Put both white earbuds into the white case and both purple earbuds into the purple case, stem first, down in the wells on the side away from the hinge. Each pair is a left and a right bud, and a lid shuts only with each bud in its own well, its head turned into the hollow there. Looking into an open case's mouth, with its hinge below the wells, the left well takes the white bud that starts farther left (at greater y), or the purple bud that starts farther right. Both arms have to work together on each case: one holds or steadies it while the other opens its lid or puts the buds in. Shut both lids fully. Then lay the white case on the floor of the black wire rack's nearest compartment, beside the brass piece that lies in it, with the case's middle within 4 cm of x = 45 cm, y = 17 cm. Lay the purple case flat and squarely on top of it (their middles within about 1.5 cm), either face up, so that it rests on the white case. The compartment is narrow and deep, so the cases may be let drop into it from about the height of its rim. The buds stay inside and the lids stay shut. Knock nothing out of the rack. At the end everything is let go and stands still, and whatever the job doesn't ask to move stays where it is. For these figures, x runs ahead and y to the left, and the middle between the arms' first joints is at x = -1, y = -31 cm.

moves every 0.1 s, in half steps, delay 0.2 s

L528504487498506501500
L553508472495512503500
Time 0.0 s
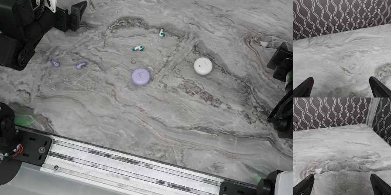C566 R593656346536532588592504461091 L449651386541528587589508455090

L574512460493518504500
L552508470495512503500
L548508471495510503500
L554510468495510503500
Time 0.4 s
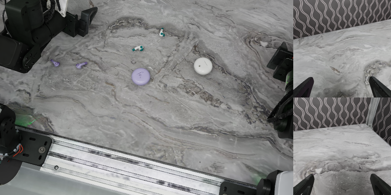C566 R593656346536532588592504461091 L459652381549531582584509447090

L571510461493514504500
L551504472496510501500
L548502477496508501500
L556498477496510501500
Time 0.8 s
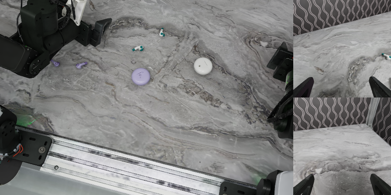C566 R593656346536532588592504461091 L469655374554536576579509439090

L575502470494514502500
L558496483496510501500
L556498485496508501491
L561502480494510502491
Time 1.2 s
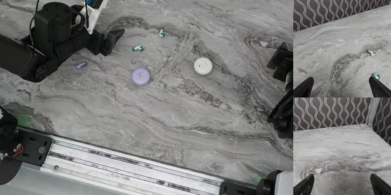C566 R593656346536532588592504461091 L478657369560539570574509433090

L579506471494514502495
L559502481496510501500
L558502483494510502494
L563502480494510502494
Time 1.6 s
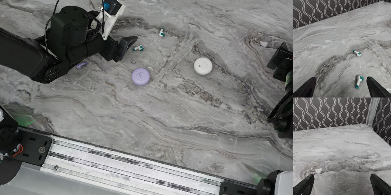C566 R593656346536532588592504461091 L487659363564542564568508427082

L582504473494514502500
L562502478494512502500
L559504479494510502494
L562504478494510502494
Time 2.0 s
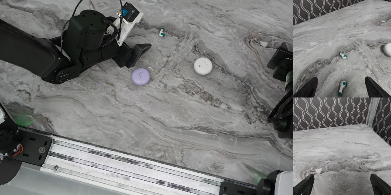C566 R593656346536532588592504461091 L497660358568546557562507422077

L581506469492514502500
L562504476494512502500
L560504476494512502500
L565506473492512502500
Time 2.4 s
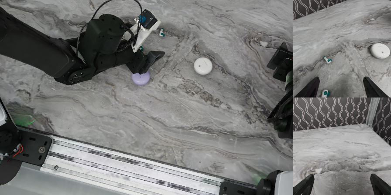C566 R593656346536532588592504461091 L507662354571548551556506417071

L580508467492516502500
L565504473494512502500
L552504478494510502500
L545504482494508502500
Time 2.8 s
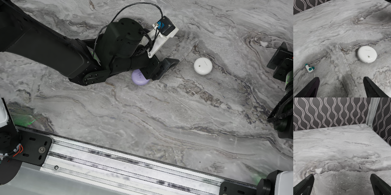C566 R593656346536532588592504461091 L516663349573551545550505413071

L547504482494510502500
L543502483494508500500
L537502484494508500500
L533500485496508499500
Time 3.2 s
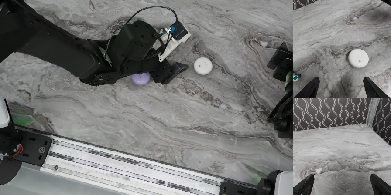C566 R593656346536532588592504461091 L521664347574553542547504412071

L531500486496508499500
L531498486496506499500
L532498488496506499500
L532498488496506499500
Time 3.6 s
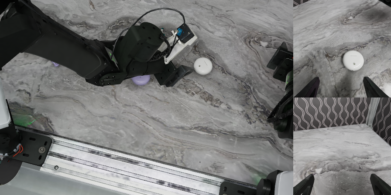C566 R593656346536532588592504461091 L524665345575554539545503411071

L525496492498506499500
L519496493
L515496494
L515494496
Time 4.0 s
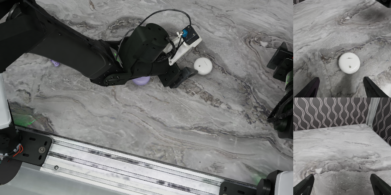C566 R593656346536532588592504461091 L526665344575555538543503410071

L515494496
L514496496
L509498496
L503500497
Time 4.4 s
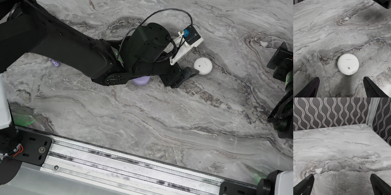C566 R593656346536532588592504461091 L527665344576554536542502409071

hold
hold
hold
L517510502
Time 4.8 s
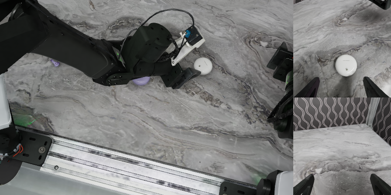C566 R593656346536532588592504461091 L528665343576554536541502409071

L532518502
L538524503
L528516503
L520508507
L517504510503496495500
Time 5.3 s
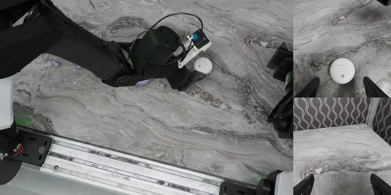C566 R593656346536532588592504461091 L533669343576556534540501408071

L517504510503496495500
L517506510503496495500
L517502510503496495500
L517500510503496495500
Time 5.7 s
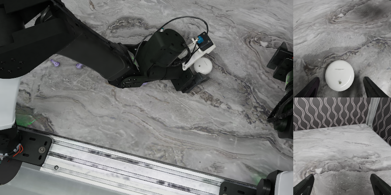C566 R593656346536532588592504461091 L535672343575557533540501408071

L517500510505496495500
L511498510505496495500
L506494509505496495500
L504490509503496495500
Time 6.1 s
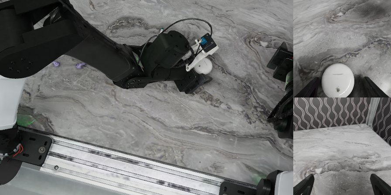C566 R593656346536532588592504461091 L537674343575557533540500408071

L503492510503496495500
L504492509503496495500
L502492508503496495500
L502492508503496497500
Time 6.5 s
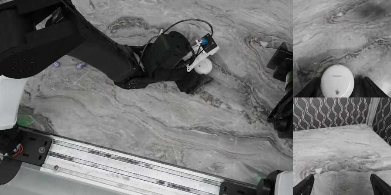C566 R593656346536532588592504461091 L537674343576556534540500409071

L502494506
L501498504
hold
hold
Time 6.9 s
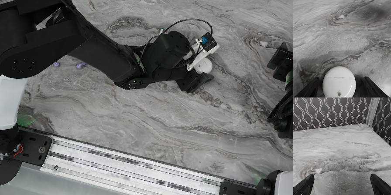C566 R593656346536532588592504461091 L537673344576555536542501409071

hold
hold
L499500498500502500460
L499500498500502500460
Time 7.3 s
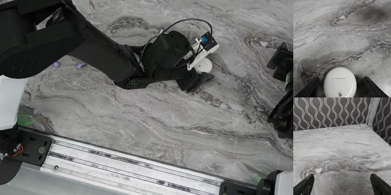C566 R593656346536532588592504461091 L537673345576554536542501409071

L499500498500502500477
L499500498500500500482
L499500498500500500482
L498500499500500500482
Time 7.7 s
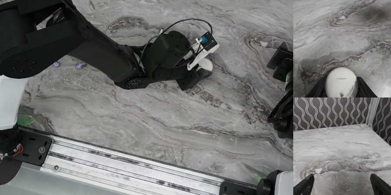C566 R593656346536532588592504461091 L538673345576554536542501409049

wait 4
R487496497497500503500 L495472497504500499490
R476494494494500508500 L491444496506498498490
R451484488486500516483 L479420491511496495490
R432474485481502521483 L466404488519494493490
R445482485481504521490 L465426493517494495490
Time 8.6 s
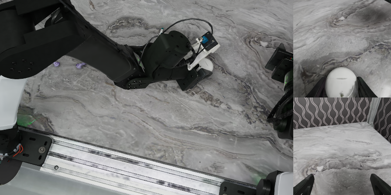C566 R590655345534535587592505462084 L537669344576553537542502409049

R447494479473508524484 L461446492520494497490
R444510469464510528484 L455456493520492497490
R436502469466508527491 L452456492522492496490
R436486467468508527484 L454440491525492492490
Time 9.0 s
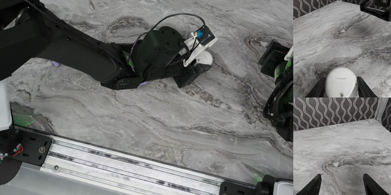C566 R578650344527545585592512464060 L532660341577548542544508411049

R437488463464510528485 L455432493528490487490
R440490460465510526492 L455440493526490487490
R438486458465510526484 L451446494528490487490
R439486456465510526484 L449448493528490487490
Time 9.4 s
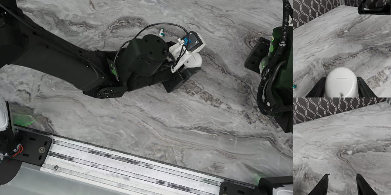C566 R565645343519559579591520464045 L525654338577541549547516413049

R442482459467510523491 L449450493526490487490
R440482460467510523484 L450448490527490485490
R435486457463510524485 L448446491527490485490
R437488456465508524492 L448452491527490485490
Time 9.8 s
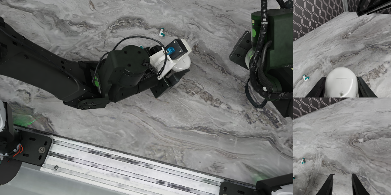C566 R554640340510570571588527461023 L518650335577533555550523416049

R433484457465506526491 L447452493527488485490
R431484456465506526491 L447452493527488485490
R431486458465504526500 L446454491525488485490
R427484457465504526496 L446452491525488485490
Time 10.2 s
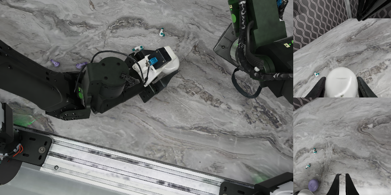C566 R542636337501580560584532456003 L510647332577523560553530421049

R426486455465504526500 L446452491527488485490
R425484457467504523500 L449456493525490485490
R424486455467504523500 L450456492525490485490
R423486456465504526500 L453452494523488486490
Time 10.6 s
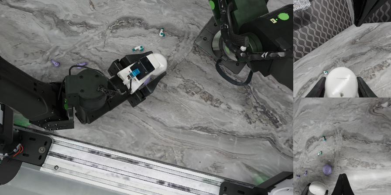C566 R529632334490586550579537452000 L503643329576512564557537426049

R425488457465504524500 L455452493523490486490
R421488458465504524500 L460456496519490487490
R419490457467502523500 L465464499518490489490
R421492456469502523500 L472468497514492492490
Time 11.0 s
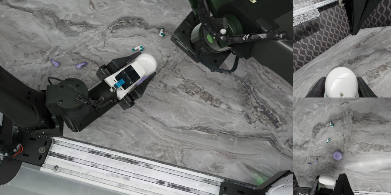C566 R516629331478590538574540447000 L498639327574502567561541432049

R447496464473502517500 L477478500511494495490
R457496468477502514500 L484490502506496498490
R462496473480502511500 L486496502
R460496473482500509500 L490500501
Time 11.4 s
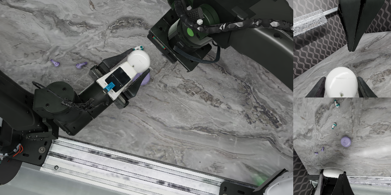C566 R505628328468591528570542442000 L495635327572495569564542436049

R462496475484500508500 L490502501
R471498476485500506500 L490500501
R478498477487500505500 L492502500
R480496480486500504500 L494500500
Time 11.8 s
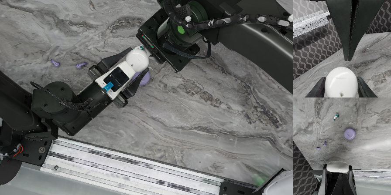C566 R499628326463590523567543439000 L495635327572495570565542436049

R481496482488500503500
R481496482488500503500 L498500501502498501490
R482498480488500503500
R489498482492498502500
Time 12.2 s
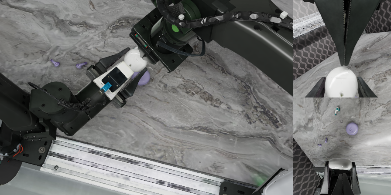C566 R496628325461590520566543438000 L494635327571495570565542437049

R494498485494498500500
R498498486
R499498488 L500504500
R499498488 L500504500
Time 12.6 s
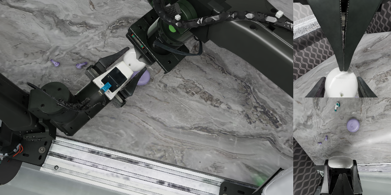C566 R494628325459589518565543437000 L494634327571494570565543438049

R499498488
R499498488
R502500491
R503502495
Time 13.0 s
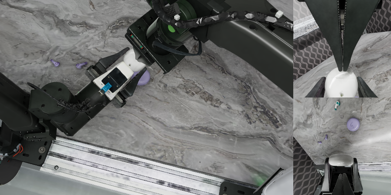C566 R494627324459590518565542437000 L494634327571494570565543438049

R503502497
hold
hold
hold
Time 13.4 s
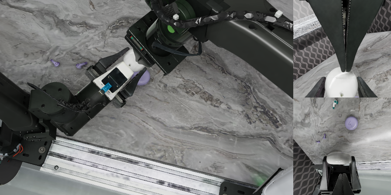C566 R494628323460590516566541437000 L494635327571494570565543438049

hold
R495508512501498502500
R491514521501496504500
R491524529
R493526531503498505500
R499522529505498505500
R502522524
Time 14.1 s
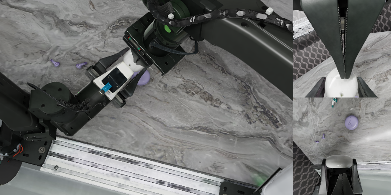C566 R493630325459590515566540436000 L494635327571494570565543438049

R506524521
R506524521
R510526524
R513526528 L503496497
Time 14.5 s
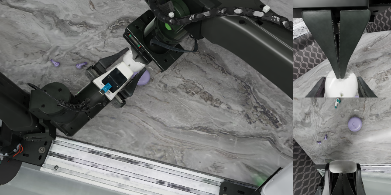C566 R492631326457589515565542437000 L493635327570495571565544438049

R515526527 L503496497
R515526527 L503494497
R512526524 L503492497
R508524516 L503492497
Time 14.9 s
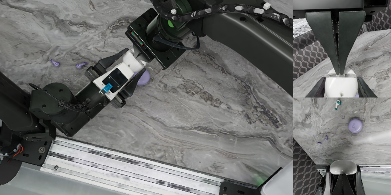C566 R494631328456589515565543437000 L493636327570496571565544438049

R505524511 L503492497
R504522507 L503492497
R506520507
R506516507
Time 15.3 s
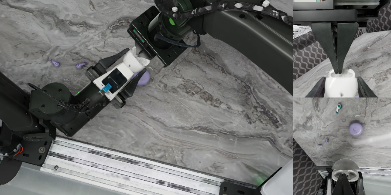C566 R494633330457589515565543437000 L494635327571494570565543437049

R505512505
R506506507
R505504505
R505504503
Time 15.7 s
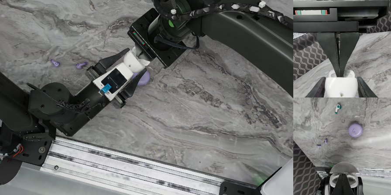C566 R494634330457589515566543438000 L494635327572494570565543437049

R505502503
R503502503
R502502501
hold
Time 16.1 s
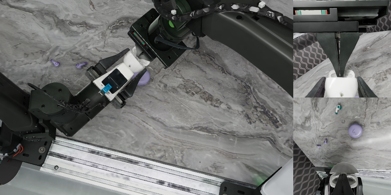C566 R494634330457589516566543438000 L494635327571495570565544437049

hold
R508492500
R512482497
R524478512495504497514
R534474526493506496506
R536488551488508495508
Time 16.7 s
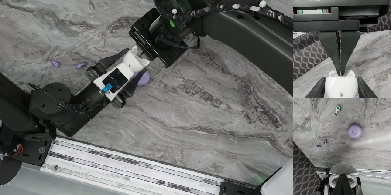C566 R496634331458589515566542437002 L494635327571495570565544438049

R529510557483510492500
R519516541482506494505 L500506500
R505528534480506495511 L500506500
R498534532480508495511 L500506500
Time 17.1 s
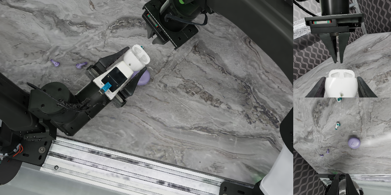C566 R502636343463592514562535430010 L494634327571493570566543438049

R490534534481510497506 L500508500
R485548531478514495510 L500508500
R482552525476516494510 L500508500
R477550522478518493506 L500506500
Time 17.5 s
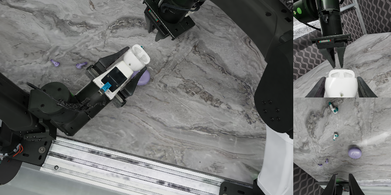C566 R502645350468594507560526425024 L494634327571493570566542438049

R474554521478520493500 L498506501
R473556515476520494500 L498504501
R472550513478520493500 L498504501
R480532503480514495500 L498504501
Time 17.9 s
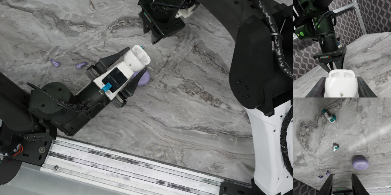C566 R499656357472596501555516418029 L494634327571494570565543438049

R483522498483514496500 L498504501
R485514498484512496500 L498504501
R485514498484512496500 L498504501
R486516495483510496500
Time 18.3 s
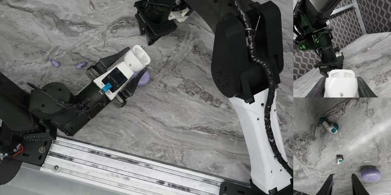C566 R497663361475597497549511414029 L494634327571494570565543438049

R491514488483508496500
R492508486484508496500
R494504483485506498500
R492504486485506498500
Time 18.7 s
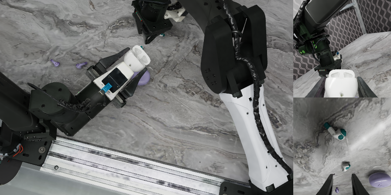C566 R496667364476597495547507412029 L494634327571494570565543438049

R492506486485506498500
R493506481485506498500
R495502472485506498500
R496494470487504497500
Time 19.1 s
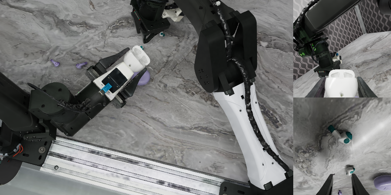C566 R495670366477597494545505411029 L494635327571494570565543438049

R493490475489504499500
R494490477490502501500
R494492479492502500500
R497496480492502500500
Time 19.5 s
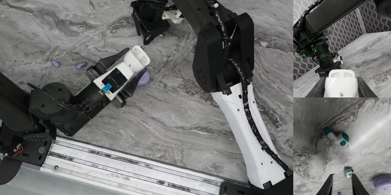C566 R495669366478597492544503410029 L494635327571494570565543438049

R496496485494502500500
R495496487
R494496491
R493496496
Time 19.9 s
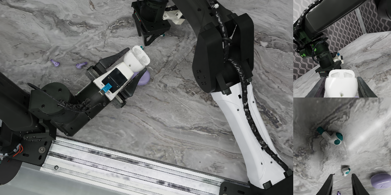C566 R496669364479597489543499409029 L494635327571494570565543438049

R494496500
R497498503
R499498504
R499498504
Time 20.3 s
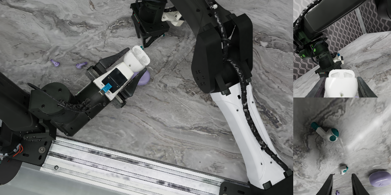C566 R495669363479597489543499410029 L494635327571494570565543438049

R499498504
hold
hold
hold
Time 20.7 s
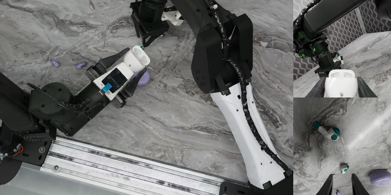C566 R495669363478597489543500410029 L494635327571494570565543438049

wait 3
R498512492499496502500
R495518489497494503500
R495516487497494503500
R489496499506494507500
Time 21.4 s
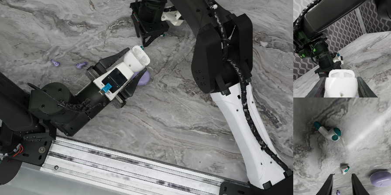C566 R495673362479597486543496410029 L494635327571494570565543438049

R490494501508494506500
R492492502508494506500
R492498502505494505500
R492500500505494505500
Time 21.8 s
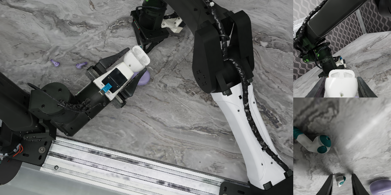C566 R495675361478597486544496410029 L494635327571494570565543438049

R494500500505496503500
R496500499505496503500
R496500499
R496500499
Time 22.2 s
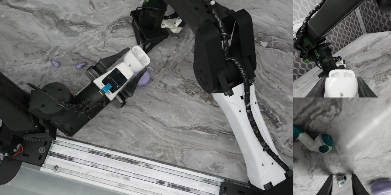C566 R495675361477596486544498410029 L494635327571494570565543438049

R496500499
R496500499
R495500497
R496500499
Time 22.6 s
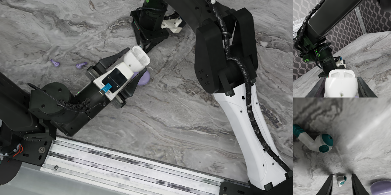C566 R494675361477596487545499411029 L494635327571494570565543438049

R497500497
hold
hold
hold
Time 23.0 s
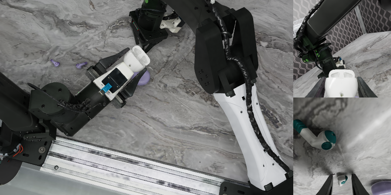C566 R494675361476596488546500411029 L494635327571494570565543438049

R502500499498500499495
R502500499498500499495
R502500499500500500491
R502500501500500500491
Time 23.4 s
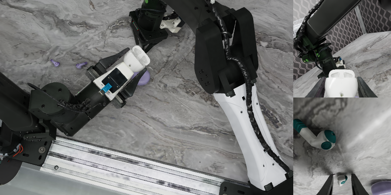C566 R494675361477596488546500411026 L494635327571494570565543438049

R502502501500502500491
R503500503500502500491
R503500503500502500494
R503500503500502500495
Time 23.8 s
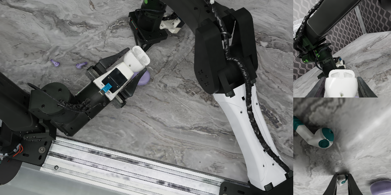C566 R493675361477596487546499411015 L494635327571494570565543438049

R501500504500502500495
R503500503500502500495
R501500504500502500506
hold
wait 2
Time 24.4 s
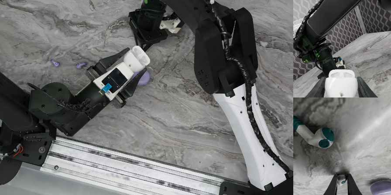C566 R493674361477596488546500411015 L494635327571494570565543438049

hold
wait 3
R504470493
R507442486501500498500
R507440486
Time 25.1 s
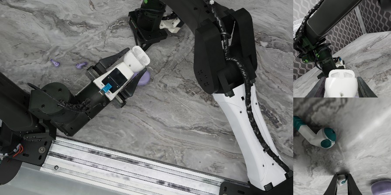C566 R493674361477596487546499411015 L494635327571494570565543438049

R513422480506498498500
R520402472508498498500
R521386470512498499500
R531380467514498498500 L500500500502500501490
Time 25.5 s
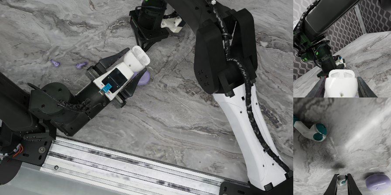C566 R495670358478596485546496411015 L494635327571494570565543438049

R538388463514498496500
R544402462511498493500 L500500500505500503490
R548408461511498493500
R551410456511496493500 L499496498505500503490
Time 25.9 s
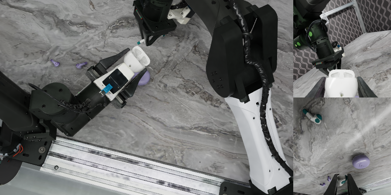C566 R499654354479597490546500411015 L494635327571495570564545438049

R552414453511496493500 L499494498505500503490
R544414445513496493500 L500494500505500505490
R535418437514496492500 L498496501505500505490
R527428437514496492500 L498496501505500503490
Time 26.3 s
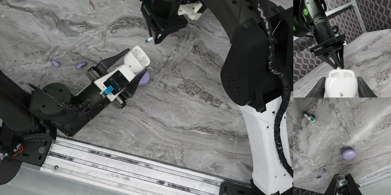C566 R504643347481598492546502411015 L494635327571495570564547439049

R507442440513496493500
R494456446511496493500
R489470451509498494500 L500496500502500501490
R493476456509500494500
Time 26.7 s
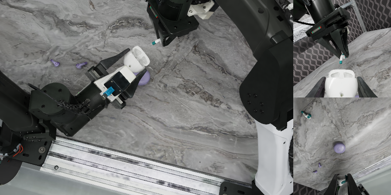C566 R506635338484599496548504412015 L494635327571494570563549440049

R498474468509502496500
R498476476510502499500
R497480482510502499500
R495484483510500499500
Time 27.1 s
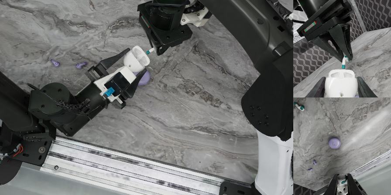C566 R503634333486599496549503413015 L494635327572494570562550440049

R492484486510500499500
R488484485509500502500
R490484486509500502500
R496484491509500502500
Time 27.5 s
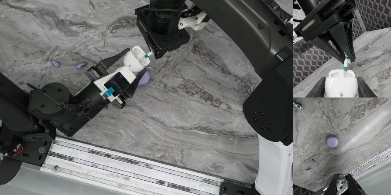C566 R502634330488599496548503413015 L494635327572494570562550440049

R500484494511500501500
R503482497511500501500
R503480497511500501500
R503480497511498501500
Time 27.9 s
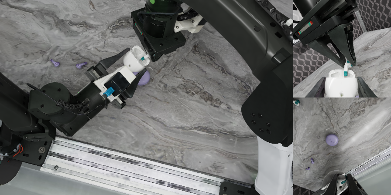C566 R501635330488599496548502412015 L494635327572494570562550440049

R503480497511498501500
R503482497509498502500
R502490499
hold
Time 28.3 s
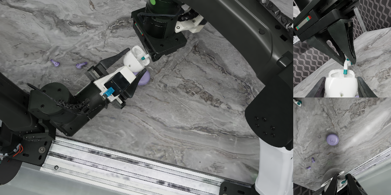C566 R501632329487599499548506413015 L494635327572494570562550440049

R501506502
R499504502
hold
hold
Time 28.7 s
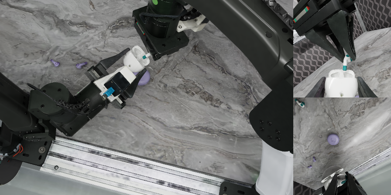C566 R502632329487599500548506413015 L494635327572494570562550440049

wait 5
R495510497
R490514494499496502500
R492514494
R490516492
R487512491
R487512491
R487510491
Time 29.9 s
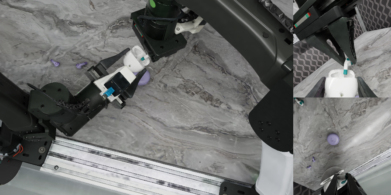C566 R500633329487599500549507413015 L494635327572494570562550440049

R492506494
R495502495
R495500497
R493498498
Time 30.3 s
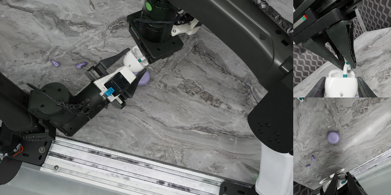C566 R499634328487599501551507414015 L494635327572494570562550440049

R494498500
R494498500
R495498497
R495498497
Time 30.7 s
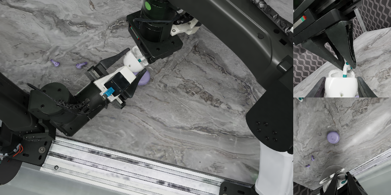C566 R499634328487599500551506414015 L494635327572494570562550440049

R495498497
R495498497
R495498497
R496498499
R496498499
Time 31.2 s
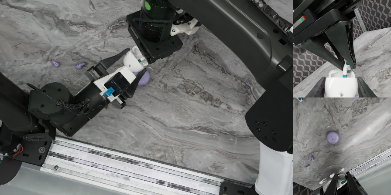C566 R499634328488599500550506414015 L494635327572494570562550440049

R496498501
R496498501
R496498501
R496498501
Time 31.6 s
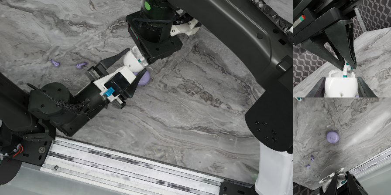C566 R499634328487599499550506414015 L494635327572494570562550440049

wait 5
R496500501
R494500500
R491502498499500502500
R489506497497498503500
R488510495495496505500
R488512493494494508500
R490512494494494508500
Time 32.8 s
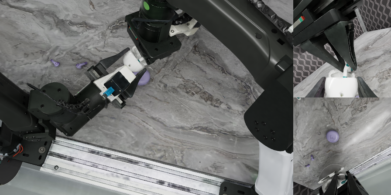C566 R498634327487599498550505414015 L494634327571494570563550440049

R490514492494494508500
R492512494493494506500
R495512495495494505500 L502504499
R497510495495494503500 L502504499
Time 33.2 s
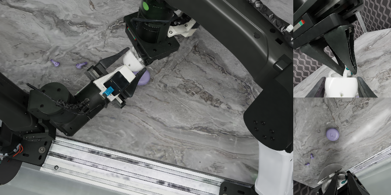C566 R497634327485599497550505414015 L494634327571493570563550440049

R497508495495496503500
R497508495495496503500
R497508495495496503500
R497508495
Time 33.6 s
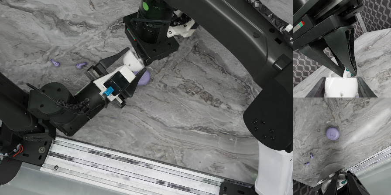C566 R497635327484599497551505414015 L494634327571494570563550440049

R497506495
R497504495
R497502495
R497502495
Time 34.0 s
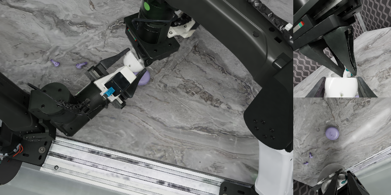C566 R497635327483599496552505415015 L494635327571495570562551440049

R497502495
R497502497
R497500497
R497500497 L499496498
R497500497 L499496498
R497500497 L500496500
R497500497 L500496500
R497500497 L500496500
R499498498500500500514 L500496500
R501498498500500500511 L500496500
R500498500501500502507 L500496500
R499498504 L499494498
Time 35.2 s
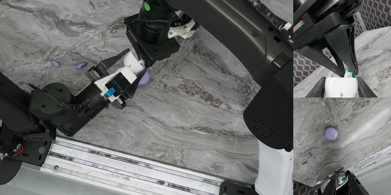C566 R497636326484599494552503415026 L494636327571495570562551440049

R506492507 L500492500
R513486509 L499494498
R519480511 L500494500
R526474514 L499494498
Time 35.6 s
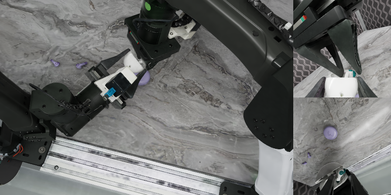C566 R497635326482598493552503415026 L494636327571495570562551440049

R526476514505500497500 L500494500
R531484515506502492500
R535492516509504487500 L497502503
R536494518509504487500 L497504503
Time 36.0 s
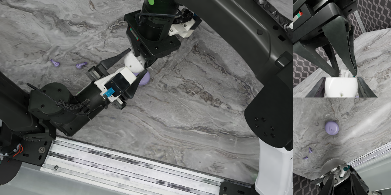C566 R496633326477597491553505416026 L494634326572493569562550439049

R536494518509504485500 L497504505
R536494518509504485500 L495504505
R533494514509504485500 L497504505
R531498515509504487500 L497506503
R526500514507504488500 L497506503
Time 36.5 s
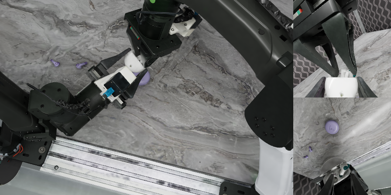C566 R496632326477597491554505416026 L494634326572493569562550439049

R519500511506502490500 L497506503
R512498505505502495500 L497506503
R505498503 L498504501
hold
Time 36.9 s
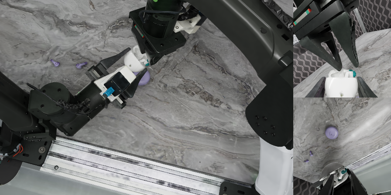C566 R499632328482598494553504415026 L494634327572494569563550440049

hold
hold
hold
R502502501501500502495
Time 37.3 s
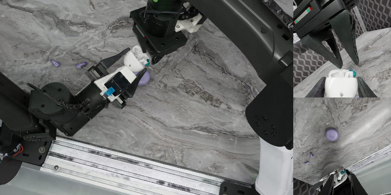C566 R500633328483598494553504415026 L494635327571494570563550440049

R507504504500500500495
R510506508501500502491
R509506510501500502491
R503506505501498502491
R494504500501498502493
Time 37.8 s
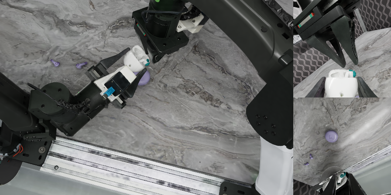C566 R501634329483598494552503414015 L494635327571494570563550440049

R488506495501496502494
R486506493501496502495
R488504493501498502495
R485500491
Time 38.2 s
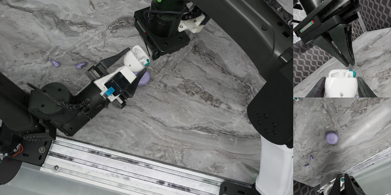C566 R501635330483598494551504414002 L494635327571494570563550440049

R482498488
R482496488
R482494488
R483494490501500502506
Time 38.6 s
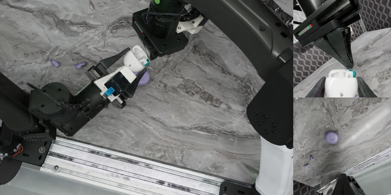C566 R500635329483598494552504415000 L494635327571494570563550440049

R481494489
R479492489
R481490490
R485488491
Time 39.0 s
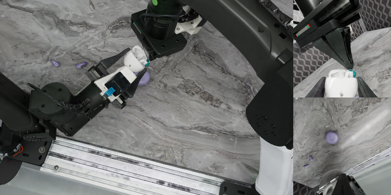C566 R500635329484599495552504415000 L494635327571494570562550440049

R495478495500498506500
R506466498500498506500
R506468498
R503476495
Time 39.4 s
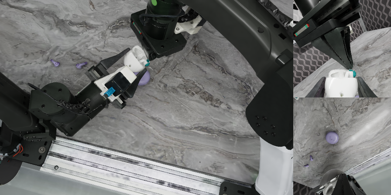C566 R500634329484599496552505415000 L494635327571494570562550440049

R502488493
R498490492
R496490493
R497490495
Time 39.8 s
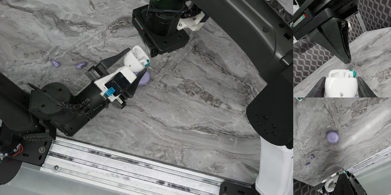C566 R501632329484599496552505415000 L494635327571494570562550440049

R497490495
R498490499
R498494499
R500496500
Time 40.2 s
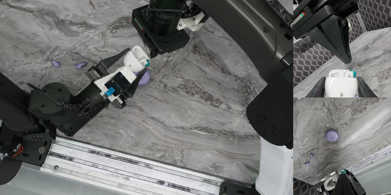C566 R500632329483598495553505415000 L494635327571494570562550440049

hold
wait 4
R504514501
R507524502
R507526502
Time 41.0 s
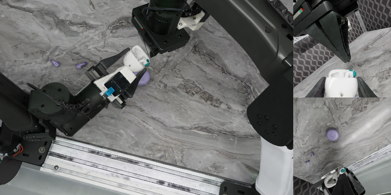C566 R501631329482598495553505415000 L494635327571494570563550440049

R499526504
R493524504
R490520501
R487514497
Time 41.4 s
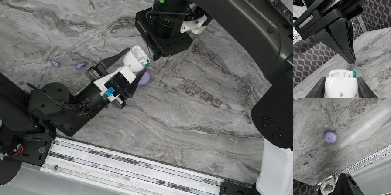C566 R502634328483598494552504415000 L494635327571494570563550440049

R485506498
R486504495
R486502493
R484500494
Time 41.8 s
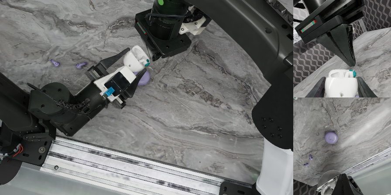C566 R502635329482598495552505415000 L494635327571494570563550440049

R484498496
R483494498
R485498498
R489502497
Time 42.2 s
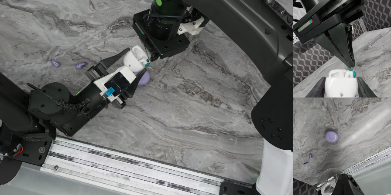C566 R500634328481598496553506415000 L494635327571494570563550440049

R490508494
R493508496
R491508496
R491508496
R491508498
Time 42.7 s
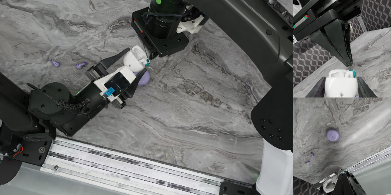C566 R500633328481598496553507415000 L494635327571494570563550440049

R496510499
R498510501
R501512502
R501510502
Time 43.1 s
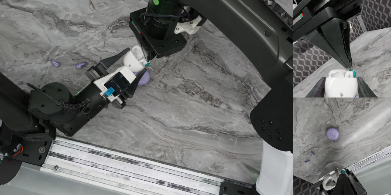C566 R499633328481598496552507415000 L494635327571494570563550440049

R501506502
hold
hold
hold
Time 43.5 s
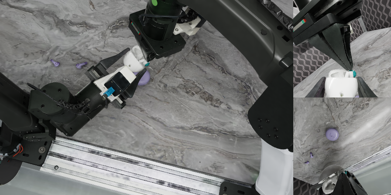C566 R499634328482598495552505415000 L494635327571494570562550440049

R520500520503492497514
R539500539505486495506
R549510562510476491500
R557520576513470488500
R548524566511468487505
R536532567513462486509
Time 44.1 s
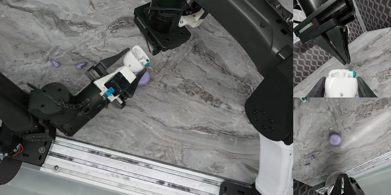C566 R504635335485599497558506419003 L494635327571494570562550440049

R529536571515460486508
R523534566515462488500
R519538574518462489506
R512542579520460489506
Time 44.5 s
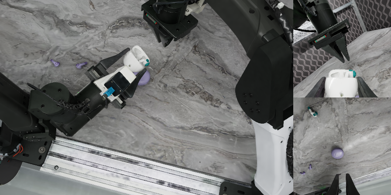C566 R508642344492600498571504429011 L494635327571494570562550440049

R507538577520462489500
R504542580522462488500
R503544582522460488500
R504538578520464491500
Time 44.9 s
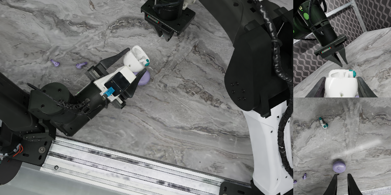C566 R508650353497600503582504443016 L494635327571494570562550440049

R503542584522462488500
R506540581522464488500
R505536577522466488500
R507520560517474494500
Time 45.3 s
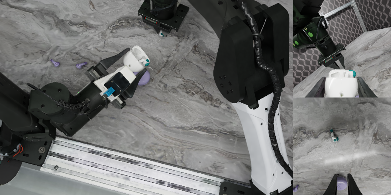C566 R508658362501600509591503459016 L494635327571494570562550440049

R508512556517478494500
R508508554515480496500
R510508553515482494500
R510512547513484495500
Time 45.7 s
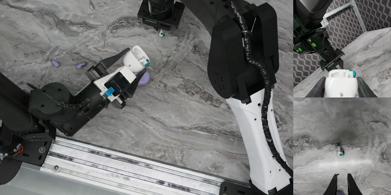C566 R508662368503599514596501470016 L494635327571494570562550440049

R511510541511486495500
R510506539512488497500
R510504539512490497500
R510504539512490497500
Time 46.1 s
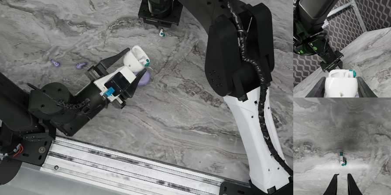C566 R508665372504598517597499477016 L494635327571494570562550440049

R510504539512492497500
R509502533510494497500
R507498527508496500500
R508494523508498500500
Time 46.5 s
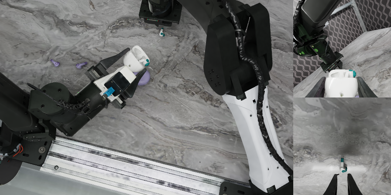C566 R508667374505598519598498481016 L494635327571494570562550440049

R507492521508498500500
R507494521508498500500
R509494520506500500500
R508494516506500500500
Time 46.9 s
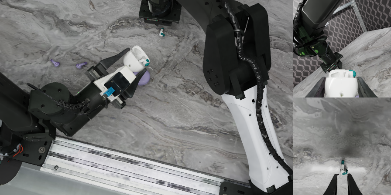C566 R508667375505598520598498482016 L494635327571494570562550440049

R505494513
R500496506
R499498502
R498498501
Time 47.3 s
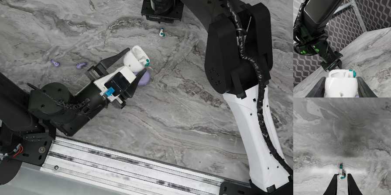C566 R509667377505597522598499482016 L494635327571494570562550440049

hold
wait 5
R497508495500516500500
R496516491500530500500
R497526488500538500500
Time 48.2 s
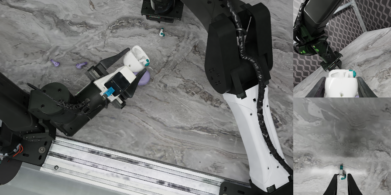C566 R509667378505597523598499482016 L494635327571494570562550440049

R494532485498536501500
R492538486496528499500
R494544485495520497500
R497544488495514497500
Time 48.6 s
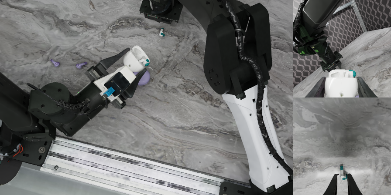C566 R509667377508597524594501467016 L494635327571494570562550440049

R497540490495508497500
R497538490498506499500
R497536490
R497532488
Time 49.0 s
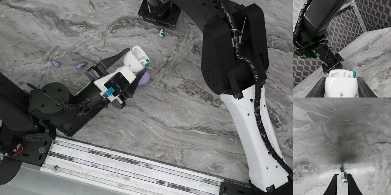C566 R509670377509597523593501463016 L494635327571494570562550440049

R495516495
R495510495
R496512493
R497512490498502499495
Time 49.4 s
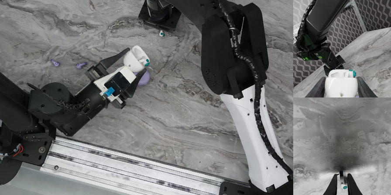C566 R509673377509597522593500462016 L494635327571494570562550440049

R497512490497502497495
R497510490497502497493
R498506494498502499495
R501506496
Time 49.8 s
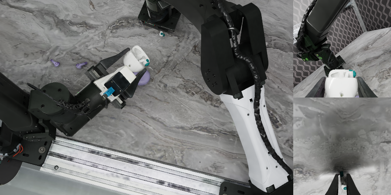C566 R508674376510597522592500462009 L494635327571494570562550440049

R503506497
R503506497
R503506497
R503506497
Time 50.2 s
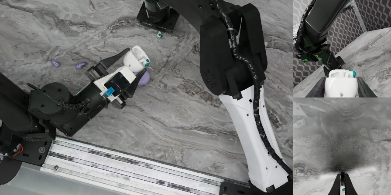C566 R508674376510597522592500461006 L494635327571494570562550440049

R503506497
R503506497
R503506497
R503506497
R503506497
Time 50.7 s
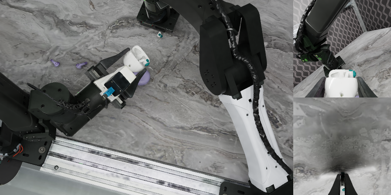C566 R508674376510597522592500461006 L494635327571494570562550440049

R501506498
R501506498
R501506498
R501506498
R499504498
R499506498
R499504498
R499504498
R499504498
R503500489498512501500
R505494478498526501500
R508496469498542501500
R510496458498552499500
R510500452497550497500
R511504448495546497500
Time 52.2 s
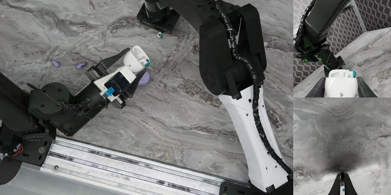C566 R509674376512597522585501448006 L494635327571494570562550440049

R508504450491530498500
R505504457489518499500
R503504462489510499506
R503504464489504499500
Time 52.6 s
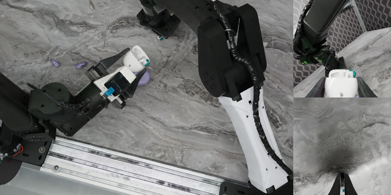C566 R510674374516596522575503434006 L494635327571494570562550440049

R503504464489502499514
R501504465487500499513
R498498469490500501508
R498494478492500502500
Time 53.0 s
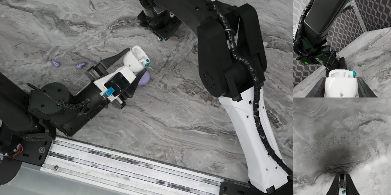C566 R510675372518596520574501432018 L494635327571494570562550440049

R497496482494500502500
R498494484
R497482488
R497470488
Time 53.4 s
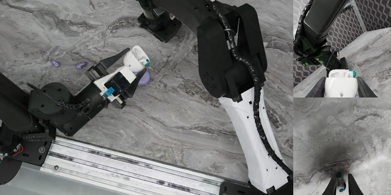C566 R510675371518597519573500431018 L494635327571494570562550440049

R498456492
R497444503
R493444520501458498500
R488450534500416492500
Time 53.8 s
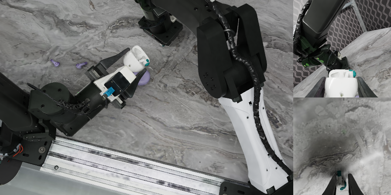C566 R511674365520598510573492432018 L494635327571494570562550440049

R487462536495380487500
R489470536490360484500
R487470538490352484500
R486470541490346484500
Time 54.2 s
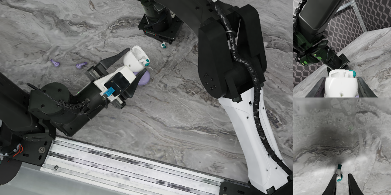C566 R512671364520598508594483470018 L494635327571494570562550440049

R486470541490346484500
R486470541490344484500
R486470541490344484500
R486470541487342483500
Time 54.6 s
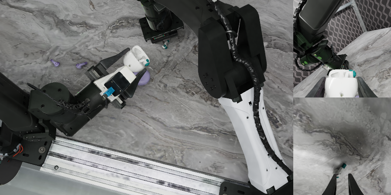C566 R512671363521598507588478542018 L494635327571494570562550440049

R486470541489342482500
R486470543490342484500
R486470543490342484500
R486472543490342484500
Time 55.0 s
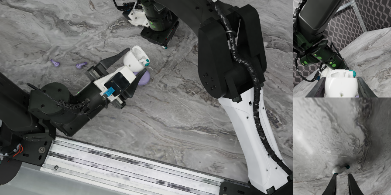C566 R512671363522597507535486593018 L494635327571494570562550440049

R486472543490342484500
R486472543490342484500
R484470535495384489513
R481468530503424495513
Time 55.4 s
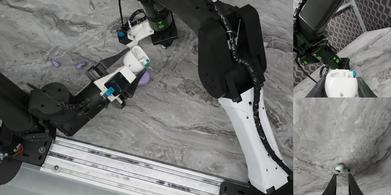C566 R512671364522597508462501593018 L494635327571494570562550440049

R478466526508458500507
R477464522511474501500
R478462520511484503500
R481464523512488505500
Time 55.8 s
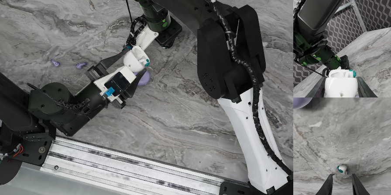C566 R511671363522597508437508577030 L494635327571494570562550440049

R484468527514492505500
R487468530514494505500
R488470532516496506500
R488470534516496506500
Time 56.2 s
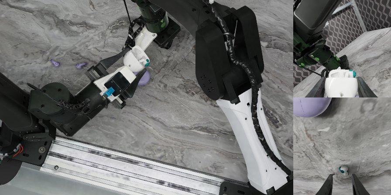C566 R510670361523597507435510576030 L494635327571494570562550440049

R488474532516496506500
R488474532516496506500
R491478527514498505500
R495482520509498502500
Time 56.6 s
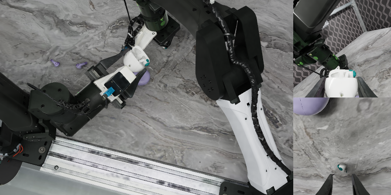C566 R509669363521597510434507575030 L494635327571494570562550440049

R499486513506500500500
R502494506
R506502498
R505504497
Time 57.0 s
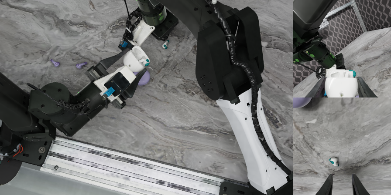C566 R508666366519597514433502574030 L494635327571494570562550440049

R503504497
R503504497
R503502497
R503502497
R503502497
R503502497
hold
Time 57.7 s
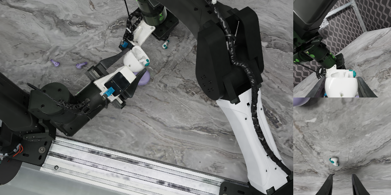C566 R508667366520597514433503574030 L494635327571494570562550440049

hold
hold
hold
hold
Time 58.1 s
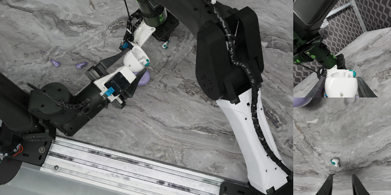C566 R509667366520597514433503574030 L494635327571494570562550440049

hold
R502504491502492499500
R503510481502486499500
R503512481504482499500
R495502495509480504500
R485494506514482505500
R484496508512486505500
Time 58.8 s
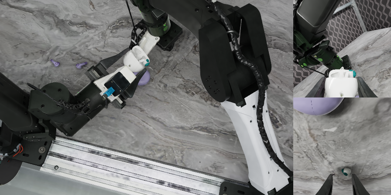C566 R512672360522597511430508571030 L494635327571494570562550440049

R484500510509490504500
R486502508507492504500
R489504507507494502500
R489504505507494502500
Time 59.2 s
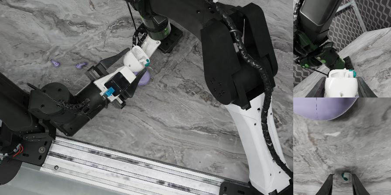C566 R511674361520597514427505568030 L494635327571494570562550440049

R489498505507494502500
R489496505505494503500
R488496503502494501500
R490496503
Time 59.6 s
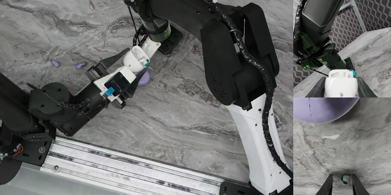C566 R511675361520597516427504568030 L494635327571494570562550440049

R490496503
R490496503
R492496502
R492496502
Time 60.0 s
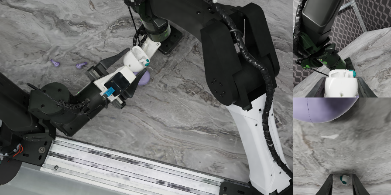C566 R511675361520597516426504567030 L494635327571494570562550440049

R495498503
R497496503
R499496502
R499496502
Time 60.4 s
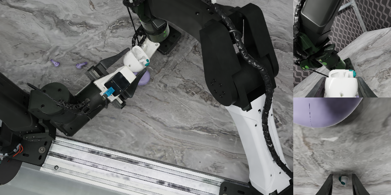C566 R510674361519597517425504566030 L494635327571494570562550440049

R499496502
R499496502
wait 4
R500500500501502502495
R500500500501502502495
R500500500500500500491
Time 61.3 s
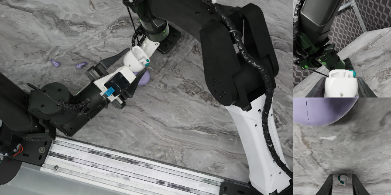C566 R510674361519597517425503566029 L494635327571494570562550440049

R500500500500500500491
R499500498500502500491
R500500500500500500491
R502500499500500500493
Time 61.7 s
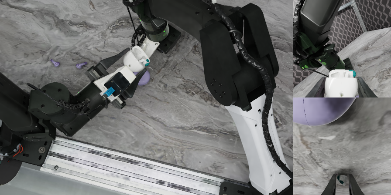C566 R510674361519597518425503566017 L494635327571494570562550440049

R500500500500500500495
hold
hold
R500500500500500500506
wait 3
R500478500
R500456500
R500434500
R503424495
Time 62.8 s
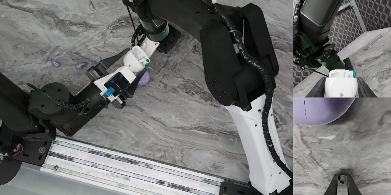C566 R509673362519597518425503566015 L494635327571494570562550440049

R506444490506546507500
R509470485510592516500
R509492485516628523500
R507500488520648528500
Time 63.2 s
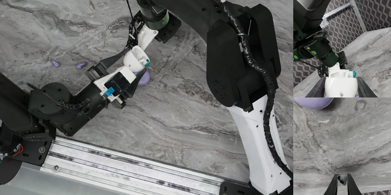C566 R509663363518596520435496576015 L494635327571494570562550440049

R504502493525658531500
R503500495527662532500
R503500495527666532500
R501500496527668532500
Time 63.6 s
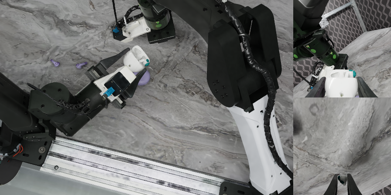C566 R509663362518597518502482598015 L494635327571494570562550440049

R498490492517636533500
R493478489510604532500
R491464490505578534500
R491452490503566536500 L500500500497500497490
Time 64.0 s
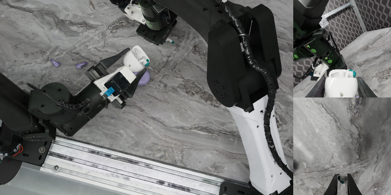C566 R509663360516598515565478573015 L494635327571494570562550440049

R492444492501558537500 L500500500494500493490
R495442495499556537500 L500500500491500490490
R497444495499554535500 L501500502487500489490
R494444493497552538500 L501500502486502485490
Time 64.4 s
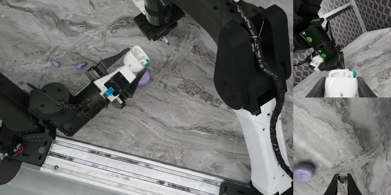C566 R507655358505599513585489551015 L494635327571494570563549440049

R492440492499552537500 L501500502486502485490
R491438490499552537500 L500500500486502485490
R492442486497552536500 L500500500486502485490
R491448482495550536500 L500500500484502486490
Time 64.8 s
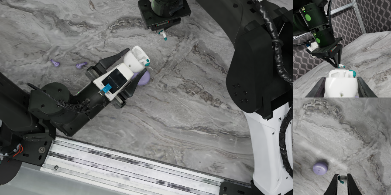C566 R506645357491599515596504529015 L494635327572494570565542437049

R490454478495550536500 L500500500483502484490
R488456478495550536500 L500500500483502484490
R481456476497552538500 L500500500486502485490
R477456475500552539500 L500500500486502485490
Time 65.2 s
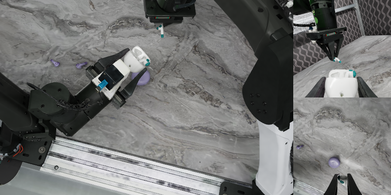C566 R506637352480597516598519507015 L494635327572494570567533434049

R473460466502552539500 L500500500486502487490
R466464465502550539500 L500500500486502487490
R464474480504536530500 L500500500489502490490
R464482487505530528500 L500500500492502492490
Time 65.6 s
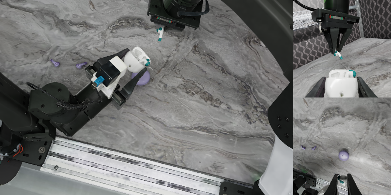C566 R505631344470593521593533482015 L494634327572494570569525432049

R467492492504526524500 L500500500495500495490
R472498487503524520500
R471490491505522519500 L500502500497500497490
R476488504506516517500
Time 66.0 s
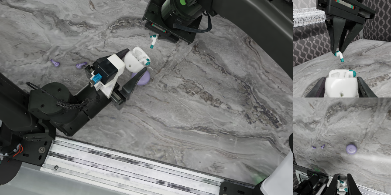C566 R502629338465590524586541470015 L494634327572494570569522431049

R479494507505512513500
R480500509506510509500
R476506504506508509500
R478504502506508509500
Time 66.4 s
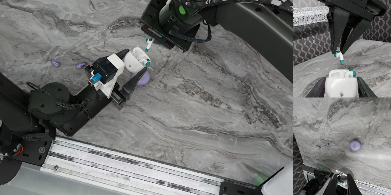C566 R500628336462589527582546465015 L494635327572494570569521431049

R480502503506508509500
R482498509508508506500
R485498512508506506500
R488500516507504504500
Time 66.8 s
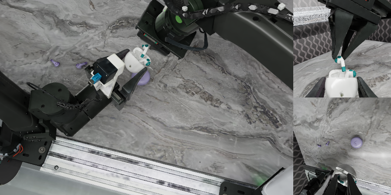C566 R498629333461588527580547463015 L494634327572494570569520431049

R492500518507504504500
R492500518507504504500
R492500518509502504500
R492500517507502502500
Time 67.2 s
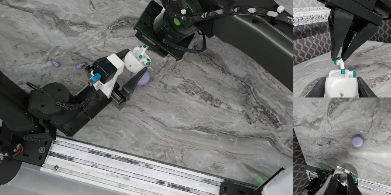C566 R497629333460588527579548462015 L494634327572494570569520431049

R493498514507502502500
R495496512
R496498507
hold
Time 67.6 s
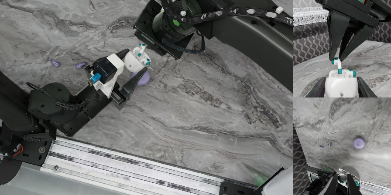C566 R497629335460586530579550463015 L494634327572494570569520431049

hold
R499504498
R499504498
R499504498
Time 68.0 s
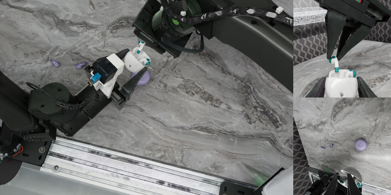C566 R496628335459586531578550464015 L494634327571494570569520431049

R499504498
R499504498
hold
R502504499
R502504499
R498508499500498500500
R493510498501498502500
R489510497
R484506496
R484500496
R486500493
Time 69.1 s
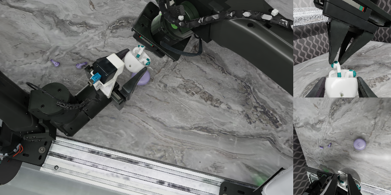C566 R496631335460586531579550464015 L494634327571494570569520431049

R492498492
R498494494
R502494491
R503492489
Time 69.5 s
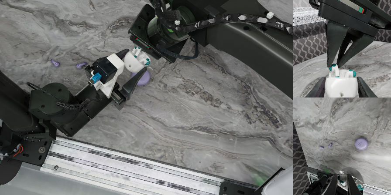C566 R495631334459586531579550464015 L494635327571494570570520431049

R503492489
R504492491
R502492491
R502492491
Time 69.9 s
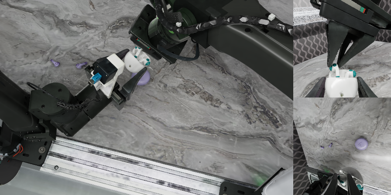C566 R495631334459586532578551464015 L494635327571494570569520431049

R502494491
R502492491
R502494491
R500496494
R501498496
R499500496
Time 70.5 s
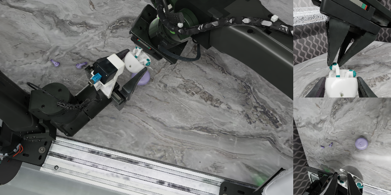C566 R495630333459585532578551464015 L494635327572494569569520431049

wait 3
R498502494
R498502492
R496506493496498501500
R494508493493498504500
R490512494491496506500
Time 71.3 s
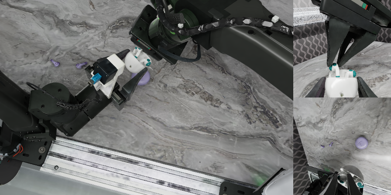C566 R495630333459585531578551464015 L494634326572494569569520430049

R486516493488496509500
R483518492488496509500
R482520492488498509500
R482520494490498509500
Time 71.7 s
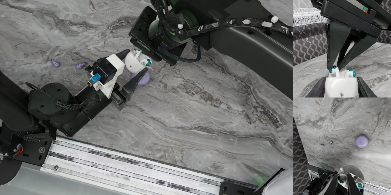C566 R494631332457585529578552464015 L494634326572493569568520430049

R484518496491498506500 L499504502
R487514497493498506500 L499504502
R487512499493498504500
R487512499493498504500
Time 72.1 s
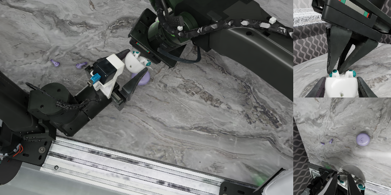C566 R493632331455585528577553463015 L494634326572493569569519430049

R489512499495498503500 L499504502
R489510499495498503500
R492508500
R494506500
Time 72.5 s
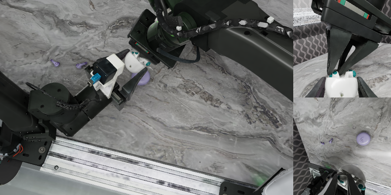C566 R493632331455585527576553463015 L494634326572493569569520430049

R496504499
R496500499 L501496498
R496498499 L501496498
L501496498
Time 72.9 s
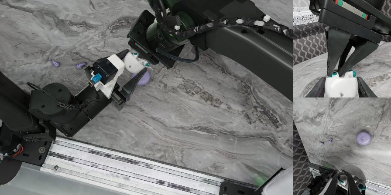C566 R492633331454585525576552462015 L494635327571494570569521431049

L501496498
R498498501500500500514 L501496498
R500498500500500500508 L502496499
L502496499
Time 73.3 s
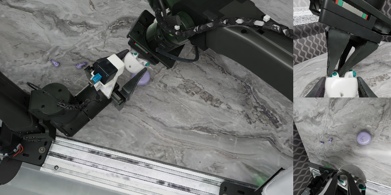C566 R492633331453585525576553462019 L494635327571495570569521431049

R505500505 L503492497
R513494509 L503492497
R520486513 L503492497
R525480518 L503492497
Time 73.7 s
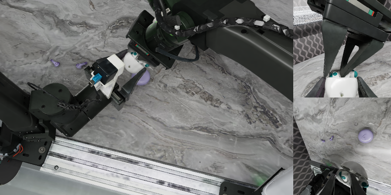C566 R491633331452584523576554462023 L493635327571495570570521431049

R530474521 L503492497
R526478522505502497500 L504494499
R524486521507502496500 L504498499
R517492516507502494500
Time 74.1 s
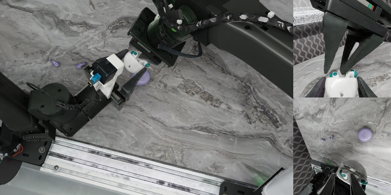C566 R493631331451585522575553462023 L494635327571494570569520431049

R517492516507502494500
R517492518507504494500
R515492519509504496500
R513492517507504496500
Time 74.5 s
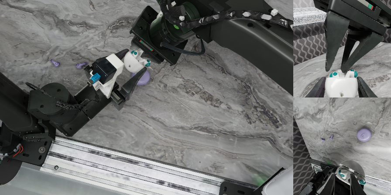C566 R493631331451585521576553462023 L494634327571493570569520431049

R510494514507502496500
R507494511506502498500
R503496505
hold
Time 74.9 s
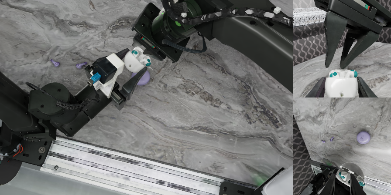C566 R495630333453585523576553463023 L494634327571493570569520431049

hold
hold
hold
R506500492493494504510
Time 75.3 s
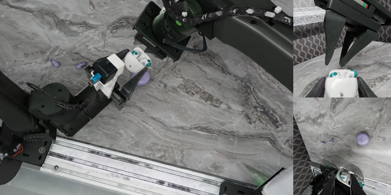C566 R495630333453585524576553463023 L494634327571494570569520431049

R514502484486490508510
R521504476480486511518
R518506466474482513512
R504512460478482510508
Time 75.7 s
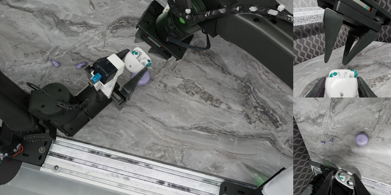C566 R498630334451585521576553462038 L494634327571494570569520431049

R491516457482484509500
R487516464487488505500
R486518469488492503500
R482516472492494502500
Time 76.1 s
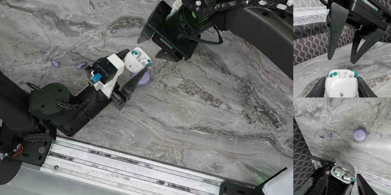C566 R499630331447584513575554462045 L494634327571494570569520431049

R479512476492494502500
R480510480492496502500
R482504486492498502500
R481502490492500502500
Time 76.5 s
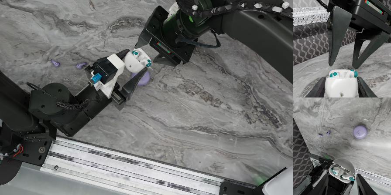C566 R497631329447584512576553464045 L494634327571494570569520431049

R481500490494500502500
R480500493494500502500
R482502492494498502500
R484504494494500502500
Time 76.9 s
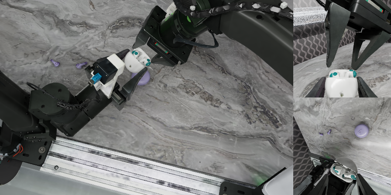C566 R496631329446584512576554464045 L494634327571494570569520431049

R488506493494500500500
R488506493494500500500
R488506493494500500500
R490508492494500500500
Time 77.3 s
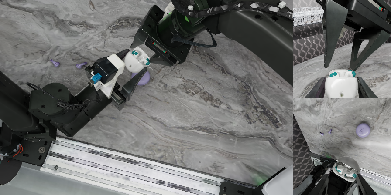C566 R495630329446583512576554464045 L494634327571494570569520431049

R492508492494500500500
R494508491494498500500
R496506493
R496504493 L500496500
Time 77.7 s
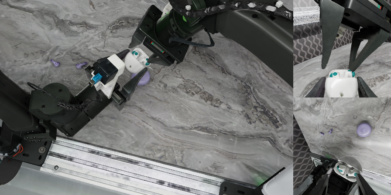C566 R494631329447584511576553463045 L494635327571494570569521431049

R496502493 L500494500
R496502493 L499494498
R496502493 L499494498
R498502494 L499494498
R498502494 L498494501
R498502494 L498494501
R499502496 L498494501
R499502496 L500494500
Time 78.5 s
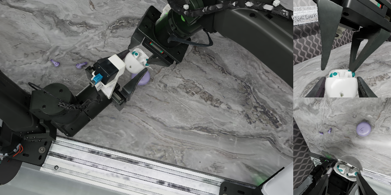C566 R494631329447584510576553463045 L494635327571495570569521431049

L500494500
L500494500
L500494500
L499494498
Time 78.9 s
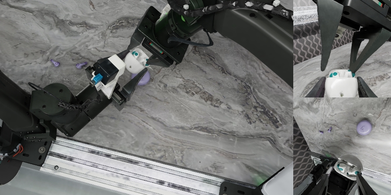C566 R494631328446584509576553463045 L494635327571495570569521431049

L499494498
R507494504 L500494500
R514484507 L498494501
R522482513501502502495 L500494500497500495490
R530482521502504506495 L500496500494502491490
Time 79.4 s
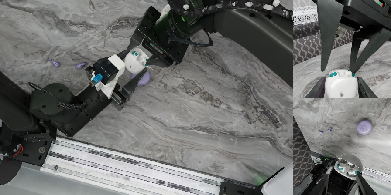C566 R494631328446584508576553462045 L494635327571495570569521431049

R534496528504510514491 L500500500483502482490
R534506537505514519491 L500502500473504474490
R534522535508518525491 L500504500465504468490
R530526536511522528491 L500500500461504461490
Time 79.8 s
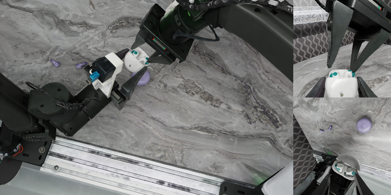C566 R496631329441581505572555458034 L494635327571494570570513430049

R525530531514526529491 L499496498458504457490
R518520530519528532491 L500500500458504459490
R519526516517532527491 L500494500460504457490
R516532506513532519491 L498490501462502458490
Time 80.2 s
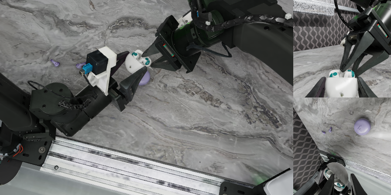C566 R498637329429570510559566453023 L494636327572496570569489428049

R514528507509528510491 L498482501472502462490
R507520504507522504491 L497474503475498461490
R499514498506516500495 L495466505480498462490
R496512493508514498495 L497464503482498461490
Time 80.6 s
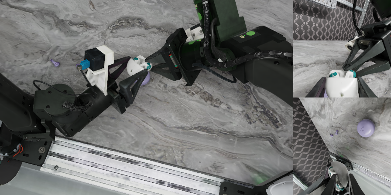C566 R499640328424561521544573448020 L494639326573501569567477429049

R497504495507510496495 L499460502485498465490
R495498495505504497506 L501458502489498466490
R495494495 L503458503490498468490
R495490497 L503458503492498469490
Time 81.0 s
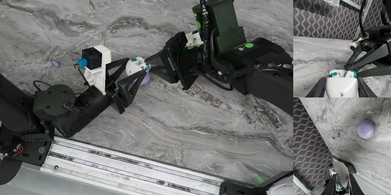C566 R499641328425561527541574447020 L493640326572502569567472431049

R496484499 L504458501494500470490
R496482501 L504456501497500474490
R496484501506498498500 L504458501498500476490
R496488501506498498500 L504462499501500479490
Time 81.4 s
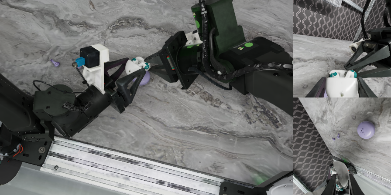C566 R499640329426562527541573446020 L493639327572501570566466433049

R496490501506496500500 L504464499501502481490
R496490499506496498500 L504464499502502483490
R496490499506496500500 L504464499504502483490
R496490499506496500500 L503464497504502483490
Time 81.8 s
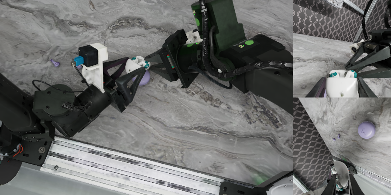C566 R499640329426562527541573446020 L493639327571500570566464434049

R496490499506496500500 L503464497504502483490
R494490500506496500500 L503464497504502483490
R493490498506496500500 L503464497504502483490
R493490498506496500500 L503464497504502483490
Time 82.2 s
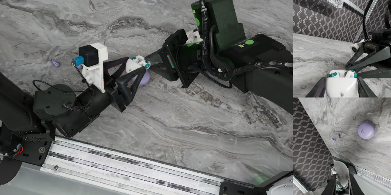C566 R499640329427562528541573446020 L493639327571500571566464434049

R493490498506494500500 L501462496504504483490
R493490498506494500500 L501464496504504483490
R493490496506494500500 L501464496504504483490
R495482497505496497500 L501462496504504483490
R499474496504500493500 L501462496504504483490
R501470496503502489514 L501464496502504483490
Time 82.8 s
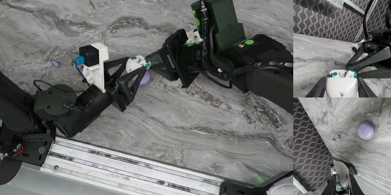C566 R499640329427562528541573446020 L493639327570500571566464434049

R501468496503502487500 L501468496502504485490
R503472497503502489500 L499476496503502489490
R516478504506504490496 L486500504
R521480503507504494495 L486508504
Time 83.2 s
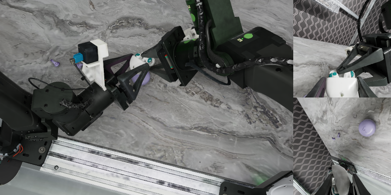C566 R498636328429566527545570445032 L495633326573493568560459432049

R529476501507504496500 L485510506501494504490
R536468495509500504491 L485510506501494504490
R543458489511498512495 L484510508499492502490
R531462486511498512491 L484512510499492504490
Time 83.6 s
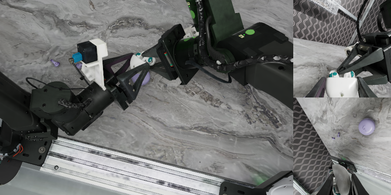C566 R499635327429566526545570445026 L496632325574492567559459430049

R524470490514500507495 L481518515498488507490
R520476497515502500495 L479524522496484507490
R515476496513502501495 L477526524494484508490
R510476491512502499506 L477526524494484508490
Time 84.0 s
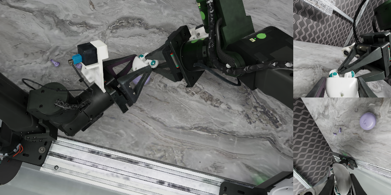C566 R500633325425562524543572446025 L497631323577490563555460427049

R510476491512504499500 L477526522494484508490
R515478494510504499500 L479526524494484510490
R517478494510504499500 L481526523494484510490
R517478494509502502500 L481526523494484510490
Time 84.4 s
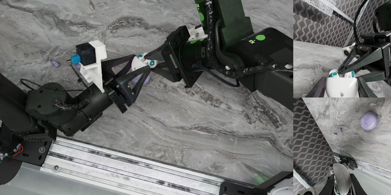C566 R499633325426562526543573447025 L496631323577489563555459427049

R517478494509502502500 L483526523494484510490
R517478494508502500500 L483526523494484510490
R517478494508502500500 L483526523497484511490
R517478494508502500500 L483526523497484511490
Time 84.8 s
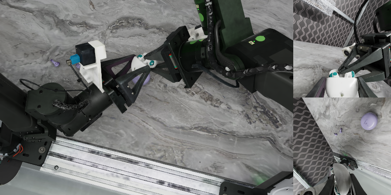C566 R499633325426562526542573446025 L496631323577489563554459427049

R517478494508502500500 L483526523497484511490
R517478494508502500500 L483526523497484511490
R517478494508502500500 L483526523497484511490
R517480494508502500500 L483528523495484512490
R517484494508502500500 L483530523495484514490
R515484494508502500500 L483530523495484514490
R515484496508502498500 L482532525495484514490
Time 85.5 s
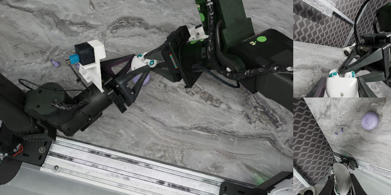C566 R499632325425561526542574447025 L496630323577488563554458427049

R515484496506502498500 L482532525495482514490
R515486496506502498500 L482532525495482514490
R515484496506502498500 L482532525495482514490
R515486496506502498500 L482532525495482514490
R515486496506502498500 L482532525495482514490
R515486496506502498500 L482532525495482514490
R515486496506502498500 L482532525495482514490
R515486496506502498500 L482532525495482514490
R511492501504500501500 L482532525495482514490
R505498505503496503500 L482532525495482514490
R500504508503494503500 L482532525495482514490
R495508512502492506500 L482532525495482514490
R491512515500490506500 L484530525495484514490
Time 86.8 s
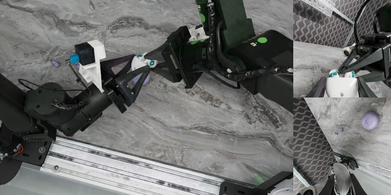C566 R499632325425561526542574447025 L496630323577488563554458427049

R491514515500490508500 L489526521497486511490
R491514515498490507500 L494520516499490511490
R491516513498488507500 L498516509498494509490
R496512507497490505500 L501512504500498506490
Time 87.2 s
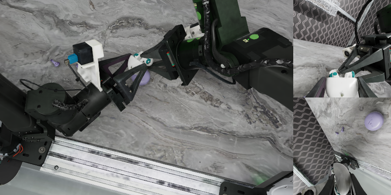C566 R497634327422558523541575448025 L494632325573491568559459431049

R501508502499494502500 L506508498
R506504498 L509504494
R505502497 L509502494
R506502498500496500514 L509502494
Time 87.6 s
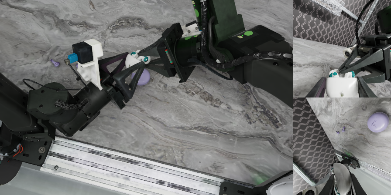C566 R496636329420557521540575448025 L493634327571493570562459433049

R506502498500496500514 L509502494
R505502497499498498509 L510502491501506504490
R504504501 L516500483503512503490
R505502503 L516498483502512501490
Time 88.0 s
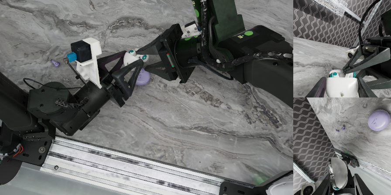C566 R496636328419556518541576449037 L492634328568494573565459436049

R503500505 L516494483502512499490
R503500505 L514494484502510499490
R502498506 L513494486502510499490
R512490505 L510492489501508498490
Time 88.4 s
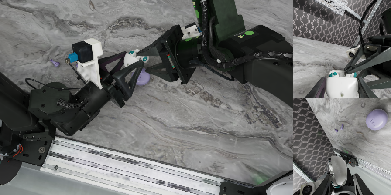C566 R496636327420557518542575448037 L492635328569495572565460435049

R521482503 L508492492501506498490
R530474503 L505492495
R535468501506502500500 L501492498
R535464499506502500500 L498496501
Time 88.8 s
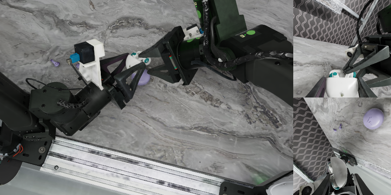C566 R498636327420558517542574447037 L494635327572495569562460433049

R532462498507500502500 L496498501
R518464499507498504500
R505466503509498504500
R497470505510498506500
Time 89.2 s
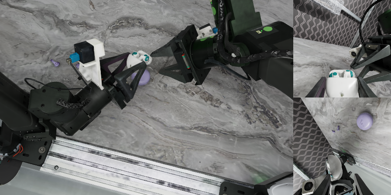C566 R504634326421559517542572445037 L494634327571493570562459433049

R496470507512498505500 L500504500
R494470510512498505500 L500504500
R494470510512498505500 L500504500
R494472510512500505500 L500504500
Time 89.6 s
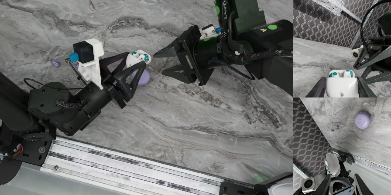C566 R504634325421560516543572445037 L494633327571493570562459433049

R496482507509500504500
R498490507505500503500 L500504500
R498496507
R497498505
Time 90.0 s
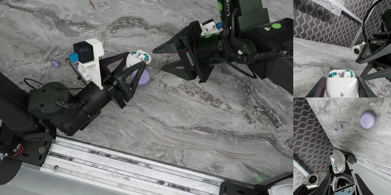C566 R504631326420557518542575448037 L494633327571493570562459433049

R499500504 L500504500
R499502502
R499504502
R501504502
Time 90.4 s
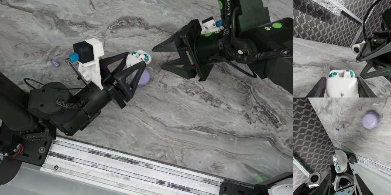C566 R504630326420557519541575449037 L494634327571493570562459433049

R500504500
R500504500
R500506500
R500504500
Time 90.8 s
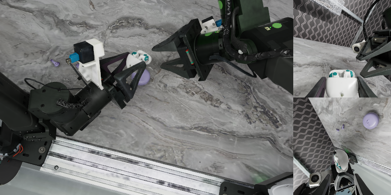C566 R504630326420557519541575449037 L494634327571494570563460433049

hold
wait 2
R500500500500500500495
R500502500500500500495
R500502500500500500491
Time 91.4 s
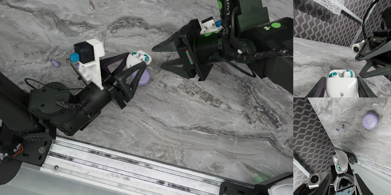C566 R504630326420557519541575449036 L494634327571494570562460433049

R500500500500500500491
R500502500500500500491
R500500500500500500491
R500500500500500500491
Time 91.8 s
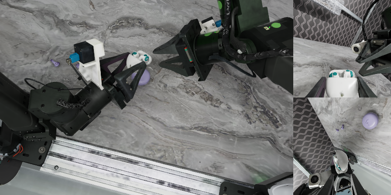C566 R504630326420557519541575449024 L494634327571494570562460433049

R500502500500500500491
R500502500500500500492
R500502500500500500494
R500502500500500500495
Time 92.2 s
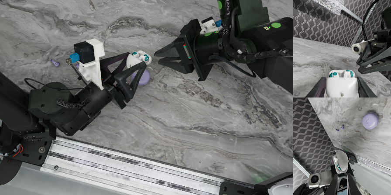C566 R504630326420557519541575449011 L494634327571494570562460433049

R499502498500500500495
R499502498500500500495
hold
hold
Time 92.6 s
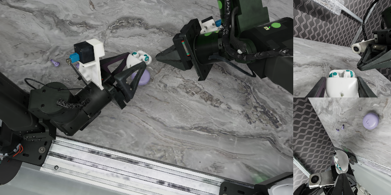C566 R504630327420556519541576449000 L494634327571494570562460433049

hold
R505518495502508493506
R508534492507514488500
R506546492509518485500
R499540496511516487500
R490532509511512493500
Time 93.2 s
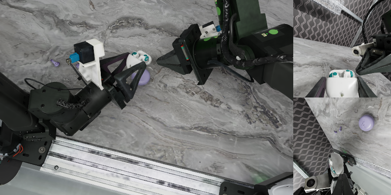C566 R504636324423560521542573447000 L494634327571494570562460433049

R483530515509510496500
R478520520510508497500
R473518522508506498500
R476506521506504498500
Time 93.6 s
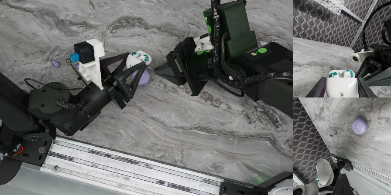C566 R502641324425561525543574448000 L494634327571494570562460433049

R482496517504504499500
R488486516
R490476519506504498500
R493470522506502498500
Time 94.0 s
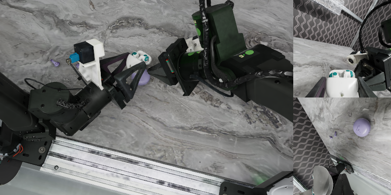C566 R499643325426562526542573447000 L494634327571494570562460433049

R497472519
R500478516
R502478516
R499472519
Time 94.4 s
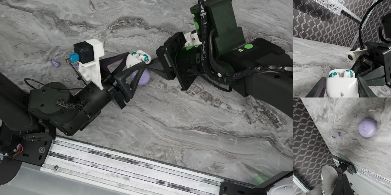C566 R498640327426561526542574447000 L494634327571494570562460433049

R497466521508500500500
R497466521508500500500
R497468519511500501500
R499474519511500501500 L501504498
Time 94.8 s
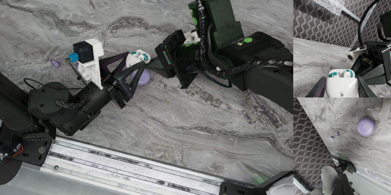C566 R498639328426563525543572445000 L493633327571493570562459433049

R500480515510500499500 L501504498
R500480515508500500500 L502504499
R500480515508500500500 L501504498
R500482515509500502500 L501504498
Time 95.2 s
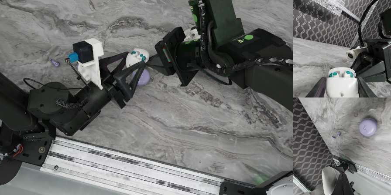C566 R498638328426563525543572446000 L493633327571493570562459433049

R500484515509502502500 L501504498
R497486513509502502500 L501504498
R497486511507502502500 L501504498
R497486511507502502500 L501504498
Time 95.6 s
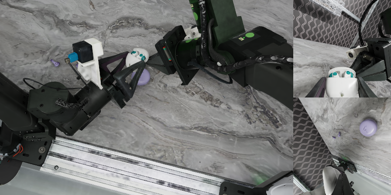C566 R498637329427563525544572446000 L493633327570493571562459433049

R496490507505500503500 L502504499
hold
R499510488
R500512485494498500500
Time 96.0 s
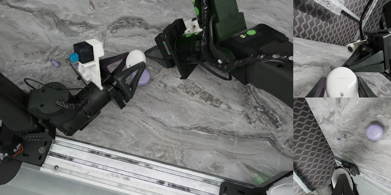C566 R498634332426560530542576450000 L494634327571494570562460433049

R502514485493498498500 L499496502
R503514487493498498500 L499496502
R503512487493498498500 L499496502
R523506486493498498509 L488488511498496501509
R544500485493500498500 L476480521497492503500
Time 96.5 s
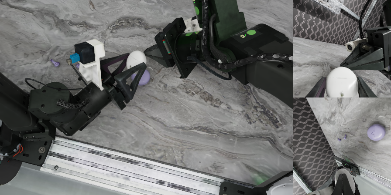C566 R498634332426560531542576450000 L494634327572494569562460432049

R555494488 L458464536493488506500
R558490493498504499500 L444462548491486513500
R548496496 L445478549489486519500
R548500502497506497500 L450492548485488529500
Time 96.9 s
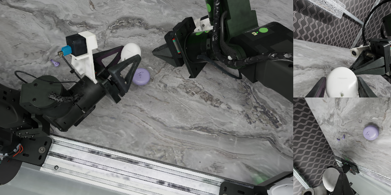C566 R504632332426560530540575448000 L488626331568493573564458436050

R551502512499510496500 L458496546484488533500
R554500519499514498500 L454490547481488532500
R541498514501510498500 L463496534484492525500
R524500506 L459492533483492523500
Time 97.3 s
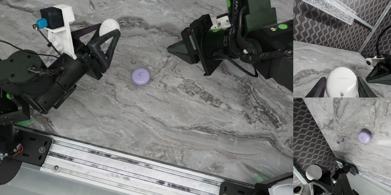C566 R512632334428561534537575445000 L479620339561501579573461444050

R510500497 L456486536483492523500
R505500497 L445466543484488519500
R505500497 L457462532488492511500
R506500498 L458460529488492511500
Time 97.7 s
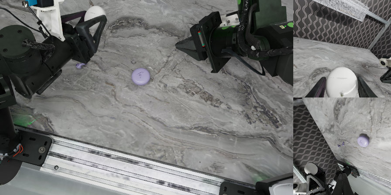C566 R514632335429561535536575445000 L471617346554513583581466453050

R506500498 L452464531487492514500
R506500498 L440448540487488514500
R504500499 L456450530492492508500
L459456527492494510500
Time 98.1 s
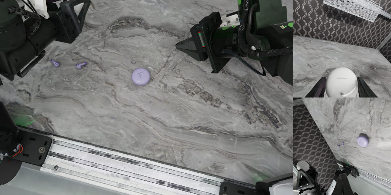C566 R515632335429561535537575445000 L462612353546522586587468461050

L456460530491494513500
L443446542491490515500
L457444532494492510500
L459444527496496509500
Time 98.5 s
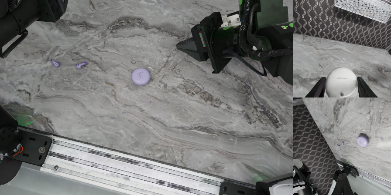C566 R515632335429561535537575445000 L454607360538530587591472470050

L456448528494496510500
L442438540495490512500
L456442530498492509500
L461444527498496509500
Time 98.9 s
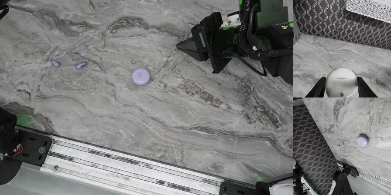C566 R515632335429561535537575445000 L446601367530538588595477477050

L454446530497494511500
L440434540497490511500
L456436528500492508500
L457442526501494510500
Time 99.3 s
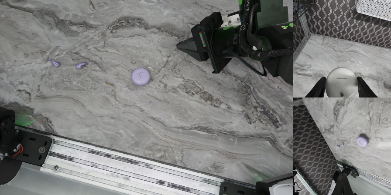C566 R515632335429561536537575445000 L438596374523544587597481484050

L452444529499494511500
L438434541499490513500
L452442531501492510500
L456446528499494511500
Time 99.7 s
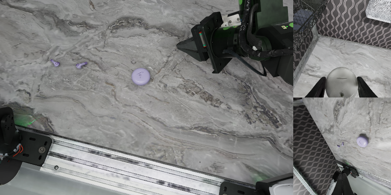C566 R515632335429561536537575445000 L430590381516549586599486490050

L452444529499492511500
L440434540499488511500
L452446529501492510500
L453450527499492511500
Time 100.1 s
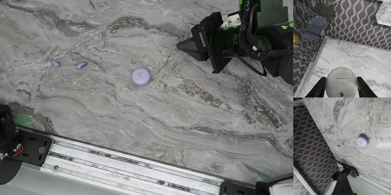C566 R515632335429561536537575445000 L423583388509552585599491495050

L449452528497492511500
L440442540497490511500
L453456527498492509500
L456468528498492507500
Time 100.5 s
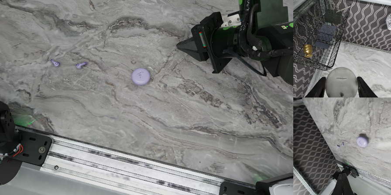C566 R515632335429561536537575445000 L415577396502555584600496500050

L454474530498494507500
L455468532500494506500
L458480536502496506500
L469490531
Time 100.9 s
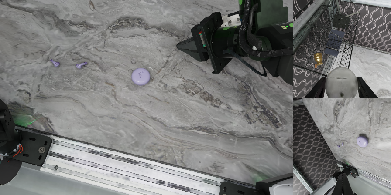C566 R515632335429561535537575445000 L408574403497557582600499503050

L472490528
L478482520506498500500
L481480515506498500500
L485476512509498502500
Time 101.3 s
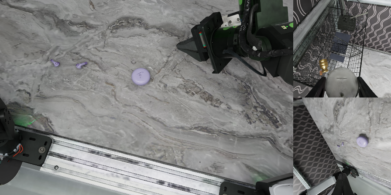C566 R515632335429561535537575445000 L404577409497559580600500504050

L483476515509498502500
L483480515509498502500
L481478515509498502500
L483478515508498500500
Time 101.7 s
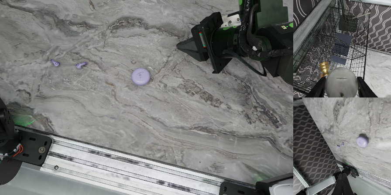C566 R515632335429561535537575445000 L403577411497559580600501504050

L481474515509498502500
L484476510508498500500
L488478503506498500500
L491478498506498500500
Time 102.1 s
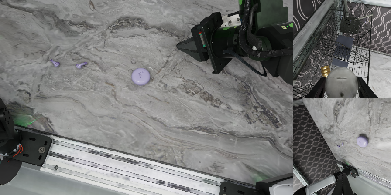C566 R515632335429561535537575445000 L401577414497559581600500504050

L491478496506498500500
L491478496506498500500
L491478496507498502500
L493480498507498502500
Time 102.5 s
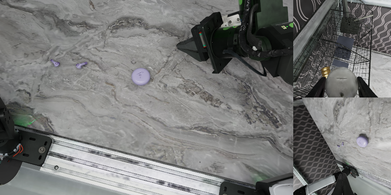C566 R515632335429561535537575445000 L401577414497559581600500504050

L496488499
L498488501
L498488501
L498490501
L498490501
L498490501
L499492498
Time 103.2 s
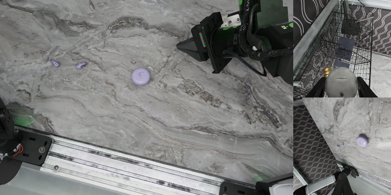C566 R515632335429561535537575445000 L400576414496558582600501504050

L499494498
L499496496
L499496496
L499498496
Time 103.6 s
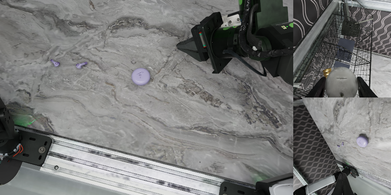C566 R515632335429561535537575445000 L400575415496557582600501504050

hold
hold
hold
L500504500
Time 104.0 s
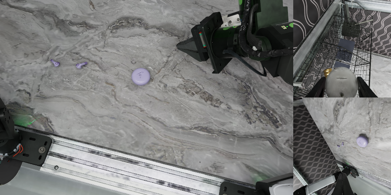C566 R515632335429561535537575445000 L400574414496556583600501504050

L500506500
L501506502
L500506500498500499521
L500504500498500499521
L500504500498500499512
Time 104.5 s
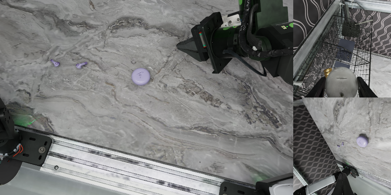C566 R515632335429561535537575445000 L400574414496556583600501505057

hold
hold
hold
L501506502
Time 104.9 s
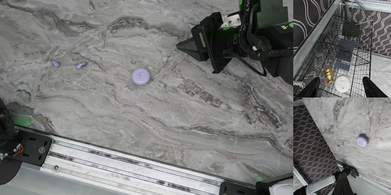C566 R515632335429561535537575445000 L400574414496556583600501505070

L501508502
L501512504
L501512504
L501510504
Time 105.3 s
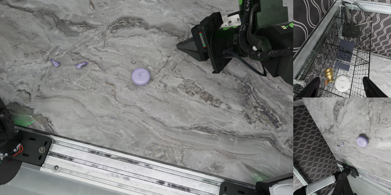C566 R515632335429561535537575445000 L400573413495556583600501505070

L501506502
hold
hold
hold
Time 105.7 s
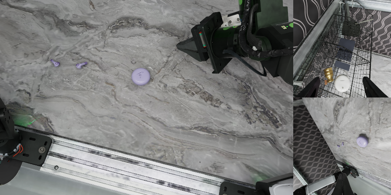C566 R515632335429561536537575445000 L400575414496557582600501505070

R492512500499492490514 L516494475
R484524502499484480513 L530488449
R485524504498482478507 L533484444
R480524503501476471513 L541474427505502503500
R480524501502472467513 L546484422501504504500
R483520498501476471507 L536496439
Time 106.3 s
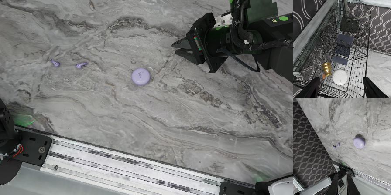C566 R513636336432567530546570446018 L403574407497558581600501504070

R486526495500476469513 L534510448495506505500
R490530492498476468513 L532536448489510507500
R487528497498476469507 L535552450484512508500
R487528497498476469513 L536554449485516512500
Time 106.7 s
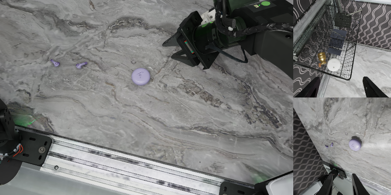C566 R509640336439576522561563452037 L409577398499561579600501500070

R490528494498476469513 L539552451485520514500
R490528494498476468508 L540562446483522515500
R494520493499480473500 L527540462489516513500
R496522493497480474513 L525544462487516514500
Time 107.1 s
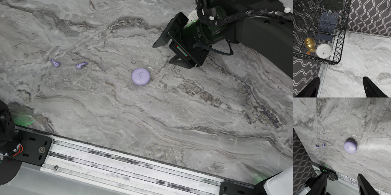C566 R506644337446583516573555459049 L415587391504569572599504491070

R496522491497480472513 L529552461485518514500
R490526494496476470507 L537570451481522513500
R494522491498480476500 L527550462487516512500
R497522490497480474506 L525548462487516512489
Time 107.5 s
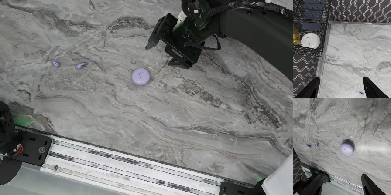C566 R503647338454588511582547466062 L420596385507575565598507481070

R497522490497480472506 L529552461485518512489
R490524494496476468500 L535570452481522513494
R496522491495482474500 L525554462485516512500
R501524487495482472500 L523554461485516512489
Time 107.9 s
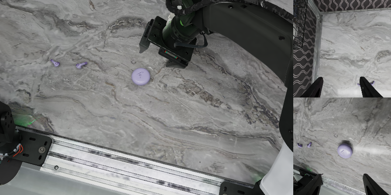C566 R501650338462592508588539474067 L425605380510581558595509472059

R503524487494480470500 L527556460485518514489
R494526493496476468500 L533572452481520513494
R497522490495480472500 L523554463485516512500
R503524487492480471500 L523552467487516512489
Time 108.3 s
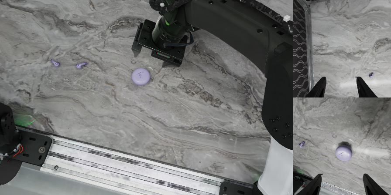C566 R498654339471596505594529481067 L430615375511587548592510462049

R505522486494480469500 L526556464487516512489
R499526490493476467500 L534574456481520513494
R502522485494480470500 L522554465487516512500
R506524484492480471500 L521552470487516512489
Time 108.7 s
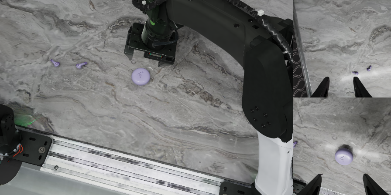C566 R495657340480598502597520490067 L435624370511591539588509453039

R509522485493480467500 L523558469487516512489
R501524489493478465500 L533576459481520513494
R507522486494480469500 L522564465483516513500
R516514481492486475500 L521564468483516513491
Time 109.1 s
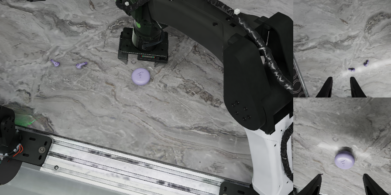C566 R493660340490599501599510498067 L440632365511594532583509445028

R524506481493492481500 L524566467483516513491
R523500486494496485500 L530580457479520514495
R519500487495496487500 L520564466483516513500
R517500487495496489500 L518564464483514513500
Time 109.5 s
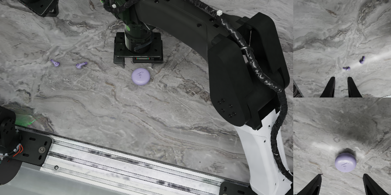C566 R492662340495600500600505502067 L445641361509597522577507437020

R515502488496496491500 L522566463483516513500
R510504489496498493500 L527576454479518514500
R506504492497498495500 L519566460481514513500
R501502496 L513554464484512510500
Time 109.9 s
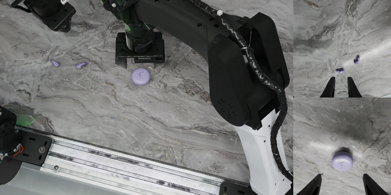C566 R494662339499600499600501503067 L450651356507599514571505430020

R499500498 L510546466486510510500
L507546465486510510500
L505544464484508510500
L502538467486506510500
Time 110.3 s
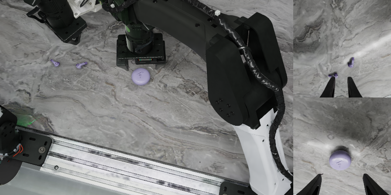C566 R495662338501600497600500504067 L454657354505600508567503426020

L500532469487506507500
L498530468487504507500
L498528468487504507500
L497528466486506508500
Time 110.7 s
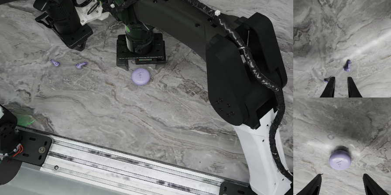C566 R495662338501600497600500504067 L455661352503600506565502424020

L497528466486504508500
L494524469487504507500
L492520469487502507500
L491516471489502507500
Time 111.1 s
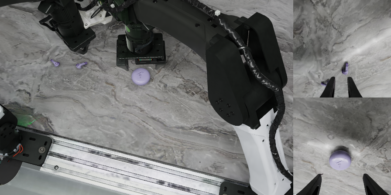C566 R495662338501600497600500504067 L457663352503600504563501422020

L489514472489502507500
L489514472489502507500
L489514472489502507500
L490512476491500506500
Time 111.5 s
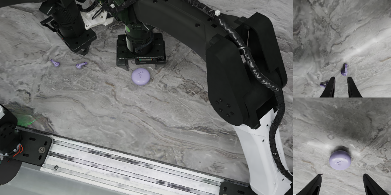C566 R495662338501600497600500504067 L457664351503600504563501422020

L491506480493500506500
L493502487495500505500
L494500493
L495500497
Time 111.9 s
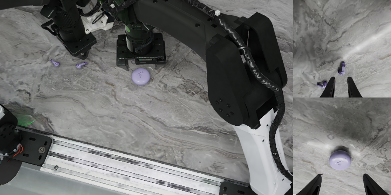C566 R495662338501600497600500504067 L456665349501600500562500422020

hold
hold
hold
hold
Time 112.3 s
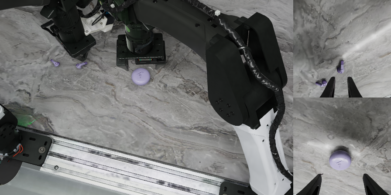C566 R495662338501600497600500504067 L456665348500600499562500422020

R497518497 L502512501500502500500
R495532495500498500500 L504524501500506500500
R492534494 L504526501502506499500
R491532498 L507526502504508499500
R490530503 L510520506505506497500
R494534502 L511520510505506497500
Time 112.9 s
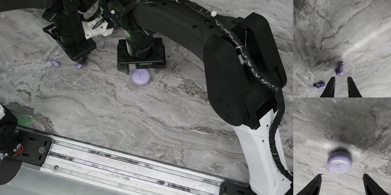C566 R494666337501600497600499505067 L455669347498600497562499421020

R496528501 L508516508503506497500
R498528501 L506514509503506497500
R498530499 L506514509503504497500
R499534498 L506516507503504497500
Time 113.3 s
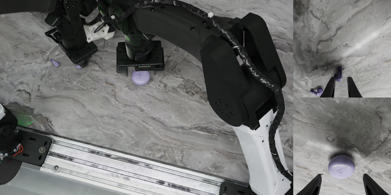C566 R494668337500600498600500505067 L456671347499600498561499421020

R499534498 L506518507
R498532499 L506514507503504497500
R499530498 L508508506503504497500
R499526498 L508504506503504497500
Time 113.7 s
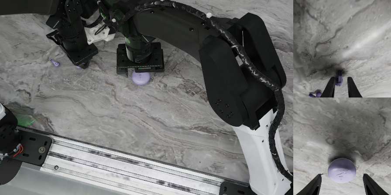C566 R494670337499600499600501505067 L456673347498600498561499420020

R501524496 L506504507503504497500
R501524496 L505504505
R503524495495500497495 L505504505503504497495
R502524493495500497495 L503502503501504498495
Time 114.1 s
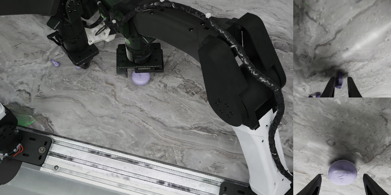C566 R494671338499600499600501505067 L456674347499600499560499420020

R502520493495500497491 L503500503502502499492
R501512496498500499491 L502500501502502499493
R498502499500500500491 L502500501500500500494
R498498501500500500491
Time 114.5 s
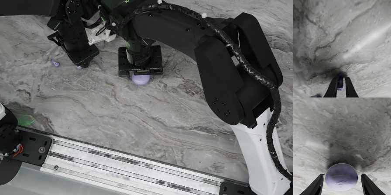C566 R494674337501600497600499505056 L457674347500600499559500419009

R498498501500500500491
R500498500500500500491
R498498501500500500491
R500498500500500500495
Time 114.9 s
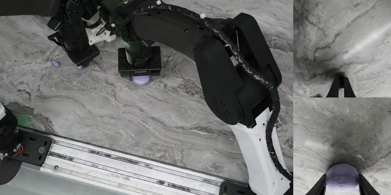C566 R494674337501600497600499505049 L457674347500600500559500419008

R499498502501500502495
R499498502501500502495
R499498502501500502506
hold
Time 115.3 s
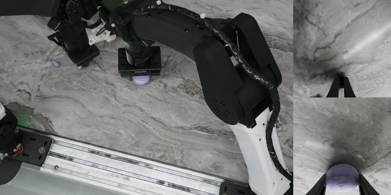C566 R494674337501600497600499505049 L457674347500600500559500419008

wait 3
R511488503500510500500
R522480507500520500500
R535476509500534500500 L500492500
R549472514502546499500 L500486500
R562472515502554499500 L500478500
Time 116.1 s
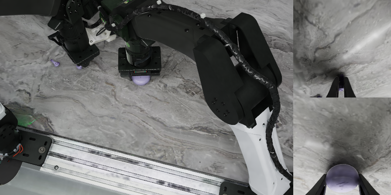C566 R494674337500600497600500500049 L457674347499600499559500419008

R566470514504558499500 L500472500
R561470513504558499500 L510474499501514498500
R557470512506558500500 L519478495503528497500
R557472512506558500500 L527482491503540497500
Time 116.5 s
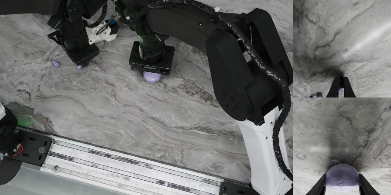C566 R503673339501600495597498475049 L457673347499600498559499419008

R558474510506560500500 L530484490503546497500
R557474512509560502500 L529484492503548497500
R556474510509560502500 L529486492501548498500
R554474509508560500500 L527488493502548499500
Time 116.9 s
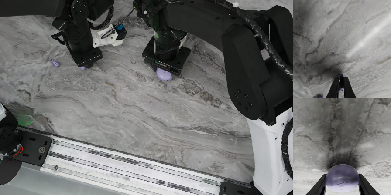C566 R512673340500600495586497450049 L461672345499600499541499409008

R554476509508560500500 L529490491502548499500
R555478506506558500500 L529488491501550498500
R557480504506558500500 L529488491501550498500
R556480502506560500500 L527488493501550498500
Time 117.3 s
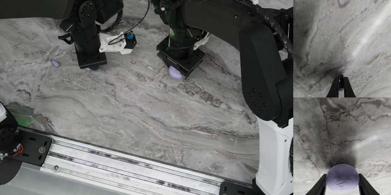C566 R520672341500600495569497428049 L465672343499600499519499402008

R554480501508560498500 L529488492501550498500
R553480499508560498500 L529490491501550498500
R553482497508560498500 L529488491501550498500
R557482496506560498500 L529488491501550498500
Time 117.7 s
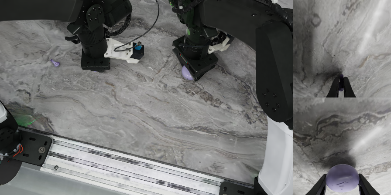C566 R528672340499600496547497412049 L469672341499600499495499400008

R556484494506560498500 L530488490501550498500
R550488495506554498500 L530488490501550498500
R546490492506550498500 L529490491502550499500
R532500496506538498500 L529490491502550499500
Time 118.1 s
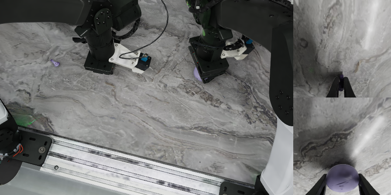C566 R536672339499600496521497402049 L473672339499600499471499404008

R522506498506528498500 L529488491502550499500
R515504502506516498500 L529488491501550498500
R511496503506510498500 L527488491501550498500
R511494503506508498500 L526488489499550498500
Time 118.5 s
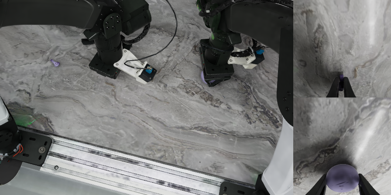C566 R539674338498600497507497400049 L478672338499600499450499414008

R511494503505508497500 L528488489499550498500
R511494501505506497519 L528488489499550498500
R511494501505506497519 L528488489499550498500
R511492501503504497512 L528490487500550500500
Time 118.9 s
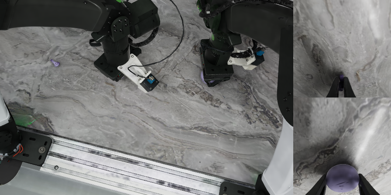C566 R539674338498600497505497400055 L482672336499600499431499428008

R509490504 L528490487500550500500
R509472502 L526490487500550500500
R506456500 L526488487499550498500
R513440503499498498500 L535488483499550498500
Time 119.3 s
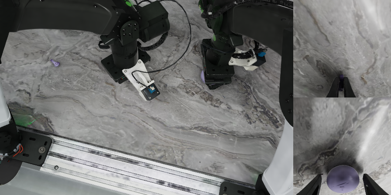C566 R540673338498600499504499400067 L486672334498600499416498446008

R522430505499494498500 L546488478499552498500
R544432503499490498500 L551488474500550500500
R560436499495482497500 L549488475500546500500
R555448496495480497500 L536488480500536500500
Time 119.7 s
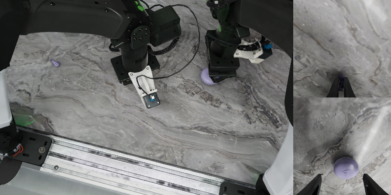C566 R543664340498600502503502400067 L493672332499600500405499468008

R558450500495476497500 L531488484500532500500
R559450497493474498500 L531488484500532500500
R560448501496474499500 L533488483500532500500
R541462498496478499500 L540490477498536501500
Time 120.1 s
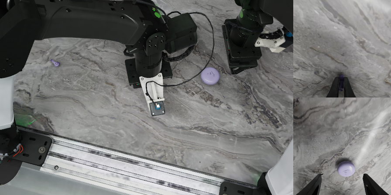C566 R553657341499600501508501400067 L500672329499600500401499485008

R514480492496482499500 L540490477499538502500
R499490490494484500500 L530490482499532502500
R495492495496488501500 L524492481499522502500
R494492500498490501500 L517494485499512502500
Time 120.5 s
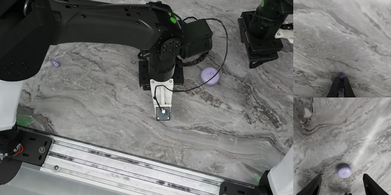C566 R559653342499600500513500401067 L508672327500600501400500502008

R494492502500492500500 L517496487498506501500
R494494502500494500500 L515496488
R496498499 L513494488
R496500499 L512492491
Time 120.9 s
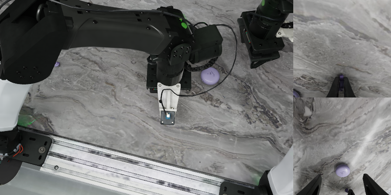C566 R559652341499600500515500401067 L510673325499600500400499507008

L508496492
L502502493
L501502496
L501500496
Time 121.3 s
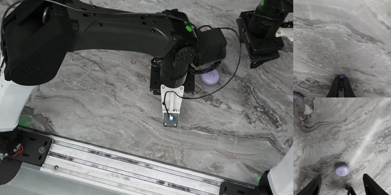C566 R558652341499600499517499401067 L512674324499600500400499508008

L501500496
L501500496
L501500496
L501500496
L501500496
L501500496
L501500496
L501500496
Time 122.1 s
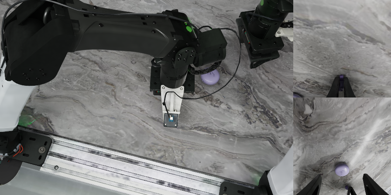C566 R558652341499600499517499401067 L512674324499600500400499507008

L499500496
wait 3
L499500496500502500512
L499500498500500500512
L498500499500500500508
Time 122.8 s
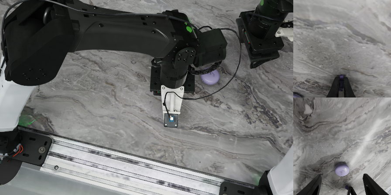C566 R558652341499600499517499401067 L512674324499600500400499507011

L497500503
L497500503
L499498504
L497482505
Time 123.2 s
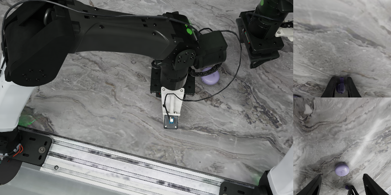C566 R558652341499600499517499401067 L512675323499600500400499508018

L497468505
L478454510500492500500
L463442518502486499500
L442438525501476498500
L421442531501470498500
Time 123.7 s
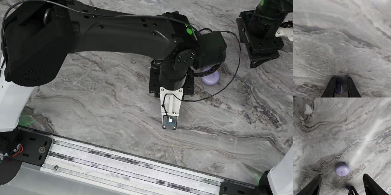C566 R558652341499600499517500401067 L510673323498600499400498506018

L413454531502468499500
L413466531502466499500
L417474530501466498500
L415476532501466498500
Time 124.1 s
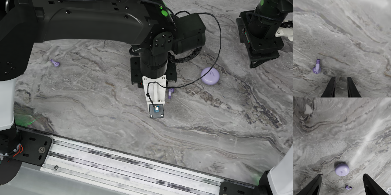C566 R558652341499600499517500401067 L497667328497600499400497491018

L449478526503476495500
L453480525505476495500
L444486525505474495500
L423490528503468495500
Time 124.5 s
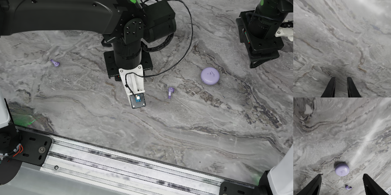C566 R558652341499600499517500401067 L486665331497600499403497476018

L445486529505474495500
L451486527505476495500
L447490528505476495500
L425496530503470497500
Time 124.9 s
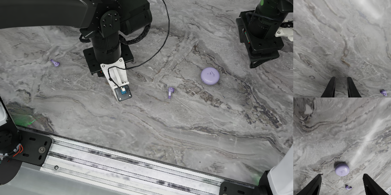C566 R558652341499600499517500401067 L475665335497600498407497462018

L445492527503476495500
L449492526505478495500
L443494527505476495500
L425496528503470497500
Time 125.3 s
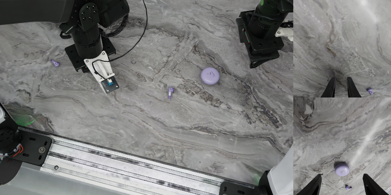C566 R558652341499600499517500401067 L464666338497600498414497450018

L444494525505478497500
L449494526505482497500
L441496528505480497500
L427496531504476499500
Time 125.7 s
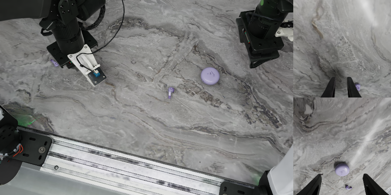C566 R558652341499600499517500401067 L454666341498600498422497437018

L444494525504482499500
L458492521504488499500
L461494518504490499500
L459494517504490499500
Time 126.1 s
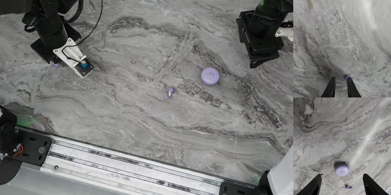C566 R558652341499600499517500401067 L444667345499600498432497427018

L463492516504492499500
L472492513504494499500
L478492512
L480492509504496499500
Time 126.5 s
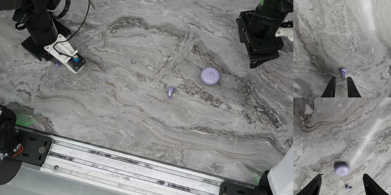C566 R558652341499600499517500401067 L438667347499600498437497422018

L480492509
L480494509504496499500
L482494509
L487494507
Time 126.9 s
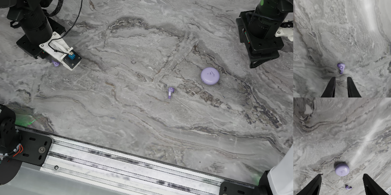C566 R558652341499600499517500401067 L435667348499600498440498420018

L493492504
L497492503
L497492503
L497492503
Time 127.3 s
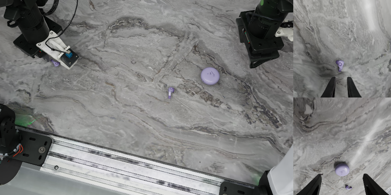C566 R558652341499600499517500401067 L434667349499600498441498420018

L497494503
L497494503
L498496501
hold
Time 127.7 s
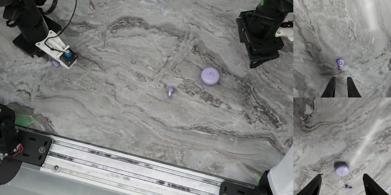C566 R558652341499600499517500401067 L434666349499600499440499420018

hold
hold
L498514501500496500500
L499524502
L499524504
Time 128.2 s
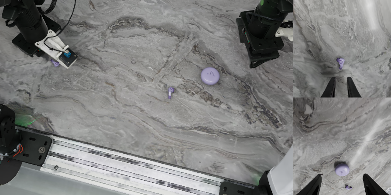C566 R558652341499600499517500401067 L434666349499600499440499420018

L500524508
L500526508500496500500
L500528506
L499522504
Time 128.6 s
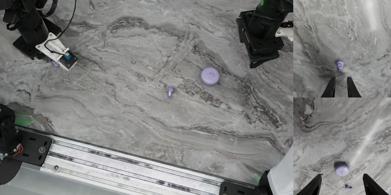C566 R558652341499600499517500401067 L433669349500600500440500420018

L502520506
L502522506
L501526504
L501522504
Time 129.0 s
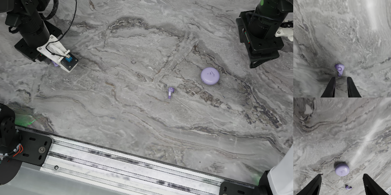C566 R558652341499600499517500401067 L433671349500600500440500420018

L501514504
L501510504
L501508502
L501508502
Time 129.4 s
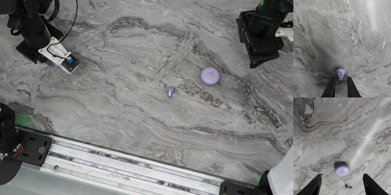C566 R558652341499600499517500401067 L433673349500600500440500420018

L500508500498496501495
L500508500498496501495
L500504500500496500492
L500502500500498500493
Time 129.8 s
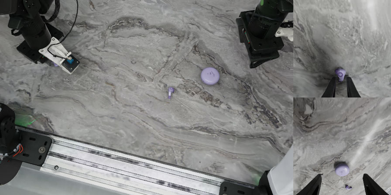C566 R558652341499600499517500401067 L433674349499600500441499419014

L500500500500498500495
hold
hold
hold
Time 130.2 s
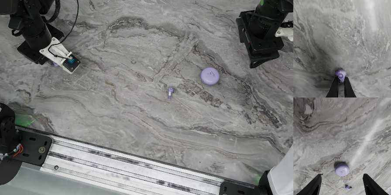C566 R558652341499600499517500401067 L433674350499600500442499419008

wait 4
L516488500500492500500
L534474497500484500500
L562472499500470500500
L584472499500460500500
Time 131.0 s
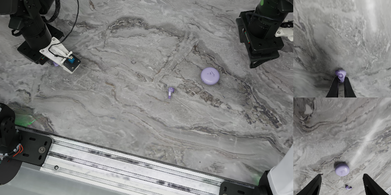C566 R558652341499600499517500401067 L434674349499600499445499417008

L568480501500462500500
L568488499500456500500
L574490497500452500500
L566490501500458500500
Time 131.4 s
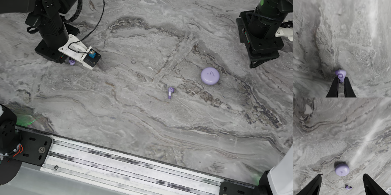C566 R558652341499600499517500401067 L446672348499600499458499409008

L575488503502456499500
L579488502502450499500
L569488503502456499500
L577490501504456499500
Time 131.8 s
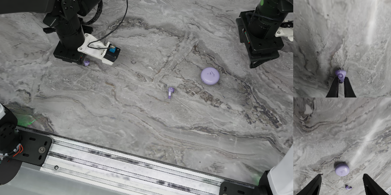C566 R558652341499600499517500401067 L457672348499600498477498403008

L579490500502452499500
L569490503502458499500
L577490503504456499500
L579490500502452499500
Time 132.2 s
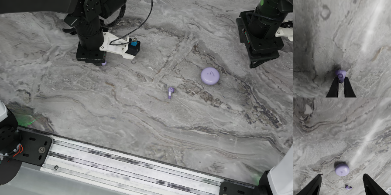C566 R558652341499600499517500401067 L469672347499600498496498400008

L570488500502460499500
L576490499502458499500
L578490496502454499500
L570490498502460499500
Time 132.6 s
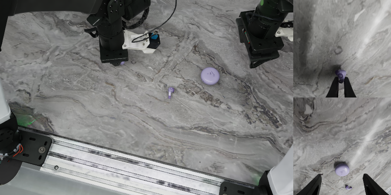C566 R558652341499600499517500401067 L480672347499600498516499401008

L576490497502458499500
L571490496502458501500
L570490498502460501500
L561492495502464501500
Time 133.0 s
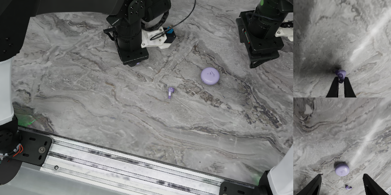C566 R558652341499600499517500401067 L491672347500600499535499406008

L547492496502468501500
L541492498502474501500
L537492499502478501500
L532492498502484501500
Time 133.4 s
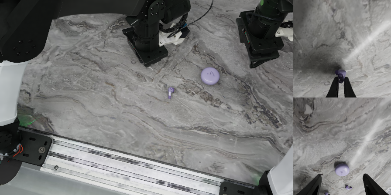C566 R558652341499600499517500401067 L500673346500600499549499413008

L526492497502488501500
L520496497502492501500
L518502497502494499500
L518506497
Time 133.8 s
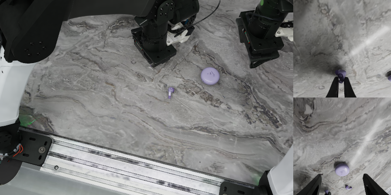C566 R558652341499600499517499401067 L503673346499600498556499417008

L518506499504496499500
L519502501
L519502501
L519502501
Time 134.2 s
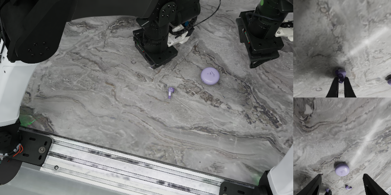C566 R558652341499600499517499401067 L503674346498600498559499419008

L519500501
L519502501
L517502502506504498500
L515502502
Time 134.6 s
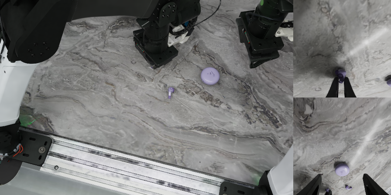C566 R558652341499600499517499401067 L504674346499600498559499419008

L507500504
L503500505
hold
hold
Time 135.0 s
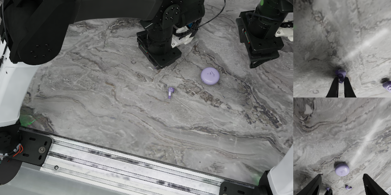C566 R558652341499600499517499401067 L506674346500600499558500419008

hold
L501500502500500500511
L499500502500500500511
L499500502500500500508
L498496501
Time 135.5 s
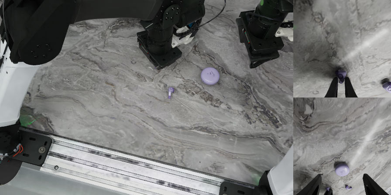C566 R558652341499600499517499401067 L506675346499600499558500419018

L498496501
L498496501
L498480501
L498466501
L505452497503500495500
L510446491506502490500
L522446482513502478500
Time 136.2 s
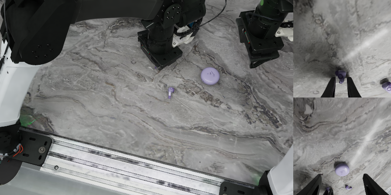C566 R558652341499600499517499401067 L507673346500600500558500419018

L537440474520504466500
L548446469526506456512
L558456477531506451512
L564466485532504446520
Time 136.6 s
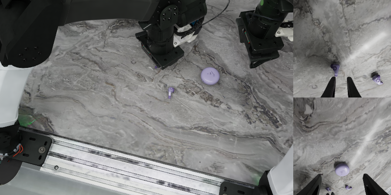C566 R558652341499600499517499401067 L509668342509599506555500417024

L566470491533502444514
L569468497534502442521
L572464498536502439514
L576460499535504437518
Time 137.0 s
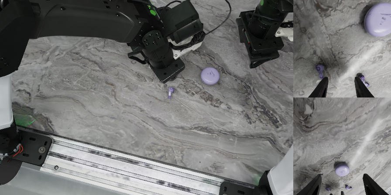C566 R558652341499600499517499401067 L514669337528595517552500415049

L576456499535504435512
L577448501535504435507
L571442502533502438500
L567436503528502441500
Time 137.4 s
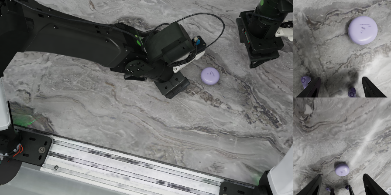C566 R558652341499600499517499401067 L519672334547584528549502413068

L559432505526502448500
L553434505523502453500
L548440502522502457500
L543448497521504460500
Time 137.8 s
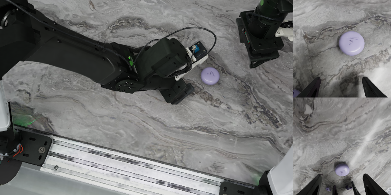C566 R558652341499600499517499401067 L525670334561571535548501412068

L536456497518504464500
L529464499513502472500
L520470499511502479500
L515472500508502483500
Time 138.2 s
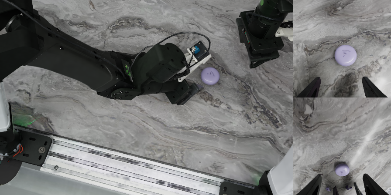C566 R558652341499600499517499401067 L529667333570561538547501412068

L510476499507502488500
L510480499506502490500
L508480498506502490500
L508482498506502490500
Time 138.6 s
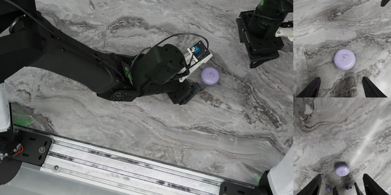C566 R558652341499600499517499401067 L530666333571558539548501412068

L506484498504502493500
L506486500502500493500
L504488501
L502492499
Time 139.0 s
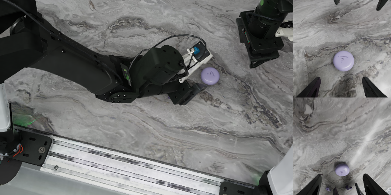C566 R558652341499600499517499401067 L531665333573555540547502412068

hold
hold
hold
hold
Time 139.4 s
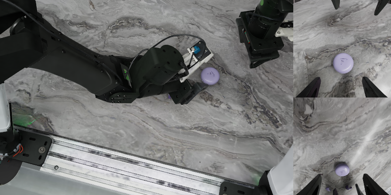C566 R558652341499600499517499401067 L531664333574554540547502412068

L516508506
L532518512500498500500
L534518512
L541522516
L537518517
L539516517
L531512515499498498500
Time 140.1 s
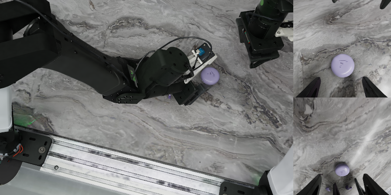C566 R558652341499600499517499401067 L535668334573555540547502412068

L527510516
L525510516
L525514516
L522518515
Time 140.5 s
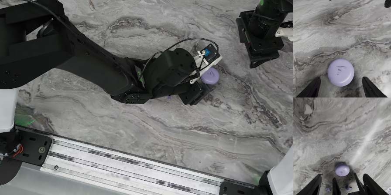C566 R558652341499600499517499401067 L538670335573555540547502412068

L522516515
L523512517
L520508513
L516504512
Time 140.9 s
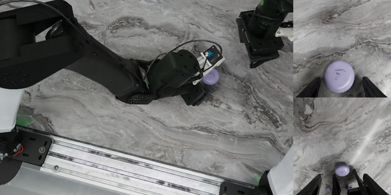C566 R558652341499600499517499401067 L539672335573555540547502412068

L514502513
L514502513
L512502513
L512502513
L509504510
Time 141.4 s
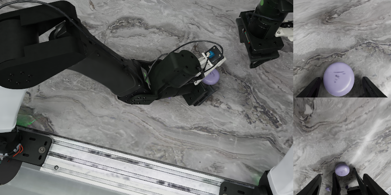C566 R558652341499600499517499401067 L540672336573555540547502412068

L505504505
hold
hold
hold
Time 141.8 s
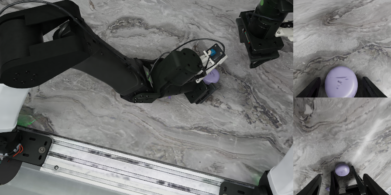C566 R558652341499600499517499401067 L541673337573555541548502412068

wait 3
L500500500500498500462
L500500500500498500462
L500500500500500500479
L500500500500500500482
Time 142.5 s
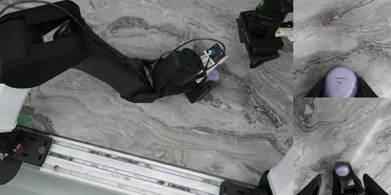C566 R558652341499600499517499401067 L541673337573555541548502412049

L499500498500500500482
L500500500500500500482
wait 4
R489496499501496502500 L491472496504498499490
R479492497503494503500 L482442494506498498490
R478492495503494503500 L482440494508498498490
R463482491504488507485 L463424491514494496490
R449472486507484511485 L444426483520492497490
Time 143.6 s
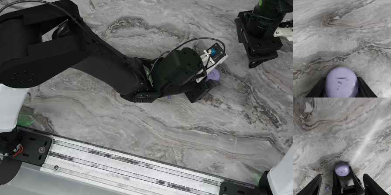C566 R556652341499600499519499402067 L541669338574553542548502413049

R438464485509480512491 L432438476523490500490
R428454477512476515483 L428434475527490499490
R423448474513474517483 L427430480532488496490
R420446471511474518491 L420430479534486495490
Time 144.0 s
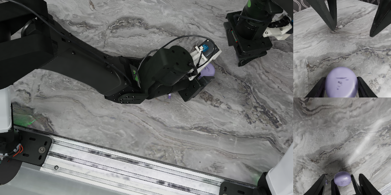C566 R548649340496600501528503404045 L534660334573549548551508414049

R418446470511472518483 L418436480535484493490
R416446470511472518484 L416440480535484493490
R416442472513472519491 L415444483537484490490
R440448483513480517500 L436456492529486492490
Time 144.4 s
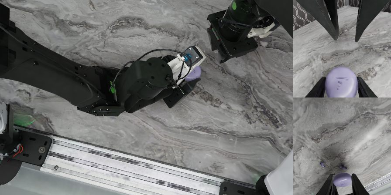C566 R535644335489599504541508409021 L523652329572540557555519418049

R440446484513480517486 L436456492529484492490
R433444482515478519486 L429456489529484492490
R417438476516472521494 L412458479533484491490
R435444482515478519500 L431464489527486493490
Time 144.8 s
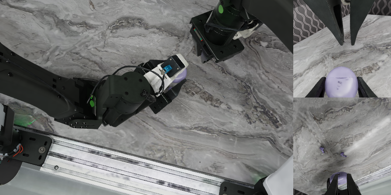C566 R526640331483599504550512414005 L514648326570529565559527424049

R438444483515480519495 L432462491527484493490
R433446480515478519495 L427462490529484492490
R416442472516474521500 L410462480531484492490
R433448480515478519500 L429468489525484493490
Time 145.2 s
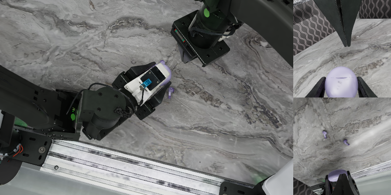C566 R516636327478597505559517421000 L505644322568518571563535430049

R435450482516480521500 L434464494523484492490
R429452481516480523500 L434462494523484492490
R417450476519476524500 L427468488524486496490
R428452484517480525500 L438472493520486497490
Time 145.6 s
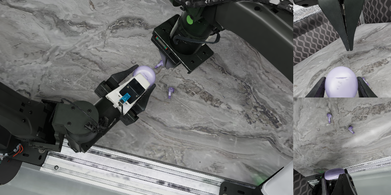C566 R507633322473596505567522429000 L496639319566507575567540438049

R437454489517484525500 L452476500514488496490
R445456496516486523500 L466484503510490499490
R444456492516486523500 L471498501507494504490
R449458493516486521500 L475504500506496507490
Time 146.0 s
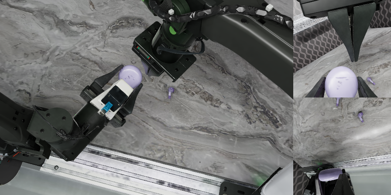C566 R498632318468595504572527437000 L490635318562499579572541444049

R456460497514490521500 L477508500506498509490
R463462499513492519500 L479510499506498509490
R465462501513492519500 L481510499506498509490
R467464500511492518500 L483512498504498509490
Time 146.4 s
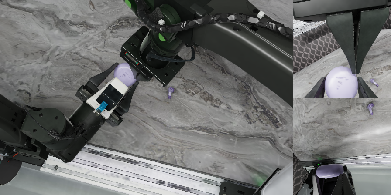C566 R493631315465593504575531442000 L489633318560497580574541446049

R467464498511492518500 L485512498504500509490
R467464498511492518500 L485512498504500509490
R469464502511494518500 L485512498504502509490
R476466504510496516500 L487514497504502509490
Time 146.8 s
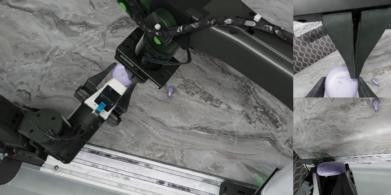C566 R490631314463593505576533444000 L488633318559496580574541447049

R481466507510496516500 L489512499504500507490
R483468506510498514500 L496504499
R483468506508498514500
R485468506508498514500
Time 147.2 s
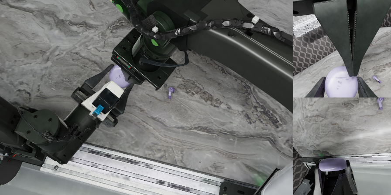C566 R489630314462592505576534445000 L486634318560497580573544447049

R487470505507498513500
R489474505507498511500
R493484504504498507500
R495492503
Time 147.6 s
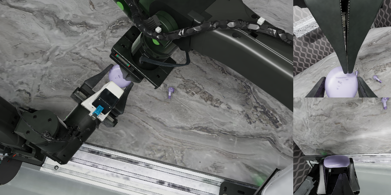C566 R488627314458590507575539446000 L486634318560497580573545448049

hold
hold
hold
R502504501
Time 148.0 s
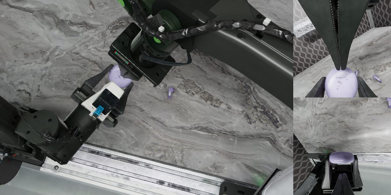C566 R487626315456589508574541447000 L486635318560497580573545448049

R502504501
R502504501
hold
hold
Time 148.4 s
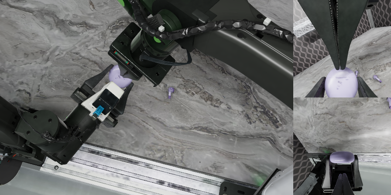C566 R487626315456589508575542448000 L486635318560497580573545448049

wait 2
R498514507501500498500
R496524516
R495534522
R495544522
R499548519
R501542518
R503536518
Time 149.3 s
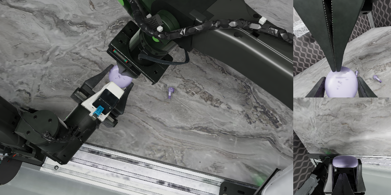C566 R486628317455589509574543449000 L486635318560497580573545448049

R502532516
R505534517
R507536521
R509536518497500495500 L503498497
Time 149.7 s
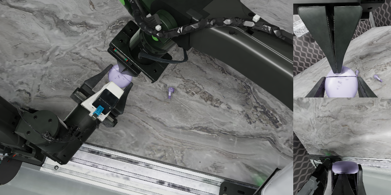C566 R486629319454588509574544449000 L486635318559497581573545449049

R508536514497500495500 L503496497
R504532509497500495500 L503496497
R503530505497500495500 L504496499
R503528503495500495500 L504496499
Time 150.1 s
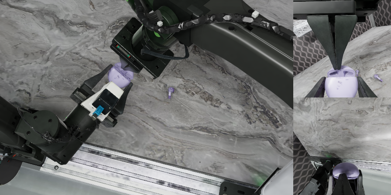C566 R487630321454588510574544449000 L486635318559497581573545448049

R505530503494500493500 L502496499
R504528501494500493500
R504526501495500495500
R506520500497500495500
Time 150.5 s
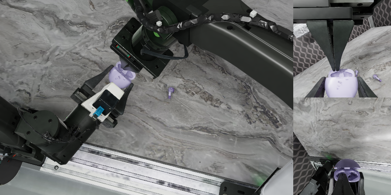C566 R486632322455589510575544450000 L486635317560497580572545447049

R504512501
R502506499
R502506499
R502504499
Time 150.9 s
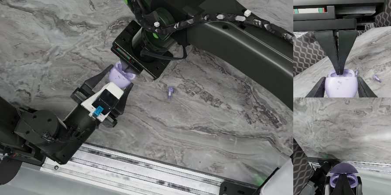C566 R487634321456589508575542449000 L486635317560497580572545448049

R502504499
R502504499
R502504499
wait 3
R508492500
R516480498
R536478505497494495514
R555474515496488491507
R570488523492478486511
R571506519489466482505
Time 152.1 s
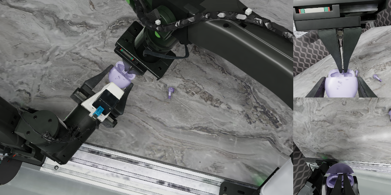C566 R491633323459591506577538449009 L486635318560497580572545448049

R564534506486458479515
R553550499484452479510
R535532491488462487506
R525534493491464488509
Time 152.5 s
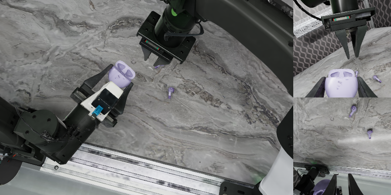C566 R502640328470595495588525459022 L486634318560497580573544448049

R524540498491464488508
R521538501493468489500
R523548502491470488500
R523544500493470487500
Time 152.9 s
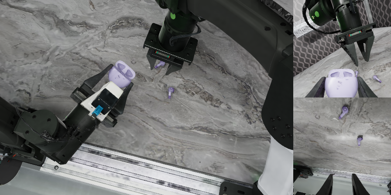C566 R506650328479597485595516474030 L486634318560497580573544448049

R522544498493472487500
R517532495493480489500
R517524494494482491500
R517520494494486491500
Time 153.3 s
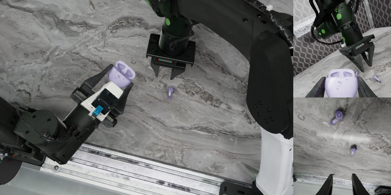C566 R509658329489597480599509487030 L486634318560497580572545448049

R517520494492486492500
R517520494492488492500
R514514492492490494500
R514508492493492496500
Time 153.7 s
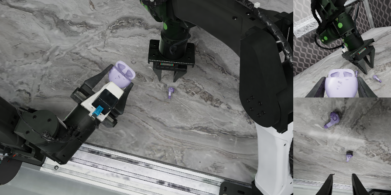C566 R511663329494597478600504494030 L486634318560497580572545448049

R513508493493494496500
R514510492493494496500
R512510491493494496500
R510504491493496496500
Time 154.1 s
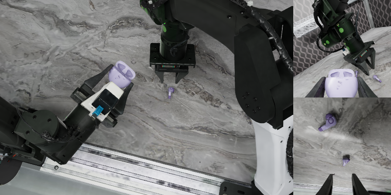C566 R512665330498597476600502498030 L486634318560497580572545448049

R508498490495498497500
R506494490
R504492491
R503490489
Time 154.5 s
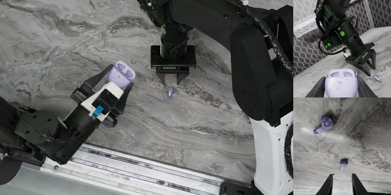C566 R513667330500597476600501501030 L486634318560497580572545448049

R503490489494502500500
R503490489494502500500
R501490489
R500492494
R499492496
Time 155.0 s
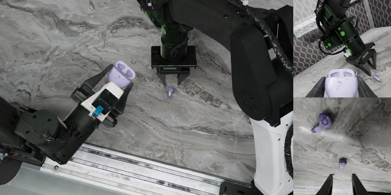C566 R513667329501597474600499501030 L486634318560497580572545448049

R496494501
R497494503
R497496505
hold
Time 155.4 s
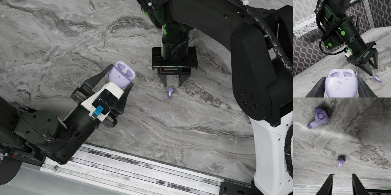C566 R514666328501596473600499500030 L486634318560497580572545448049

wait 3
R499512504
R500522508500498500500
R501530510498496501500
R501532510
R498534509
R496530507
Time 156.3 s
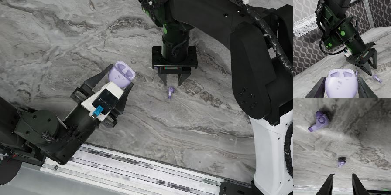C566 R514668329500596472600499500030 L486634318560497580572545448049

R496528507
R499532504
R501534502
R501530498
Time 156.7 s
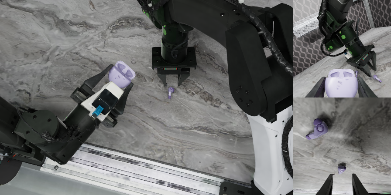C566 R513670330500596473600500500030 L486634318560497580572545448049

R503526495
R503522495
R502520493
R502520493
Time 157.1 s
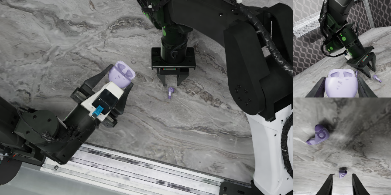C566 R513671331499597474600501500030 L486634318560497580572545448049

R504520493
R502518493
R501512496
R500504500
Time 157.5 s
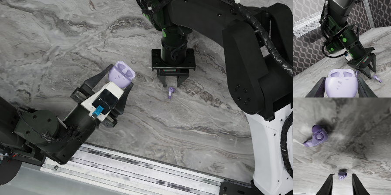C566 R514673330500596473600500501030 L486634318560497580572545448049

hold
hold
hold
R499502496
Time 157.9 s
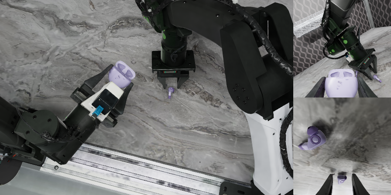C566 R514674330500596473600500502030 L486634318560497580572545448049

R496502493
R496502493
R497500497
R498498499
R496496499
R496496499500500500495
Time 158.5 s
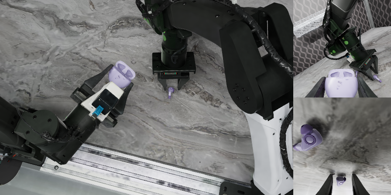C566 R514675330501596472600500502030 L486634318560497580572545448049

R498496499500500500495
R496496499501500502491
R496496499501500502491
R498496499500500500491
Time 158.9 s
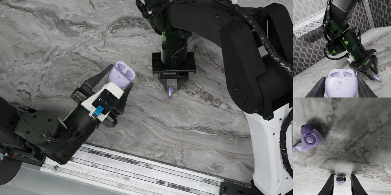C566 R514675330501596472600500502024 L486634318560497580572545448049

R498496501502500499491
R498496501502500499493
R498496501502500499495
R500496500502500499495
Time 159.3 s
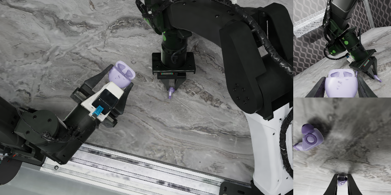C566 R514675329500596472600500502015 L486634318560497580572545448049

R501496502500500500495
R501496502500500500506
hold
hold
hold
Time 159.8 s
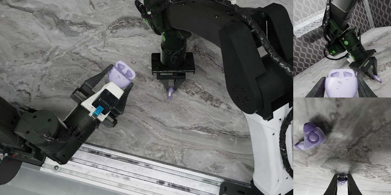C566 R513675329500596472600500502015 L486634318560497580572545448049

hold
hold
hold
hold
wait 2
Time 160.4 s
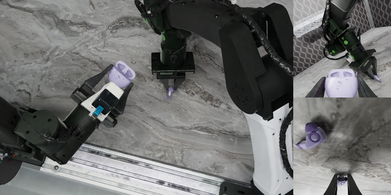C566 R513674329500596472600500502015 L486634318560497580572545448049

hold
R496472499502506501500
R493442498504512501500
R486414495507524502500
R482396492509534504500
R481396484509542504500
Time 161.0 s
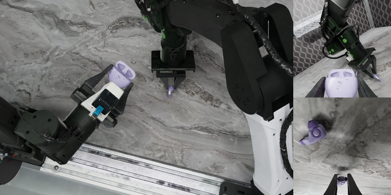C566 R513669330499596473600500498015 L486634318560497580572545448049

R486404477509546502500
R491416473506550500500
R492422477507552502500
R489428482509554502500
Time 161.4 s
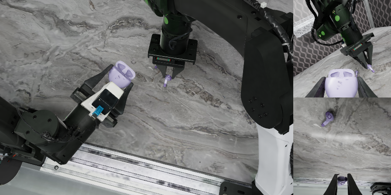C566 R511654328493598480597502478015 L486634318560497580572545448049

R488432485511554503500
R480436487511554503500
R474438488511554503500
R463442491511554503500
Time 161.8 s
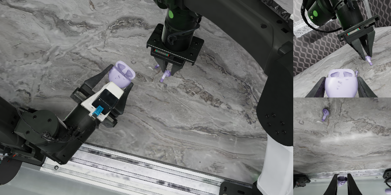C566 R509643325488598487589505455015 L486634318560497580572545448049

R455444493513554503500
R453454496513548503500
R461464500511540501500
R470472504511534501500
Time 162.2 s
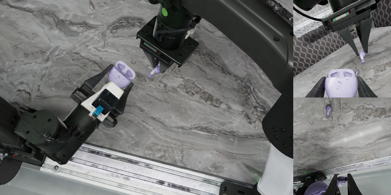C566 R502635323484599494576508436015 L486634318560497580572545448049

R477480508510528499500
R482488509508520500500
R484494508508514500500
R483500506506512498500
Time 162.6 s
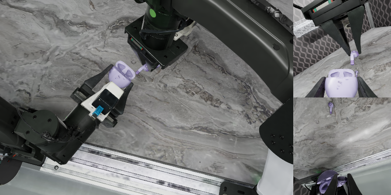C566 R498631322483599498567510427015 L486634318560497580572545448049

R481502505506510498500
R477502506506508500500
R477506508506508498500
R484508510506506498500
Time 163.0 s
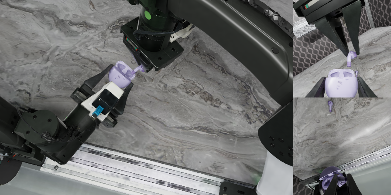C566 R496630321483599500564511424015 L486634318560497580572545448049

R487508514506504498500
R491510515506504498500
R491512515506502498500
R493512514505502497500
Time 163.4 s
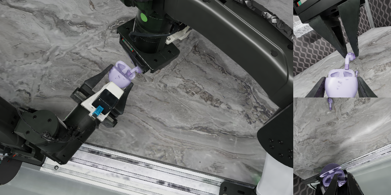C566 R495630320483599500563511423015 L486634318560497580572545448049

R493512514
R493510512
R492508510
R494504508
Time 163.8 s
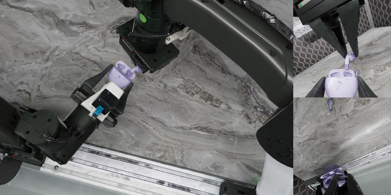C566 R495631321485599501562511422015 L486634318560497580572545448049

R497500505
hold
hold
hold
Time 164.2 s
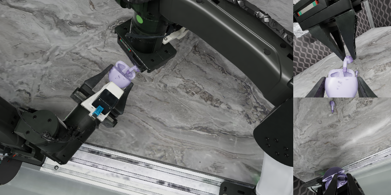C566 R494631322485599503562512423015 L486634318560497580572545448049

R497504497501498502500
R496510493
R493512489
R492514486499498502500
R492506486
R495504487
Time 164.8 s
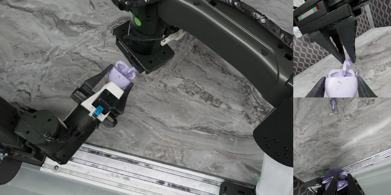C566 R493633321484599503563512423015 L486634318560497580572545448049

R493496489
R496492493
R497490495
R495488495
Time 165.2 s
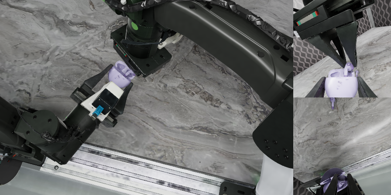C566 R492634321485599503563512423015 L486635318559497580573545448049

R495488495
R497490495
R497494497
R497494497
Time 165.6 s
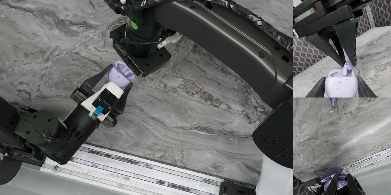C566 R492633321484599503563512423015 L486635318559497580573545448049

R497494497
R497494497
R497494497
R496496499
R496496499
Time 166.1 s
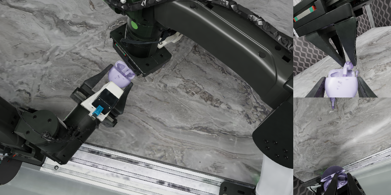C566 R492633320484599503563512423015 L486634318559497580573545448049

R496496499
R496498501
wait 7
R496498499
R493498498
R491502496
R488504495501498504500
R488508493498496507500
R485512489496494507500
R482516486494494510500
R480516487494494508500
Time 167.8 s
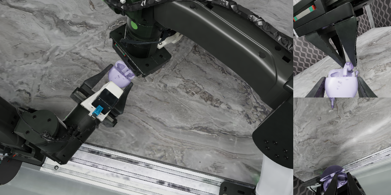C566 R491633320483599501563512423015 L486634318560497580573545448049

R484514488496494507500
R487510491497494505500
R488508493497494505500
R488508493497494505500
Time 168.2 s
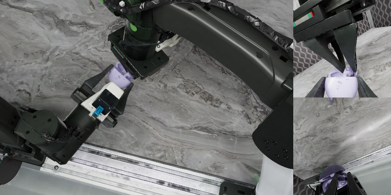C566 R490634319482598500563511423015 L486635317560497580572545448049

R487508491497494505500
R487508491497494505500
R490508492497494505500
R490506492497496505500
R492502492
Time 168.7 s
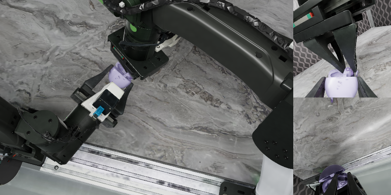C566 R490635319482598500564512424015 L486635318560497580572546448049

R494500493
R497498495
R498498494
R499498496
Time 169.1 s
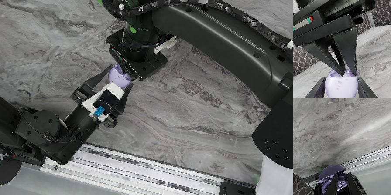C566 R489635319480598499564512424015 L486635318559497580572546448049

R499498496
R499498496
R499498496
R499498496
R499498496
R501500496
R501500496
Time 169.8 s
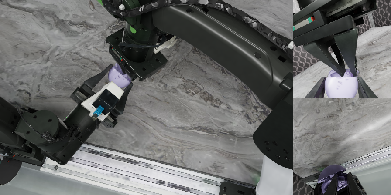C566 R489635319480598499564513424015 L486635318559497580572545448049

R501500496
hold
hold
R501500498498500499514
R502500499498500499511
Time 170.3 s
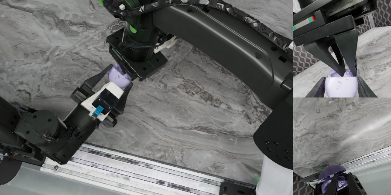C566 R489635319479598499564513425015 L486635318559497580573545448049

R502500499499500498507
R506504500
R512498505
R518492508
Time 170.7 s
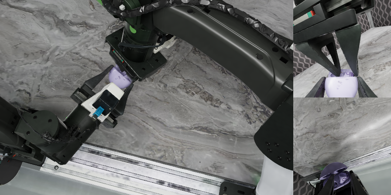C566 R489634318479598499564513425026 L486635317560497580572545447049

R524486512
R531480517
R531484517
R535492522500504494500
R537498522502504491500 L499504502
R537498522501504489500 L499506502
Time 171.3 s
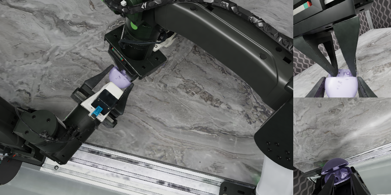C566 R488632318475597497565514426026 L487634317561496579572544447049

R537498522503504489500 L499504502
R537498522503506489500 L499504502
R534502518503506489500 L498504501
R529504517503506489500 L499504502
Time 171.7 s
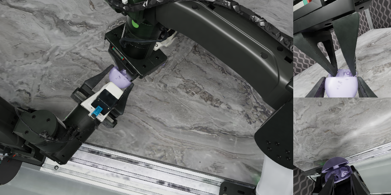C566 R488631318474597496566514426026 L487634317561496579572544447049

R520504515506504490500 L497504503
R513502511504502493500 L497504503
R506504507
R503504505
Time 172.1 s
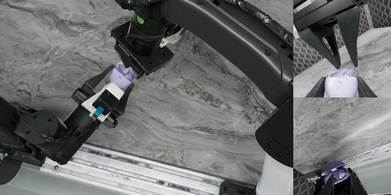C566 R491631319478597497565512425026 L487634317560497580572545447049

R501504502
R499504502
R498504501
R498504501
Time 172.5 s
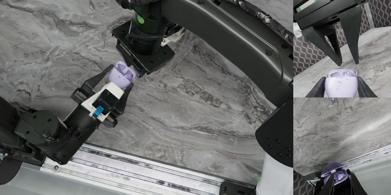C566 R492631320479598498565512425026 L486634317560497580572545448049

R498504501
R498504501
hold
hold
hold
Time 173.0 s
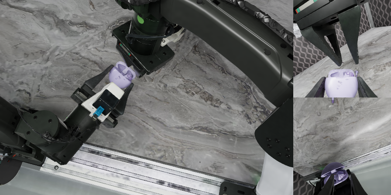C566 R492632320479598498565512425026 L486635317560497580572545448049

hold
R518510520498502501500
R537522540496504501500
R540524541
R538540542494502500500
R530550538492498500500
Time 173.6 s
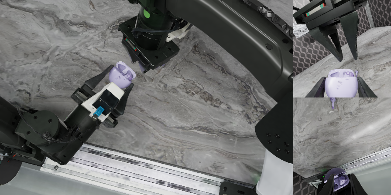C566 R497633326479598498561512422026 L486635317560497580572545448049

R528556536490498501500
R525564541490500501500
R519568543490502503500
R512570538492502502500
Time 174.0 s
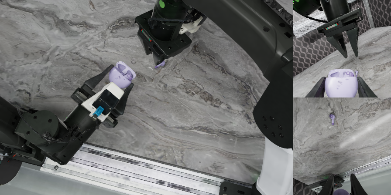C566 R503641333480598495559508420026 L486635317560497580572545448049

R508574537490502503505
R506574538490504503505
R503570536490504503500
R500550525495502503500
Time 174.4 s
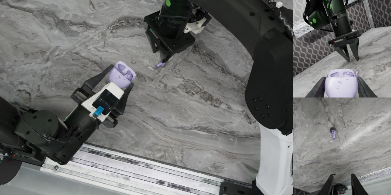C566 R506652340480598491557504418030 L486635317560497580572545448049

R500534523497500505500
R499524521499500504500
R501524520497502503500
R503526518
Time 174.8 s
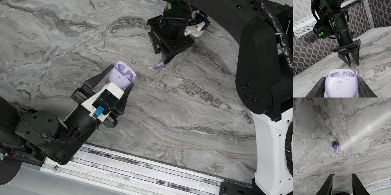C566 R507660345480597489555502416030 L486635317560497580572545448049

R502520514
R499514511497500503500
R499512511
R498512509
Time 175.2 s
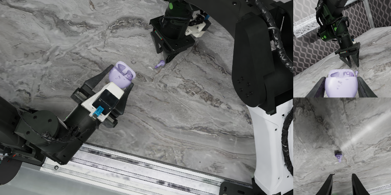C566 R508664348481597488553500415030 L486635317560497580572545448049

R500514506497500503500
R500512506
R497508503
R496502501
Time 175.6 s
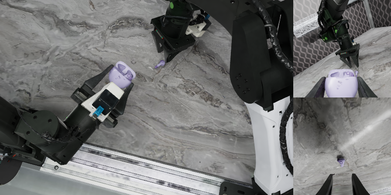C566 R509666349480597488553500415030 L486635317560497580572545448049

R495500497
R495500497
R495500497
R495500497
R497500497
R497500497
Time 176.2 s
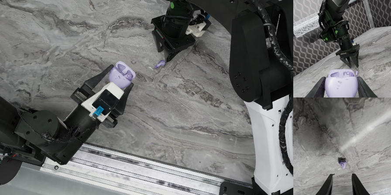C566 R509666350480597488553500415030 L486635317560497580572545448049

hold
hold
hold
R501512498498512501500
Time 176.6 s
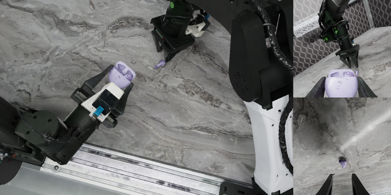C566 R508667350479597487553501415030 L486635317560497580572545448049

R504522499496520501500
R504528499496524501500
R504526499498522501500
R502524501501518502500
R501520502501514502500
R501518504501512502500
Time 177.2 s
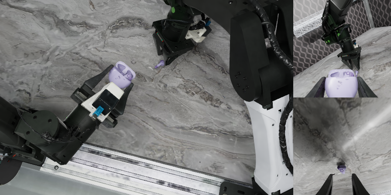C566 R509671349478597487546499411030 L486635317560497580572545448049

R501516504502510501500
R504518501500510500500
R505514497500508500500
R504508499500506500500
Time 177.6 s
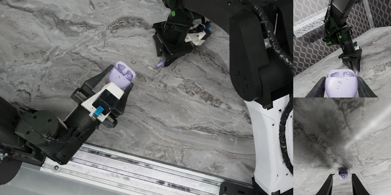C566 R508673350476596488543500410030 L486635317560497580572545448049

R504506499500506500500
R504502499
R504502499
R505502497
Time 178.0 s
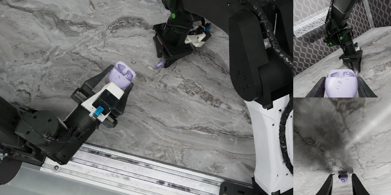C566 R508674350476596489543500410030 L486635317560497580572545448049

R503502497
hold
R500496500
R500496500
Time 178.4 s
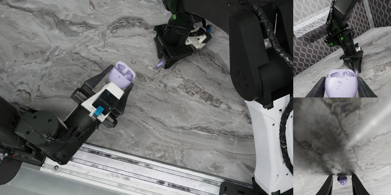C566 R509675349476596488541499409030 L486635317560497580572545448049

hold
hold
hold
R500496500500500500495
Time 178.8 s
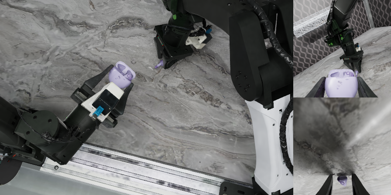C566 R509675349476596489540499409030 L486635317560497580572545448049

R500496500500500500495
R500496500500500500491
R500496500500500500491
R500496500500500500491
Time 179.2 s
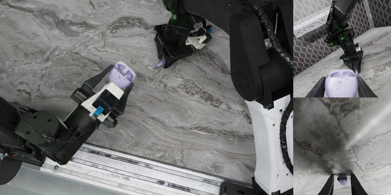C566 R509675349475596489540499409024 L486635317560497580572545448049

R500496500500500500491
R500496500500500500493
R500496500500500500495
R500496500500500500495
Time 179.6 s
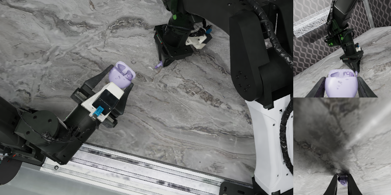C566 R509675349475596489540499409015 L486635317560497580572545448049

R500496500500500500495
R500496500500500500506
hold
hold
R499498502
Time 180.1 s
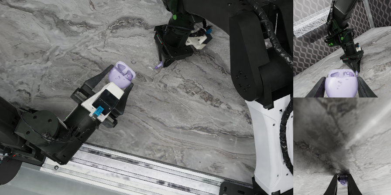C566 R509675349476596488540499409015 L486635317560497580572545448049

R499498502
R499496502
R499498502
R499498502
R499498502
R499498502
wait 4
R493470498504494501500
R488442495509490502500
R488434493509488502500
R482424486513482501500 L500500500498500499490
R478426477515474500500
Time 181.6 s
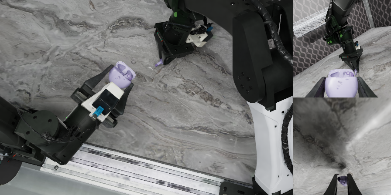C566 R508668350474596492541503409015 L486635317560497580572545448049

R478434473512472499500 L500500500497500497490
R478428477516468500500 L500498500496500493490
R479424483521464501500 L500498500494500491490
R483436484518466499500 L500498500494500491490
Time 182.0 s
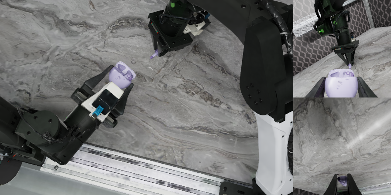C566 R504656347473596497550512414015 L486635317560497580573544447049

R481432482523462500500 L500498500491500488490
R479430481525460500500 L500498500490500486490
R484448486520466499500 L500498500491500488490
R479444483523464500500 L500498500491500488490
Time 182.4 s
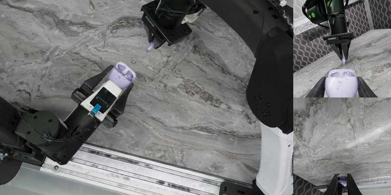C566 R501644345471596503562521425015 L486635317560497580575538445049

R478444477525460502500 L500498500490500486490
R468444463529454501500 L500496500490500484490
R461444454534452504500 L500498500490500484490
R470466464525464502500 L501496502491500488490
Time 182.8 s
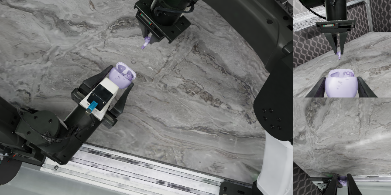C566 R498634341468594509573531439015 L486635317560497580577531444049

R473488468520470499500 L501498502493500489490
R472502478518476499500 L500498500494500493490
R471510475516476498500 L500498500497500495490
R470502479516478500500
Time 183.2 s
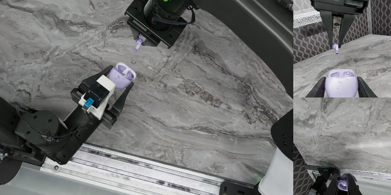C566 R494628333464592514581538455015 L486635317560497580578525443049

R476498494515484502500
R479504497513488503500
R481510499511490501500 L500498500499500496490
R478514495510492499500
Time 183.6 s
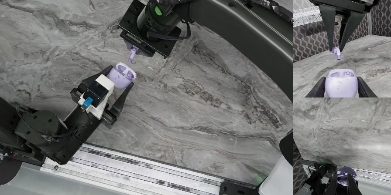C566 R491626329463591516584540463015 L486635317560497580578524442049

R476510496510492499500
R478510495511492501500
R479510497509492502500
R484510500509494502500
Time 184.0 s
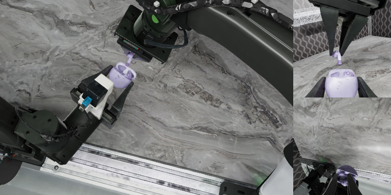C566 R489627326462591516585541466015 L486634317560497580578523442049

R483508505506496500500
R487508507506496500500
R488506509506498500500
R488506509506498500500
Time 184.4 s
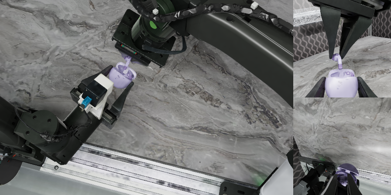C566 R489628325462591517585541468015 L486634317560496580579522442049

R488506509506498500500
R489508507
R493508506
R497508503
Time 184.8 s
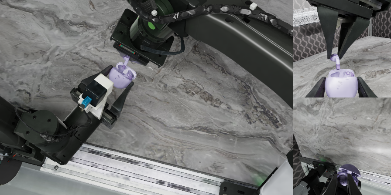C566 R488628326461590519585543469015 L486634317560496580579522442049

R499506502
R500506500
R500506500
R499504498
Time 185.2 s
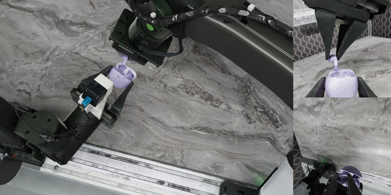C566 R487628326461590519585543469015 L486634317560496580579522442049

R499504498
R499504498
R500504500
R500504500
R500504500
R500504500
R495508497498496501500
R492512494500494500500
R489514490
R485512489
R485504491
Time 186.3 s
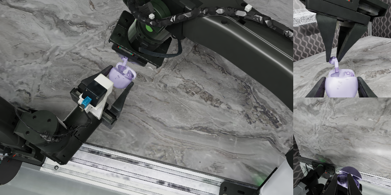C566 R487630325462591518586542471015 L486634317560496580579522442049

R488502493
R497500495
R501496498
R505492497
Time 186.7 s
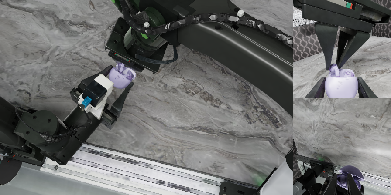C566 R485631324462591518587542473015 L486635317560497580578523442049

R507490494 L502496499
R507490494 L502496499
R507490494 L502496499
R507490494 L502496499
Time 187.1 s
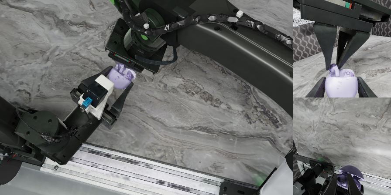C566 R485632324462591518587542473015 L486635317560497580578524442049

R507490494 L502496499
R505490495 L502494499
R505490497 L500496500
R503492497
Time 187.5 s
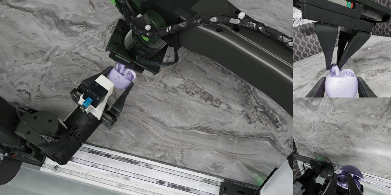C566 R486631324461590518586542473015 L486635317560497580578523442049

R503494497
R503496497
hold
hold
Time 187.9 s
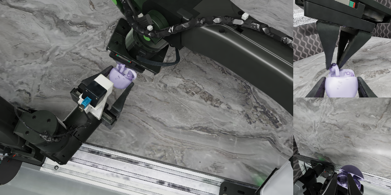C566 R486630324461590519586543473015 L487634317561496579578522441049

hold
R501500496
R500500492
R498502492498502501500
R496504491496504501500
R491508490493502504500
R487512489491500504500
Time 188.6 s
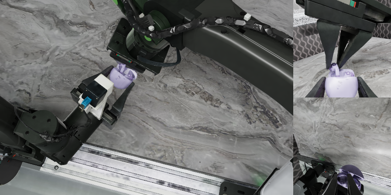C566 R486630323461590519585543471015 L487634317561496579578522441049

R484514488491498504500
R482516486489496507500
R484516486491496504500
R484514488491496504500
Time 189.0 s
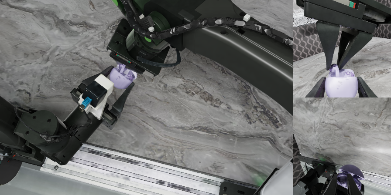C566 R486631323460590518584544469015 L487634317561496579578522441049

R487510491493496504500
R487510491494496502500
R487510491494496502500
R487510491494496502500
R489510490494496502500
R489508490494496502500
R489508490494496502500
R490506492
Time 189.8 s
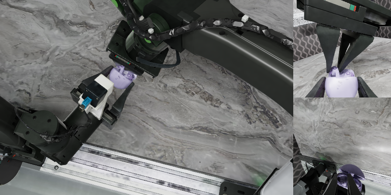C566 R485632323459590516584544468015 L487634317560496580578522442049

R495504495
R497500497
hold
hold
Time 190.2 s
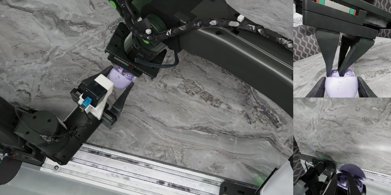C566 R484633322459590515584544468015 L486634317560496580578522442049

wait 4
R498498499501500502514
R498498501501500502508
hold
L504496499
R504492507 L504496499
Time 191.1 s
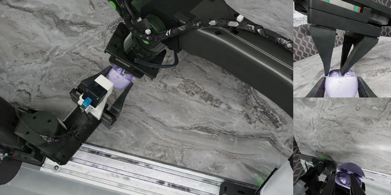C566 R484633322459590514584544468022 L486635317560497580578524443049

R509486512 L504496499
R515478517 L504496499
R518472522 L504496499
R521478526 L504496499
R523488533507504496500 L503496497
R525496539511506493500 L503496497
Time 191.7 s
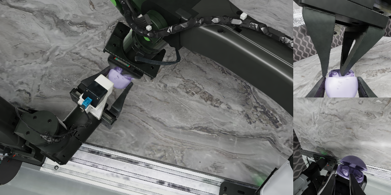C566 R483630319455589509584545469022 L486635318560497580578524443049

R524494543513508493500 L503496497
R522492544515508494500 L503496497
R522492544515508494500 L503496497
R518494539515508494500
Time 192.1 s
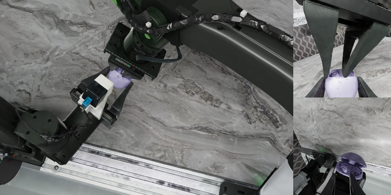C566 R484630319455589506584544469022 L486635318560497580579523443049

R514496529511506495500
R507498519510504497500
R501498512506502498500
R500498506
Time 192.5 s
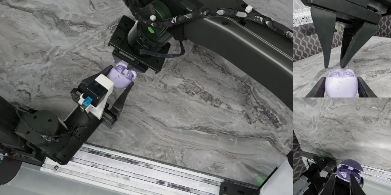C566 R486629323458590512584544469022 L486634317560497580579523443049

R497498503
hold
hold
hold
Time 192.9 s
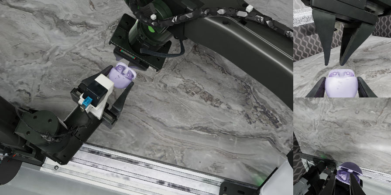C566 R486629324458590514584544469022 L486634317560497580579523443049

hold
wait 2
R509504504496500516485 L500500500491502488490
R520506507491500529486 L500500500481502476490
R529518507487502538485 L500500500473502466490
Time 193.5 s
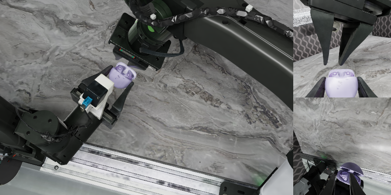C566 R486629325457589514584545469015 L486634317560497580579522442049

R528514503489502546493 L500500500470502462490
R512512499493500551500 L500502500469502460490
R505514497496498555500 L500506500470502462490
R497516488497500552500 L500508500470502464490
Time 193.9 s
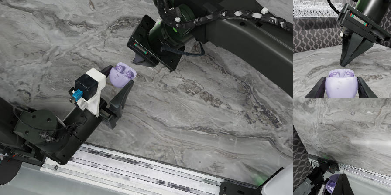C566 R493636327444583510574554460000 L486633317560496580580498440049

R491516480498502550500 L500508500473502466490
R482506470499504546500 L500508500476502471490
R477496467501506543500 L500506500479502474490
R473484468503506536500 L500506500485502481490
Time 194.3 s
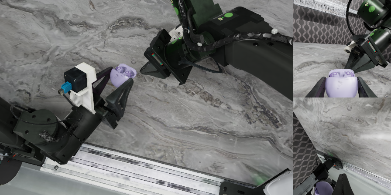C566 R495645324430571508561565455000 L486633317560496580577475442049

R470478464502504531500 L500506500488502487490
R471466475502502524500 L500506500492502492490
R472462480503500518500 L499506498495502497490
R481462490501500512500 L499506498
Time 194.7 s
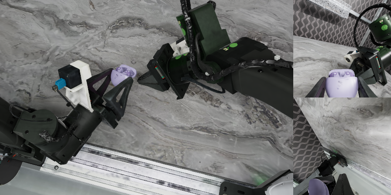C566 R493645320422562511551572453000 L486633317560496580574463443049

R486464495500498508500 L500506500
R490462501500498508500 L500508500
R492462502500498506500 L500508500
R496470499497498505500 L500506500
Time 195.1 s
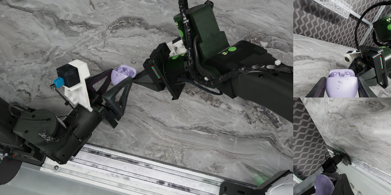C566 R490641321421559513548574453000 L486633317560496580573461444049

R496472499 L500506500
R496472501499498504500 L499504498
R494472502500496506500 L499504498
R496480499497496505500
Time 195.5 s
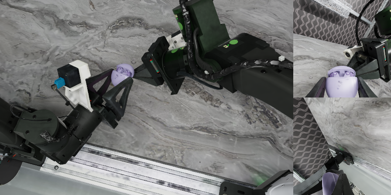C566 R490638322420559513548575454000 L486634317560497580573462443049

R498490494495496503500
R500496492495496503500
R499496490
R499496490
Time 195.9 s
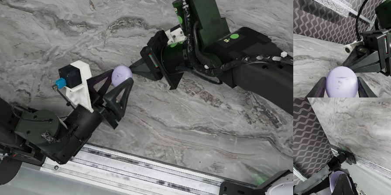C566 R489636323420558513547575454000 L487634317560497580573463443049

R500496492
R500496492
R500498492
R498498494
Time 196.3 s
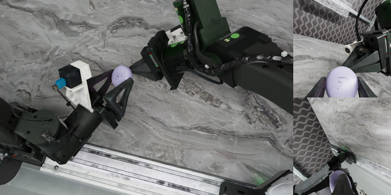C566 R490636323419558512547575453000 L487634317560497580573463443049

R498498494
R499498496
R499498496
hold
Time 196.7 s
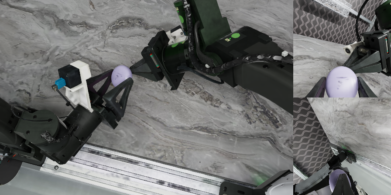C566 R490636322419558511547575453000 L486634317560497580573462443049

hold
R514496498502500499509 L489492513499496502509
R531494500 L479484524497494505500
R541492500502500499514 L463472541494492508500
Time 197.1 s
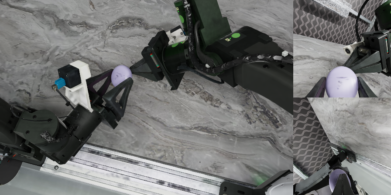C566 R490636322419557511547575453000 L486634317560497580573463443049

R546492503501502498509 L455472549491492515500
R541496500 L459486548492494525500
R538496496501500496513 L464494544492496533500
R537494499503500497515 L470494545491498535500
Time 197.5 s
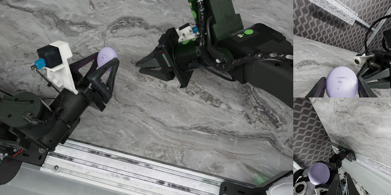C566 R495634323418556511546575453009 L477623326554497584575455451050

R539490498503500497509 L466490546489498536500
R531490500 L476494533491500527500
R531490498503500497517 L473490532488502526500
R531488500503500497517 L468484537488500524500
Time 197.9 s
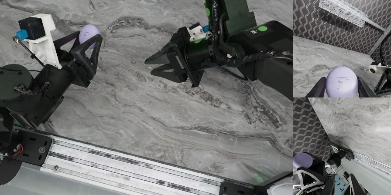C566 R501633322418556510546575452023 L470619335548505588582462457050

R536484503505500497509 L455462549486496518500
R528484503 L467462533488500511500
R516488500 L468466529488502511500
R510494497 L467466531489502513500
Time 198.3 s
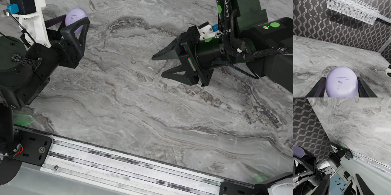C566 R505632323418557511546575452039 L462615343541514590588469465050

R506494500 L455452543488500511500
R507494502 L469450531491502506500
R505494505 L475452529491506506500
R505496505 L477456531490506511500
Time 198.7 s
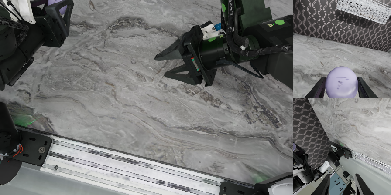C566 R505631322418557510547575453039 L454611351534522592592473472050

R503500503 L462446543490502511500
R503504503 L475446529495504505500
R503504503 L478444528495506505500
R502504501 L477444531495506505500
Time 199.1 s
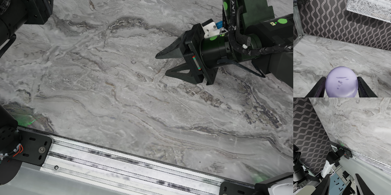C566 R506630322418557510547575454039 L446607358527530591595478479050

R501502502 L462432545496500507500
L474438534
L477438531499504504500
L472436534498504507500
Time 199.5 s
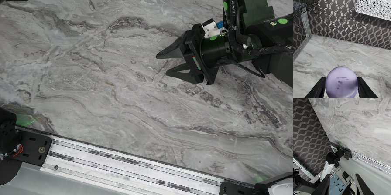C566 R506631322419557511547575454039 L439602365522537590597482484050

L458424546498498509500
L470434535502500506500
L471438532502502506500
L467440533500500508500
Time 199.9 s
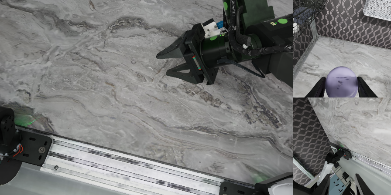C566 R506631322419558511547575454039 L433596373517543589598486488050

L454422545501496510500
L467430533504498507500
L467436531502498508500
L463438532500498508500
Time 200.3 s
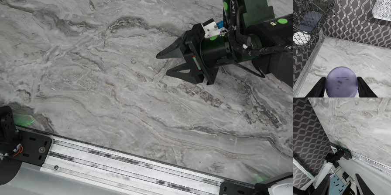C566 R506631322419558511547575454039 L426590381512547587599490492050

L452428546499494511500
L464438536500496508500
L465444534498496509500
L461446533498496509500
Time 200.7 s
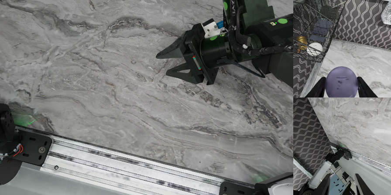C566 R506631322419558511547575454039 L419584389506551586600495496050

L449436544499494511500
L462450530500496508500
L465458534500496506500
L464466536498496507500
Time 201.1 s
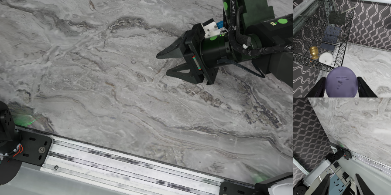C566 R506631322419558511547575454039 L411578396500554584600500500050

L464462538502496506500
L467476540
L473486532
L476482533
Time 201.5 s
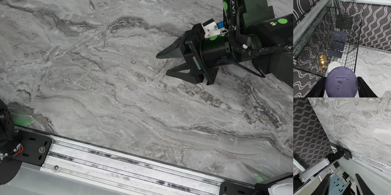C566 R506631322419558511547575453039 L406577403496557582600503502050

L485476522508502500500
L489476519508502500500
L488478518508500500500
L485478520508500500500
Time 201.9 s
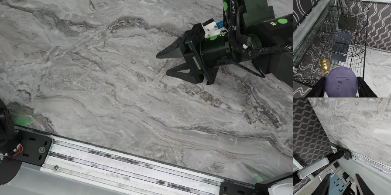C566 R506631323419557511547575454039 L403578408497558582600504501050

L485482520506500500500
L485482520506498500500
L484486519506498498500
L484488517
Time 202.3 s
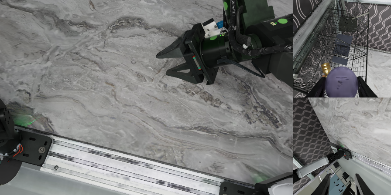C566 R506631323419557511547575454039 L402577411497557582600504501050

L483488513
L484488510
L487490505
L490490503
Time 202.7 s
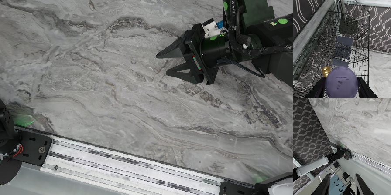C566 R506631323419557511547575454039 L401577413498556583600504500050

L492490502
L492490502
L494490502
L498490501
L499490498
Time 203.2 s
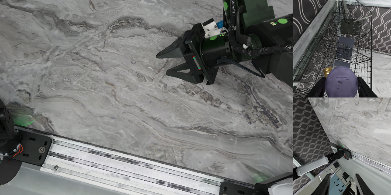C566 R506631323419557511547575454039 L400577413497556583600504501050

L501490498
L502490499
L502492499
L502492499
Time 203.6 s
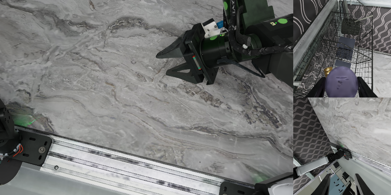C566 R506631323419557511547575454039 L399577413497556583600504502050

L502494499
L502494499
L502496499
L502494499
L502496499
L500496500
L500496500
L502496499
L502496499
L500496500
hold
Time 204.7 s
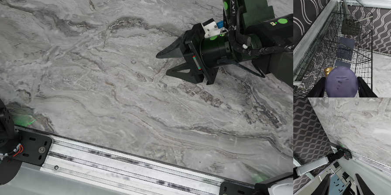C566 R506631323419557511547575454039 L399577413497556583600503502050

hold
hold
L501498498500500500520
L501500498500500500520
L501500498500500500512
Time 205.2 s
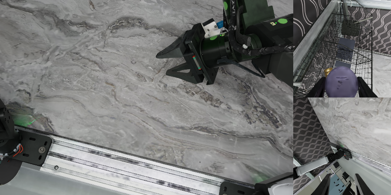C566 R506631323419557511547575454039 L399576413497555583600503502057

hold
L500506500
L501510502
L501510502
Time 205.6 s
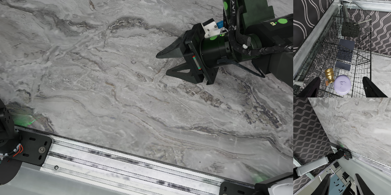C566 R506631323419557511547575454039 L400575413496554584600504502069

L501510502
L501510502
L501508502
L498506501
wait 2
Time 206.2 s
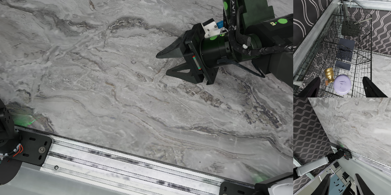C566 R506631323419557511547575454039 L400576413497555584600504502069

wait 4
L515496478
L527492454
L537486428
L544472414
L529476437
L523484445
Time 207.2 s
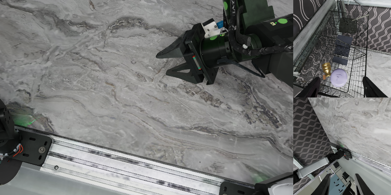C566 R506631323419557511547575454039 L404575405497555583600504501069

L519502452
L521512453494498500500
L513502464
L510496466
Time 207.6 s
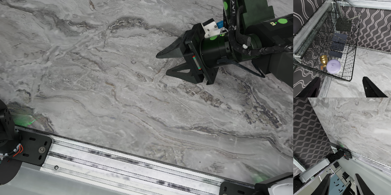C566 R506631323419557511547575454039 L409573398497555584600504501069

L508500469
L513504470
L511502470
L508500475
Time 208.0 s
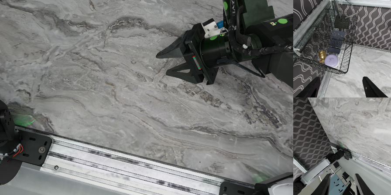C566 R506631323419557511547575454039 L410572394497555584600504501069

L506502476
L509504477
L509504477
L506504482
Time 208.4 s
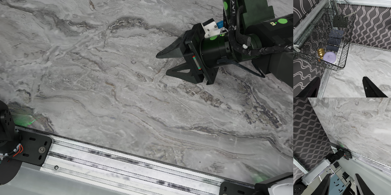C566 R506631323419557511547575454039 L412572391498554584600503500069

L501502487
L497504490
L498504492
L498504492
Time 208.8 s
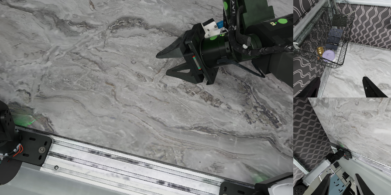C566 R506631323419557511547575454039 L413572389498554584600503501069

L498504492
L498502494
L499500496
hold
hold
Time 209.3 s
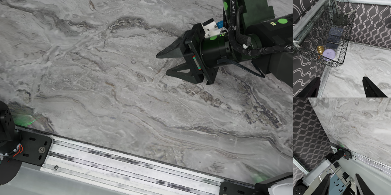C566 R506631323419557511547575454039 L413572389497555584600504501069

hold
hold
hold
hold
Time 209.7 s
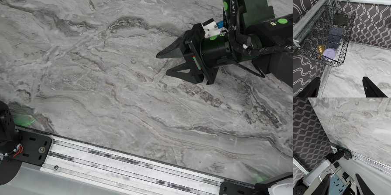C566 R506631323419557511547575454039 L412572388497555583600504501069

hold
hold
hold
hold
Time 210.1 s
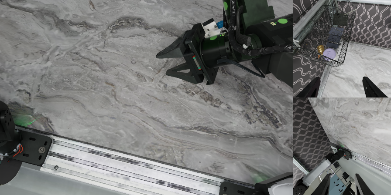C566 R506631323419557511547575454039 L412572388497555583600504501069

hold
hold
hold
hold
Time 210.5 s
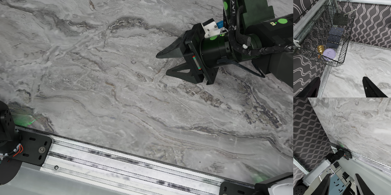C566 R506631323419557511547575454039 L412572388497555583600504501069

done
